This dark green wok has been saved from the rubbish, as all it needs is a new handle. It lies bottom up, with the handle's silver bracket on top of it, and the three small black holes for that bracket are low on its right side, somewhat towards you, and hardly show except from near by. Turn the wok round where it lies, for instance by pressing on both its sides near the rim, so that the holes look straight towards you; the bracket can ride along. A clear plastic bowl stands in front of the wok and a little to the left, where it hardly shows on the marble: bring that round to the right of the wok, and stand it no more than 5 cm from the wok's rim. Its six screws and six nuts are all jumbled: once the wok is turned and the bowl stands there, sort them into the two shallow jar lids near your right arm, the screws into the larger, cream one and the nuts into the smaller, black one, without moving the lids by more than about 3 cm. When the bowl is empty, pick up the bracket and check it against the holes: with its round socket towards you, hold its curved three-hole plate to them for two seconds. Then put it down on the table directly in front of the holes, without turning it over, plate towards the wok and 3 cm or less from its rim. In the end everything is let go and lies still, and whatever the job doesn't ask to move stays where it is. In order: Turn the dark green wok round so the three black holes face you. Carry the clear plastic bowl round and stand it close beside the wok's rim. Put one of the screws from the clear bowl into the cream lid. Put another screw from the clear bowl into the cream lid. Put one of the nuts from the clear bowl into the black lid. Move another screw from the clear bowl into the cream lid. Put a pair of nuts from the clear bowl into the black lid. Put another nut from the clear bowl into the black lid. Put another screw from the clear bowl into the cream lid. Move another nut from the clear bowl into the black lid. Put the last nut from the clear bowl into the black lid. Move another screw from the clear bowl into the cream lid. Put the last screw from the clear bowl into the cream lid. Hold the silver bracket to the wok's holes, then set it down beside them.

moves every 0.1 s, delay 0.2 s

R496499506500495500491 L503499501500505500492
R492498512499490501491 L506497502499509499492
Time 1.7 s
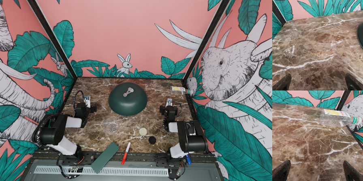C552 R574703375524542587597485480091 L409706380490545589599514504091

R485496523498483501481 L511495504499516499481
R479491532499477502485 L513493506498521498485
R474488537499472502478 L517488508499526498477
R471490535498470502485 L521485510500528498484
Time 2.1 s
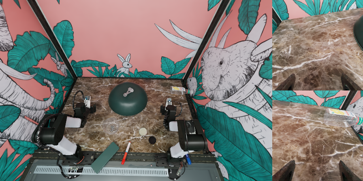C552 R572704378517544588598486489072 L410707379496547588599513497073

R470493533497469502478 L523487507500530498478
R469495531497468503485 L524490505499531498485
R469497529497468503478 L523492503498531497478
R469498527497468503485 L523495502497532497485
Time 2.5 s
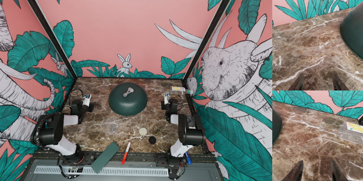C552 R567701389493545589598488514043 L413704383517547587596511475043

R469498527496467503484 L525500500496532497484
R468498527496467503491 L526503498495532497491
R468500526496467503492 L528504497495532496492
R468503524496468503500 L527503497495531496500
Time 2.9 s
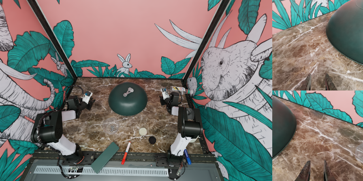C552 R560701401468547582591490541019 L417701386539547579586510451019

R468506522495468504494 L526505496495531495495
R470507520494468504500 L525506494494531495500
R470507518494468504500 L523508492494530494500
R470508516493468504500 L522509490494530494500
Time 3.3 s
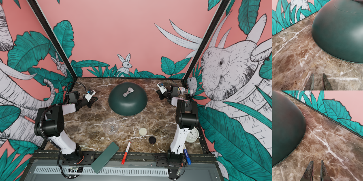C552 R553701413446548569576492565009 L423701389559549564570509429011

R469511510492468505500 L523510488493530493500
R470514505491468505500 L524511487493530493500
R467518495490472506492 L528513486493525493490
R465520487490477506492 L529514484493519492490
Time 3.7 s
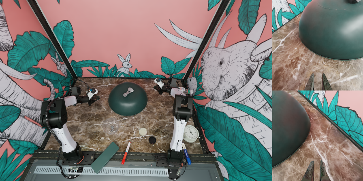C552 R547702425430549552555492583008 L427704392573551545549507413011

R467518481490482506500 L529512483493514492500
R471513481491487505500 L525509488495509492500
R477509484494492505500 L520505492496506493500
R482506485495495505500 L517504494497504493500
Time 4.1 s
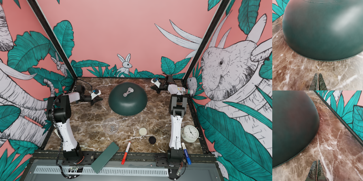C552 R540709427421550535538496592000 L433709391580552531534505406000

R484506487496496505500 L516505494496503493500
R485504488496497505500 L515506494495502493500
R485500491497497505500 L514508493494502493500
R485499491497497505500 L514509491494502493500
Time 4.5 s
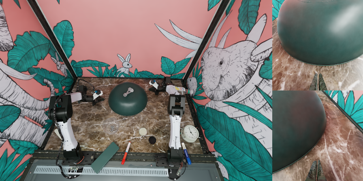C552 R537713425420551531535498594000 L436710392580551530531506405000

R485498492497497505500 L514510491493502493500
R487498491497498505500 L512508490493502494500
R490496491496498505500 L510506490493502494500
R491495492496498504500 L508504489494502494500
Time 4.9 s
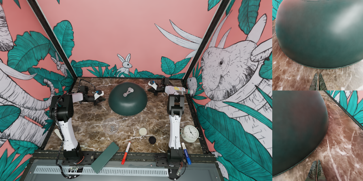C552 R535715424419550531534497594000 L438712393581551530531506405000

R492490494497498504500 L507504489494502494500
R492490494497498504500 L507504489493502494500
R492490494497498504500 L507504488493502494500
R492490494497498504500 L507504488493502494500
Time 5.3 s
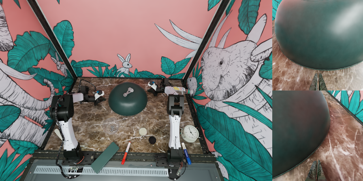C552 R534716424419550531535498594000 L438712393581550530531507405000

R492490494497498504500 L507504488493502494500
R493490494498498504500 L507504488493502494500
R495491495498498503500 L507504488493502494500
R497491497 L507504489493502494500
R499492498 L506502491495501496500
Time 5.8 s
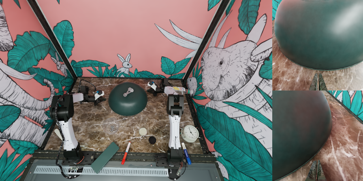C552 R533716423418550529534501594000 L439712393581550530531506405000

R499492500 L504500494497501497500
R499491500 L503499496
R499491501 L502497499
R499491501 L502498499
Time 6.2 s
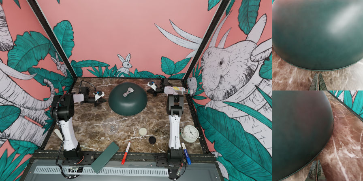C552 R532716422418550528533503594000 L440714391583548527531501405000

R499491501 L502498499
R499491501 L502498499
R499491501 L502498499
R499491501 L502498499
R499491501 L501498499
R499491501
R500492501
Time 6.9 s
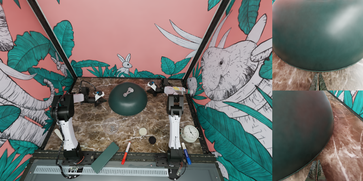C552 R532716422418550528533503594000 L440713391584548527530501405000

R500492501
R500494501
R500494501
R500494501
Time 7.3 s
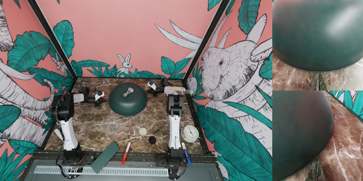C552 R532715422417549527533503594000 L440713390584547526530500405000

R496494499 L505499502
R492495496 L510499503
R490495495 L513499504
R489495494 L512499504
R487498492500499501500 L509501503
R485503489498498502500 L508502502500500501500
R480507483495496503500 L509503500500501501500
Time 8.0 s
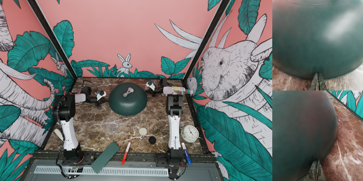C552 R529715420416548526532504595000 L445713391585547525529499404000

R472511477492493504500 L510503499501502501500
R467513472490492504500 L510504499501502500500
R462515467488490505500 L513504498501503500500
R466513464488491505500 L509504505502502501500
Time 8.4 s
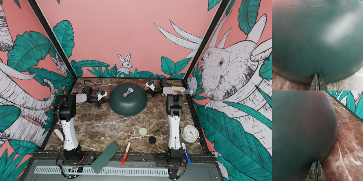C552 R529714420416548527532503595000 L446713390585547524528498404000

R471512461487492505500 L504504513504501502500
R471512458487492505500 L505505515503501502500
R471512456486491505500 L505505516504502502500
R471513456487491505500 L506505514503502502500
R472515457487491505500 L507505513503502502500
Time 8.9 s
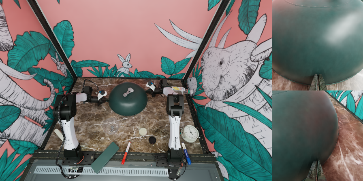C552 R529714419416548528533502595000 L446713392586546524528497404000

R471516456487491505500 L508506513503503502500
R471517456487491505500 L509506513503503502500
R471518455488491505500 L511507513503503502500
R470518455488490505500 L512507511503503502500
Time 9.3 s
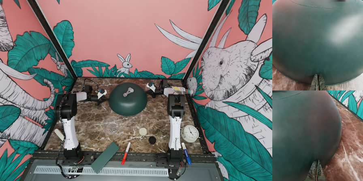C552 R529712415416547528533503595000 L445713394586545523528495404000

R470519454487490505500 L513508511503504502500
R469520454487490504500 L514508511503504502500
R469520452487490504500 L516509510502504502500
R468521451487490504500 L518510509502504502500
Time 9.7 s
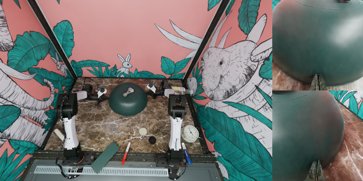C552 R530712412416546528533502595000 L445713397587545522528494404000

R467521451487490504500 L520511508501505502500
R466522451487489504500 L521512507501505502500
R465522450487489505500 L523513505500506502500
R464523449487489505500 L526514503499506502500
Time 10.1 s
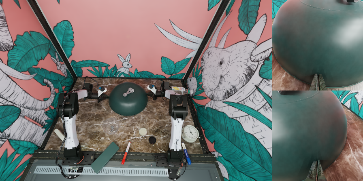C552 R530711409416546529533501594000 L445713400587544522527493404000

R464523449486489504500 L527515503498506502500
R463523449486489504500 L529515501498506502500
R464523450486489504500 L530516500497507502500
R464523450487489504500 L531517500497507502500
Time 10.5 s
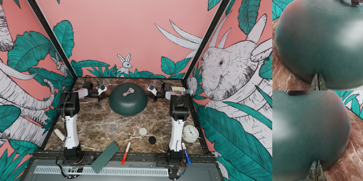C552 R530710406416545529533499594000 L445712403588543521527492404000

R464523451487489504500 L532518499497507502500
R464523452488489503500 L533519498496507502500
R464523452488489503500 L535519497496507502500
R465523452488490503500 L536520496495507502500
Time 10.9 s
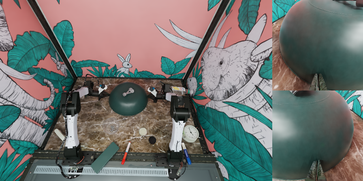C552 R530710402416545530533499594000 L445712406588542520526492404000

R465523453488490503500 L537521495495507502500
R465523454489490503500 L538521494494507502500
R466523456489490502500 L537522494494507502500
R467523457489491502500 L537522494494507503500
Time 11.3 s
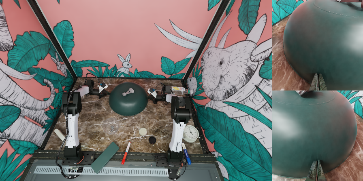C552 R530709399416545530533497594000 L446712410588542520526492404000

R468523458489491502500 L537522494494507503500
R468522459489491501500 L537522494494507503500
R469523460489492501500 L537523493494506503500
R470522461489492501500 L536523493494506503500
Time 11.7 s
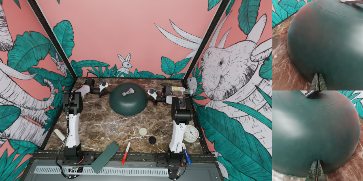C552 R530709396416544531532496594000 L446712413588542520526493404000

R470522461490493501500 L536523493493506502500
R471522462490493501500 L536523493493506502500
R471522465490493501500 L535524490493506502500
R473523469490493500500 L535524486493506502500
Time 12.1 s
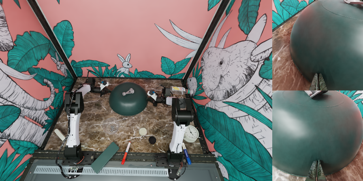C552 R529708393416544531533495594000 L447711416588542521526493404000

R474523472490493500500 L534524484493506502500
R474523472489493500500 L534524484493506502500
R474523472489493500500 L534524484493507502500
R474523472490493500500 L534524484493507502500
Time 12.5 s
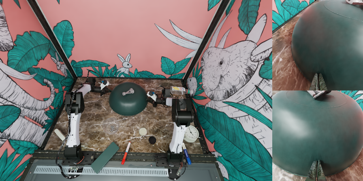C552 R528708391416544531533496594000 L447711417588542521526493404000

R474522473490493500500 L534524484493507502500
R474522473490493500500 L534524484493507502500
R474523472490493500500 L534524484494506502500
R484523479491495499500 L523520489497504504500
R493523486491497499500 L513515495501501506500
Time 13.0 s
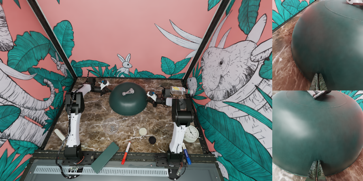C552 R528708391416544531533496594000 L447711417588543521526492404000

R505522491492499498500 L500510500503498507500
R516521496493501497500 L488504506505496508500
R515520497494501497500 L489502504503496508500
R523513507495501498500 L481494497502496507500
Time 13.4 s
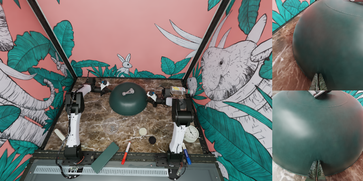C552 R528709390416545529532498595000 L447713418588542523527496404000

R530505515496501498500 L472486490502497506500
R529504525497501499500 L472483479503498506500
R522506528496500499500 L472478474505498505500
R510514528494499500500 L480477469506498505500
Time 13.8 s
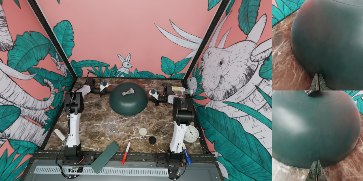C552 R534707395417546530533498594000 L445715415586545522528494404000

R503519529493499500500 L487479469507499505500
R499520529493499500500 L493483470508500504500
R497519531493499500500 L494486472509500504500
R493521531493499500500 L495490473509499504500
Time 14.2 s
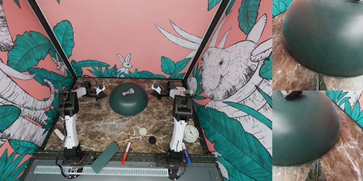C552 R539705408417546531534496594000 L440713402586546522529491405000

R490524530493500500500 L498492474509499504500
R484531525492501500500 L504496478509499504500
R480536522491502500500 L509500483509499504500
R481534510491502499500 L511498495509498504500
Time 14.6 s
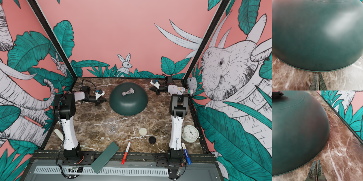C552 R537705421416546531532495595000 L441713390586546521528491404000

R485529501493502499500 L512495506508498504500
R492524496494502498500 L510490514508498504500
R496522497496503497500 L506489516507497504500
R494522493495501498500 L504490512506498504500
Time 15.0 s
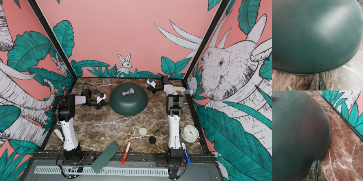C552 R529709425415545527530500595000 L446716385586546521528492404000

R489523489493500498500 L504492510506498504500
R483522484492497499500 L505492508506499504500
R478524479490496500500 L506493507506500504500
R473527475488494501500 L508493507507501504500
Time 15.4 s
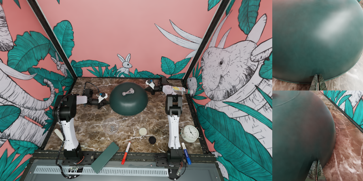C552 R527711423415545526530503595000 L448715386586545522528493404000

R468529470486493502500 L511493506508502504500
R473527467486494502500 L506494514509501505500
R477526464486494502500 L501494521510500506500
R478526461485494502500 L501494523510500505500
R479525460485494502500 L501495524509500505500
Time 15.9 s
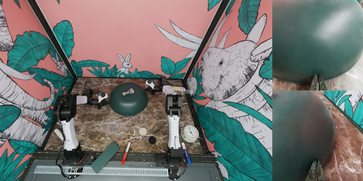C552 R527711423415545526531502595000 L448715386586545522528493404000

R478525459485494502500 L502499520507501504500
R478526458485493502500 L502502518506501504500
R477526457485493502500 L503502518506501504500
R476526457485493502500 L503503517506502503500
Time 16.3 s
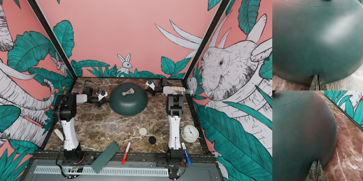C552 R528711420415545527531501595000 L448713390586545523528495404000

R476526456485493503500 L504504517506502503500
R476526456484492503500 L504505517506502503500
R475526455484492503500 L506505516505502503500
R474526454484492503500 L507506516505502503500
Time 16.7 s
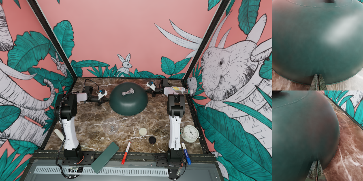C552 R529710418415545528531500595000 L447713392586545522528494404000

R474526452484492503500 L508506516505502504500
R473526452484492503500 L509507514504503504500
R472527452484491503500 L510508513503503504500
R471527451484491503500 L512509513503503503500
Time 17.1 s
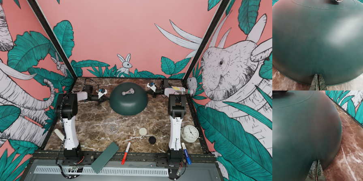C552 R530710415415545528531500595000 L447713395587544522527494404000

R470527451484491503500 L513510511502504503500
R469527449484491504500 L515511510502504503500
R468528449484491504500 L517512509501504503500
R467528449483491504500 L519513507501504503500
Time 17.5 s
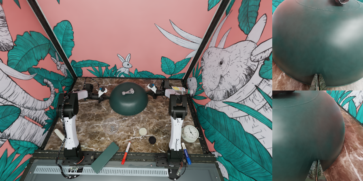C552 R530710411415545529531498595000 L446712398587544521527493404000

R465528449483490504500 L521514506500505503500
R464528448483490504500 L523515505499505503500
R464528447483490504500 L525516504499506503500
R463528446483489504500 L526517503499506503500
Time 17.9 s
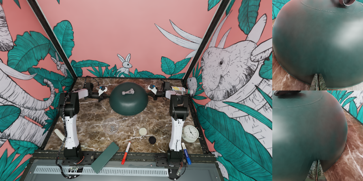C552 R531709408416545530532497595000 L446712401588543521526492404000

R463528447484489504500 L527518502498506503500
R463528448484489503500 L529518501498506503500
R464528448484490503500 L530519500497506503500
R464528449485490503500 L531520499497506503500
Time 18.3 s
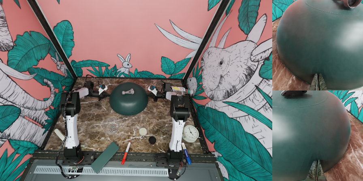C552 R531709405416544530532497595000 L446712405588542520526491404000

R464527450485490503500 L532520499496506503500
R464527451486490503500 L533521498496507503500
R464527452486490503500 L534522497495507503500
R464527452486490502500 L536523495495507503500
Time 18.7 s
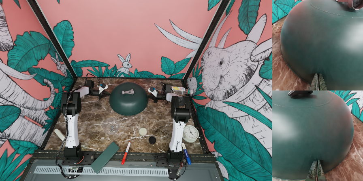C552 R531708401416544531532496595000 L446712408589542520526491404000

R465527454486491502500 L536523495495506503500
R466526455487491502500 L535523495494506503500
R467526455487491501500 L535523496495506503500
R467526456487492501500 L535523496495506503500
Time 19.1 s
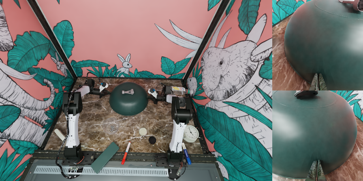C552 R530708398416544531532495594000 L447711411589542520526492404000

R468526458488492501500 L535524495494506503500
R469525459488492501500 L535524495494506503500
R470524462489493500500 L536524494494506503500
R471523463490493500500 L536524493494506503500
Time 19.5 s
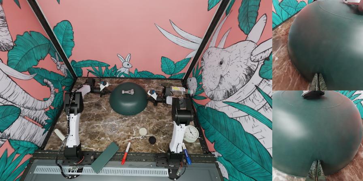C552 R530708394416544531532496595000 L447711414589542520526492404000

R471523464490494500500 L535525492493506503500
R472522466491494500500 L535524492492506503500
R473522467491494500500 L535524491491506503500
R474521468492494499500 L534524490491505503500
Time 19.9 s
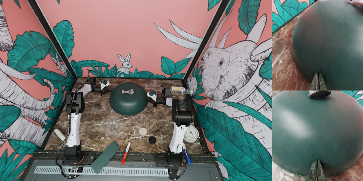C552 R528708391415544531532496595000 L449711418588542521526494404000

R475522471491494499500 L533524486491505503500
R476522473491494499500 L532524484491506503500
R477522475491494499500 L532524483491506503500
R477522475491494500500 L532524483491506503500
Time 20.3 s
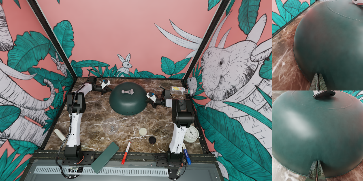C552 R527708388415544531532496595000 L449711420588542521526494404000

R477522475491494500500 L532524482492506502500
R477522475491494499500 L532524482492506502500
R477522475491494499500 L532524482492506502500
R477522475491494499500 L532524482492506502500
R477521473492494499500 L534525484492506502500
R476521470492495499500 L535525487492506502500
R475521468492495499500 L537524489492505502500
R475520468492495499500 L539523490492504503500
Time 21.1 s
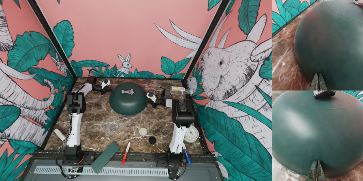C552 R527708388416544531532496595000 L449711421588542521526494404000

R476520470493495499500 L540523489492504503500
R477520470493495498500 L541523491492503503500
R478520473493495498500 L540523489493504502500
R478520473493496498500 L540524489493504502500
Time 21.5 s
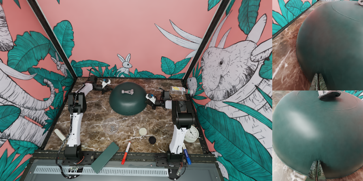C552 R526708385416544531532495595000 L450711423588543522528493404000

R479520473494496498500 L541524489492504502500
R479520473494497498500 L541525489492504502500
R479520474494497498500 L541525489492503502500
R481520477494497498500 L540525486492504502500
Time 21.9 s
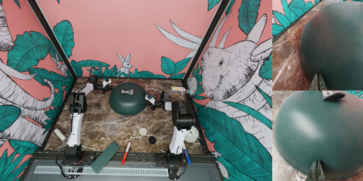C552 R524708382416544531532495595000 L451711425587543525530494405000

R483520479494497498500 L539525484491505502500
R485521482494497498500 L537526481491506501500
R485521482493497498500 L537526480491506501500
R485521482493496498500 L537526480491506501500
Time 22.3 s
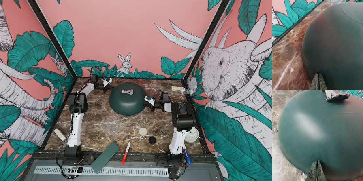C552 R523708381415543531532495594000 L452711427586544527532495406000

R485521482493496497500 L537526480491506501500
R485520482494496497500 L537526479491506501500
R485520482493496498500 L537526479491507501500
R485521482493496498500 L536526479491507501500
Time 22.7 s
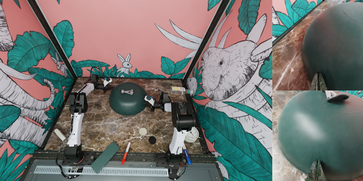C552 R523708380415543531532495594000 L452711427586544527533494406000

R485521482494496497500 L536526479491507501500
R489515487493498497500 L525519485494505503500
R493510492492499497500 L514513491498502504500
R498505494492500497500 L503506498500500505500
R503500498493501497500 L492500504503497506500
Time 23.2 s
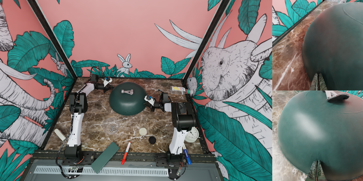C552 R523708380415543531532496595000 L452711427586544528533495406000

R505499499495501497500 L489498506503496506500
R509492492497501497500 L481486501503495506500
R513486484499501497500 L474474496502495506500
R515482477 L470463492503495505500
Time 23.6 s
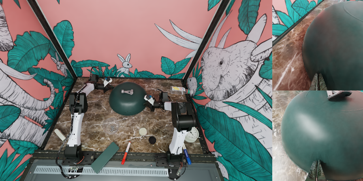C552 R522707379415546527532503595000 L452711427585545528533495406000

R513483467498502495514 L472449488508498509514
R509487459494502493507 L475442482513501513508
R501492456489503487507 L485443475517505518512
R497496459486505481500 L493451469518508521506
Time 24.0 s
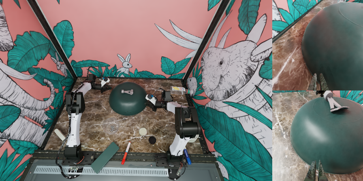C552 R524697373416546528532500595006 L446706423584547528535494407007

R496507468487504483500 L495467477514506518505
R496512471485506482508 L497474476514507519510
R496512474484508480507 L502478472514508520509
R497509479487508482500 L502480474512507518505
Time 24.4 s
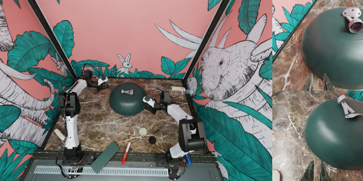C552 R521690362421557524531502595011 L444692415579554529528510405018

R492501481489508481507 L503471474514508519509
R492501482489509480507 L502467473517508520509
R494503487491508482500 L499474476514506517505
R491504487491508482507 L500473473514507518510
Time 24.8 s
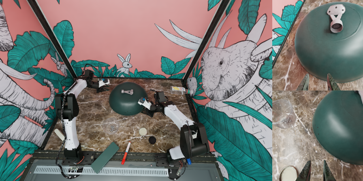C552 R515689353431570518534509594021 L448688406574562527517521404031

R490504489490510481507 L500472473515508520510
R491504493492509483500 L498478476512506518505
R485507494492508483500 L496483485510503513500
R483512495491509482500 L492490495507500509500
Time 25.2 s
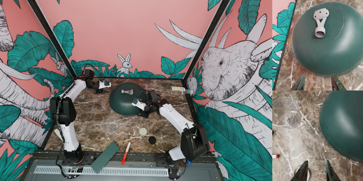C552 R508686347441579514537512592029 L450681397568568527504533406042

R476512496491508482500 L490497499504499507500
R472510497493508483500 L491497501504498506500
R473511501493509483505 L491496501504498505500
R473512504494509483505 L492495502504498505500
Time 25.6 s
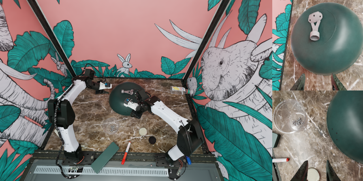C552 R497684344451587508540514591030 L451679394565571527499536407042

R472513505494508484505 L492495502504498505500
R472513504494508484500 L492494502504498505500
R473513504494507484500 L492494502504498505500
R473513503495507483500 L491494502504498505500
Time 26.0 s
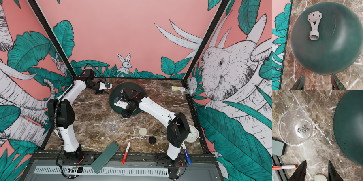C552 R484683343460591503544516588036 L451679394565571527499536407042

R487514503496506486500 L492494503504498504500
R492522502497505486500 L492494503505498504500
R496526502497505486500 L492494503505498504500
R491528505498504488500 L492494503505498504500
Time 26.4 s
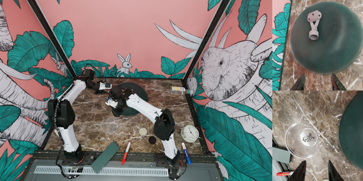C552 R472683343467594499548517586036 L451679393565571527499536407042

R495531504499502490500 L493493503505498504500
R502530504500502491500 L493493503505498504500
R505527507501502493500 L493493503505498504500
R505528507502502493500 L492493503505498504500
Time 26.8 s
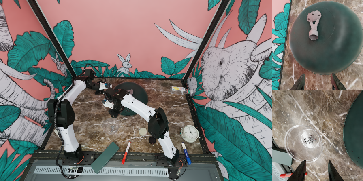C552 R468687342472596496550518585036 L451679393565571527499536407042

R505530507502501493500 L492493503505498504500
R505531507502501493500 L492493503505498504500
R504530507502501494500 L493493503505498504500
R504530506502501494500 L493493503505498504500
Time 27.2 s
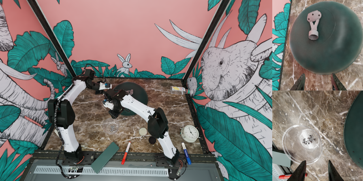C552 R468689342473596496551517584036 L451679393565571527499536407042

R504527506502501494500 L494492503505498504500
R504523506502501494500 L494491503505498503500
R504521507502501494500 L495491503505498503500
R505521506502501494500 L495491502504499503500
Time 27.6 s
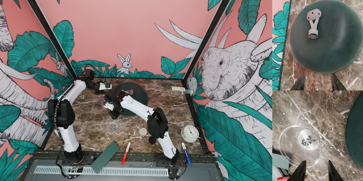C552 R468692342473596496551517584036 L451680393564572527499536407042

R505521506502501494500 L495491502504499503500
R505521506502501494500 L494491502504498503500
R506521506502500494500 L495491502504498503500
R506521505501500493500 L495490502504498503500
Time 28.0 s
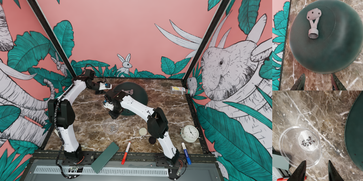C552 R467692342473596497551517584036 L451680394564572527499536407042

R506519504501500494500 L495490502504499503500
R505516504501500495500 L494490502504498502500
R505513504501500496500 L494490502504498502500
R504513503501500496500 L495490502504498502500
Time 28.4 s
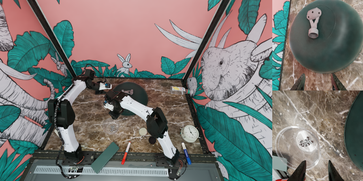C552 R468694343474597497552516584036 L451680394563573527499536407042

R504513503501500496500 L496490502504499502500
R505513503501500496500 L496490502504499502500
R505513503501500495500 L495490502504499502500
R505512503501500496500 L496490502504499502500
R505512503501500496500 L496490502504499502500
R504512503501500496500 L496490502504499502500
R504512503501500496500 L496490502504499502500
R504512503501500496500 L496490502504499502500
R504512503501500496500 L496490502504499502500
R504512503501500496500 L496491502504499502500
R504512503501500496500 L496491502504499502500
R503510502500500497500 L497492502504499502500
R502506501 L498494502503499502500
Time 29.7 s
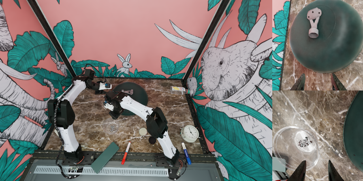C552 R468695343476597498552515584036 L450679394563573528498537407042

R501502501 L498496502
L498496502
L498496502
L498496502
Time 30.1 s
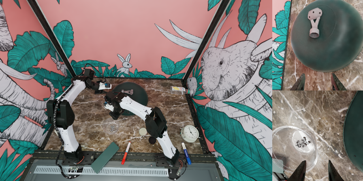C552 R469697343477597498553514584036 L450679394562573529498538407042

R500509500 L498496502
R499517500500500499500 L498496502
R498523500500500498490 L498496502
R495524501500500499490 L499496501
R494525501500500500488 L499497501
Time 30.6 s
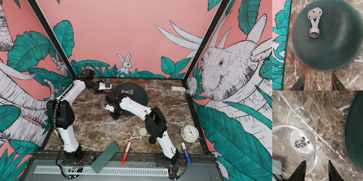C552 R469700343479598498553514584034 L450679394562573529498538408042

R494525501500500500494
R495517501500500500489
R495508501501500501491
R496502501501500501491
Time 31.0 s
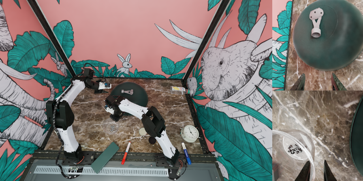C552 R469708343480598497553513584019 L450677394561573531499540408042

R498501500500500501495
R499500500500500500495
hold
R500501500500501500493
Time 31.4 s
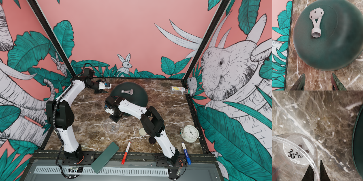C552 R468709343480598497553513584007 L450677394561573531499540408042

R499501499500501500494
R499489499500500500495
R499477499
R499465500
R497456501
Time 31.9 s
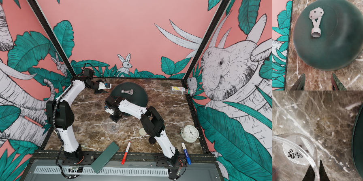C552 R468709343480598497553513584006 L450678394561573531499540408042

R499466499
R502480497
R504491495
R502492497
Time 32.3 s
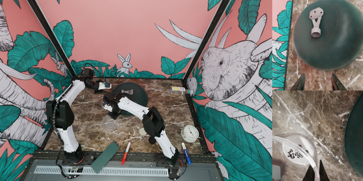C552 R466700344479598499553513584006 L450678394561573531499540408042

R500491499
R498491500
R498491500
R498491500
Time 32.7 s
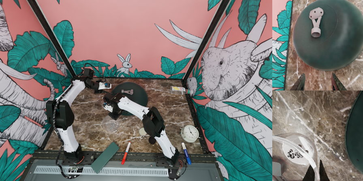C552 R468700343481598497553513584006 L450678394561573531499540408042

R497491500
R498491500
R498491500
R498491500
R498491500
R498491500
R497491500
R497492500
R498494500
R499496500
R499496500
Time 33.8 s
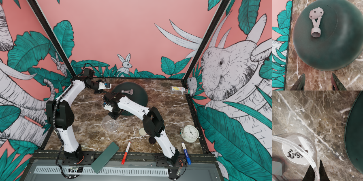C552 R467699343480598497553513584006 L450678394561573531499540408042

R499496500
R499496500
R499496500
R499496500
R499496500
R499496500
R508496501500503501495
R516496501500506501495
R530496501500509501495
R539493502501512502495
R543490507502514503495
R543491510503515503495
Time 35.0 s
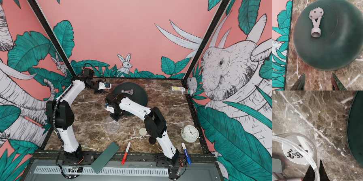C552 R473700341483598496556513582006 L450678394561573531499540408042

R541494510503514503495
R542498509502514502495
R543499509502514501495
R543499509502514501495
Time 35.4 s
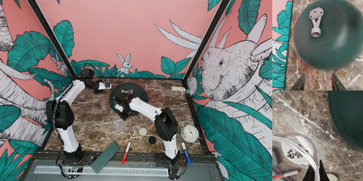C552 R487698342481598499567514573006 L450678394561573531499540408042

R543498509502514501495
R544499508502513501495
R544500509502513501495
R544501508502512501495
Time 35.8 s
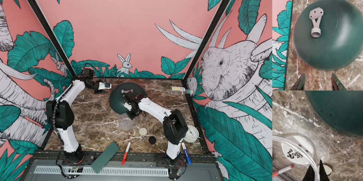C552 R500697344481598502577514563006 L450678394561573531499540408042

R544501508501512501495
R544502508501512500495
R543502509501511500495
R543503509501511500495
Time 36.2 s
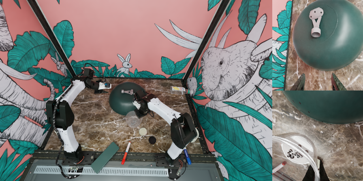C552 R515696347481598506585513551006 L450678394561573531499540408042

R543503511501510500495
R542503512501510500495
R540504514501510500495
R539505515500510501495
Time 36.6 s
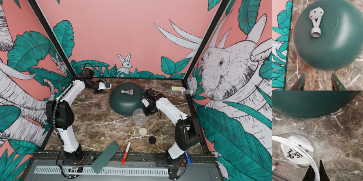C552 R528696351482598509592513538006 L450678394561573531499540408042

R537505519500508501495
R535505522500507501495
R530506527500505501495
R527505531500505501495
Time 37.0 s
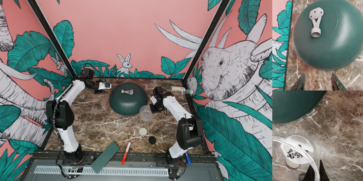C552 R542696357484598512596512525006 L450678394561573531499540408042

R525505533500505502495
R524505534500505502495
R523506535499505502495
R522507534499506502495
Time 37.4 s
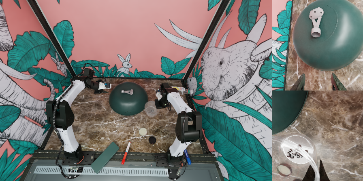C552 R551697367486598514598512517006 L450678394561573531499540408042

R522509533498506502495
R522510530498506502495
R515509521498505502495
R510516512498503502495
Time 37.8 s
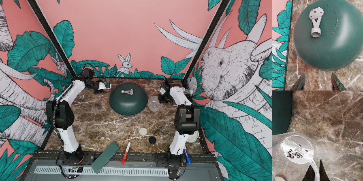C552 R559698379487598516599512510006 L450678394561573531499540408042

R505521506
R504522505
R503524504
R503524501
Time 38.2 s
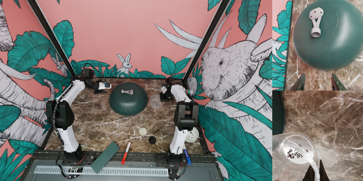C552 R562701384487598516599512506006 L450678394561573531499540408042

R503525499
R502525498
R502521498
R502520498
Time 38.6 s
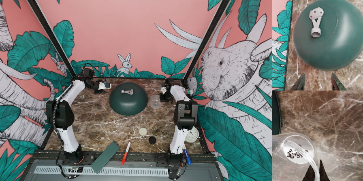C552 R562704385487598517599512506006 L450678394561573531499540408042

R502520497
R502522496
R502522496497500502495
R502519496497500501495
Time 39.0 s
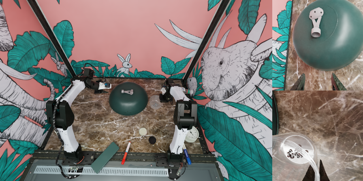C552 R562706385487598517599512506006 L450678394561573531499540408042

R502516497
R502514496
R502514495
R502514495
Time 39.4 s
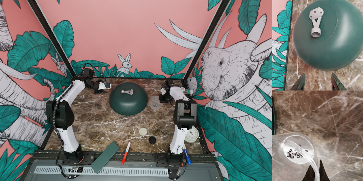C552 R562708385487598517599512506006 L450678394561573531499540408042

R502514495497500502495
R502514495497500502495
R502514495497500501495
R502514495497500501495
R502514495497500501495
R502514495497500502495
R502514495497500502495
R502513495
R501510496
R501508497
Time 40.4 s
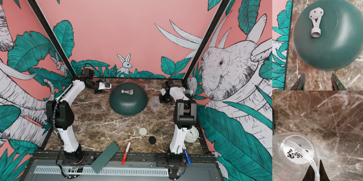C552 R562709385487598516599512506006 L450678394561573531499540408042

R501508497
R501508496
R501508497
R501508497
R501508497
R501508497
R501508497
R501507496
R500507496
R500507496
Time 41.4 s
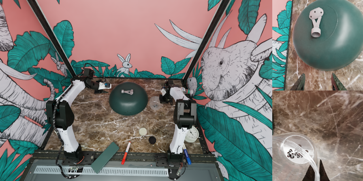C552 R562710385486598516599514506006 L450678394561573531499540408042

R500507497
R500507497
R500505497499500499514
R500503498500500500500
R500502499500500500509
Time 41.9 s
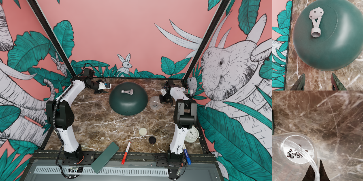C552 R563710385485598516599514506007 L450678394561573531499540408042

R500499502
R502485500
R504472497
R505455496501501500500
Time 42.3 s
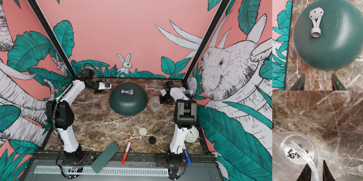C552 R562711385485598516599515506017 L450678394561573531499540408042

R504439496503502499500
R500445498506509498500
R496456499507516497500
R494472500507522496500
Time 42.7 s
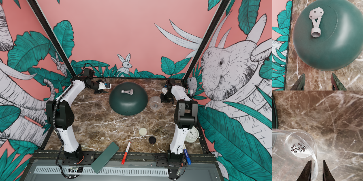C552 R564703384485598515599515504017 L450678394561573531499540408042

R491483502506525495500
R490488504507526495500
R492486508509527494500
R494484510511529494500
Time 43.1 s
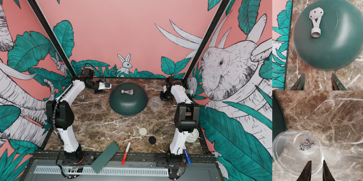C552 R561697384490597520598513488017 L450678394561573531499540408042

R496483511513529494500
R497485510513530494500
R499486509513530493500
R499495509508524493500
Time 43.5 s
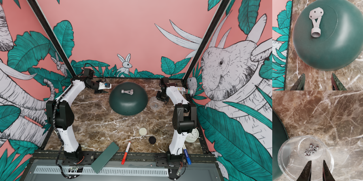C552 R557698385500597526593509466017 L450678394561573531499540408042

R499505508503517493500
R502516505498511494500
R504522505496508495500
R504519504497505495500
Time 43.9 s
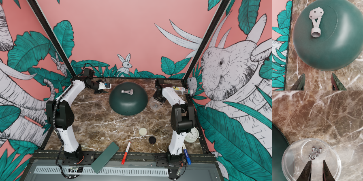C552 R555701386509596527586506449017 L450678394561573531499540408042

R503505505500504496500
R503501506501503496500
R502502506501502496500
R502504506500502496500
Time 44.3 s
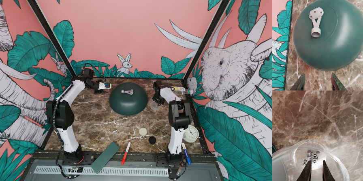C552 R555709385512597520584501446017 L450678394561573531499540408042

R502504506500502496500
R502501507501501496500
R502500507501501496500
R502500507501501496500
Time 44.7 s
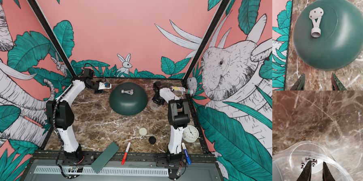C552 R555713384512598516584498445017 L450678394561573531499540408042

R502499507501501496500
R502497507502501496500
R502494507503501496500
R502492508503501496500
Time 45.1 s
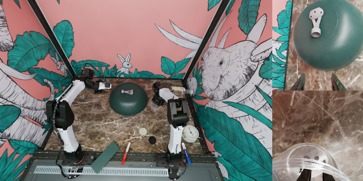C552 R555715384513598514584497445017 L450678394561573531499540408042

R502492507503501496500
R502492507503501496500
R502492507503501496500
R502493507503501496500
R502493507503501496500
R502492507503501496500
R502493507503501496500
R502493507503501496500
R502493507503501496500
R502493507503501496500
R502493507503501496500
R502493506503501497500
R501496503
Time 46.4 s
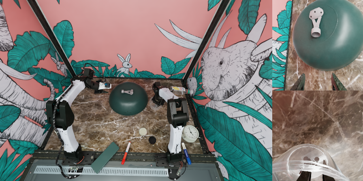C552 R555715385514598515584496445017 L450678394561573531499540408042

R501498501
hold
hold
hold
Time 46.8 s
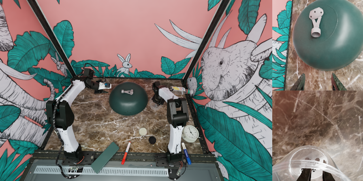C552 R556714386516597516583496445017 L450678394561573531499540408042

R498501498499500501495
R496504496497500502495
R496506496497500502500
R497508497497500501500
R498512496496500501500
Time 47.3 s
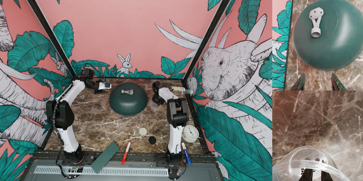C552 R556714386516597516583495445013 L450678394561573531499540408042

R498515495495500501500
R498512495496500501500
R498510494496500501500
R498508494496500501500
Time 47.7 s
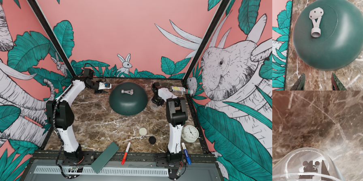C552 R556718385517598513583493445013 L450678394561573531499540408042

R499510492496500501500
R499511491495500501500
R499513490494500501495
R499516488494500501495
R500517487493500501495
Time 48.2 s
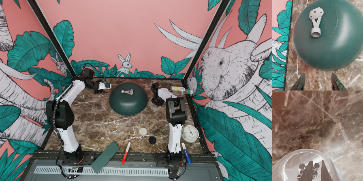C552 R556719385517598512583492445012 L450678394561573531499540408042

R500517487493500501495
R500518486493500501495
R500518486493500501506
R500518486493500501500
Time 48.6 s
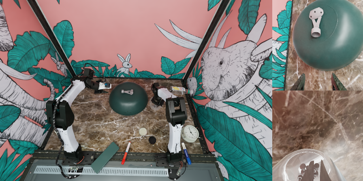C552 R556719385517598512583492445009 L450678394561573531499540408042

R500518486493500501500
R500518486493500501500
R500517486493500500500
R500517487493500501500
R500517487493500500500
R500517487493500501500
R500514486493500501500
R500510487493500501500
R500498493498500501500
R499487500503500501500
R499464504509500502500
R499442508516500503500
R497421507522500504500
R495411505526500505500
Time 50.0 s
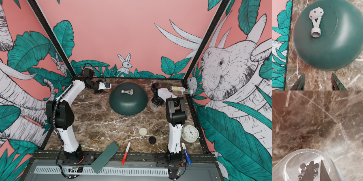C552 R555717385517598513583494445009 L450678394561573531499540408042

R488435489517497504500
R482463475507493502500
R478489465499491500500
R478500460496490500500
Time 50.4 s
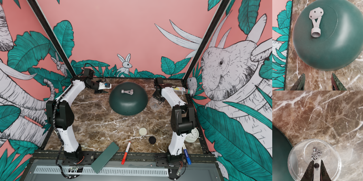C552 R553695386513594533584508446009 L450678394561573531499540408042

R479499459497491500500
R479495460499491501500
R478493462499491502500
R478494462499491502500
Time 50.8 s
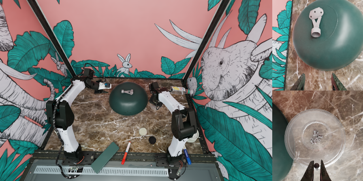C552 R546698373511595528589503454009 L450678394561573531499540408042

R479497462498492502500
R479499460497492502500
R479499460497492502500
R479499460497492502500
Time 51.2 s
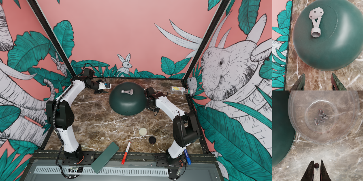C552 R538699362509596525593501464009 L450678394561573531499540408042

R479499459496492502500
R479500459496493502500
R480501459496493502500
R481501458495493502500
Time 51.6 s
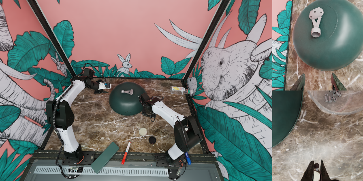C552 R530701350507597522597499474009 L450678394561573531499540408042

R482503459495493502500
R482505460495493503500
R484513462495494502500
R486518466496495502500
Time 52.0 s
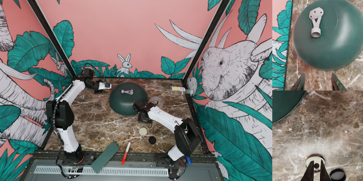C552 R523703338505598517599498484009 L450678394561573531499540408042

R489526475498498503500
R491533483500500504500
R493525492500502504500
R494514498501502504500
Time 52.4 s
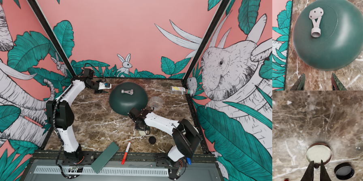C552 R519711327505599513600496491009 L450678394561573531499540408042

R493503502502501504514
R496500500501500503507
R499499498
R501498497
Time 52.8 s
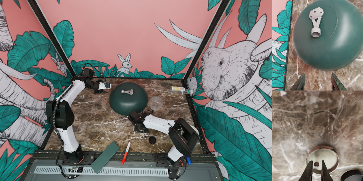C552 R518716327503599513599498490016 L450678394561573531499540408042

R502485499
R503471501
R508457513501500502500
R512448524503500503500
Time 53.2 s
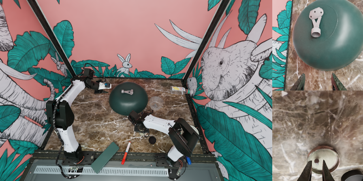C552 R518715326504599513599497490016 L450678394561573531499540408042

R519457531504500502500
R523470532504499501500
R524482531504498500500
R522485534505497500500
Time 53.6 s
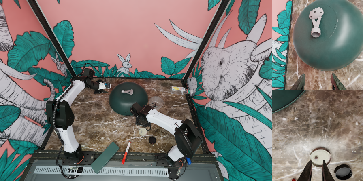C552 R520703335502599516599500486016 L450678394561573531499540408042

R519485538506496501500
R517486541507496501500
R517488541507496501500
R516487542508496501500
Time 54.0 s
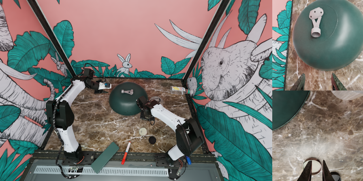C552 R528701345503598519599500484016 L450678394561573531499540408042

R516486543509497502500
R515486545509497502500
R515486545509497502500
R515485545509497502500
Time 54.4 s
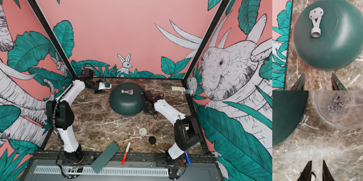C552 R534700357503597523599500484016 L450678394561573531499540408042

R515485545509497503500
R515484545510497503500
R514484546510497503500
R514484545510497503500
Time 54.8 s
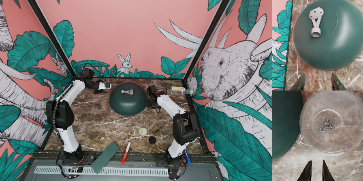C552 R541698369503596528599501483016 L450678394561573531499540408042

R514484546510497503500
R515485546510497503500
R513498539506497502500
R510510531502497501500
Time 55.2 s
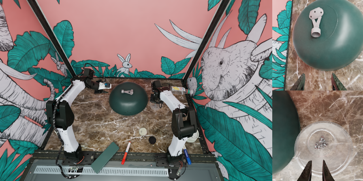C552 R547697382503594533598503482016 L450678394561573531499540408042

R504520518498497500500
R501520510497497501500
R499514507498497501500
R499503508
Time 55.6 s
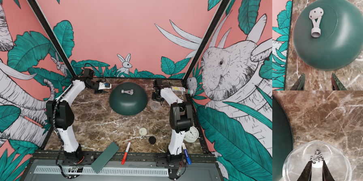C552 R550704388504595530598501483016 L450678394561573531499540408042

R499501509501498502500
R499501509
R500502509501499502500
R500502507
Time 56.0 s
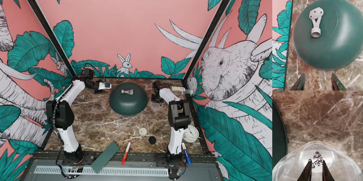C552 R550710388504597525599500484016 L450678394561573531499540408042

R500502506501499501500
R501500507501499501500
R500500507
R500500507501499502500
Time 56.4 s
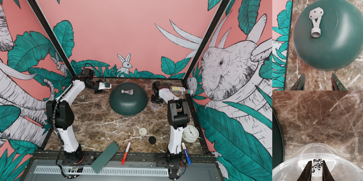C552 R550713388504597522599499484016 L450678394561573531499540408042

R500497507
R500494508502499502500
R500492508503499502500
R500491508503499502500
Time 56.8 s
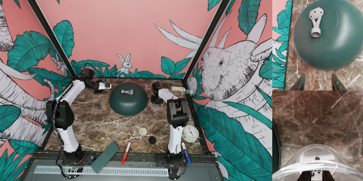C552 R550715387505598520599499484016 L450678394561573531499540408042

R501492506503499502500
R501492506503499502500
R501492506503499502500
R501492506503499502500
R501492506503499502500
R500492506503499501500
R499492505
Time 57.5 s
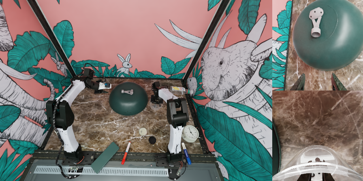C552 R550715388504598521599499484016 L450678394561573531499540408042

R498493504
R498493504
R498493504
R498493503
R498493503
R498493503
R498493503
R498493503
R499493503
R499494503
R499494502
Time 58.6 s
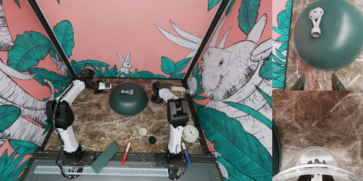C552 R550715389504598522599500485016 L450678394561573531499540408042

R499495502
R499495501
R499495501
R498500498499500502500
R497505495497500502500
R498510494495500501500
R499515494494500500500
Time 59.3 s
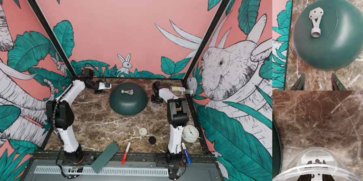C552 R550715389503598522599500485016 L450678394561573531498540408042

R500515494495500500500
R501518491494500499500
R501518488493500499500
R502520487492500499500
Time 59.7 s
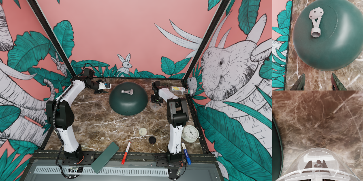C552 R550716389502598521599501485016 L450678394561573531498540408042

R502521486492500499500
R502521485492500499495
R502522483491500499495
R502523483491500499493
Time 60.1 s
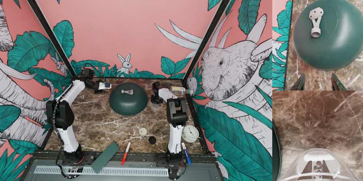C552 R550717389502598520599501485015 L450678394561573531498540408042

R502524483491500499494
R502524483491500499495
R502524482491500499495
R503524482491500499500
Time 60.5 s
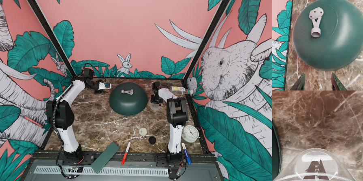C552 R550717389502598520599501485004 L450678394561573531498540408042

R503526482490500498500
R503526482490500498500
R503526482490500498500
R503525482490500498506
R503525482490500498500
R503525483491500499500
R502513489495500499500
R501502495499500500500
R499495499501496500514
R498488502503492500508
R498486502504486499510
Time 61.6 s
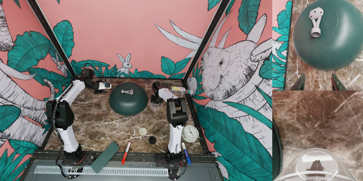C552 R549716389502598520599501485002 L450678394561573531498540408042

R498484502505481499505
R498487502504480499510
R498490501503482499506
R499491500503488500500
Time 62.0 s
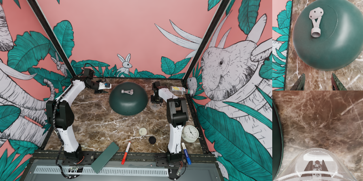C552 R549716389500598521600500498015 L450678394561573531498540408042

R500491500503492500500
R500491500503496501500
R501491500502498501500
R501491499
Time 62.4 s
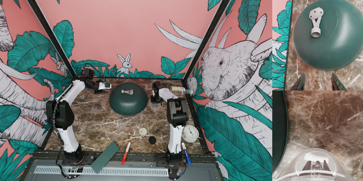C552 R548716390499598521599499511019 L450678394561573531498540408042

R501491499
R500491499
R500491499
R500491499
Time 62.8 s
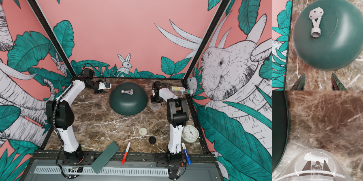C552 R548716390498598521599499512019 L450678394561573531498540408042

R501491499
R500491499
R501491499
R501491499
R501491499
R501491499
R500491499
R500493499
R500497498
R500500497
R501501497
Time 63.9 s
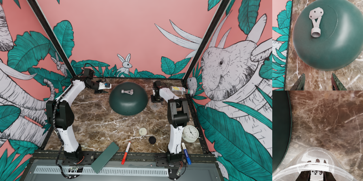C552 R548713390497597523599500512019 L450678394561573531498540408042

hold
hold
hold
hold
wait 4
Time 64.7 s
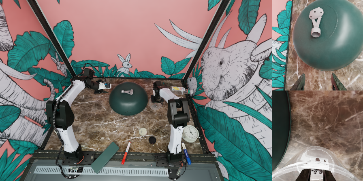C552 R549714389497597522599500512019 L450678394561573531498540408042

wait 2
R501505498498500499500
R502511496497500498500
R502516495495500498500
R502521494494500498500
R502520495494500498500
R502523493493500498500
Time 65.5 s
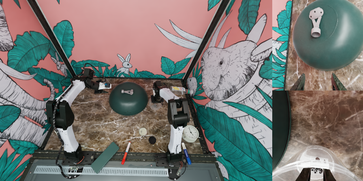C552 R549714389497597522599500512019 L450678394561573531498540408042

R502525491492500498500
R503526489492500498500
R503526489492500498500
R503526489492500498495
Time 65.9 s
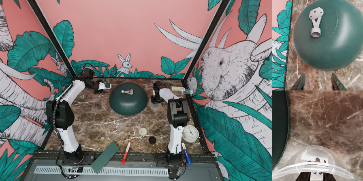C552 R549715389498598521599500512019 L450678394561573531498540408042

R502526490492500498495
R502525490492501498492
R503525490492501498493
R503525490492501498494
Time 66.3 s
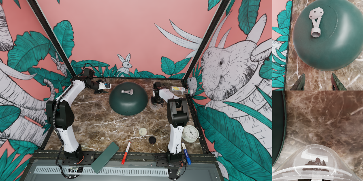C552 R549717387498598519599500512014 L450678394561573531498540408042

R503525489492500498495
R503525489492500498495
R502526488491500498500
R501526488491500498500
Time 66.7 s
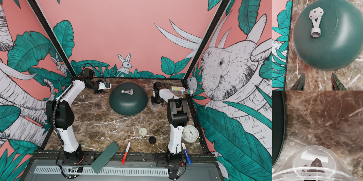C552 R549717388498598520599500512001 L450678394561573531498540408042

R501526488491500498500
R501526489491500498500
R501526489491500498500
R501526489491500498500
R501526489492500498500
R501526489491500498500
R501513493495500499500
R500500498499500499500
R499486504504500500515
R498472509508500501515
R498477509507500501515
R498482508506500501506
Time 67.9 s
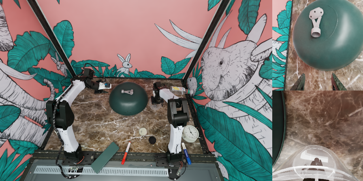C552 R549716388498598520599500512009 L450678394561573531498540408042

R498493506503500500500
R498499506
R498502505501500500500
R499502505
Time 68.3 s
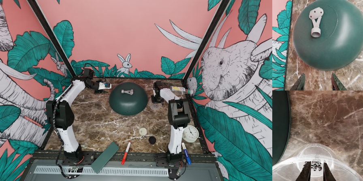C552 R549713388497597522599500512019 L450678394561573531498540408042

R499502505
R498501505
R498501505
R498501505
R498502505
R498501505
R499501505
R499501506
R499501506
R499501505
R499501505
R499502505
R498501505
R498501505
R498501505
R499501505
R499502505
R499501506
R499502505
R499501505
R499501505
R499501505
R499501505
R499501505
R499501505
R500500505
R500499503
R500499502
R500499502
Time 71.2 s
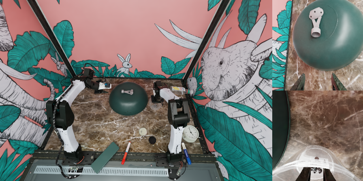C552 R549714389497597523599500512019 L450678394561573531498540408042

R500499502
R499501502
R499503503
R499507502499500500500
R500509501
R500507500498500500500
R500506500
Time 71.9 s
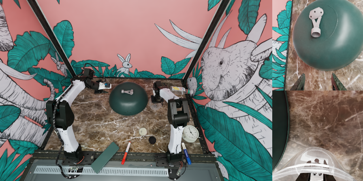C552 R549715390497597522599500512019 L450678394561573531498540408042

R500507499498500500500
R500506499
R500507499
R499507499498500500500
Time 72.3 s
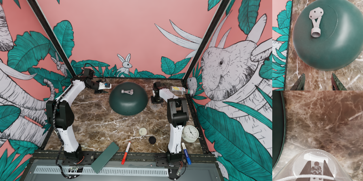C552 R549717389498598520599500512019 L450678394561573531498540408042

R499505499
R500504499
R500503498
R500503498
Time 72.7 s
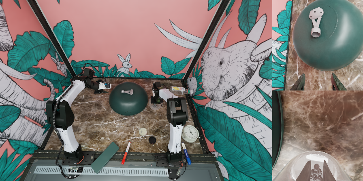C552 R549719389498598520599500512019 L450678394561573531498540408042

R500503498
R500503498
R500503498
R500503497
R500503497
R500503497
R500503497
R500503497
R500503497
R500503497
R500503497
R500503497
R500503497
R500503497
R500503497
R500503498
R500503498
R500503498
R500502498
R500503498
R500502498
R500502498499500500495
R500502498499500500495
R500502498499500500491
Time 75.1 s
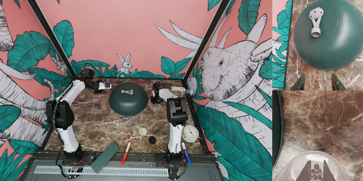C552 R549719390498598520599500512019 L450678394561573531498540408042

R501502498499500500492
R501502498499500500494
R501502498499500500495
R500503498499500500495
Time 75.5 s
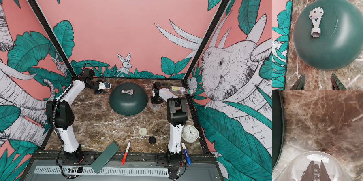C552 R549719390497598520599501512009 L450678394561573531498540408042

R500503498499500500495
R500502498499500500505
R500502498
R500502498
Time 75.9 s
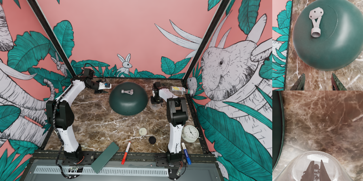C552 R549719390497598520599501512009 L450678394561573531498540408042

R500502498
R500502498
R500502498
R500502498
R500502498
R500489502503500500500
R499475505506500501500
R499453507512500502500
R499432509518500503500
R497415506523500503500
R497426507520500503500
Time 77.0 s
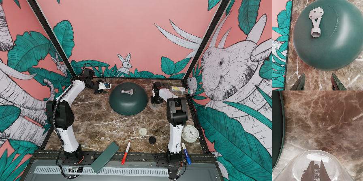C552 R549717389497598520599501512009 L450678394561573531498540408042

R496431502520500502500
R492456488511501501500
R488470475506501500500
R484477468504501500500
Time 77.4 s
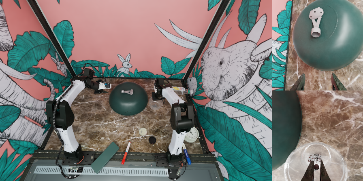C552 R548700389494594534599502512009 L450678394561573531498540408042

R485482465503501499500
R487484465503502499500
R488485466503503499500
R488485467503503499500
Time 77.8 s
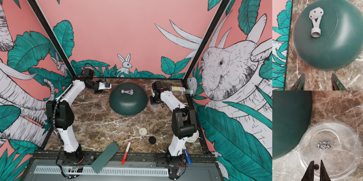C552 R542700378493595529599502514009 L450678394561573531498540408042

R488486467503503499500
R488487467502503499500
R489489466502504499500
R489490466502504499500
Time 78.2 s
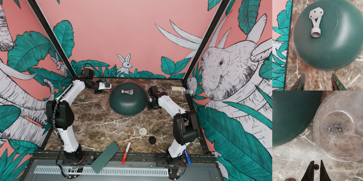C552 R537701365495597524599502515009 L450678394561573531498540408042

R489491465502504499500
R489491466502503499500
R489492466502504499500
R490493466501504499500
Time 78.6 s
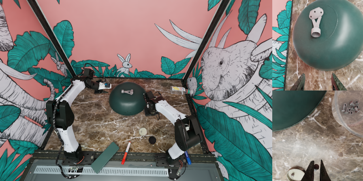C552 R532702352496598518599501515009 L450678394561573531498540408042

R490494466501504499500
R490497466501504500500
R490500466501504500500
R492507470501504500500
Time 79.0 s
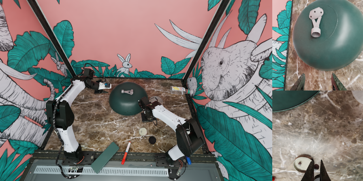C552 R527704340498599513599500515009 L450678394561573531498540408042

R492513475502504500500
R494521484504504501500
R493525492506504503500
R494517502507504503500
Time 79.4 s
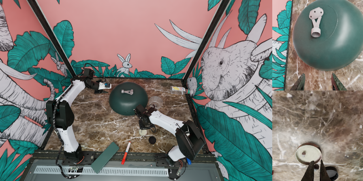C552 R525710328501600507599498515009 L450678394561573531498540408042

R493507508508503504500
R492497512508502504514
R495495510508501503509
R497494507506501502500
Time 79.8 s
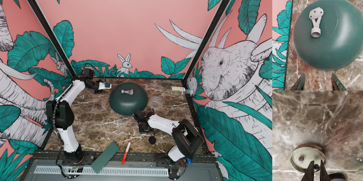C552 R524717325501600507599498513010 L450678394561573531498540408042

R498493506506501502500
R500479508506501501500
R501465510506501501500
R505451522507503502500
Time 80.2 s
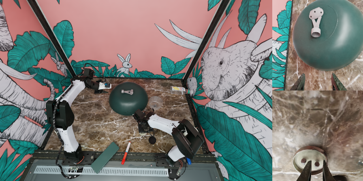C552 R523717326500600508599499512018 L450678394561573531498540408042

R509442535509505503500
R516452542509508503500
R521466541508508502500
R522477539507507501500
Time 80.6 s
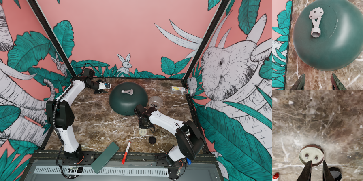C552 R524707332499599510600500507018 L450678394561573531498540408042

R519482541507507501500
R516483544508507502500
R515482546510507503500
R514480547510507503500
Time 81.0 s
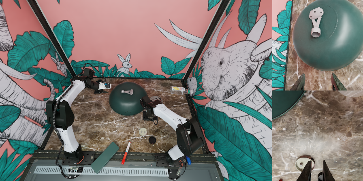C552 R531702344500599512600501496018 L450678394561573531498540408042

R514480549511508503500
R513479550511508503500
R514479549511508503500
R515479549511508503500
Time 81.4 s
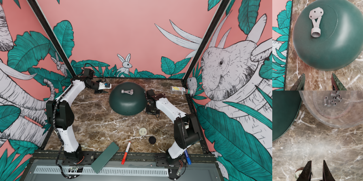C552 R537701356500599515599502485018 L450678394561573531498540408042

R515478550512508503500
R515478550512508502500
R515478550512509502500
R516478550511509502500
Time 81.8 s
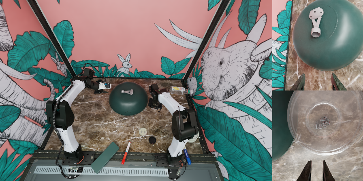C552 R542700369500598519597505475018 L450678394561573531498540408042

R517478550511510502500
R515491541507509501500
R513503532503508500500
R508514518499505500500
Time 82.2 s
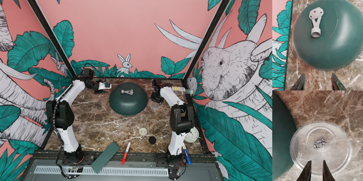C552 R547698383501597523594507467018 L450678394561573531498540408042

R505515510498504499500
R503510507499502499500
R502498508502502499500
R502495509503501499500
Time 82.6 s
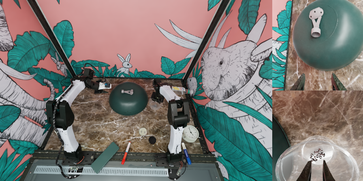C552 R550708386502599516593504462018 L450678394561573531498540408042

R501494510504501499500
R501495510504501499500
R502496509504501499500
R502495510504501499500
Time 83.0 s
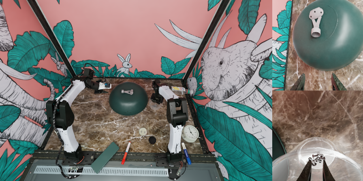C552 R550712386503599512593502462018 L450678394561573531498540408042

R501494510504501499500
R501495510504501499500
R501494511504501499500
R501490511505501500500
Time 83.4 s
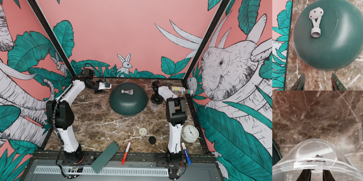C552 R550715385503600509593500462018 L450678394561573531498540408042

R501487512506501500500
R501487511506501500500
R502487511506501499500
R502487511506501499500
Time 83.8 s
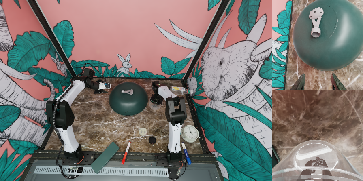C552 R550716385503600508593500462018 L450678394561573531498540408042

R502487511506501499500
R502487511506501500500
R502487511506501500500
R501488510506501500500
R502488509505501500500
R502488509505501500500
R502488509505501499500
R502488509505501499500
R502489508505501499500
R501489508505501500500
R501489508505501500500
R501489507505501500500
R501489508505501500500
R502489507505501500500
R502489507504501500500
R502489507504501500500
R502489507504501499500
R502489507504501499500
R502489507504501499500
R501490506504501500500
R502490506504501500500
R502491506504501500500
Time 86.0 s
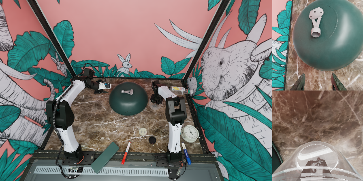C552 R550716387503600509592501462018 L450678394561573531498540408042

R501491506504501500500
R505495507504501497495
R508498508504502496495
R508498509504502495500
R506501507503501496500
R505503505501501497500
R503503504
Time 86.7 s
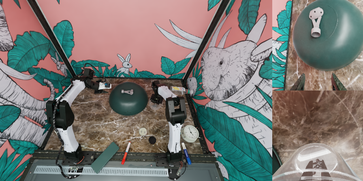C552 R550716387505599510592499461013 L450678394561573531498540408042

R503503504501501499500
R503503503501501499500
R503503503
R503502503
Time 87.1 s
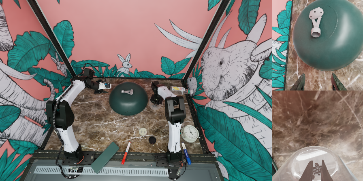C552 R551719387506600508592498461013 L450678394561573531498540408042

R503502503
R503502503
R503502503
R503502503
R503501503
R503501503
R503501503
R503501503
R503501503
R503501503
R503501503
R503501503
R503501503
R503502503
R503502502
R502502501
R502502500
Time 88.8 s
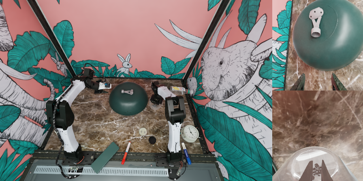C552 R551719387506599508592498461013 L450678394561573531498540408042

R502502500
R502502499
R502502499
R502502499
R502502499
R502502499
R502502499
R502502498
R501501498
R501502498499500499495
R501501498499500499495
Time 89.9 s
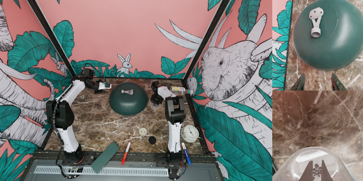C552 R551719388506599510592498461013 L450678394561573531498540408042

R501501498499500499495
R501501497498500499495
R501502497498500499495
R501501497498500499495
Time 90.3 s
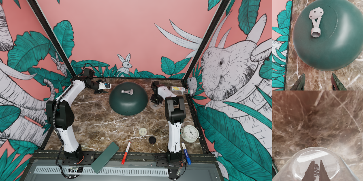C552 R551719388506599510592498460007 L450678394561573531498540408042

R501502497498500499505
R501501497
R501501497
R501501497
R501501497
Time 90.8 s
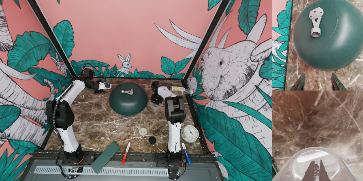C552 R551719388506599510592498460007 L450678394561573531498540408042

R501501497
R501501497
R501501497
R500501497
R500501497
R499487501503500501500
R499474506507500501500
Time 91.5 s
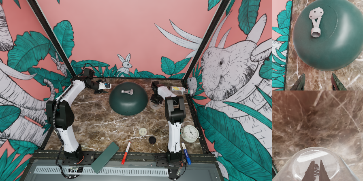C552 R551719388507599510592497460007 L450678394561573531498540408042

R499451508513500502500
R498427510519500503500
R497430510519500504500
R495428502520500504500
R494435492518501504500
R491455477512502504500
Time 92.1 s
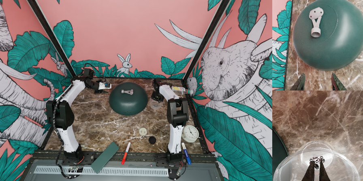C552 R552706390507598520592502460007 L450678394561573531498540408042

R489467470508502503500
R485480464505502503500
R483488462504502503500
R485490461503503503500
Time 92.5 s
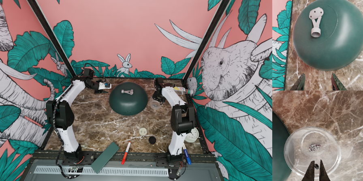C552 R552697382507596525590505457007 L450678394561573531498540408042

R486488464505504503500
R486487465505504503500
R486489463504504503500
R487491463504504503500
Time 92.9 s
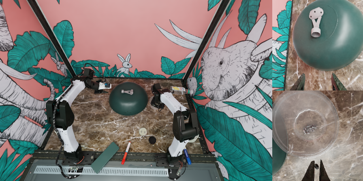C552 R548699367508598521589502455007 L450678394561573531498540408042

R487493461503504503500
R488494460503505503500
R488494460502505503500
R488495460502505503500
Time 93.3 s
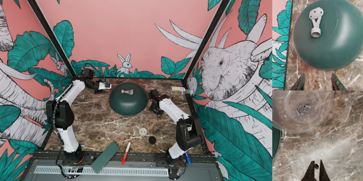C552 R545700354509598519588501452007 L450678394561573531498540408042

R489496459501505503500
R489498458501505503500
R490499457500506503500
R490500457500506503500
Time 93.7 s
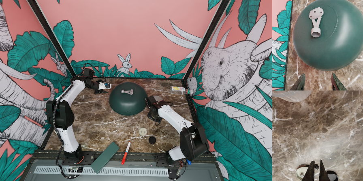C552 R541701341510598516586500449007 L450678394561573531498540408042

R491500457500506503500
R491503457499506503500
R492505457499507503500
R493513460499507503500
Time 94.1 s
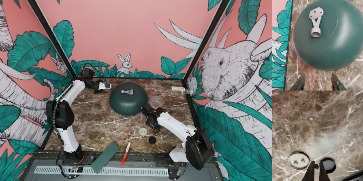C552 R538703328510599513585498447007 L450678394561573531498540408042

R494520463499507503500
R495528473500506504500
R492533482501504505500
R490523493503503507500
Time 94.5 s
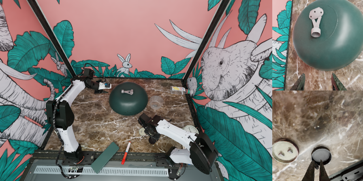C552 R537708315514599509583494444007 L450678394561573531498540408042

R488512499503502507500
R488503502503501508514
R490501501502500506509
R493499498501500505500
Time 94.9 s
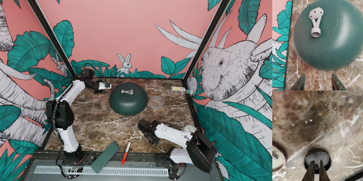C552 R537716312513599509581494441009 L450678394561573531498540408042

R495498497500500504500
R496484499500499504500
R496471502500499504500
R498458514501502505500
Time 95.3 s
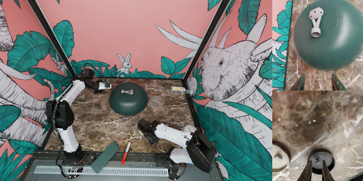C552 R537716312512599510580496440016 L450678394561573531498540408042

R501451524502506505500
R507462531502510504500
R510474531502512503500
R510486532502513503500
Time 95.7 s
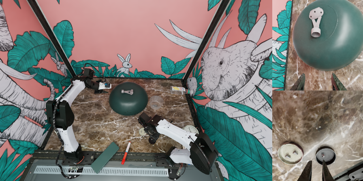C552 R536705319510599512576500435016 L450678394561573531498540408042

R508489535503513503500
R506487540505514504500
R504486543507514505500
R504486545508514505500
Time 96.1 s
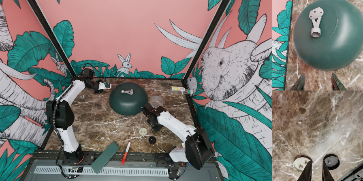C552 R541702330513599509563499422016 L450678394561573531498540408042

R504486545508515505500
R504486547509516505500
R504486547509517505500
R505485547509517504500
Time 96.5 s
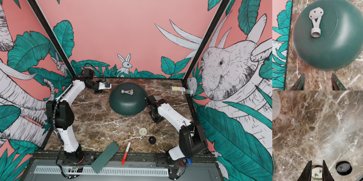C552 R544700342513599509549502413016 L450678394561573531498540408042

R505485547509517504500
R506484546509517504500
R507484545509518503500
R508484544509518503500
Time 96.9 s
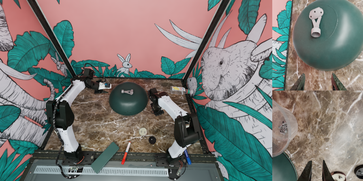C552 R547699357514598511532506405016 L450678394561573531498540408042

R508484543508518503500
R509484542507519503500
R509484542507519503500
R509492538505518502500
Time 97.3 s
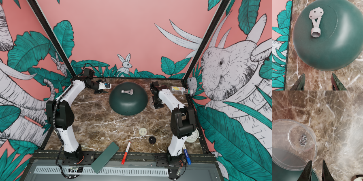C552 R550697371514598514513512402016 L450678394561573531498540408042

R508500533502517501500
R506513519497511500500
R503519507495507499500
R501515499495503499500
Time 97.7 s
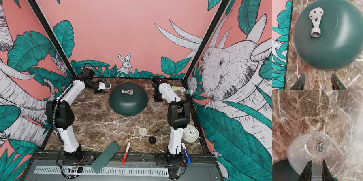C552 R553699384516598513495514401016 L450678394561573531498540408042

R500510499496501499500
R499506501498500499500
R499505502499500500500
R499503501499500500500
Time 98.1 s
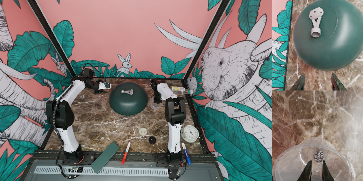C552 R554708384518598504491505401016 L450678394561573531498540408042

R499501502
R499498502500500500500
R499498502
R499499502500500500500
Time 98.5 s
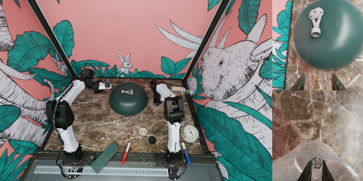C552 R554712383519598500491501400016 L450678394561573531498540408042

R499499502
R499499502
R499495502
R498493503
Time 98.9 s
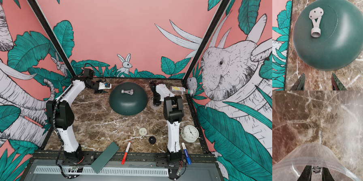C552 R554714383520598497491499400016 L450678394561573531498540408042

R498493503
R499493503
R498493503
R498493503
R499492503
R498493503
R498492503
R499493503
R499493503
R498493503
R498493503
R498493503
R499493503
R498492503
R499493503
R499493503
R499493503
R498493503
R498493503
R499493503
R499493503
R499493503
R499493502
R500498502501499500500
R500502501500499499500
R500502501
R500505500498499499500
R500508499
R500509499497500500500
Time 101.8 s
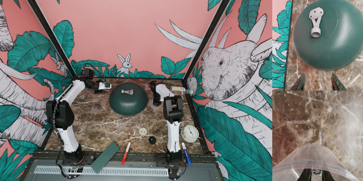C552 R554715383520598497491499400016 L450678394561573531498540408042

R500509498
R500509498497500500500
R499507499
R499505499
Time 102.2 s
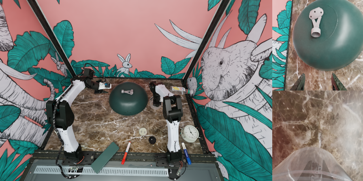C552 R554717382521598495491497400016 L450678394561573531498540408042

R499505499
R499505498
R499505499
R499505499
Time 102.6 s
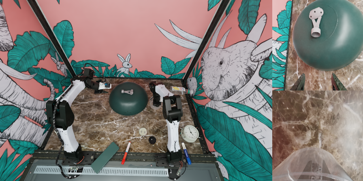C552 R554718383521598495491496400016 L450678394561573531498540408042

R499505498
R499505499
R499505498
R499505498
R499505498
R499505498
R499505499
R499505499
R499505499
R499505498
R499505499
R499505499
R499505499
R499505498499500500495
R499505498499500500495
R500504498498500500493
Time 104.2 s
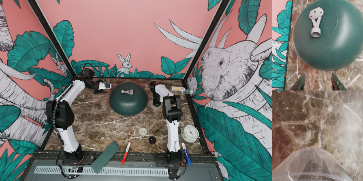C552 R554718383521598494491496400015 L450678394561573531498540408042

R500504497498500500494
R500504496498500501495
R499504496498500501495
R499504496498500501495
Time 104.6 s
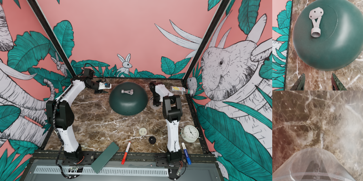C552 R554718383522597495491497400009 L450678394561573531498540408042

R498504496498500501505
R499504496
R499504496
R499505496
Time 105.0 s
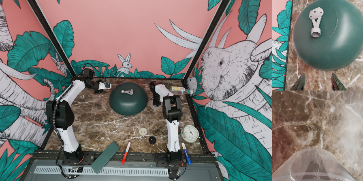C552 R554718383522597495491497400009 L450678394561573531498540408042

R498505496
R498504496
R499504496
R499504496
R499505496
R498505496
R498504496
R498504496
R499504496
R499504496
R499504496
R498504496
R498505496
R498504496
R499504496
R499504496
R499504496
R498504496
R498504496
R498504496
R499504496
R499504496
R499502496
R498499496
R499487500503500501500
R499475505507500501500
R499452507513500503500
R498429509520500504500
R495416505523498505500
R492414501524495505500
R487442487516489503500
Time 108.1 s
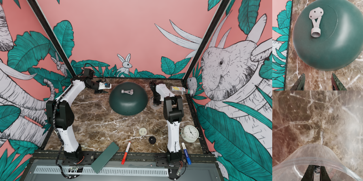C552 R554711384520598501491503400009 L450678394561573531498540408042

R481470475507482501500
R475488468502478500500
R474492469501476500500
R476488471503476501500
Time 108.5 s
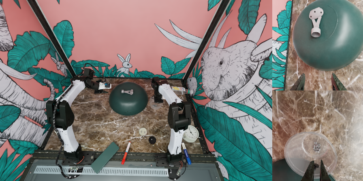C552 R551697378517598513500513401009 L450678394561573531498540408042

R476485472505476501500
R476485471505476501500
R475487471504476502500
R475489471503477502500
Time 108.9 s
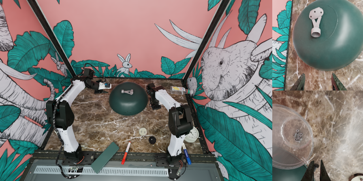C552 R544700366516598510522507403009 L450678394561573531498540408042

R476491471503477502500
R476492470502477502500
R476492469502477502500
R476492469502477502500
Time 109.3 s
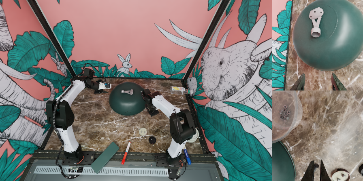C552 R537702354514599510544502410009 L450678394561573531498540408042

R476493468502477502500
R476496469501477503500
R477499470501477503500
R479506473501479503500
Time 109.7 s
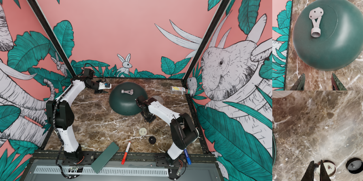C552 R530704342513599508564498423009 L450678394561573531498540408042

R480512476501482503500
R484519484503488504500
R486525491504494505500
R489517499505497506500
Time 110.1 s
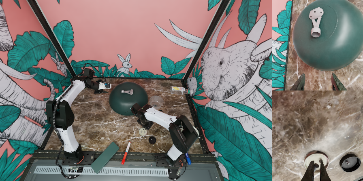C552 R525710331514599506578493438009 L450678394561573531498540408042

R489507504505499506500
R489498507505499506514
R490495506505499505509
R493494504503499503500
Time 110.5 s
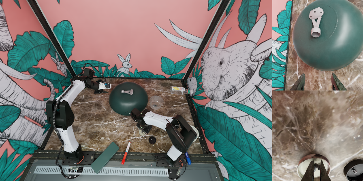C552 R524717329512599507580494441011 L450678394561573531498540408042

R494493502503499503500
R496479505503499503500
R498464507503499503500
R503450519504502504500
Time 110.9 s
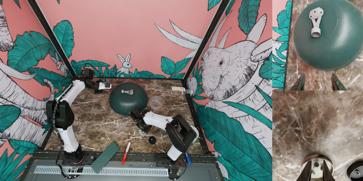C552 R523717329511599508581495441018 L450678394561573531498540408042

R508441531506504505500
R517451538507506504500
R521464537507506503500
R522475535507505503500
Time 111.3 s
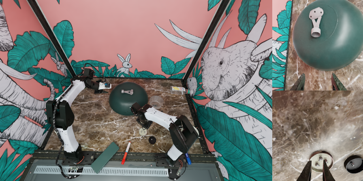C552 R524707336510599509578498437018 L450678394561573531498540408042

R520478538508505503500
R518479543509506503500
R517481545509506503500
R517481546510506503500
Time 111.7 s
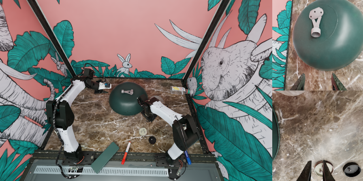C552 R532702346509599511571501430018 L450678394561573531498540408042

R517480548511506503500
R516479549511506503500
R516478550512506503500
R516478550512506503500
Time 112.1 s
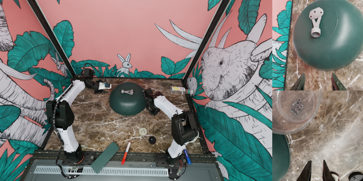C552 R539701358509599513564505423018 L450678394561573531498540408042

R517478549512506503500
R517477550512506503500
R517477549512507503500
R517482547510507503500
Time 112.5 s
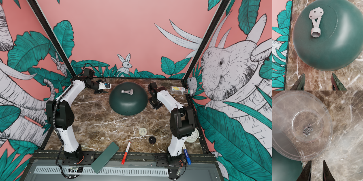C552 R545699372509598518556509418018 L450678394561573531498540408042

R516488545509507503500
R511503532504504502500
R505512519500502501500
R500509511499500500500
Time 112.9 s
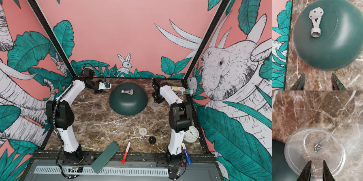C552 R552700384510597520549513414018 L450678394561573531498540408042

R498505510500500500500
R498500510502499501500
R499498510502499501500
R499498509
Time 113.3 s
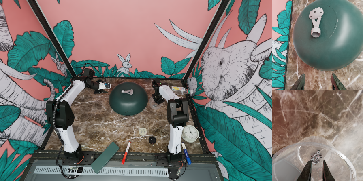C552 R553709385511599512547506412018 L450678394561573531498540408042

R498496509503499501500
R498494510503499501500
R498494509503499501500
R498494509503499500500
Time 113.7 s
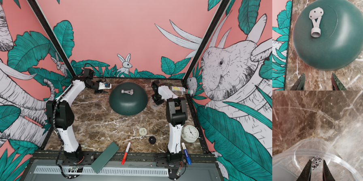C552 R553713385512599509547502412018 L450678394561573531498540408042

R498493508503499500500
R498492509504499500500
R499489509504500501500
R500487510505500501500
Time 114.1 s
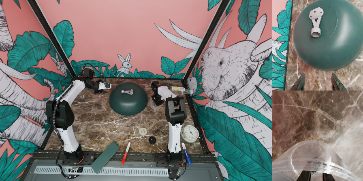C552 R553716384512599506547500412018 L450678394561573531498540408042

R499486510505499501500
R498485510506499501500
R498485510506499501500
R498485510506499501500
R499485510506499501500
R499485510506499501500
R498485510506499501500
R498485510505499501500
R498485510506499501500
R499485510506499501500
R498486510505499501500
R498485510505499501500
R498485510505499501500
R498485510505499501500
R498486509505499501500
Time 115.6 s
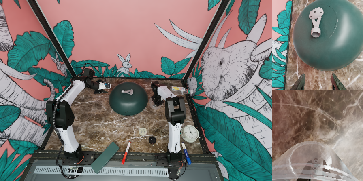C552 R553716384512599506547499412018 L450678394561573531498540408042

R499486509505499501500
R499487508505499501500
R499488507505499501500
R499488507504499501500
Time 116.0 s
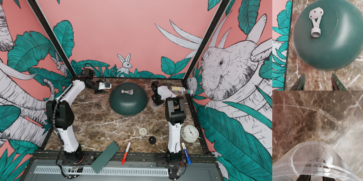C552 R553716385512599506547500412018 L450678394561573531498540408042

R499488507504499501500
R499488507505499501500
R499488507505499501500
R499488507504499500500
R498492504502499501500
R498496502501499501500
R498498501
R499500501500500501500
R499502501500500500500
R500502501499500500500
R500502501
R500502502500499500500
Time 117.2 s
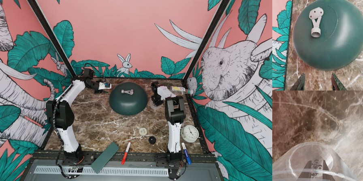C552 R553718384512599504547498412018 L450678394561573531498540408042

R499501502
R499500502
R500500502
R500500502
R500500502
R500500502
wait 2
R499500502
hold
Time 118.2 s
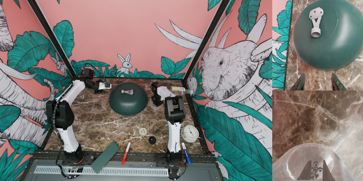C552 R553719384512599503548497412018 L450678394561573531498540408042

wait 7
R500500501500501500495
R500500501500501500495
R500500500500501500492
R501500499499500500494
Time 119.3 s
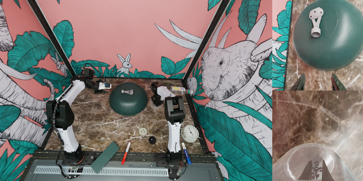C552 R553719385512599504548498412014 L450678394561573531498540408042

R501500497499500500495
R501500496499500500495
R501500496499500500495
R501500496499500499495
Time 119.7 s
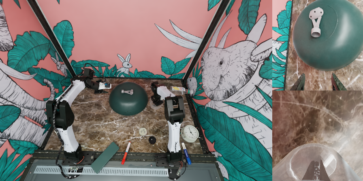C552 R552719385511599505548499412007 L450678394561573531498540408042

R500493498501500500505
R500485499503500500500
R501478500505500500500
R500471502507500501500
R501471502507500501500
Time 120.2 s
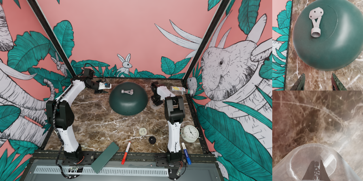C552 R552719386511599505548499412007 L450678394561573531498540408042

R501472501506500501500
R501475499505500500500
R501479498504500500500
R501479498504500500500
R501479498504501500500
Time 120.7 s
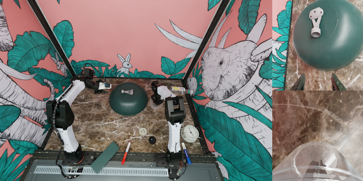C552 R552717386511599507548501412007 L450678394561573531498540408042

R501479498504501500500
R502479498504501500500
R502479498504501500500
R502479498504500500500
R501479498504500500500
R501479498504501500500
R501479498504501500500
R502479498504501500500
R502479498504501500500
R502479498504500500500
R501479498504500500500
R502479498504501500500
R501479498504501500500
R502479498504501500500
R502479498504500500500
R502479498504501500500
R501479498504501500500
R501479498504501500500
R502479498504500500500
R501465500508500501500
R500452502512500502500
R499431505518500503500
R499417507522500504500
R497426494519499503500
R496440481515498502500
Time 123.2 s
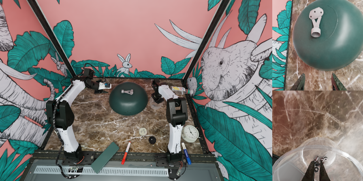C552 R552707388509598516548510413007 L450678394561573531498540408042

R496466465507497501500
R493484459502496500500
R492493457500496499500
R492494458500495499500
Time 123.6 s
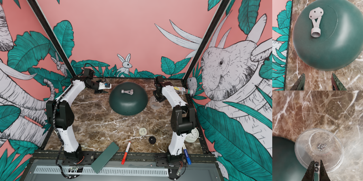C552 R551693382507596527549520415007 L450678394561573531498540408042

R493492458501496499500
R494491459501496499500
R495492459501497499500
R496494458501497498500
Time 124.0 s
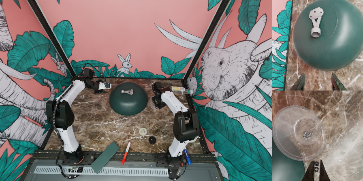C552 R549696369507597522554515417007 L450678394561573531498540408042

R496496456500497498500
R497496455500498498500
R498497456499498498500
R499499454499498498500
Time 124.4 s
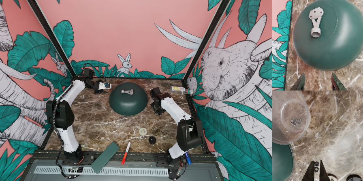C552 R546697356506598520559512420007 L450678394561573531498540408042

R499500454498498497500
R499501453498499497500
R500501453498499497500
R502502452497499497500
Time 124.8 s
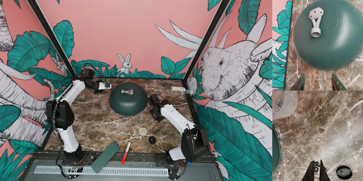C552 R543698343506598517564509424007 L450678394561573531498540408042

R502502452497500497500
R502503453497500497500
R503507453496500496500
R504509453496500496500
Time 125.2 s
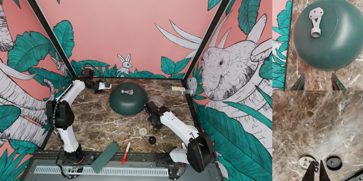C552 R540700330507599514568506427007 L450678394561573531498540408042

R505517458497501496500
R506522462498502497500
R507530472499503498500
R505534482501504500500
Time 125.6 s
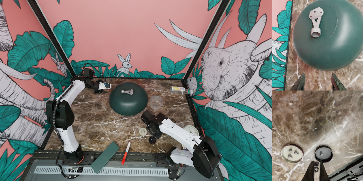C552 R539704316509599509572500430007 L450678394561573531498540408042

R502523492503504501500
R500512498503503502500
R498503501503503502514
R502502499502502501509
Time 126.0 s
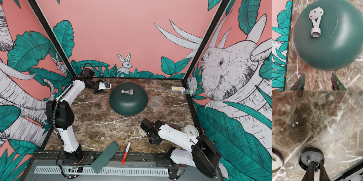C552 R540714310511599507571497430007 L450678394561573531498540408042

R504500497
R506499496
R506485498
R507471500
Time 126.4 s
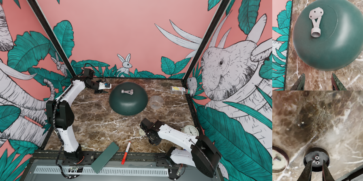C552 R539714311509599509571500429016 L450678394561573531498540408042

R508458514501505500500
R510451525502507501500
R514463531501510500500
R515477530500510500500
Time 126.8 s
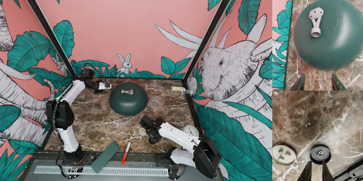C552 R538706315508599510568502427016 L450678394561573531498540408042

R515488530499510500500
R512489532501510501500
R508487536502510503500
R506487539504510504500
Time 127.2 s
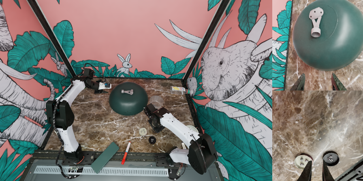C552 R542700328509599510557503418016 L450678394561573531498540408042

R506487541504511504500
R505487541505512504500
R505487541505512505500
R505487541505512505500
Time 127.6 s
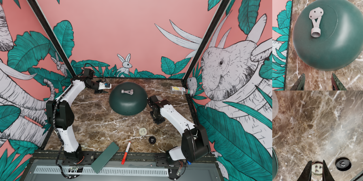C552 R544698341508599510546505411016 L450678394561573531498540408042

R506486541505513505500
R505486541505514504500
R505486541505515504500
R506486540505515504500
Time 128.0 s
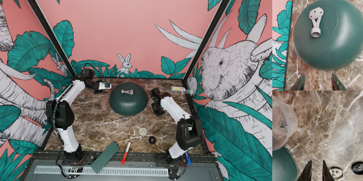C552 R546697355506599512535509407016 L450678394561573531498540408042

R507486539504515505500
R507485538504515505500
R507486538503516504500
R507487536503516504500
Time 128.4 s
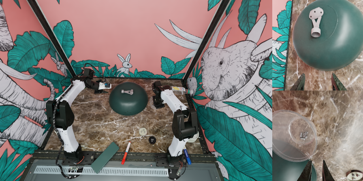C552 R548695370504599515521514403016 L450678394561573531498540408042

R505489521502512503500
R505500511498509502500
R504507505495507501500
R503511506494506501500
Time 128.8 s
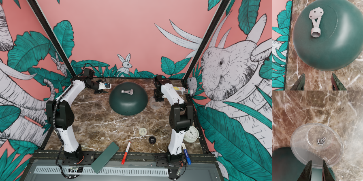C552 R550694383503598518508518402016 L450678394561573531498540408042

R503512502494505500500
R503507497495504500500
R502502495496503500500
R502499496497503500500
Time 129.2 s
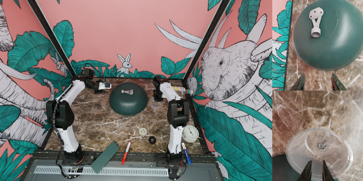C552 R550701385504599511505511401016 L450678394561573531498540408042

R502499496498503500500
R502499496498503500500
R502500495498502500500
R502501495497502500500
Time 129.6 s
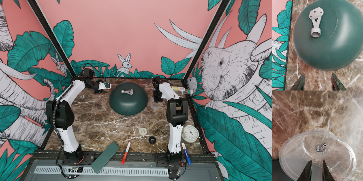C552 R550704385504600508504508400016 L450678394561573531498540408042

R502499496
R502496496
R502492497
R502490497
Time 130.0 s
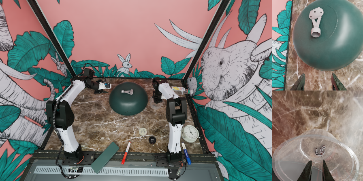C552 R550707385505600505504505400016 L450678394561573531498540408042

R502490497
R502491496
R502491496
R502491496
R502491496
R502491496
R502491497
R502491498
R501492499
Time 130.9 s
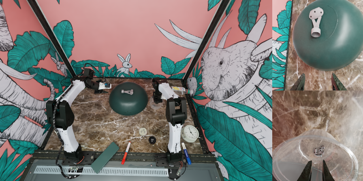C552 R550707384505600504503504400016 L450678394561573531498540408042

R500492500
R500492500
R500492500
R500493500
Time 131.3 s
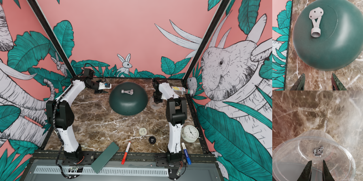C552 R551707384505600503502503400016 L450678394561573531498540408042

R500493500
R500493500
R500493500
R500493500
R500493500
R500493500
R500494501
R500496501
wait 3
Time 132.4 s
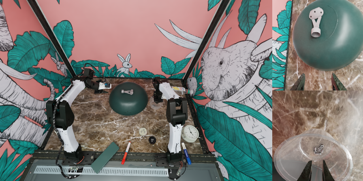C552 R551705384505600505502505400016 L450678394561573531498540408042

R501507499498500499500
R502515497496500498500
R502522496494500498500
R502528495492500498500
R502534493490500498500
R502536493490500497500
R502532493491500498500
R502527494492500498500
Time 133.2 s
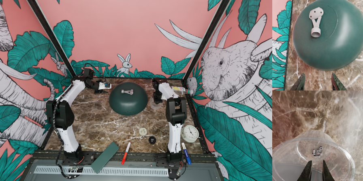C552 R551708383505600501502501400016 L450678394561573531498540408042

R502525494493500498500
R502526494493500498500
R502526493493500498500
R502526493493500498500
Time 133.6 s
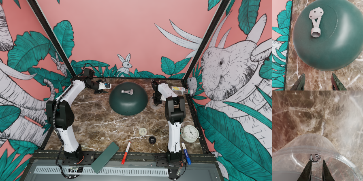C552 R551712383506600497502497400016 L450678394561573531498540408042

R502526493493500498500
R502524493493500498500
R502521494494500498500
R502519494495500498500
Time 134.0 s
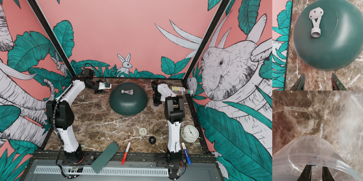C552 R551714382506600495502495400016 L450678394561573531498540408042

R502517495495500498500
R502517495495500498500
R502517495495500498500
R502517495495500498500
R502517495495500498500
R502515495496499498500
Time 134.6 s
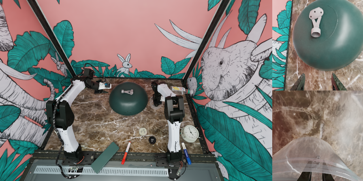C552 R551715382506600494502494400016 L450678394561573531498540408042

R502509497
R501503498
R501503498
R501503498
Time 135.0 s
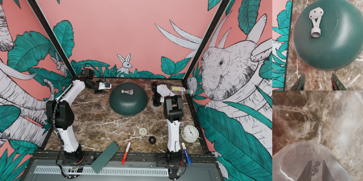C552 R551719381507599491501491400016 L450678394561573531498540408042

R501503498
R501503498
R502503498
R502503498
R502503498
R501503498
R501503498
R501503498
R501503498
R501503498
R500503498
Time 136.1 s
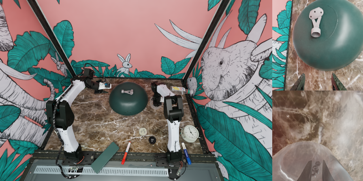C552 R551719381508599491501491400016 L450678394561573531498540408042

R500503498
R500503498499500500495
R500503498499500500495
R500503497499500500493
R500503497498500501494
R500503497498500501495
R499503496498500501495
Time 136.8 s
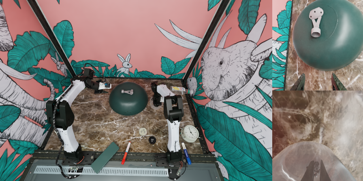C552 R552719382508599492501492400008 L450678394561573531498540408042

R499503496498500501495
R499503496498500501495
R498489500502500501505
R498475504507500501500
R498452506513500503500
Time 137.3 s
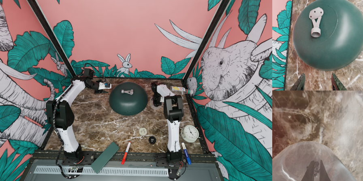C552 R552719382508599492501492400008 L450678394561573531498540408042

R498429508519500504500
R497412509526500505500
R496408506528500505500
R494437487518495503500
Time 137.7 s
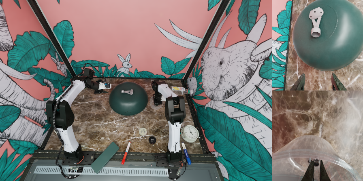C552 R551709382507600500502500400008 L450678394561573531498540408042

R493465474509490500500
R492490464502487498500
R489498462501485498500
R489495464503485499500
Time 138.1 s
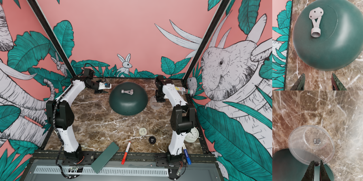C552 R551692377505599515505515401008 L450678394561573531498540408042

R490491467505485499500
R490490468506485499500
R490493467505485499500
R491495466504485499500
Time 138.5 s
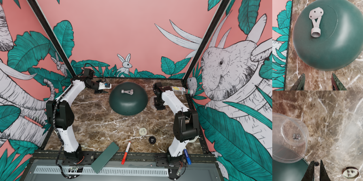C552 R549695362506599511519509402008 L450678394561573531498540408042

R491496466504485499500
R491497466503486499500
R490498465503486499500
R491499465503486498500
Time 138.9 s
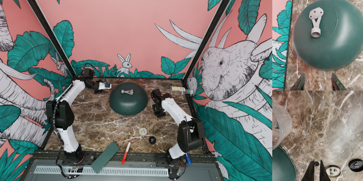C552 R547697348507599510533507406008 L450678394561573531498540408042

R492500463502486498500
R492500463502486498500
R493500462501487499500
R494501460500487498500
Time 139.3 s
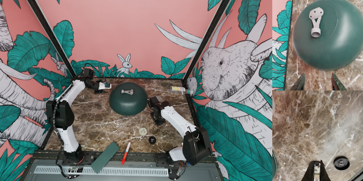C552 R544699335508599510547505412008 L450678394561573531498540408042

R494502459499488498500
R495506459499488498500
R496509460498488498500
R497517465499491498500
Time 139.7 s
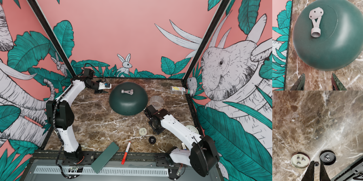C552 R542701322509599509561502421008 L450678394561573531498540408042

R497522470500494499500
R497530480
R495534490503501503500
R492523499504503504500
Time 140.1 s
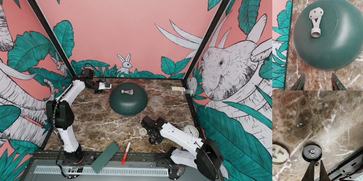C552 R542708309513599506571495430008 L450678394561573531498540408042

R490512505505503505500
R489502508505502505514
R492500506504501504508
R495498503502501502500
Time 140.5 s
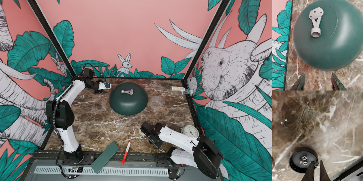C552 R542716307513599506570495429010 L450678394561573531498540408042

R497497501
R498483504
R498469506
R498455520503500503500
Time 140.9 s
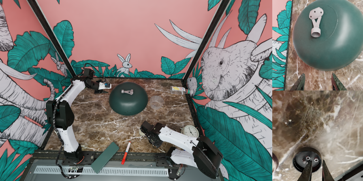C552 R541716307512599507570497428016 L450678394561573531498540408042

R500449532504500503500
R505461538503499502500
R507474539503497501500
R507485539502496500500
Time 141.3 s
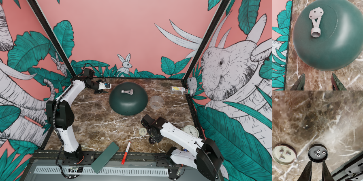C552 R540704315509599510567501426016 L450678394561573531498540408042

R504487543504496502500
R500485548506495503500
R498485551508496504500
R497485552508496505500
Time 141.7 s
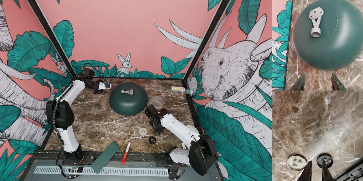C552 R544701326511599509566499425016 L450678394561573531498540408042

R497485553508496505500
R497484554508496505500
R496484554509497506500
R495484553509497506500
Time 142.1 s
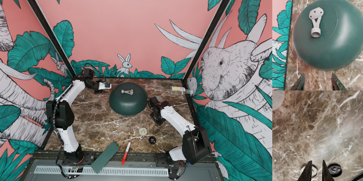C552 R546699340511599512566502425016 L450678394561573531498540408042

R496484553509497506500
R496483553508497506500
R496483554509498506500
R497483554509498506500
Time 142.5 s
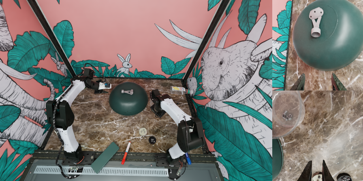C552 R547698355509598515566506425016 L450678394561573531498540408042

R497483553509498506500
R497482553508498505500
R497482553508498505500
R498485552508498505500
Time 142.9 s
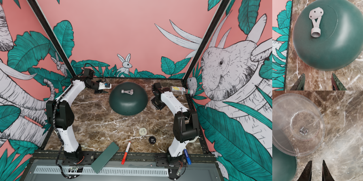C552 R549696369507598519565510425016 L450678394561573531498540408042

R499488549508498506500
R499501536503498504500
R497509524499498503500
R495513515497498502500
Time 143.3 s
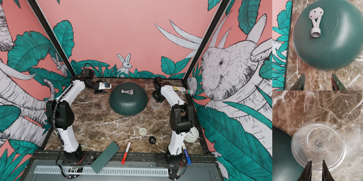C552 R550696384505597523565514425016 L450678394561573531498540408042

R494505510499498503500
R495501509500498503500
R495498509501499503500
R495500509501499503500
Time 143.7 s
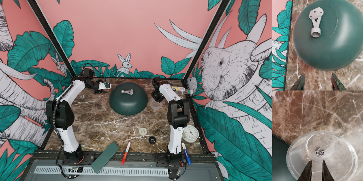C552 R550703387506598516565509425016 L450678394561573531498540408042

R496501508501499503500
R496500508501499503500
R496499508502499503500
R496500508502499503500
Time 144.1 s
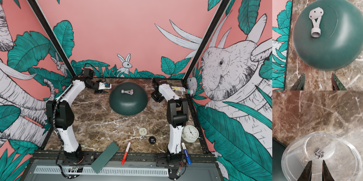C552 R550706387506599514566506425016 L450678394561573531498540408042

R495500508502499503500
R495498509502499503500
R496496509503499503500
R495493509503499503500
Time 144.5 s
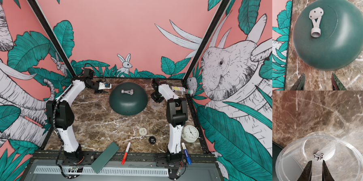C552 R550708386506599511566505425016 L450678394561573531498540408042

R495491510504499503500
R495490510504500503500
R495491510504499503500
R495491509504499503500
R495491509504499503500
R495491509504500503500
R495491509504500503500
R495491509504499503500
R496491509504499503500
R495491509504499503500
R496491509504499503500
R496491509504500503500
R495491509504500503500
R495491509504500503500
R495491509504499503500
R495491509504499503500
R496491509504500503500
R496491509504500503500
R495491509504500503500
R495491509504500503500
R495491509504499503500
R495491509504499503500
R497499509503507503500
R498507510502514503500
R498513508500518503500
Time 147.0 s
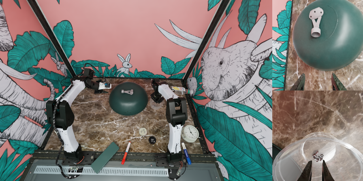C552 R550709386506599511566504425016 L450678394561573531498540408042

R498514508500519503500
R498509508501518503500
R497500510504513503500
R497497511504509502500
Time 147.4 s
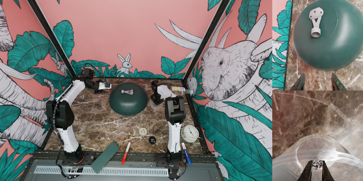C552 R550716385507600504554500416016 L450678394561573531498540408042

R498498510503505502500
R498501509502504502500
R498502508502502502500
R498501508502502502500
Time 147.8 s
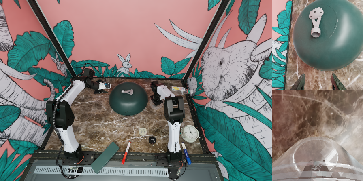C552 R550718385508600503548499412016 L450678394561573531498540408042

R498501509502502502500
R498501509502502502500
R498500509502502502500
R498500507502502502500
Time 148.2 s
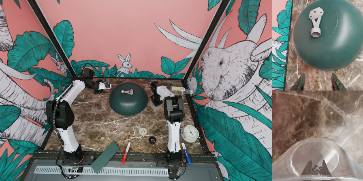C552 R550719385508600502547498412016 L450678394561573531498540408042

R498500507502502502500
R498500507502502502500
R498500507
R498500507502501502500
R498500507
R498500506
R498500506
R498500506
R498500506
R498500506
R498500506
R498500505
R498500504
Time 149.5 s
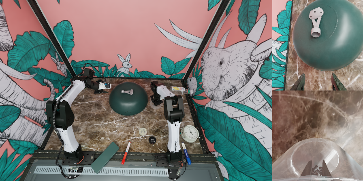C552 R550719386507600502547499412016 L450678394561573531498540408042

R498500503
R498500503
R498500502
R498500501
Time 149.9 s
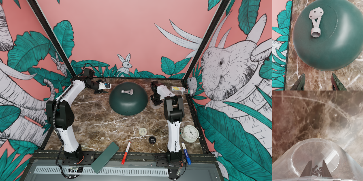C552 R550719386507600503546499411016 L450678394561573531498540408042

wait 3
R498496501501500501500
R497491502502500501500
R496492500501500502500
R495493499500500503500
R495496498
R497499498499500502500
R498502497
R499502497
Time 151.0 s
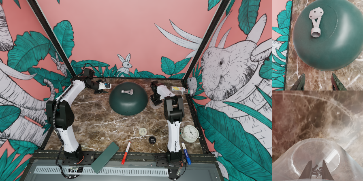C552 R549719387505600503546501411016 L450678394561573531498540408042

R499501497
R499501497
R499501497
R499501497
R499501497
R499501497
R499501497
R500501497
R500501497
R500501497
R500501497
R500501497
R500501497
R500501497
R500501497
R500501497
R500501497
R500491499501500500500
R500482502504500500500
R498482502504500501500
R497483502504500502500
R497485502503500502500
R498488502502500502500
R498490501
R499493501501500501500
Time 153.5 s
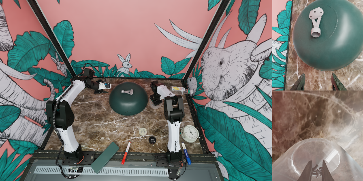C552 R549719387504600503546501411016 L450678394561573531498540408042

R499494501
R499497500500500500500
R499500499
R500501499499500500500
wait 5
R499487502503500501500
R499473505507500501500
R498467506508500502500
R498462507509500502500
R499464506509500502500
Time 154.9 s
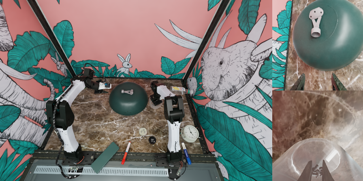C552 R548719387503600503546502411016 L450678394561573531498540408042

R498467506508500502500
R498477504506500502500
R498485502503500501500
R500491502502500500500
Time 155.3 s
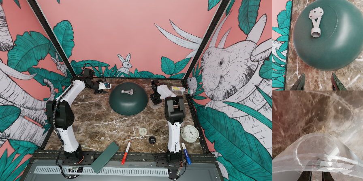C552 R547716387500600505546504411016 L450678394561573531498540408042

R501495501501500500500
R501498502
R501501501500500499500
R501503501
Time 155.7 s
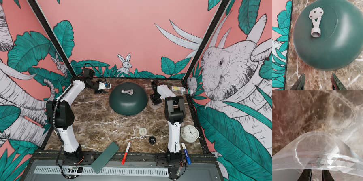C552 R547716386499600504545504411016 L450678394561573531498540408042

R502504501499500499500
R502503501
R502503501500500499500
R501504500
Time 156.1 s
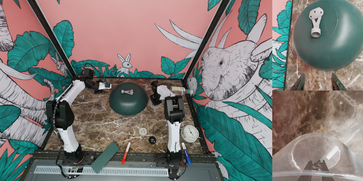C552 R547718386500600502545502411016 L450678394561573531498540408042

R501504500
R501504501
R502504500
R502504500
R502504500
R501504501
R501504500
R501504500
R502504500
R502503500499500499495
R502503500499500499495
R501503501500499499493
R501503502500499499494
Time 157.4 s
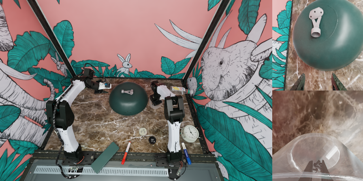C552 R547718385500600502545502411013 L450678394561573531498540408042

R501503502500499499495
R501503502500499499495
R501503502500499499495
R501503502500499499505
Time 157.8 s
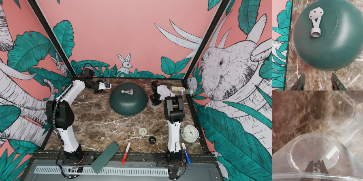C552 R547718385500600502545502411011 L450678394561573531498540408042

R501503502
R501503502
R501503502
R501503502
R501503502
R502503502
R502503502
R501500502500499499490
R501497502
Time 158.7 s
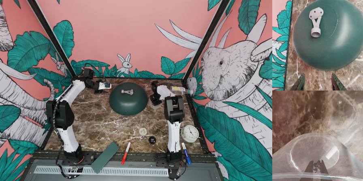C552 R547718385500600502545502411011 L450678394561573531498540408042

R500486504503500500490
R500474506507500500490
R499463507510500501490
R498452509513500502490
R499453509513500502490
R499459509511500502490
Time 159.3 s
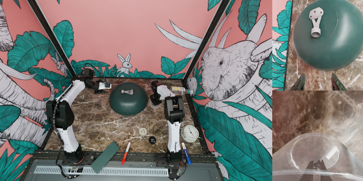C552 R547717385499600502545502411011 L450678394561573531498540408042

R500471506508500501490
R500478505506500501490
R500478505506500500490
R500478505506500500490
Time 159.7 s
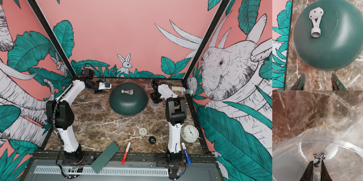C552 R547711387498600507545508411011 L450678394561573531498540408042

R500478505507500500490
R501478505506500500490
R501478505506500500490
R501478506507500500493
R501478506507500500495
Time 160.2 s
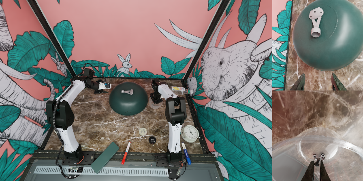C552 R547712386498600507545507411008 L450678394561573531498540408042

R501478506507500500495
R501478506507500500492
R500477506507500500492
R500479506506500500492
R501484505505500500492
R502490504503500500492
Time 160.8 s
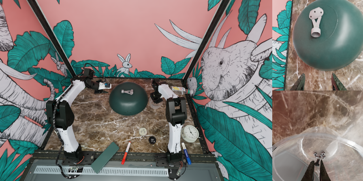C552 R547709387498600509545509411008 L450678394561573531498540408042

R501491504503500500492
R500491504503500500492
R500491503503500500492
R500491503503500500492
R501491504503500500492
R501491504503500500492
R500491504503500500492
R500491503503500500492
R500476504507500501492
R500462504511500501492
R498444500516499502492
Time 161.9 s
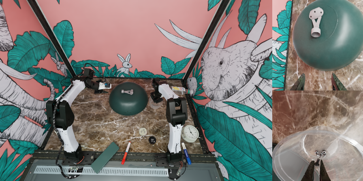C552 R547708387498599510545510411008 L450678394561573531498540408042

R496433496519498503492
R492452484513494501492
R487475474506490498492
R482499467501487496492
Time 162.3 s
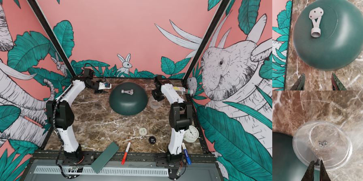C552 R547694385495597523545522414008 L450678394561573531498540408042

R481508464499486494492
R483506466500486494492
R485499469502486494492
R485498471503486495492
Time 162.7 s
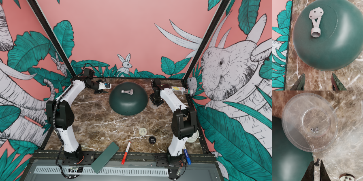C552 R541694372495598520555519419008 L450678394561573531498540408042

R486500469502487494492
R485502468502487494492
R485503468501487494492
R486504467501487494492
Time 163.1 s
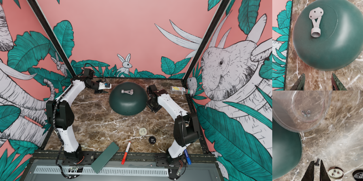C552 R536695359497598517566515427008 L450678394561573531498540408042

R486504468501487494492
R487504467501487494492
R486504467500487495492
R487504466500488495492
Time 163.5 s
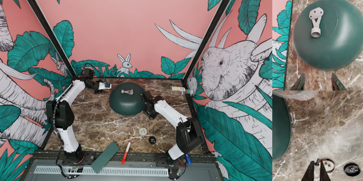C552 R530698347499599515577510437008 L450678394561573531498540408042

R488505465500488494492
R489508464499489494492
R489510465499489493492
R491518469499491494492
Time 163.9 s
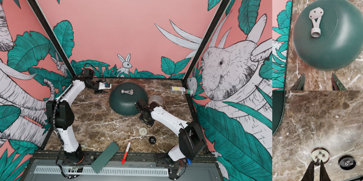C552 R525700335501599513586506449008 L450678394561573531498540408042

R492524473500493495492
R495531483501497497492
R494535491
R494526500503501500492
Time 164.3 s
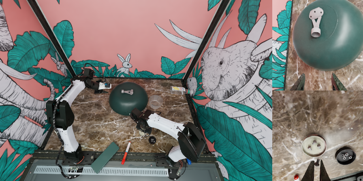C552 R522707323506599509592499460008 L450678394561573531498540408042

R495516504503501500492
R494506507504501500514
R496503506503500500509
R499502504502500498506
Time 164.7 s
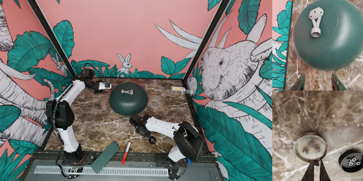C552 R521714320505599510591499460009 L450678394561573531498540408042

R501501502
R502487504
R503474507
R506460519502499499500
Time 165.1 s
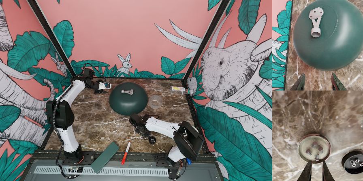C552 R520714321504599511591500459017 L450678394561573531498540408042

R509451531504498501500
R515460538504496501500
R517473539503494501500
R517485538502492501500
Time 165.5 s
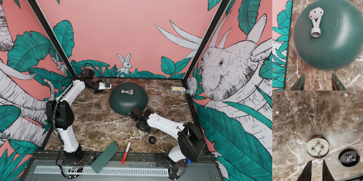C552 R521704327503599513590503457017 L450678394561573531498540408042

R514489540503491502500
R509490542503490503500
R506491545504489504500
R505490547505490504500
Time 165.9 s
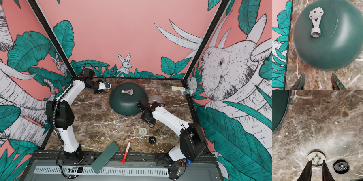C552 R528699339501599515591505459017 L450678394561573531498540408042

R505490548505490505500
R505489549506490505500
R505489549506490505500
R505489549506491505500
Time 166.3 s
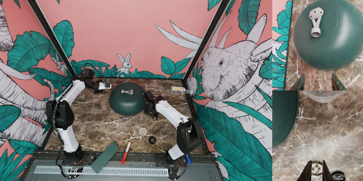C552 R533697351497599517592509463017 L450678394561573531498540408042

R505490550506491506500
R505490550506491506500
R506490550506491506500
R506489550506491505500
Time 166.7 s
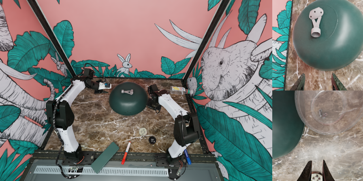C552 R537695365492598520594514467017 L450678394561573531498540408042

R506489549506491505500
R507493547506491506500
R507497545505491506500
R505510533500493504500
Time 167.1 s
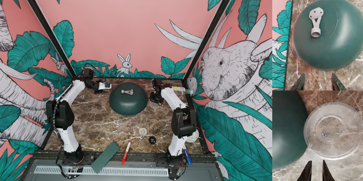C552 R541693379487596524594520472017 L450678394561573531498540408042

R500518523497494502500
R497522512494495501500
R497514508496496501500
R497510507498497502500
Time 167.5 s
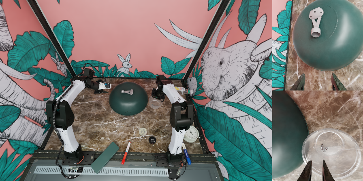C552 R545697388484596522594522475017 L450678394561573531498540408042

R496507507499497502500
R496509507499497501500
R496511507498498501500
R496510507
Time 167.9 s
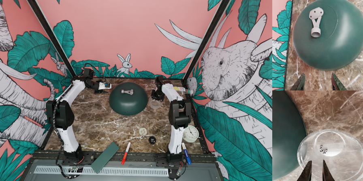C552 R544701388483597517595521476017 L450678394561573531498540408042

R497508507499498501500
R497508507
R497509507499498501500
R496506507
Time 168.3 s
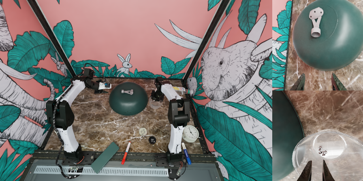C552 R544705388484598514595520475017 L450678394561573531498540408042

R496504508
R496501508
R497499508
R497499508
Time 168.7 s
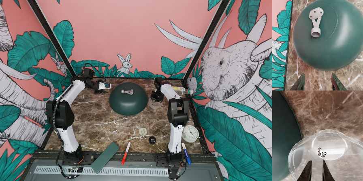C552 R544707388484598512595519475017 L450678394561573531498540408042

R497499508
R497499508
R497500508
R496500507
R496500507
R497500507
R497500507
R497500507
R496500507
R497500507
R497500506
R498500505
R497500505
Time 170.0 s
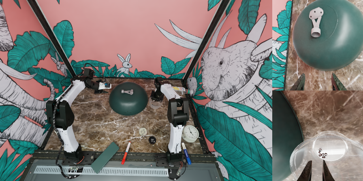C552 R544706388484598513595519475017 L450678394561573531498540408042

R497501504
R497501505
R498501505
R498501505
R498500504
R497500505
R497500505
R497506504499499501500
R498510503
R498513502497499501500
R498510502
R497510502
R497509503498499501500
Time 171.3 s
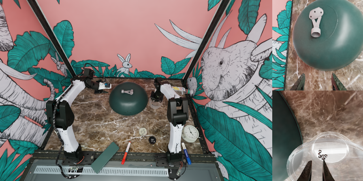C552 R544709388484598511595519475017 L450678394561573531498540408042

R497510503
R498512502498499500500
R498510503498499500500
R498507503
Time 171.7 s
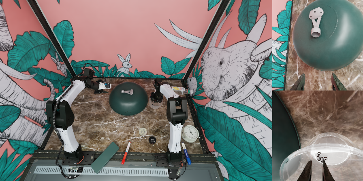C552 R544711388484598508595518475017 L450678394561573531498540408042

R499505504
R499502504
R499501504
R498501504
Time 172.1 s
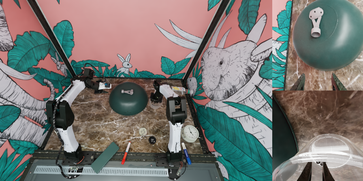C552 R544713388484598507595517474017 L450678394561573531498540408042

R498501504
R499501504
R499501504
R499501504
R499501504
R499501504
R499501504
R499501503
R499500502
hold
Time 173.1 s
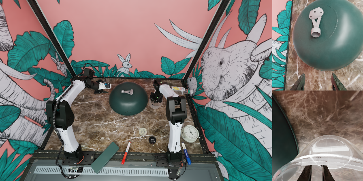C552 R544713388484598507595517474017 L450678394561573531498540408042

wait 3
R499504498499500501500
R498507495497500501500
R498507495497500501500
R499509495496500501500
R500510495496500500500
R500510495496500500500
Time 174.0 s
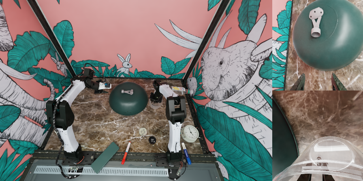C552 R543715389483598506595518475017 L450678394561573531498540408042

R500509495497500500500
R501509495497500500500
R500506496
R500506496
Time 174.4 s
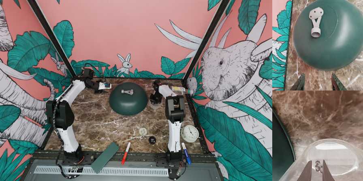C552 R543718388483599503595517474017 L450678394561573531498540408042

R500504496
R500502497
R500503497
R500503497
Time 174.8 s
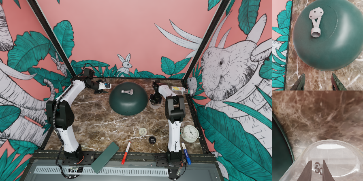C552 R543718388483599502595517474017 L450678394561573531498540408042

R500502497
R500503497
R500502497
R499502497
R499503497
R500502497
R500502497
R500503497
R500503497
R500502497
R500503497
R500503497
R500502497
R500503497
R500503497
R500503497
R499503497
R499502497
R500502497
R500503497
R500504496
R500505496
R500505496498500500495
R500504496498500500495
R500504496498500500493
R500504496498500500494
R500504496498500500495
R500504496498500500495
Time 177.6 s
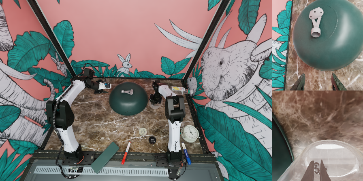C552 R543719388483599502595517474008 L450678394561573531498540408042

R500504496498500500495
R500504496498500500495
R500504496498500500505
R500503497
R501503497
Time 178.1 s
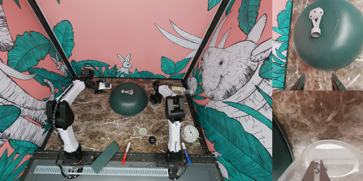C552 R543719388483599502595517474008 L450678394561573531498540408042

R501503497
R500503496
R500503496
R500503496
R500503497
R500503497
R500503497
R500503497
R500503497
R500503497
R500503497
R500489501503500500500
R499476505507500501500
R499452507513500501500
R499430509519500502500
R499409508525501503500
R499421508522501503500
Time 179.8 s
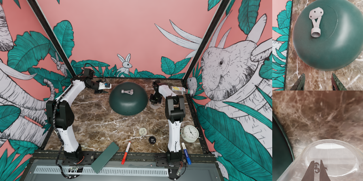C552 R543717388483598503595517474008 L450678394561573531498540408042

R499424505523501503500
R499451489514502500500
R498467474509504498500
R497476466506505497500
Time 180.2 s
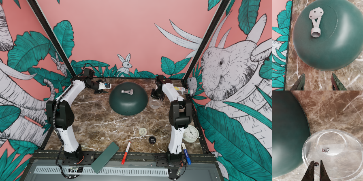C552 R543697388481596520595524478008 L450678394561573531498540408042

R497481465506507496500
R499484467507508496500
R500486468507508495500
R500486469508508495500
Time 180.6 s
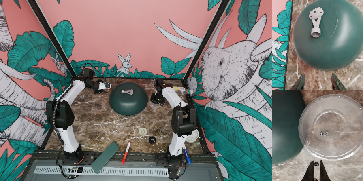C552 R542696374484597516595520475008 L450678394561573531498540408042

R500487470508508495500
R501488469508509496500
R501489469507509496500
R501491468507509496500
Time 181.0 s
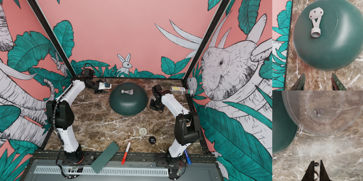C552 R541698360489598514595515471008 L450678394561573531498540408042

R501492467506509496500
R501494466506509495500
R502495466505510495500
R502496465505510495500
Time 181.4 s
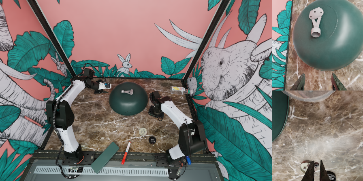C552 R539699347494599513594510466008 L450678394561573531498540408042

R503497464504510495500
R504498463504510496500
R504499463504511496500
R505502463504511495500
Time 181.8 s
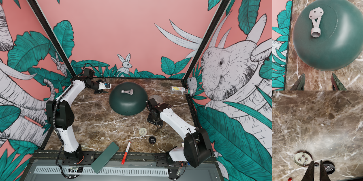C552 R538701334499599511593505462008 L450678394561573531498540408042

R504505464503511495500
R505514469504511496500
R505521475504510497500
R504528485506509498500
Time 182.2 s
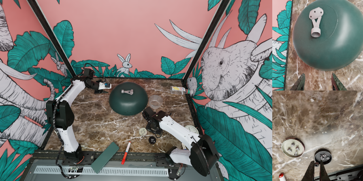C552 R537704320504600507591499458008 L450678394561573531498540408042

R500532495508507501500
R498521505510506502500
R496510511510505503500
R494500515510503503514
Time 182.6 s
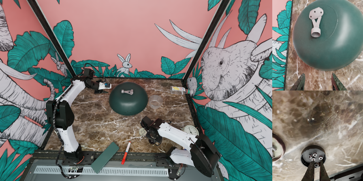C552 R540714310510599503589493454008 L450678394561573531498540408042

R497498512509502502509
R499497510508502501505
R500496508507502501500
R501482510507502501500
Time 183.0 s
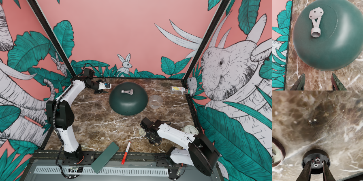C552 R538716311508600505588496452018 L450678394561573531498540408042

R502468512507502500500
R503454525507504502500
R503447537507507504500
R508458543506510504500
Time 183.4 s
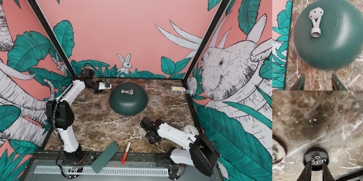C552 R538712312508600506587496452017 L450678394561573531498540408042

R509472541504510504500
R508484539503510504500
R506486541504510505500
R503484545506511507500
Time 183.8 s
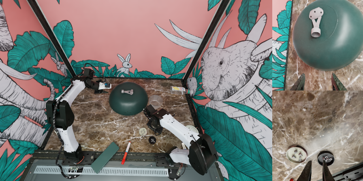C552 R540702325504600507580501440017 L450678394561573531498540408042

R502483549507511507500
R501482551508512508500
R501482552508512508500
R501482551509512507500
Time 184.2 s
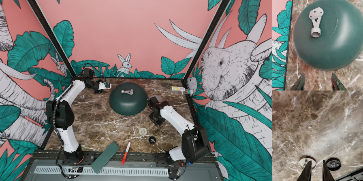C552 R542701337501600505571503430017 L450678394561573531498540408042

R502481551509512507500
R502481551508513507500
R503481551508514507500
R504481550508515506500
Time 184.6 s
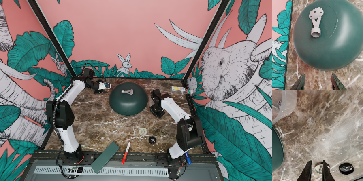C552 R543699351495600506562508422017 L450678394561573531498540408042

R504481548507515506500
R504480547506516506500
R505479547506516506500
R505481546506516506500
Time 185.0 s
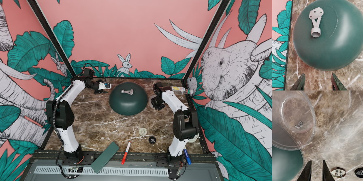C552 R544697366491599509550513415017 L450678394561573531498540408042

R506481545505517506500
R505495536501514505500
R505508527497512503500
R504518513494508501500
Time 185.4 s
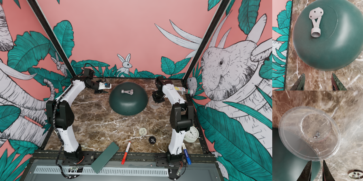C552 R545696381486598512537516408017 L450678394561573531498540408042

R503518506495505499500
R502512503497503499500
R502499505501503499500
R502498506502503499500
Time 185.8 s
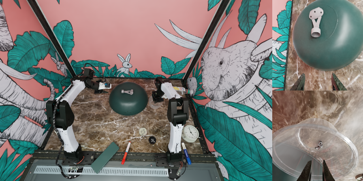C552 R546706384486599502531507405017 L450678394561573531498540408042

R503497506502502499500
R503499506502502499500
R503499506501502499500
R503498507502502499500
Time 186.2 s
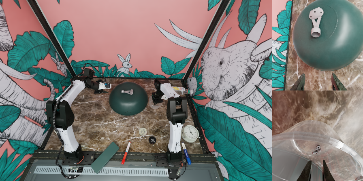C552 R546710383486599498530503405017 L450678394561573531498540408042

R503497507502502499500
R503496507502502498500
R503495507503502498500
R503492507503502499500
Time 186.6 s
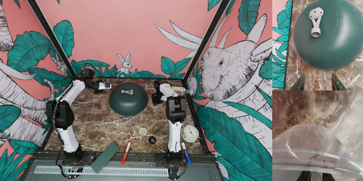C552 R546713383486599495530499405017 L450678394561573531498540408042

R503490507504502499500
R503489507504502499500
R503489507504502499500
R503489507504502499500
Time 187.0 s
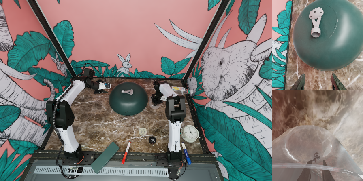C552 R546714383486599494530498405017 L450678394561573531498540408042

R503489507504502499500
R503489507504502499500
R503489506504502499500
R503491504503501499500
R502492503503501499500
R502492503503501499500
R502492503503501499500
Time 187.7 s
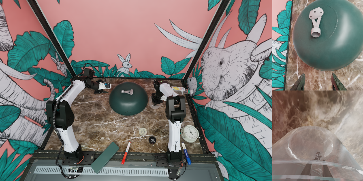C552 R546714384486599495529499404017 L450678394561573531498540408042

R502492503503500499500
R501492503503500499500
R501492503503500499500
R501492503503500499500
R501492503503500499500
R502492503503500499500
R501492503503500499500
R501492503
R501492503
R501492503
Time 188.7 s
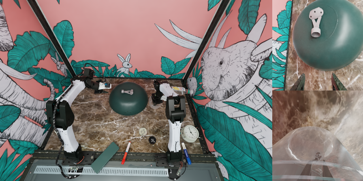C552 R546714384486599495529499404017 L450678394561573531498540408042

R501492503
R500492503
R500493503
R500495502
R500497502
R500498501
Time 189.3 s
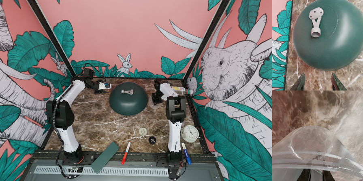C552 R546713384487599496529500404017 L450678394561573531498540408042

R500498501
R500504501500500500500
R501509501499500499500
R501512501
R501515499497500499500
R501517498496500499500
R500520496495500499500
R500520496495500499500
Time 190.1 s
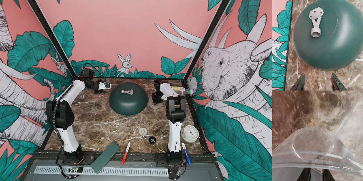C552 R546712385487599498529501404017 L450678394561573531498540408042

R500522495494500499500
R500524495493500499500
R500524495493500499500
R500522495494500499500
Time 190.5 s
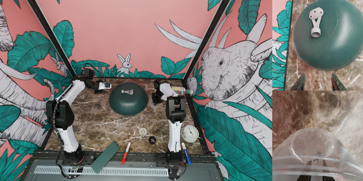C552 R547713385488599497529500404017 L450678394561573531498540408042

R500518495495500500500
R500516495495500500500
R500516495496500500500
R500516495495500500500
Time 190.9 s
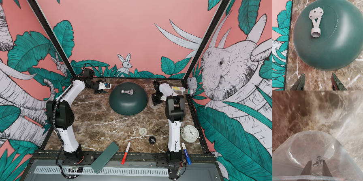C552 R547715385488599495529499404017 L450678394561573531498540408042

R500516495495500500500
R500516495495500500500
R500516495495500500500
R500516495495500500500
R500513495496500500500
R500508496
R500502498
R500502498
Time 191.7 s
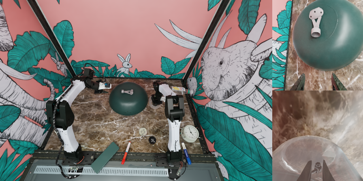C552 R547719384488599492529496404017 L450678394561573531498540408042

R500502498
R500502498
R500502498
R500502498
R500502498
R500502498
R500502498
R500502498
R500502498
R501502498
R501502498
R500502498
R500502498499500500495
R500502498499500500495
R501502498499500500493
R501502497499500499494
R501502497499500499495
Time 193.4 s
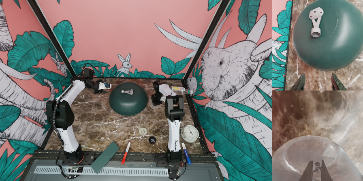C552 R547719384488599492529496404011 L450678394561573531498540408042

R501502497499500500495
R500502497499500500495
R500502497499500500495
R500502497499500500505
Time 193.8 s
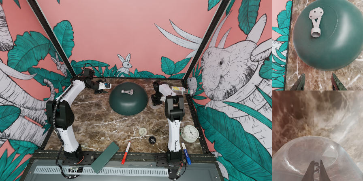C552 R547719384488599492529496404007 L450678394561573531498540408042

R500502497
R500502497
R500502497
R500502497
R501502497
R501502497
R501502497
R501500497
R501498497
R500485502503500500500
R499472506508500501500
R499449508514500502500
R499427510520500503500
R498411510526500503500
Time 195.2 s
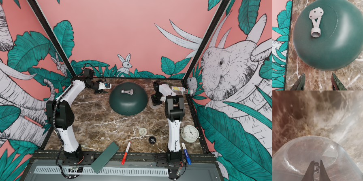C552 R547718384488599493529496404008 L450678394561573531498540408042

R498429509521500502500
R498436504520500502500
R496461490513494500500
R494474476509488497500
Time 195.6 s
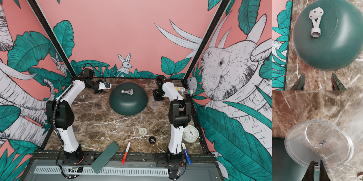C552 R546698385486598511528515405008 L450678394561573531498540408042

R493481468508484496500
R490485468508481495500
R489489468508481494500
R491490470509481494500
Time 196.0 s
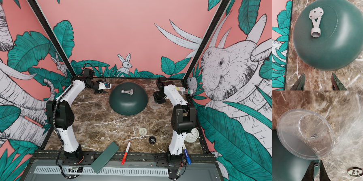C552 R546695375486598512536516408008 L450678394561573531498540408042

R491491470509481494500
R492491470509481494500
R492491471509481494500
R492493470508481495500
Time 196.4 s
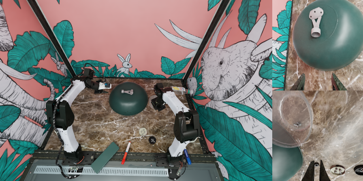C552 R543697361490599509552513416008 L450678394561573531498540408042

R492494470508481495500
R492495470507482495500
R492495470507482495500
R492496469507482495500
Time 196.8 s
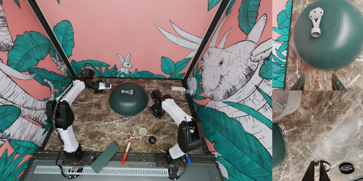C552 R541698347494599508567510426008 L450678394561573531498540408042

R493497468506482494500
R493498468506482494500
R494498468505483494500
R495499466505484494500
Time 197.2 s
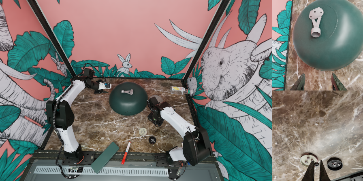C552 R539700334498600508580507440008 L450678394561573531498540408042

R495502466504483494500
R496506466504483494500
R497514471504487495500
R497520476504491497500
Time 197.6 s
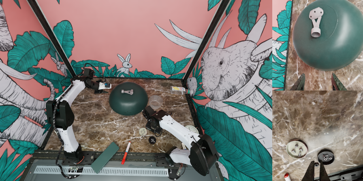C552 R536703321502600509590502457008 L450678394561573531498540408042

R496527487505497499500
R493530496506500502500
R491520505507501504500
R490509509507501504500
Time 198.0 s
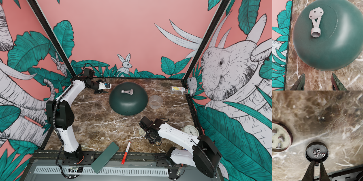C552 R537712310508599506595494468008 L450678394561573531498540408042

R488499512507501504514
R491497510506500503506
R493496508505500502500
R494494507504499502500
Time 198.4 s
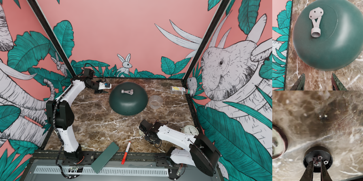C552 R537716310507599508594496466014 L450678394561573531498540408042

R495480509504499502500
R496466511504499502500
R497453524505497503500
R498446535505495504500
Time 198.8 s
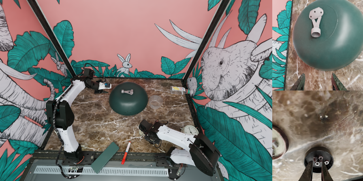C552 R536715310507599509594496466013 L450678394561573531498540408042

R502458541505492503500
R503471541504489502500
R502482540503486502500
R499484543503485503500
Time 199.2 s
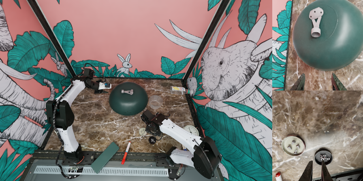C552 R537703321504599513594501465013 L450678394561573531498540408042

R496482548505485505500
R493482551507485507500
R493482552508485507500
R493481553509485507500
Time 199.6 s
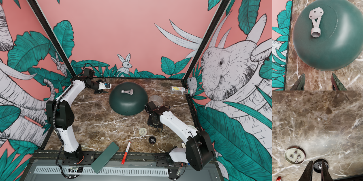C552 R540701332503599511596500473013 L450678394561573531498540408042

R493481554509485507500
R493480555509486507500
R493480555509486507500
R494480554509486507500
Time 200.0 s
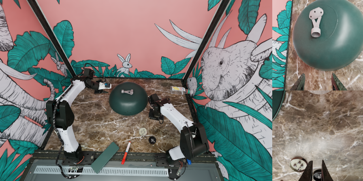C552 R541700346498599512598504482013 L450678394561573531498540408042

R495480554509486506500
R495480553509487506500
R495480553509487506500
R496480551509487506500
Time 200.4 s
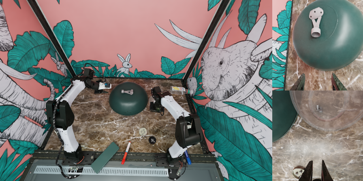C552 R542698360493599514599508491013 L450678394561573531498540408042

R497480551508487506500
R497480550508487506500
R496486547506487506500
R496493543504487505500
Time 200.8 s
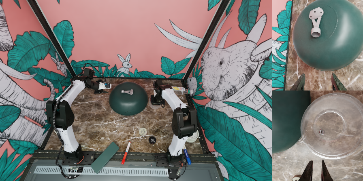C552 R543696375488598517599513500013 L450678394561573531498540408042

R495505529500490504500
R495512516498493503500
R494513507497495502500
R494503507500496502500
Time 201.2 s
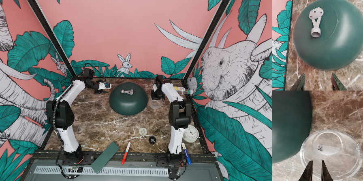C552 R543699386484598515599515508013 L450678394561573531498540408042

R495499509501497503500
R495497510502497503500
R495498511502498503500
R495499510502498502500
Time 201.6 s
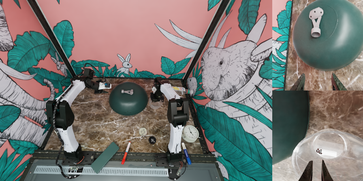C552 R543705385484598508598515509013 L450678394561573531498540408042

R495498509502498502500
R495497510502498502500
R495497510502498502500
R495497510502498502500
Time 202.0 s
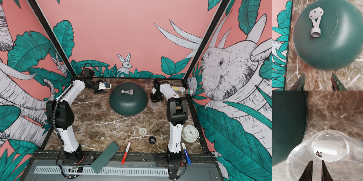C552 R543709385484599505598516508013 L450678394561573531498540408042

R495494509503498502500
R495491509504498503500
R495489510505498503500
R495489510505498503500
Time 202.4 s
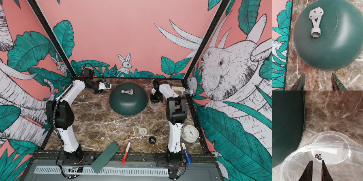C552 R543711385484599503598515508013 L450678394561573531498540408042

R495489510505498503500
R495489510505498503500
R495489510505498503500
R496489510505498502500
R497490508504499502500
R498493505
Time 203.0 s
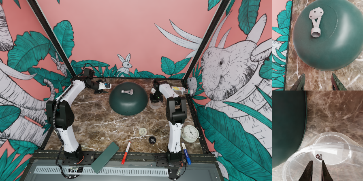C552 R543710386483599503598517509013 L450678394561573531498540408042

R499495503
R499495503
R500495503
R500496502
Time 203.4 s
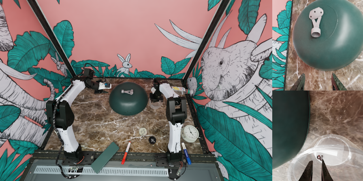C552 R542709387482598505598517510013 L450678394561573531498540408042

R500497501
R500497501
R500497501
R500497501
R500497501
R500497501
R500497501
R500497501
R500498501
R500498501
hold
R499505497499493500500
R498512494498486500500
R498512494497487500500
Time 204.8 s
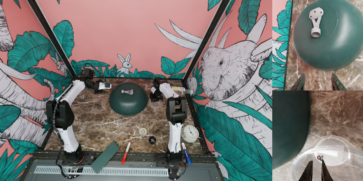C552 R542709388482598506598518511013 L450678394561573531498540408042

R499518493496486499500
R500522493496485499500
R501525492495485498500
R501520492496489499500
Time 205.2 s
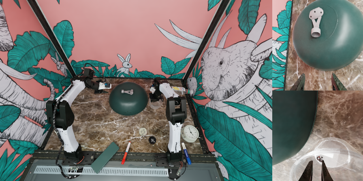C552 R542710388481598505596518523013 L450678394561573531498540408042

R501519492495493499500
R501518492495497499500
R501520492494498499500
R501520492494499499500
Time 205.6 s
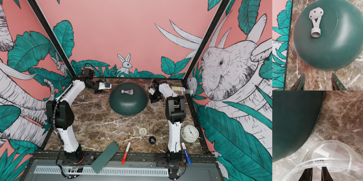C552 R542712387481598502593517533013 L450678394561573531498540408042

R501520492493499499500
R501520492493500499500
R500517492494500499500
R500514492495500499500
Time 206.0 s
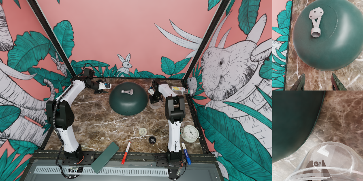C552 R542715387482598500593517533013 L450678394561573531498540408043

R501511493496500499500
R501511493496500499500
R500511493496500499500
R500511493496500499500
R500511493496500499500
R501511493496500499500
R501511493496500499500
R501511493496500499500
R500511493496500499500
R501511493496500499500
R501510493496500499500
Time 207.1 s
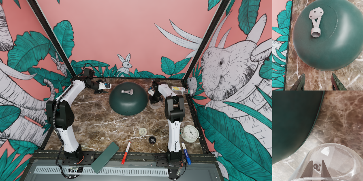C552 R542716386482598499593518533013 L450678394561573531498540408043

R500508494497500499500
R500507494497500499500
R500507494497500499500
R501507494497500499500
R501507494497500499500
R501507494497500499500
R500507494497500499500
R501507494497500499500
R501507494497500499500
R501506494497500499500
R501506494497500500500
R501506494497500499500
R501506493496500499500
R501505492496500499500
R501506492496500499500
R501505493497500499500
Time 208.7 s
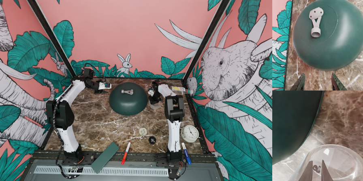C552 R542717386482598497593518533013 L450678394561573531498540408043

R501506493497500499500
R501506493497500499500
R501506493497500499500
R501506493497500499500
R501506494497500499500
R501505495
R501504496
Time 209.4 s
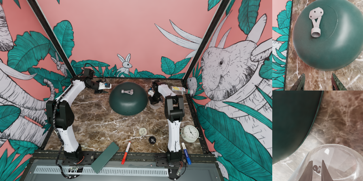C552 R542718385482598496593518533013 L450678394561573531498540408043

R501503496
R501503496
R501503496
R501503496
R501503496
R501503496
R501503496
R501503497
R501503497
R502503497
R502503497
R501503497
R501503496
R501503496
R501503497
R501503497
R501503497
R502503497
R502503497
R501503497
R501503497498500500495
R501503496498500500495
R501503497498500500495
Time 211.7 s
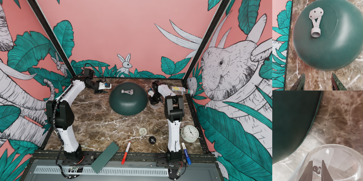C552 R542719385482598496593518533012 L450678394561573531498540408043

R500502497498500500495
R500502497498500500495
R500502497498500500495
R500502497498500500495
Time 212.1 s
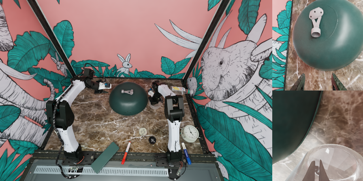C552 R542719385482598495593518533006 L450678394561573531498540408043

R500502497499500500505
R499488502503500500500
R498474507508500501500
R498450509514500502500
R499427511520500503500
R499430512520500503500
R497425509522500503500
R496429503522500503500
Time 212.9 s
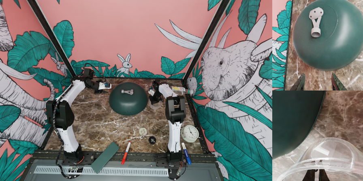C552 R542710385481598502593517534006 L450678394561573531498540408043

R492448488516499501500
R487463478512497499500
R483479471509496498500
R481490469506497497500
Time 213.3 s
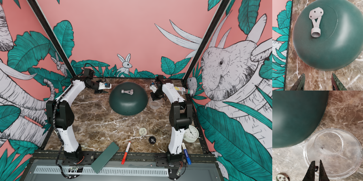C552 R542695382480597514592514536006 L450678394561573531498540408043

R484492470507498497500
R485490473508499497500
R485489474509499498500
R484489475509499498500
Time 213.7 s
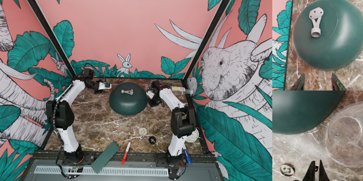C552 R536697368483598510590511542006 L450678394561573531498540408043

R484491474508499498500
R484493473508499498500
R484494472507499498500
R484495472507499499500
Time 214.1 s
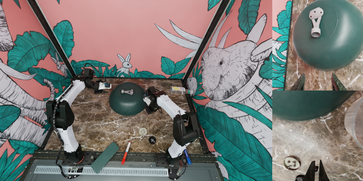C552 R531699354487599508589508546006 L450678394561573531498540408043

R483495473507500499500
R483495473507500499500
R483498473507500499500
R484502473506500499500
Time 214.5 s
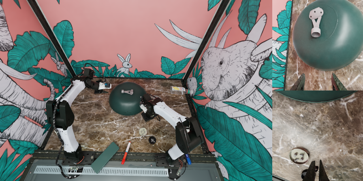C552 R527702341492599506586504550006 L450678394561573531498540408043

R485510477506501500500
R486517482506502501500
R488524492507503503500
R488528500508504505500
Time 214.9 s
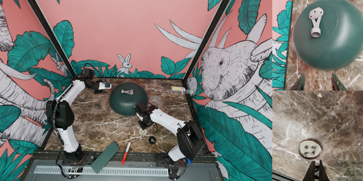C552 R523707329497600504584501554005 L450678394561573531498540408043

R488517509509504506500
R487507513509503506500
R486497515508502505514
R489497512507501504511
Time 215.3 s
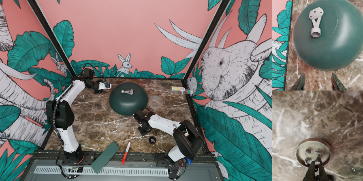C552 R523716324498600504585500553005 L450678394561573531498540408043

R491496510506501504506
R493493508505501503500
R494479510505501503500
R495465512505501503500
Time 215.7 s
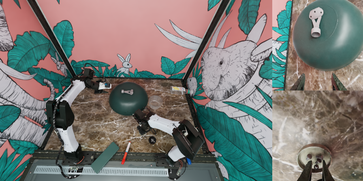C552 R521717325496600507585500552016 L450678394561573531498540408043

R500451525505502504500
R503441538507503506500
R510451545506505506500
R513464543505504505500
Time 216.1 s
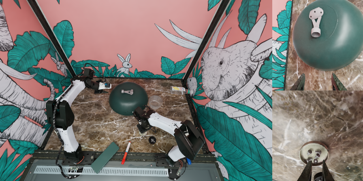C552 R522710328496600507586500551016 L450678394561573531498540408043

R513477540503503505500
R512483542502502504500
R510483545503502505500
R508480547504503506500
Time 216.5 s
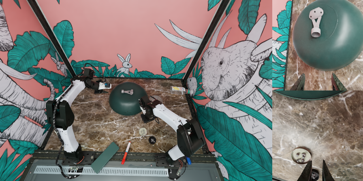C552 R528701342494599509590501543016 L450678394561573531498540408043

R508479547505503506500
R509480547505503506500
R509480547505503506500
R510480547505503506500
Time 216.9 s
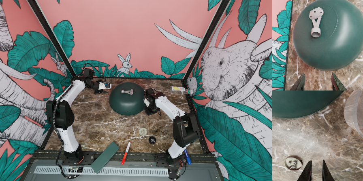C552 R533699355492599508593504537016 L450678394561573531498540408043

R510480547505503506500
R510480547505504505500
R511480546505504505500
R511480546505504505500
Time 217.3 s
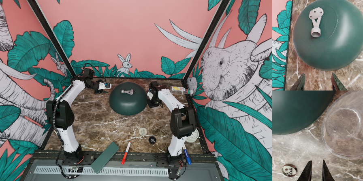C552 R538697369490599509595507531016 L450678394561573531498540408043

R510491540502504504500
R509502535499503504500
R504515520495501502500
R501519510495500502500
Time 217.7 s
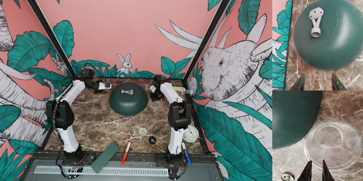C552 R542696382488599510596509525016 L450678394561573531498540408043

R498515504496499501500
R497503506
R497501507501499502500
R497500508502499502500
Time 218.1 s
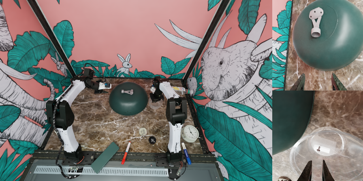C552 R544705384488599500597511522016 L450678394561573531498540408043

R497501508501499502500
R497501508
R497500509502499501500
R497499509502500501500
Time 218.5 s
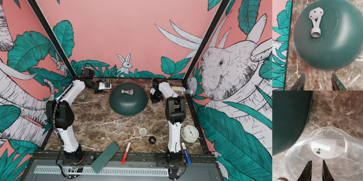C552 R544709383489599496597512522016 L450678394561573531498540408043

R497499509
R498499509502500501500
R498496509503500502500
R497494509503500502500
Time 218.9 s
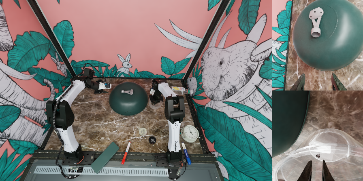C552 R544712383489599493597512522016 L450678394561573531498540408043

R497491509504500502500
R497490510504500502500
R497490509504500502500
R497490509505500502500
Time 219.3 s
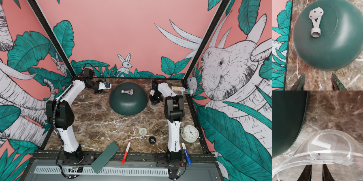C552 R544713383489599492597512522016 L450678394561573531498540408043

R497491509504500502500
R497491509504500502500
R497490509504500502500
R497491509504500502500
R497491509504500502500
R497490509504500502500
R497490509504500502500
R497491509504500502500
R497491509504500502500
R497491509504500502500
R497491509504500502500
R497491509504500502500
R498492507504500501500
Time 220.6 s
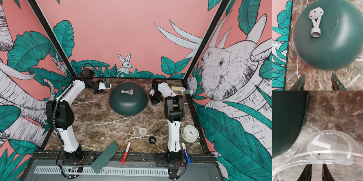C552 R544713383489599493597513522016 L450678394561573531498540408043

R499494505
R500496503
R499496503
R499496503
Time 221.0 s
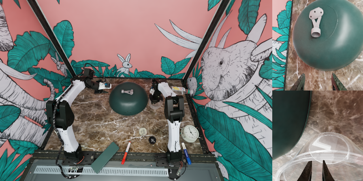C552 R543712384488599494597513522016 L450678394561573531498540408043

R499496503
R500496503
R502501501500500499500
R504505498498499498500
R503509497497499498500
R503513497496499498500
R503511498497500498500
R503510498497500498500
R503508498
R503508498498500498500
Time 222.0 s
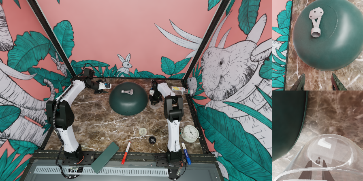C552 R544715384489599491597513522016 L450678394561573531498540408043

R503510497497500498500
R503512497497500498500
R503511497497500498500
R503507498
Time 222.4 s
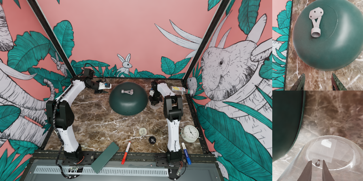C552 R544717383489599489597513521016 L450678394561573531498540408043

R503504499
R503504499
R503504499
R503504499
R503504499
R503504499
R503504499
R502504499
R502504499
R502503499
R502503499
R502503499
R502503499
R502503499
R502503499
R502503499
R502503499
R501503499
R501503499499500499495
R501503499499500499495
R500503498499500500493
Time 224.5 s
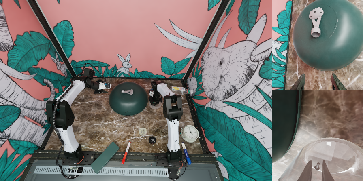C552 R544718383490599488597513521015 L450678394561573531498540408043

R500503498499500500494
R499502498499500501495
R497502498499500502495
R497502498
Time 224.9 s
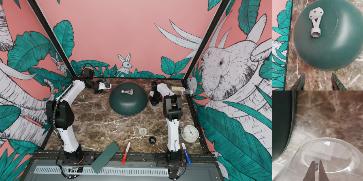C552 R545719383492599488597511521005 L450678394561573531498540408043

R497502498
R496488501503500503505
R495474505507500504500
R495460506511500504500
R495446507515500505500
R495432508518500505500
R495438507517500505500
R494440504517500505500
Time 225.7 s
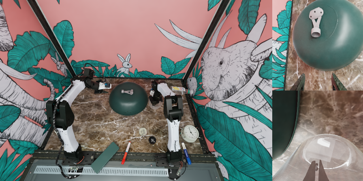C552 R545714384491599492597510522005 L450678394561573531498540408043

R493442501517500505500
R493439500518500505500
R488448489516499504500
R483461477512498503500
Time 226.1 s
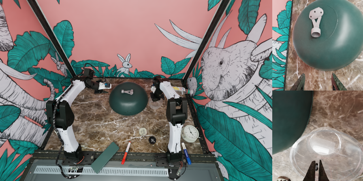C552 R545701384489599504597510523005 L450678394561573531498540408043

R478478466508497501500
R475486465506497501500
R476489466507498500500
R478488469508499501500
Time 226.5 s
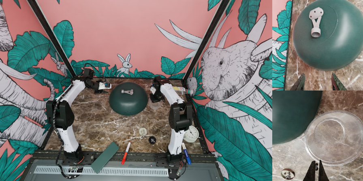C552 R541696375490599508596508526005 L450678394561573531498540408043

R478487469509499501500
R478488470509499501500
R478490469508499502500
R478491469508500502500
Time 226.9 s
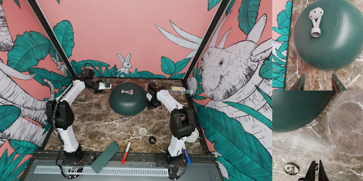C552 R535698363493599507595505530005 L450678394561573531498540408043

R479492468507500502500
R479492468507500502500
R479493468507500502500
R479495468507501502500
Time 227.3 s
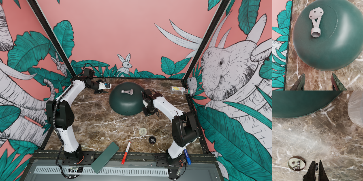C552 R529701350495600507594502534005 L450678394561573531498540408043

R479498468506501502500
R480501469506501502500
R482508473506502503500
R484515477506502504500
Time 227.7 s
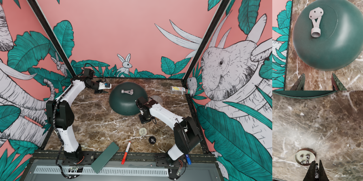C552 R523704338498600507593499537005 L450678394561573531498540408043

R486522486506503505500
R486526494506503506500
R487515502507503507500
R488506505506502507500
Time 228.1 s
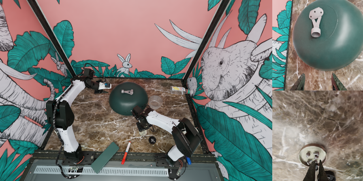C552 R521712328501600507592496538005 L450678394561573531498540408043

R489497507506502507514
R491495505505501506512
R493494502503501504507
R495493501503501504500
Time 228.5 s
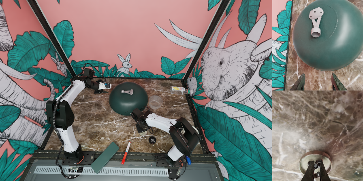C552 R520716328499600509593497537012 L450678394561573531498540408043

R496478502503500504500
R498464504503500504500
R506452507504502504500
R511444511507503506500
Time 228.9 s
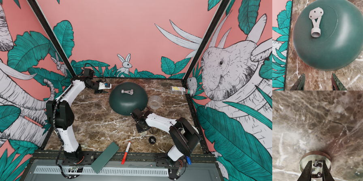C552 R520716328500600509593497536016 L450678394561573531498540408043

R518447509507503505500
R528457507509505504500 L508499502497500500500
R534465508511506503500 L516499504494500500500
R526474506510505503500 L514499505494499500500
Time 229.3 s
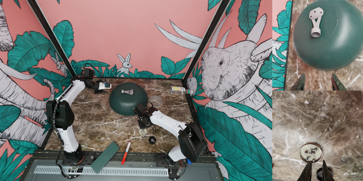C552 R524704331498599513595498532016 L450678394561573531498540408043

R529480505510505503505 L523503506490499500500
R532483505510505503505 L529507505485498501500
R525486504509504503500 L523506506487497501500
R527482507511504503500 L525512502486497502500
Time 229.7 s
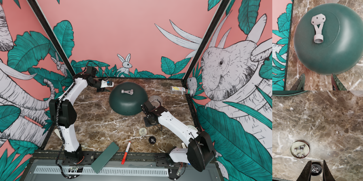C552 R533697334498598520597497524019 L455675396562573528498537407043

R529482508512504503500 L525516500484496502500
R523485506510503503500 L518514503487497502500
R526483508512504504505 L519521502490497502500
R527482509513504504505 L517526500492497502500
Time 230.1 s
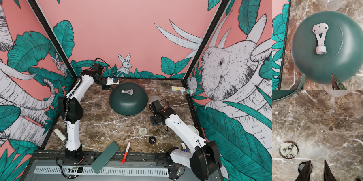C552 R544694335500596526599496515020 L465676399563575521499527404043

R521485508512503504500 L512521502495498502500
R520483509513502504500 L508518502497498502500
R516483510513501504500 L502515503498498502500
R519483511513502504500 L499512503498498502500
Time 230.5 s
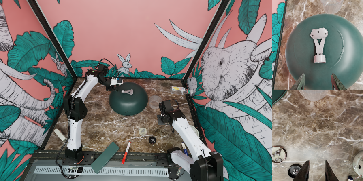C552 R554692337502594533600496506025 L470679399563576517500522402043

R511485510511501504500 L499509502
R506486509511499504500 L499509502
R504487509511499504500 L499509502
R505486509511499504500 L499509502
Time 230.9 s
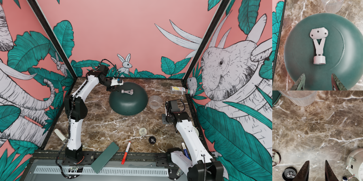C552 R561690338503593537600496501025 L470680399562576517500521402043

R505485509511499503500 L499509502
R503486509511499503500 L499509502
R502485509511499503500 L500509502
R503485509511499503500 L500506501
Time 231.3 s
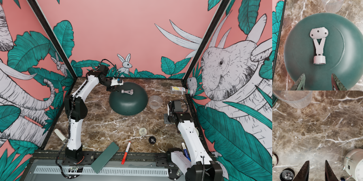C552 R565689339503592539600497499025 L470681399562577517500521402043

R503485509511499503500 L500503501
R501486508511499503500
R497487508510498502500
R495488507510497502500
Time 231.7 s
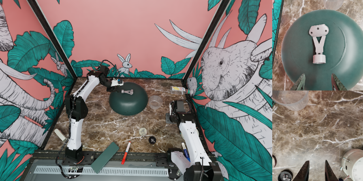C552 R568688339504591541600498497025 L470683400561578516501519402043

R495488507509497502500
R495488507509498502500
R495488507509498502500
R495488507509498502500
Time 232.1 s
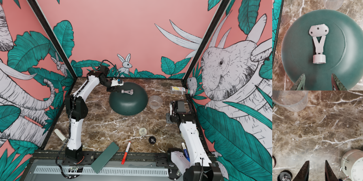C552 R568688339503591542600498497025 L470683400561578516501519402043

R496488507509498502500
R496488507509498502500
R495488507509498502500
R495488507509498502500
R495488507509498502500
R496488507509498502500
R496488507509498502500
R495488507509498502500
R495488507509498502500
R495488507509498503500
R496488507509499503500
R495488507509498502500
R495488507509498502500
R496488507509499502500
R496488507509499502500
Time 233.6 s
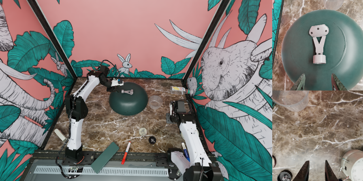C552 R568688339503591542600498497025 L470683400561578516501520402043

R496488507509499502500
R496488507509498502500
R496488507509498502500
R495488507509498502500
R495488507509499502500 L505504500
R496488507509499502500 L509508501
R496488507509499502500 L513513501500499500500
R496488507509499502500 L514518501
R496488507509498502500 L511520501498497501500
R496488507509499502500 L508516502499497501500
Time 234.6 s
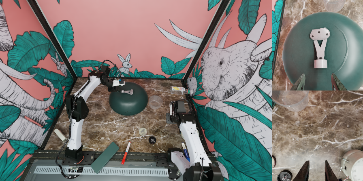C552 R568688339503591542600498497025 L473683400561577517501521402043

R496488507509499502500 L506515502499497501495
R495488507509498502500 L505513502499498500495
R496488507509498502500 L504513502
R496488507509499502500 L504514501
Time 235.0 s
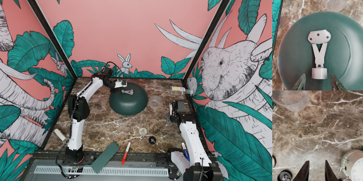C552 R568688339503591542600498497025 L476687401561577518502521402040

R496488507509499502500 L502513500
R496488507509498502500 L501512499
R496488507509498502500 L500511499498499501492
R495488507509498502500 L500512498498499501492
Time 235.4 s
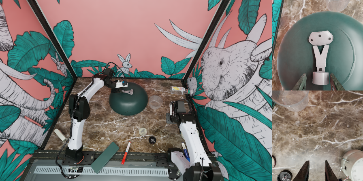C552 R568688339503591542600498497025 L478688401561577519503521402038

R495488507509499502500 L499512498498499501466
R495488507509499502500 L499511498498500501470
R496488507509499502500 L498510497498500501473
R497488507509499502500 L498510497498500501473
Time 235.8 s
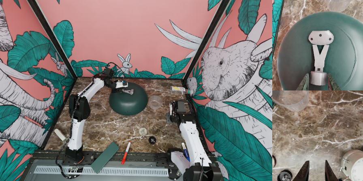C552 R568688339503591542600498497025 L478689402561577519503522402029

R497488507509499502500 L498510497498500501473
R496488507509499502500 L498510497
R495488507509498502500 L498510496
R496488507509498502500 L498510496
R496488507509499502500 L498510496497500502490
R495488507509499502500 L497510495497500502490
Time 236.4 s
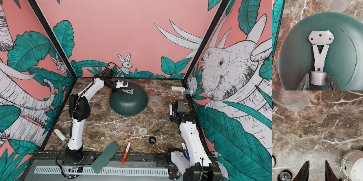C552 R568688339503591542600498497025 L478689402562576520503523403029

R496488507509499502500 L497510495497500502490
R496488507509499502500 L497510495497499502490
R496488507509499502500 L497510495497500502490
R496488507509498502500 L497510495496500502490
R496488507509499502500 L497510494496500503490
R496488507509499502500 L496510494496499503490
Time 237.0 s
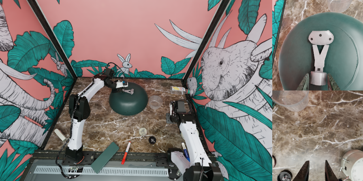C552 R568688339503591542600498497025 L479689403562576520503523403029

R496488507509499502500 L496510494496499503490
R496488507509499502500 L496510494496500503490
R496488507509498502500 L496510494496499503490
R496488507509498502500 L496510494496500503490
R496488507509498502500 L496510494496500503490
R495488507509499502500 L496510494496499503490
R495488507509499502500 L497510494496499503490
R496489506508499502500 L496510494496499503490
R497492505506499502500 L496510494496500503490
R497493505506499502500 L496510494496500503490
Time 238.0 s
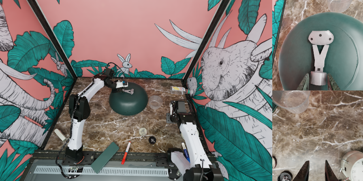C552 R568687340503590544600498498025 L479689403562576520503523403029

R496493505506499502500 L496510494496499503490
R497493505506499502500 L496510494496499503490
R497492504505499501500 L496510494496499503490
R497492504505499501500 L496510494496499503490
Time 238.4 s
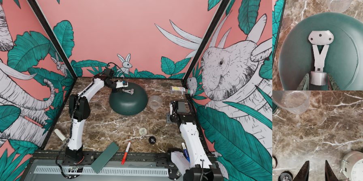C552 R567687340502590544600498498025 L479689403562576520503523403029

R497493504505499501500 L497499494496500503490
R497493504505499501500 L498488495496500503490
R498493504505499501500 L498475491497497502490
R498493504505499501500 L498465487499494500490
R497492504505499501500 L499467488501495498490
R497493504505499501500 L500467491503497497490
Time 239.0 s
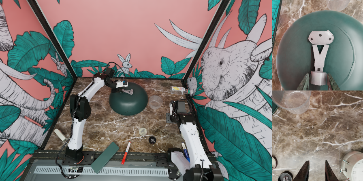C552 R567687340502590544600499498025 L478688401559579517504518402029

R497492504505499501500 L501468497505499496490
R498492504505500501500 L501470500506500496490
R498493504505499501500 L501471500506500496490
R498492504505499501500 L501471500506500496490
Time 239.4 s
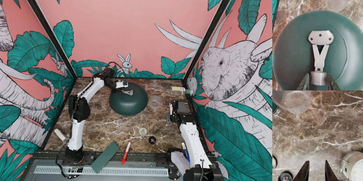C552 R567687340502590544600499498025 L477687398557580517507515401029

R497492504505499501500 L502471500506500496490
R497493504505499501500 L502470500506500496490
R497492504505499501500 L502470500506500496490
R498492504505500501500 L502470500506501496490
R498492504505500501500 L502470500507501496490
R498492504505500501500 L502470501507501496490
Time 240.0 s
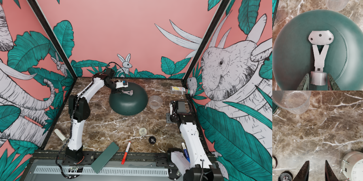C552 R567687340502590544600499498025 L477687398557580517508515401029

R498493504505499501500 L502469501507501496490
R498492504505499501500 L502469501507501496490
R498493504505499501500 L502469501507501496490
R497493504505499501500 L502469501507501496490
R497493504505499501500 L502469502507501496490
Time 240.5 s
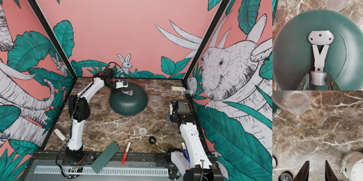C552 R567687340502589545600499498025 L477688398557581516508514401029

R497494504505499501500 L502471502507501496490
R498494504504500501500 L503473502507501496490
R498495503504500501500 L503473502506501496490
R498495503504500501500 L503474502506501496490
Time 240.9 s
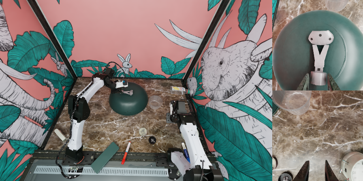C552 R567686340502589545600499498025 L477687398557580517508515401029

R498495503504500501500 L503474502506501496490
R498495503504500501500 L503474502506501496490
R498495503504500501500 L503474502506501496490
R498495503504500501500 L503474502506501496490
R498496503503500501500 L503475502506501496490
R498498502 L503481502505501497490
R499499501 L502489501503501498490
R499500501 L502497501
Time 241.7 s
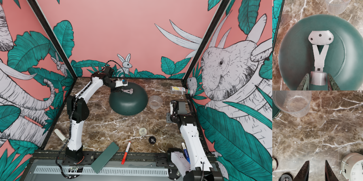C552 R567685341502588548600499498025 L477682398558579520508518402029

L502500501
L502500501
L504501495501496498490
L505501488501491497490
L507502477501484496490
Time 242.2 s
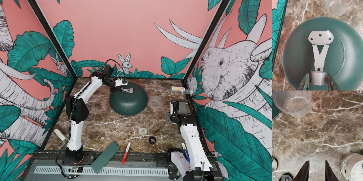C552 R567685341502588548600499498025 L477680398559578521509520402029

L509499476503478496490
L509498479504473496490
L508499483505470495490
L506502486505468495490
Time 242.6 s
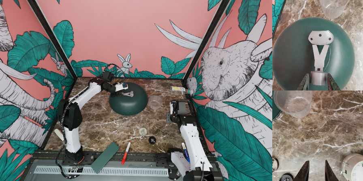C552 R567685341502587549600499498025 L479681386557578526521517404029

L504504487504467495490
L503504488505466495490
L502504488505466495490
L501505487505465495490
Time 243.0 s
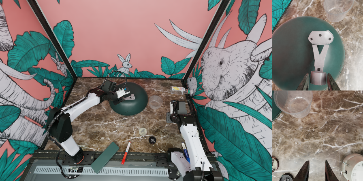C552 R567685341501587549600499498025 L482681375551576540544517412029

L500505487505465495490
L499507485505464495490
L498509482505464496490
L497512479505464496490
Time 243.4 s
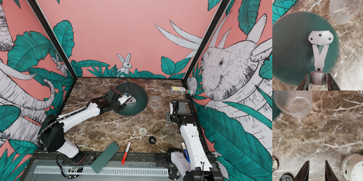C552 R567685341501587549600499498025 L485683364542574553565516426029

L495513477505464496490
L493516477505464496490
L491517476505463497490
L489521475504463498490
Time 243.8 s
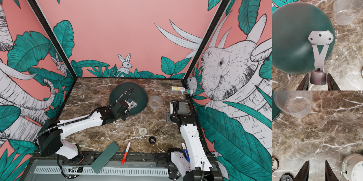C552 R567685341501587548600499498025 L490685352530572563582514445029

L488527474504463500490
L488530475504463501490
L489526477505464501490
L486518489506471502490
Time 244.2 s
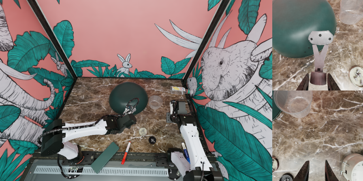C552 R567685341501587548600499498025 L492689340516571568595508469028

L483520498507475503490
L481523504507479505490
L484526506507483506490
L486526508507487507490
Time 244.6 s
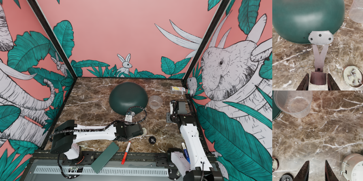C552 R567685341501587548600499498025 L494695333503572569600503492028

L487521509507491507490
L488517510507493508490
L489516511507494508490
L488517512507495509490
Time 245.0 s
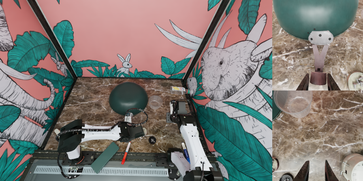C552 R567685341501587548600499498025 L493700333497572569600501503028

L489517512507495509490
L489517512507496508490
L487515511507496509490
L486513511506496509490
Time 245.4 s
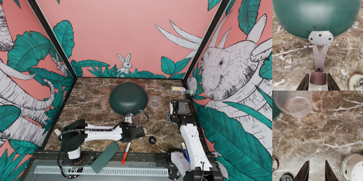C552 R567685341501587548600499498025 L493703334496572569600501506028

L484512510506496510490
L484512510506497510490
L484512510506497510490
L484512510506497511490
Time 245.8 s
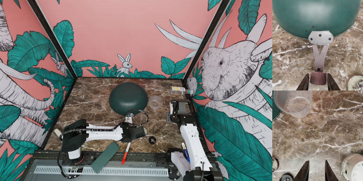C552 R567685341501587548600499498025 L494703334496572569600499506028

L483512509506497511490
L483512509506497511490
L483512509506497511490
L483512509506497511490
L483512509506497511490
L483512509506497511490
L484510508505497510490
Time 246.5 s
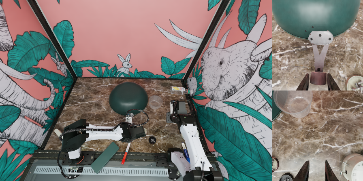C552 R567685341501587548600499498025 L494704334496572570600499507028

L486505506504498508490
L491500504503499505490
L493498502503499504490
L493499502502499504490
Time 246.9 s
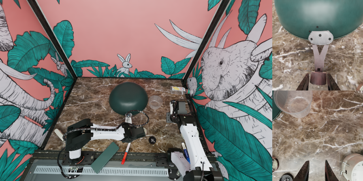C552 R567685341501587548600499498025 L492707336490570571600505509028

L494499502502500503490
L494499501502500503490
L494499501502500503490
L495499502502500503490
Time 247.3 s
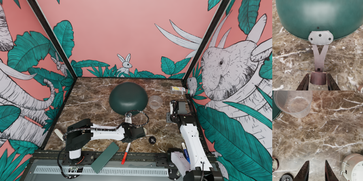C552 R567685341501587548600499498025 L491707336490569572599505509028

L496498502502500503490
L496498502502500503490
L496498502502500503490
L496498502502500503490
L496498502502500503490
L496499501
L497499501
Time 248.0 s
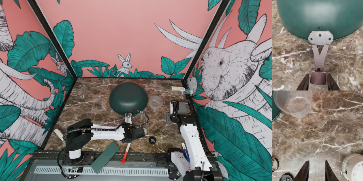C552 R567685341501588548600499498025 L491707336489569572599506509028

L498500500
hold
hold
hold
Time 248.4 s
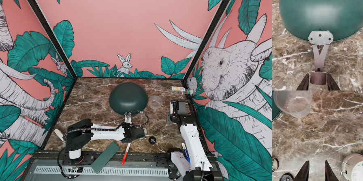C552 R567685341501588548600499498025 L490706337488567573599507509028

L499503503
L499506506500500502490
L499508509
L500509510500500502490
L501507510500500502490
L502505508
L504503508
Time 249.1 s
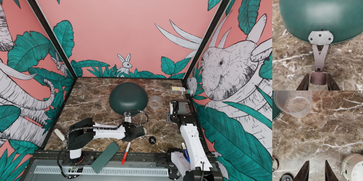C552 R567685341501588548600499498025 L489709339485567572599511510028

L506501508
L506500507
L506500507
L506500508
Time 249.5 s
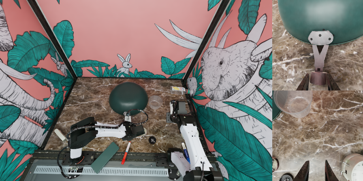C552 R567685341501588548600499498025 L488711341483567572599513511028

L505500506
L505500505
L505500505
L505500504
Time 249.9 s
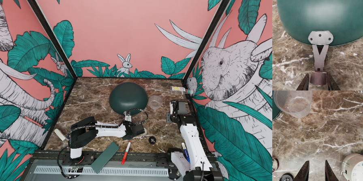C552 R567685341501588548600499498025 L488711342484567572599513510028

L505500504
L505500504
L505500504
L505500504
L505500504
L504500504
L503500503
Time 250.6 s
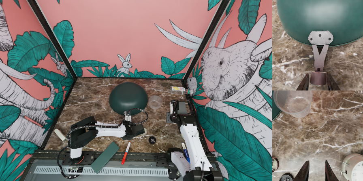C552 R567685341501588548600499498025 L488711342484567572599513510028

L503500502
L502500502
L502500502
L502500501
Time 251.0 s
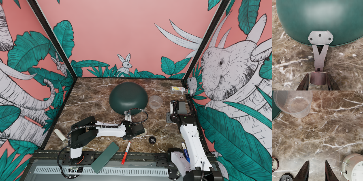C552 R567685341501588548600499498025 L489711342484567573599513510028

L502500501
L502500501
L502500501
L502500501
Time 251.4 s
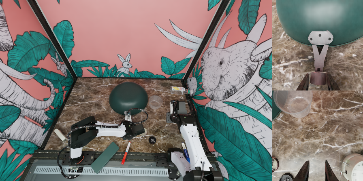C552 R567685341501588548600499498025 L489711342484567573599513510028

L502500501
L502500501
hold
hold
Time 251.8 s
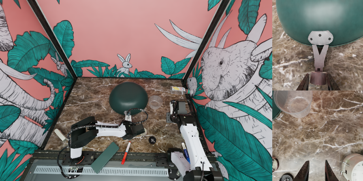C552 R567685341501588548600499498025 L489711342484567573599513510028

hold
hold
hold
hold
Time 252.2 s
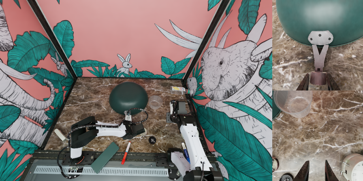C552 R567685341501588548600499498025 L489711343484567573599512510028

hold
hold
hold
hold
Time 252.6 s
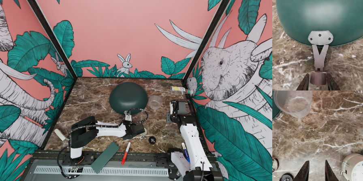C552 R567685341501588548600499498025 L489711343484567573599512510028

hold
hold
hold
hold
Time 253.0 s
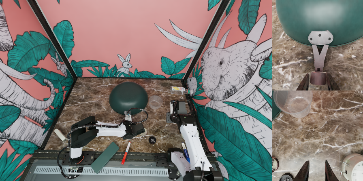C552 R567685341501588548600499498025 L489711343484567573599512510028

hold
L501501495497500500490
L501501492495500500490
L502502487492500500490
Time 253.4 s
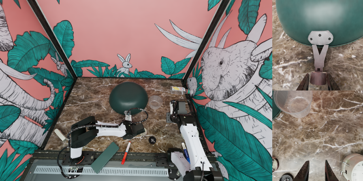C552 R567685341501588548600499498025 L489711343484567573599512510028

L501503484491500501490
L497504482491500503490
L493507482490500504490
L491510483488500505490
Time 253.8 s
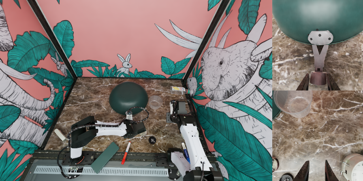C552 R567685341501588548600499498025 L492710342487572569599509509028

L491510484488500505490
L491510487491500505490
L490510490495499505490
L489508492497499505490
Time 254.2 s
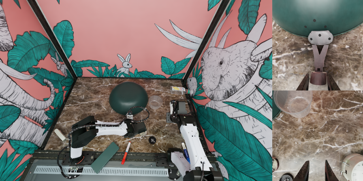C552 R567685341501588548600499498025 L493712339488578562599510507028

L489506493498499505490
L490503493499499505490
L490502494499499504490
L490502494499499504490
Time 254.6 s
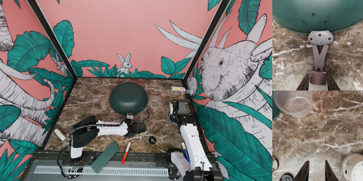C552 R567685341501588548600499498025 L493714338487579559599510507028

L490502494499499504490
L490502494499499504490
L490502493499499504490
L490502494499499505490
L490502494499500505490
L491502494499500505490
L492502494499500504490
L492502494499500504490
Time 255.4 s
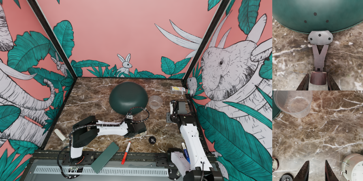C552 R567685341501588548600499498025 L492714338486579559599511508028

L492502495499500504490
L492502495499500504490
L492502494499500504490
L492502494499500504490
L492502494499500504490
L492502495499500504490
L492502495499501504490
L492502495499500504490
L494502495499500503490
L494502496499501503490
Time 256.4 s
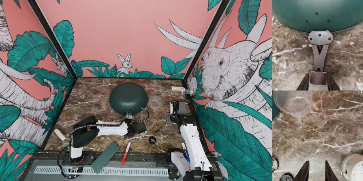C552 R567685341501588548600499498025 L492714338486579559599512508028

L494502496499501503490
L494502496499501503490
L494501496499500502514
L494501496500500500506
L494499496500500500516
L495497496500500500508
L500488494500500499508
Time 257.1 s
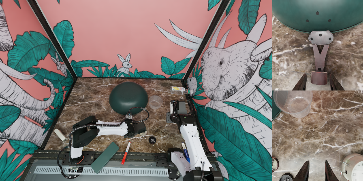C552 R567685341501588548600499498025 L491715337485579559599512509038

L502481491
L504470487
L507460484501500497500
L497452481501501497505
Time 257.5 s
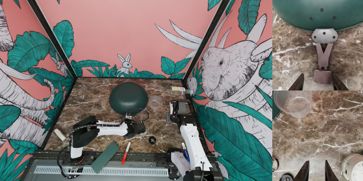C552 R567685341501588548600499498025 L490714337483580558598515509046

L484449480501500498505
L469452482
L460458483
L453465484
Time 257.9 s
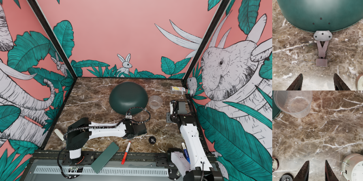C552 R567685341501588548600499498025 L490702332486580559599511509050

L451470484
L452471485500501502505
L453471485500500502505
L453471486
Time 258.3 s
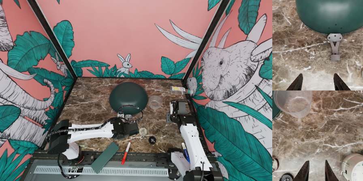C552 R567685341501588548600499498025 L478690328486579559599510509052

L453471486
L464482489499501503500
L476492492499501504500
L487500496499501504500
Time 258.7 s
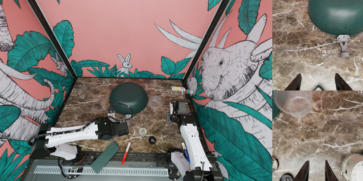C552 R567685341501588548600499498025 L466680324488579560599508509055

L492504497499501504500
L494503497499501503500
L494503498499501503500
L494503498
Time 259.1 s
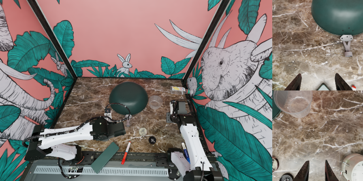C552 R567685341501588548600499498025 L463679324487579559599509509055

L495503498
L495503498
L495503498
L495503498
L495503498
L495502498
L497501498
L498500499
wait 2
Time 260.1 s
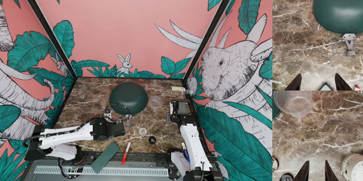C552 R567685341501588548600499498025 L462679323486579559599511509055

hold
hold
hold
hold
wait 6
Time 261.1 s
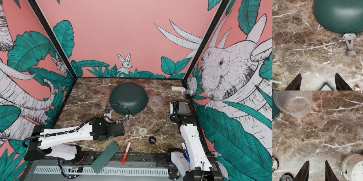C552 R567685341501588548600499498025 L461679323486579559599511508055

done
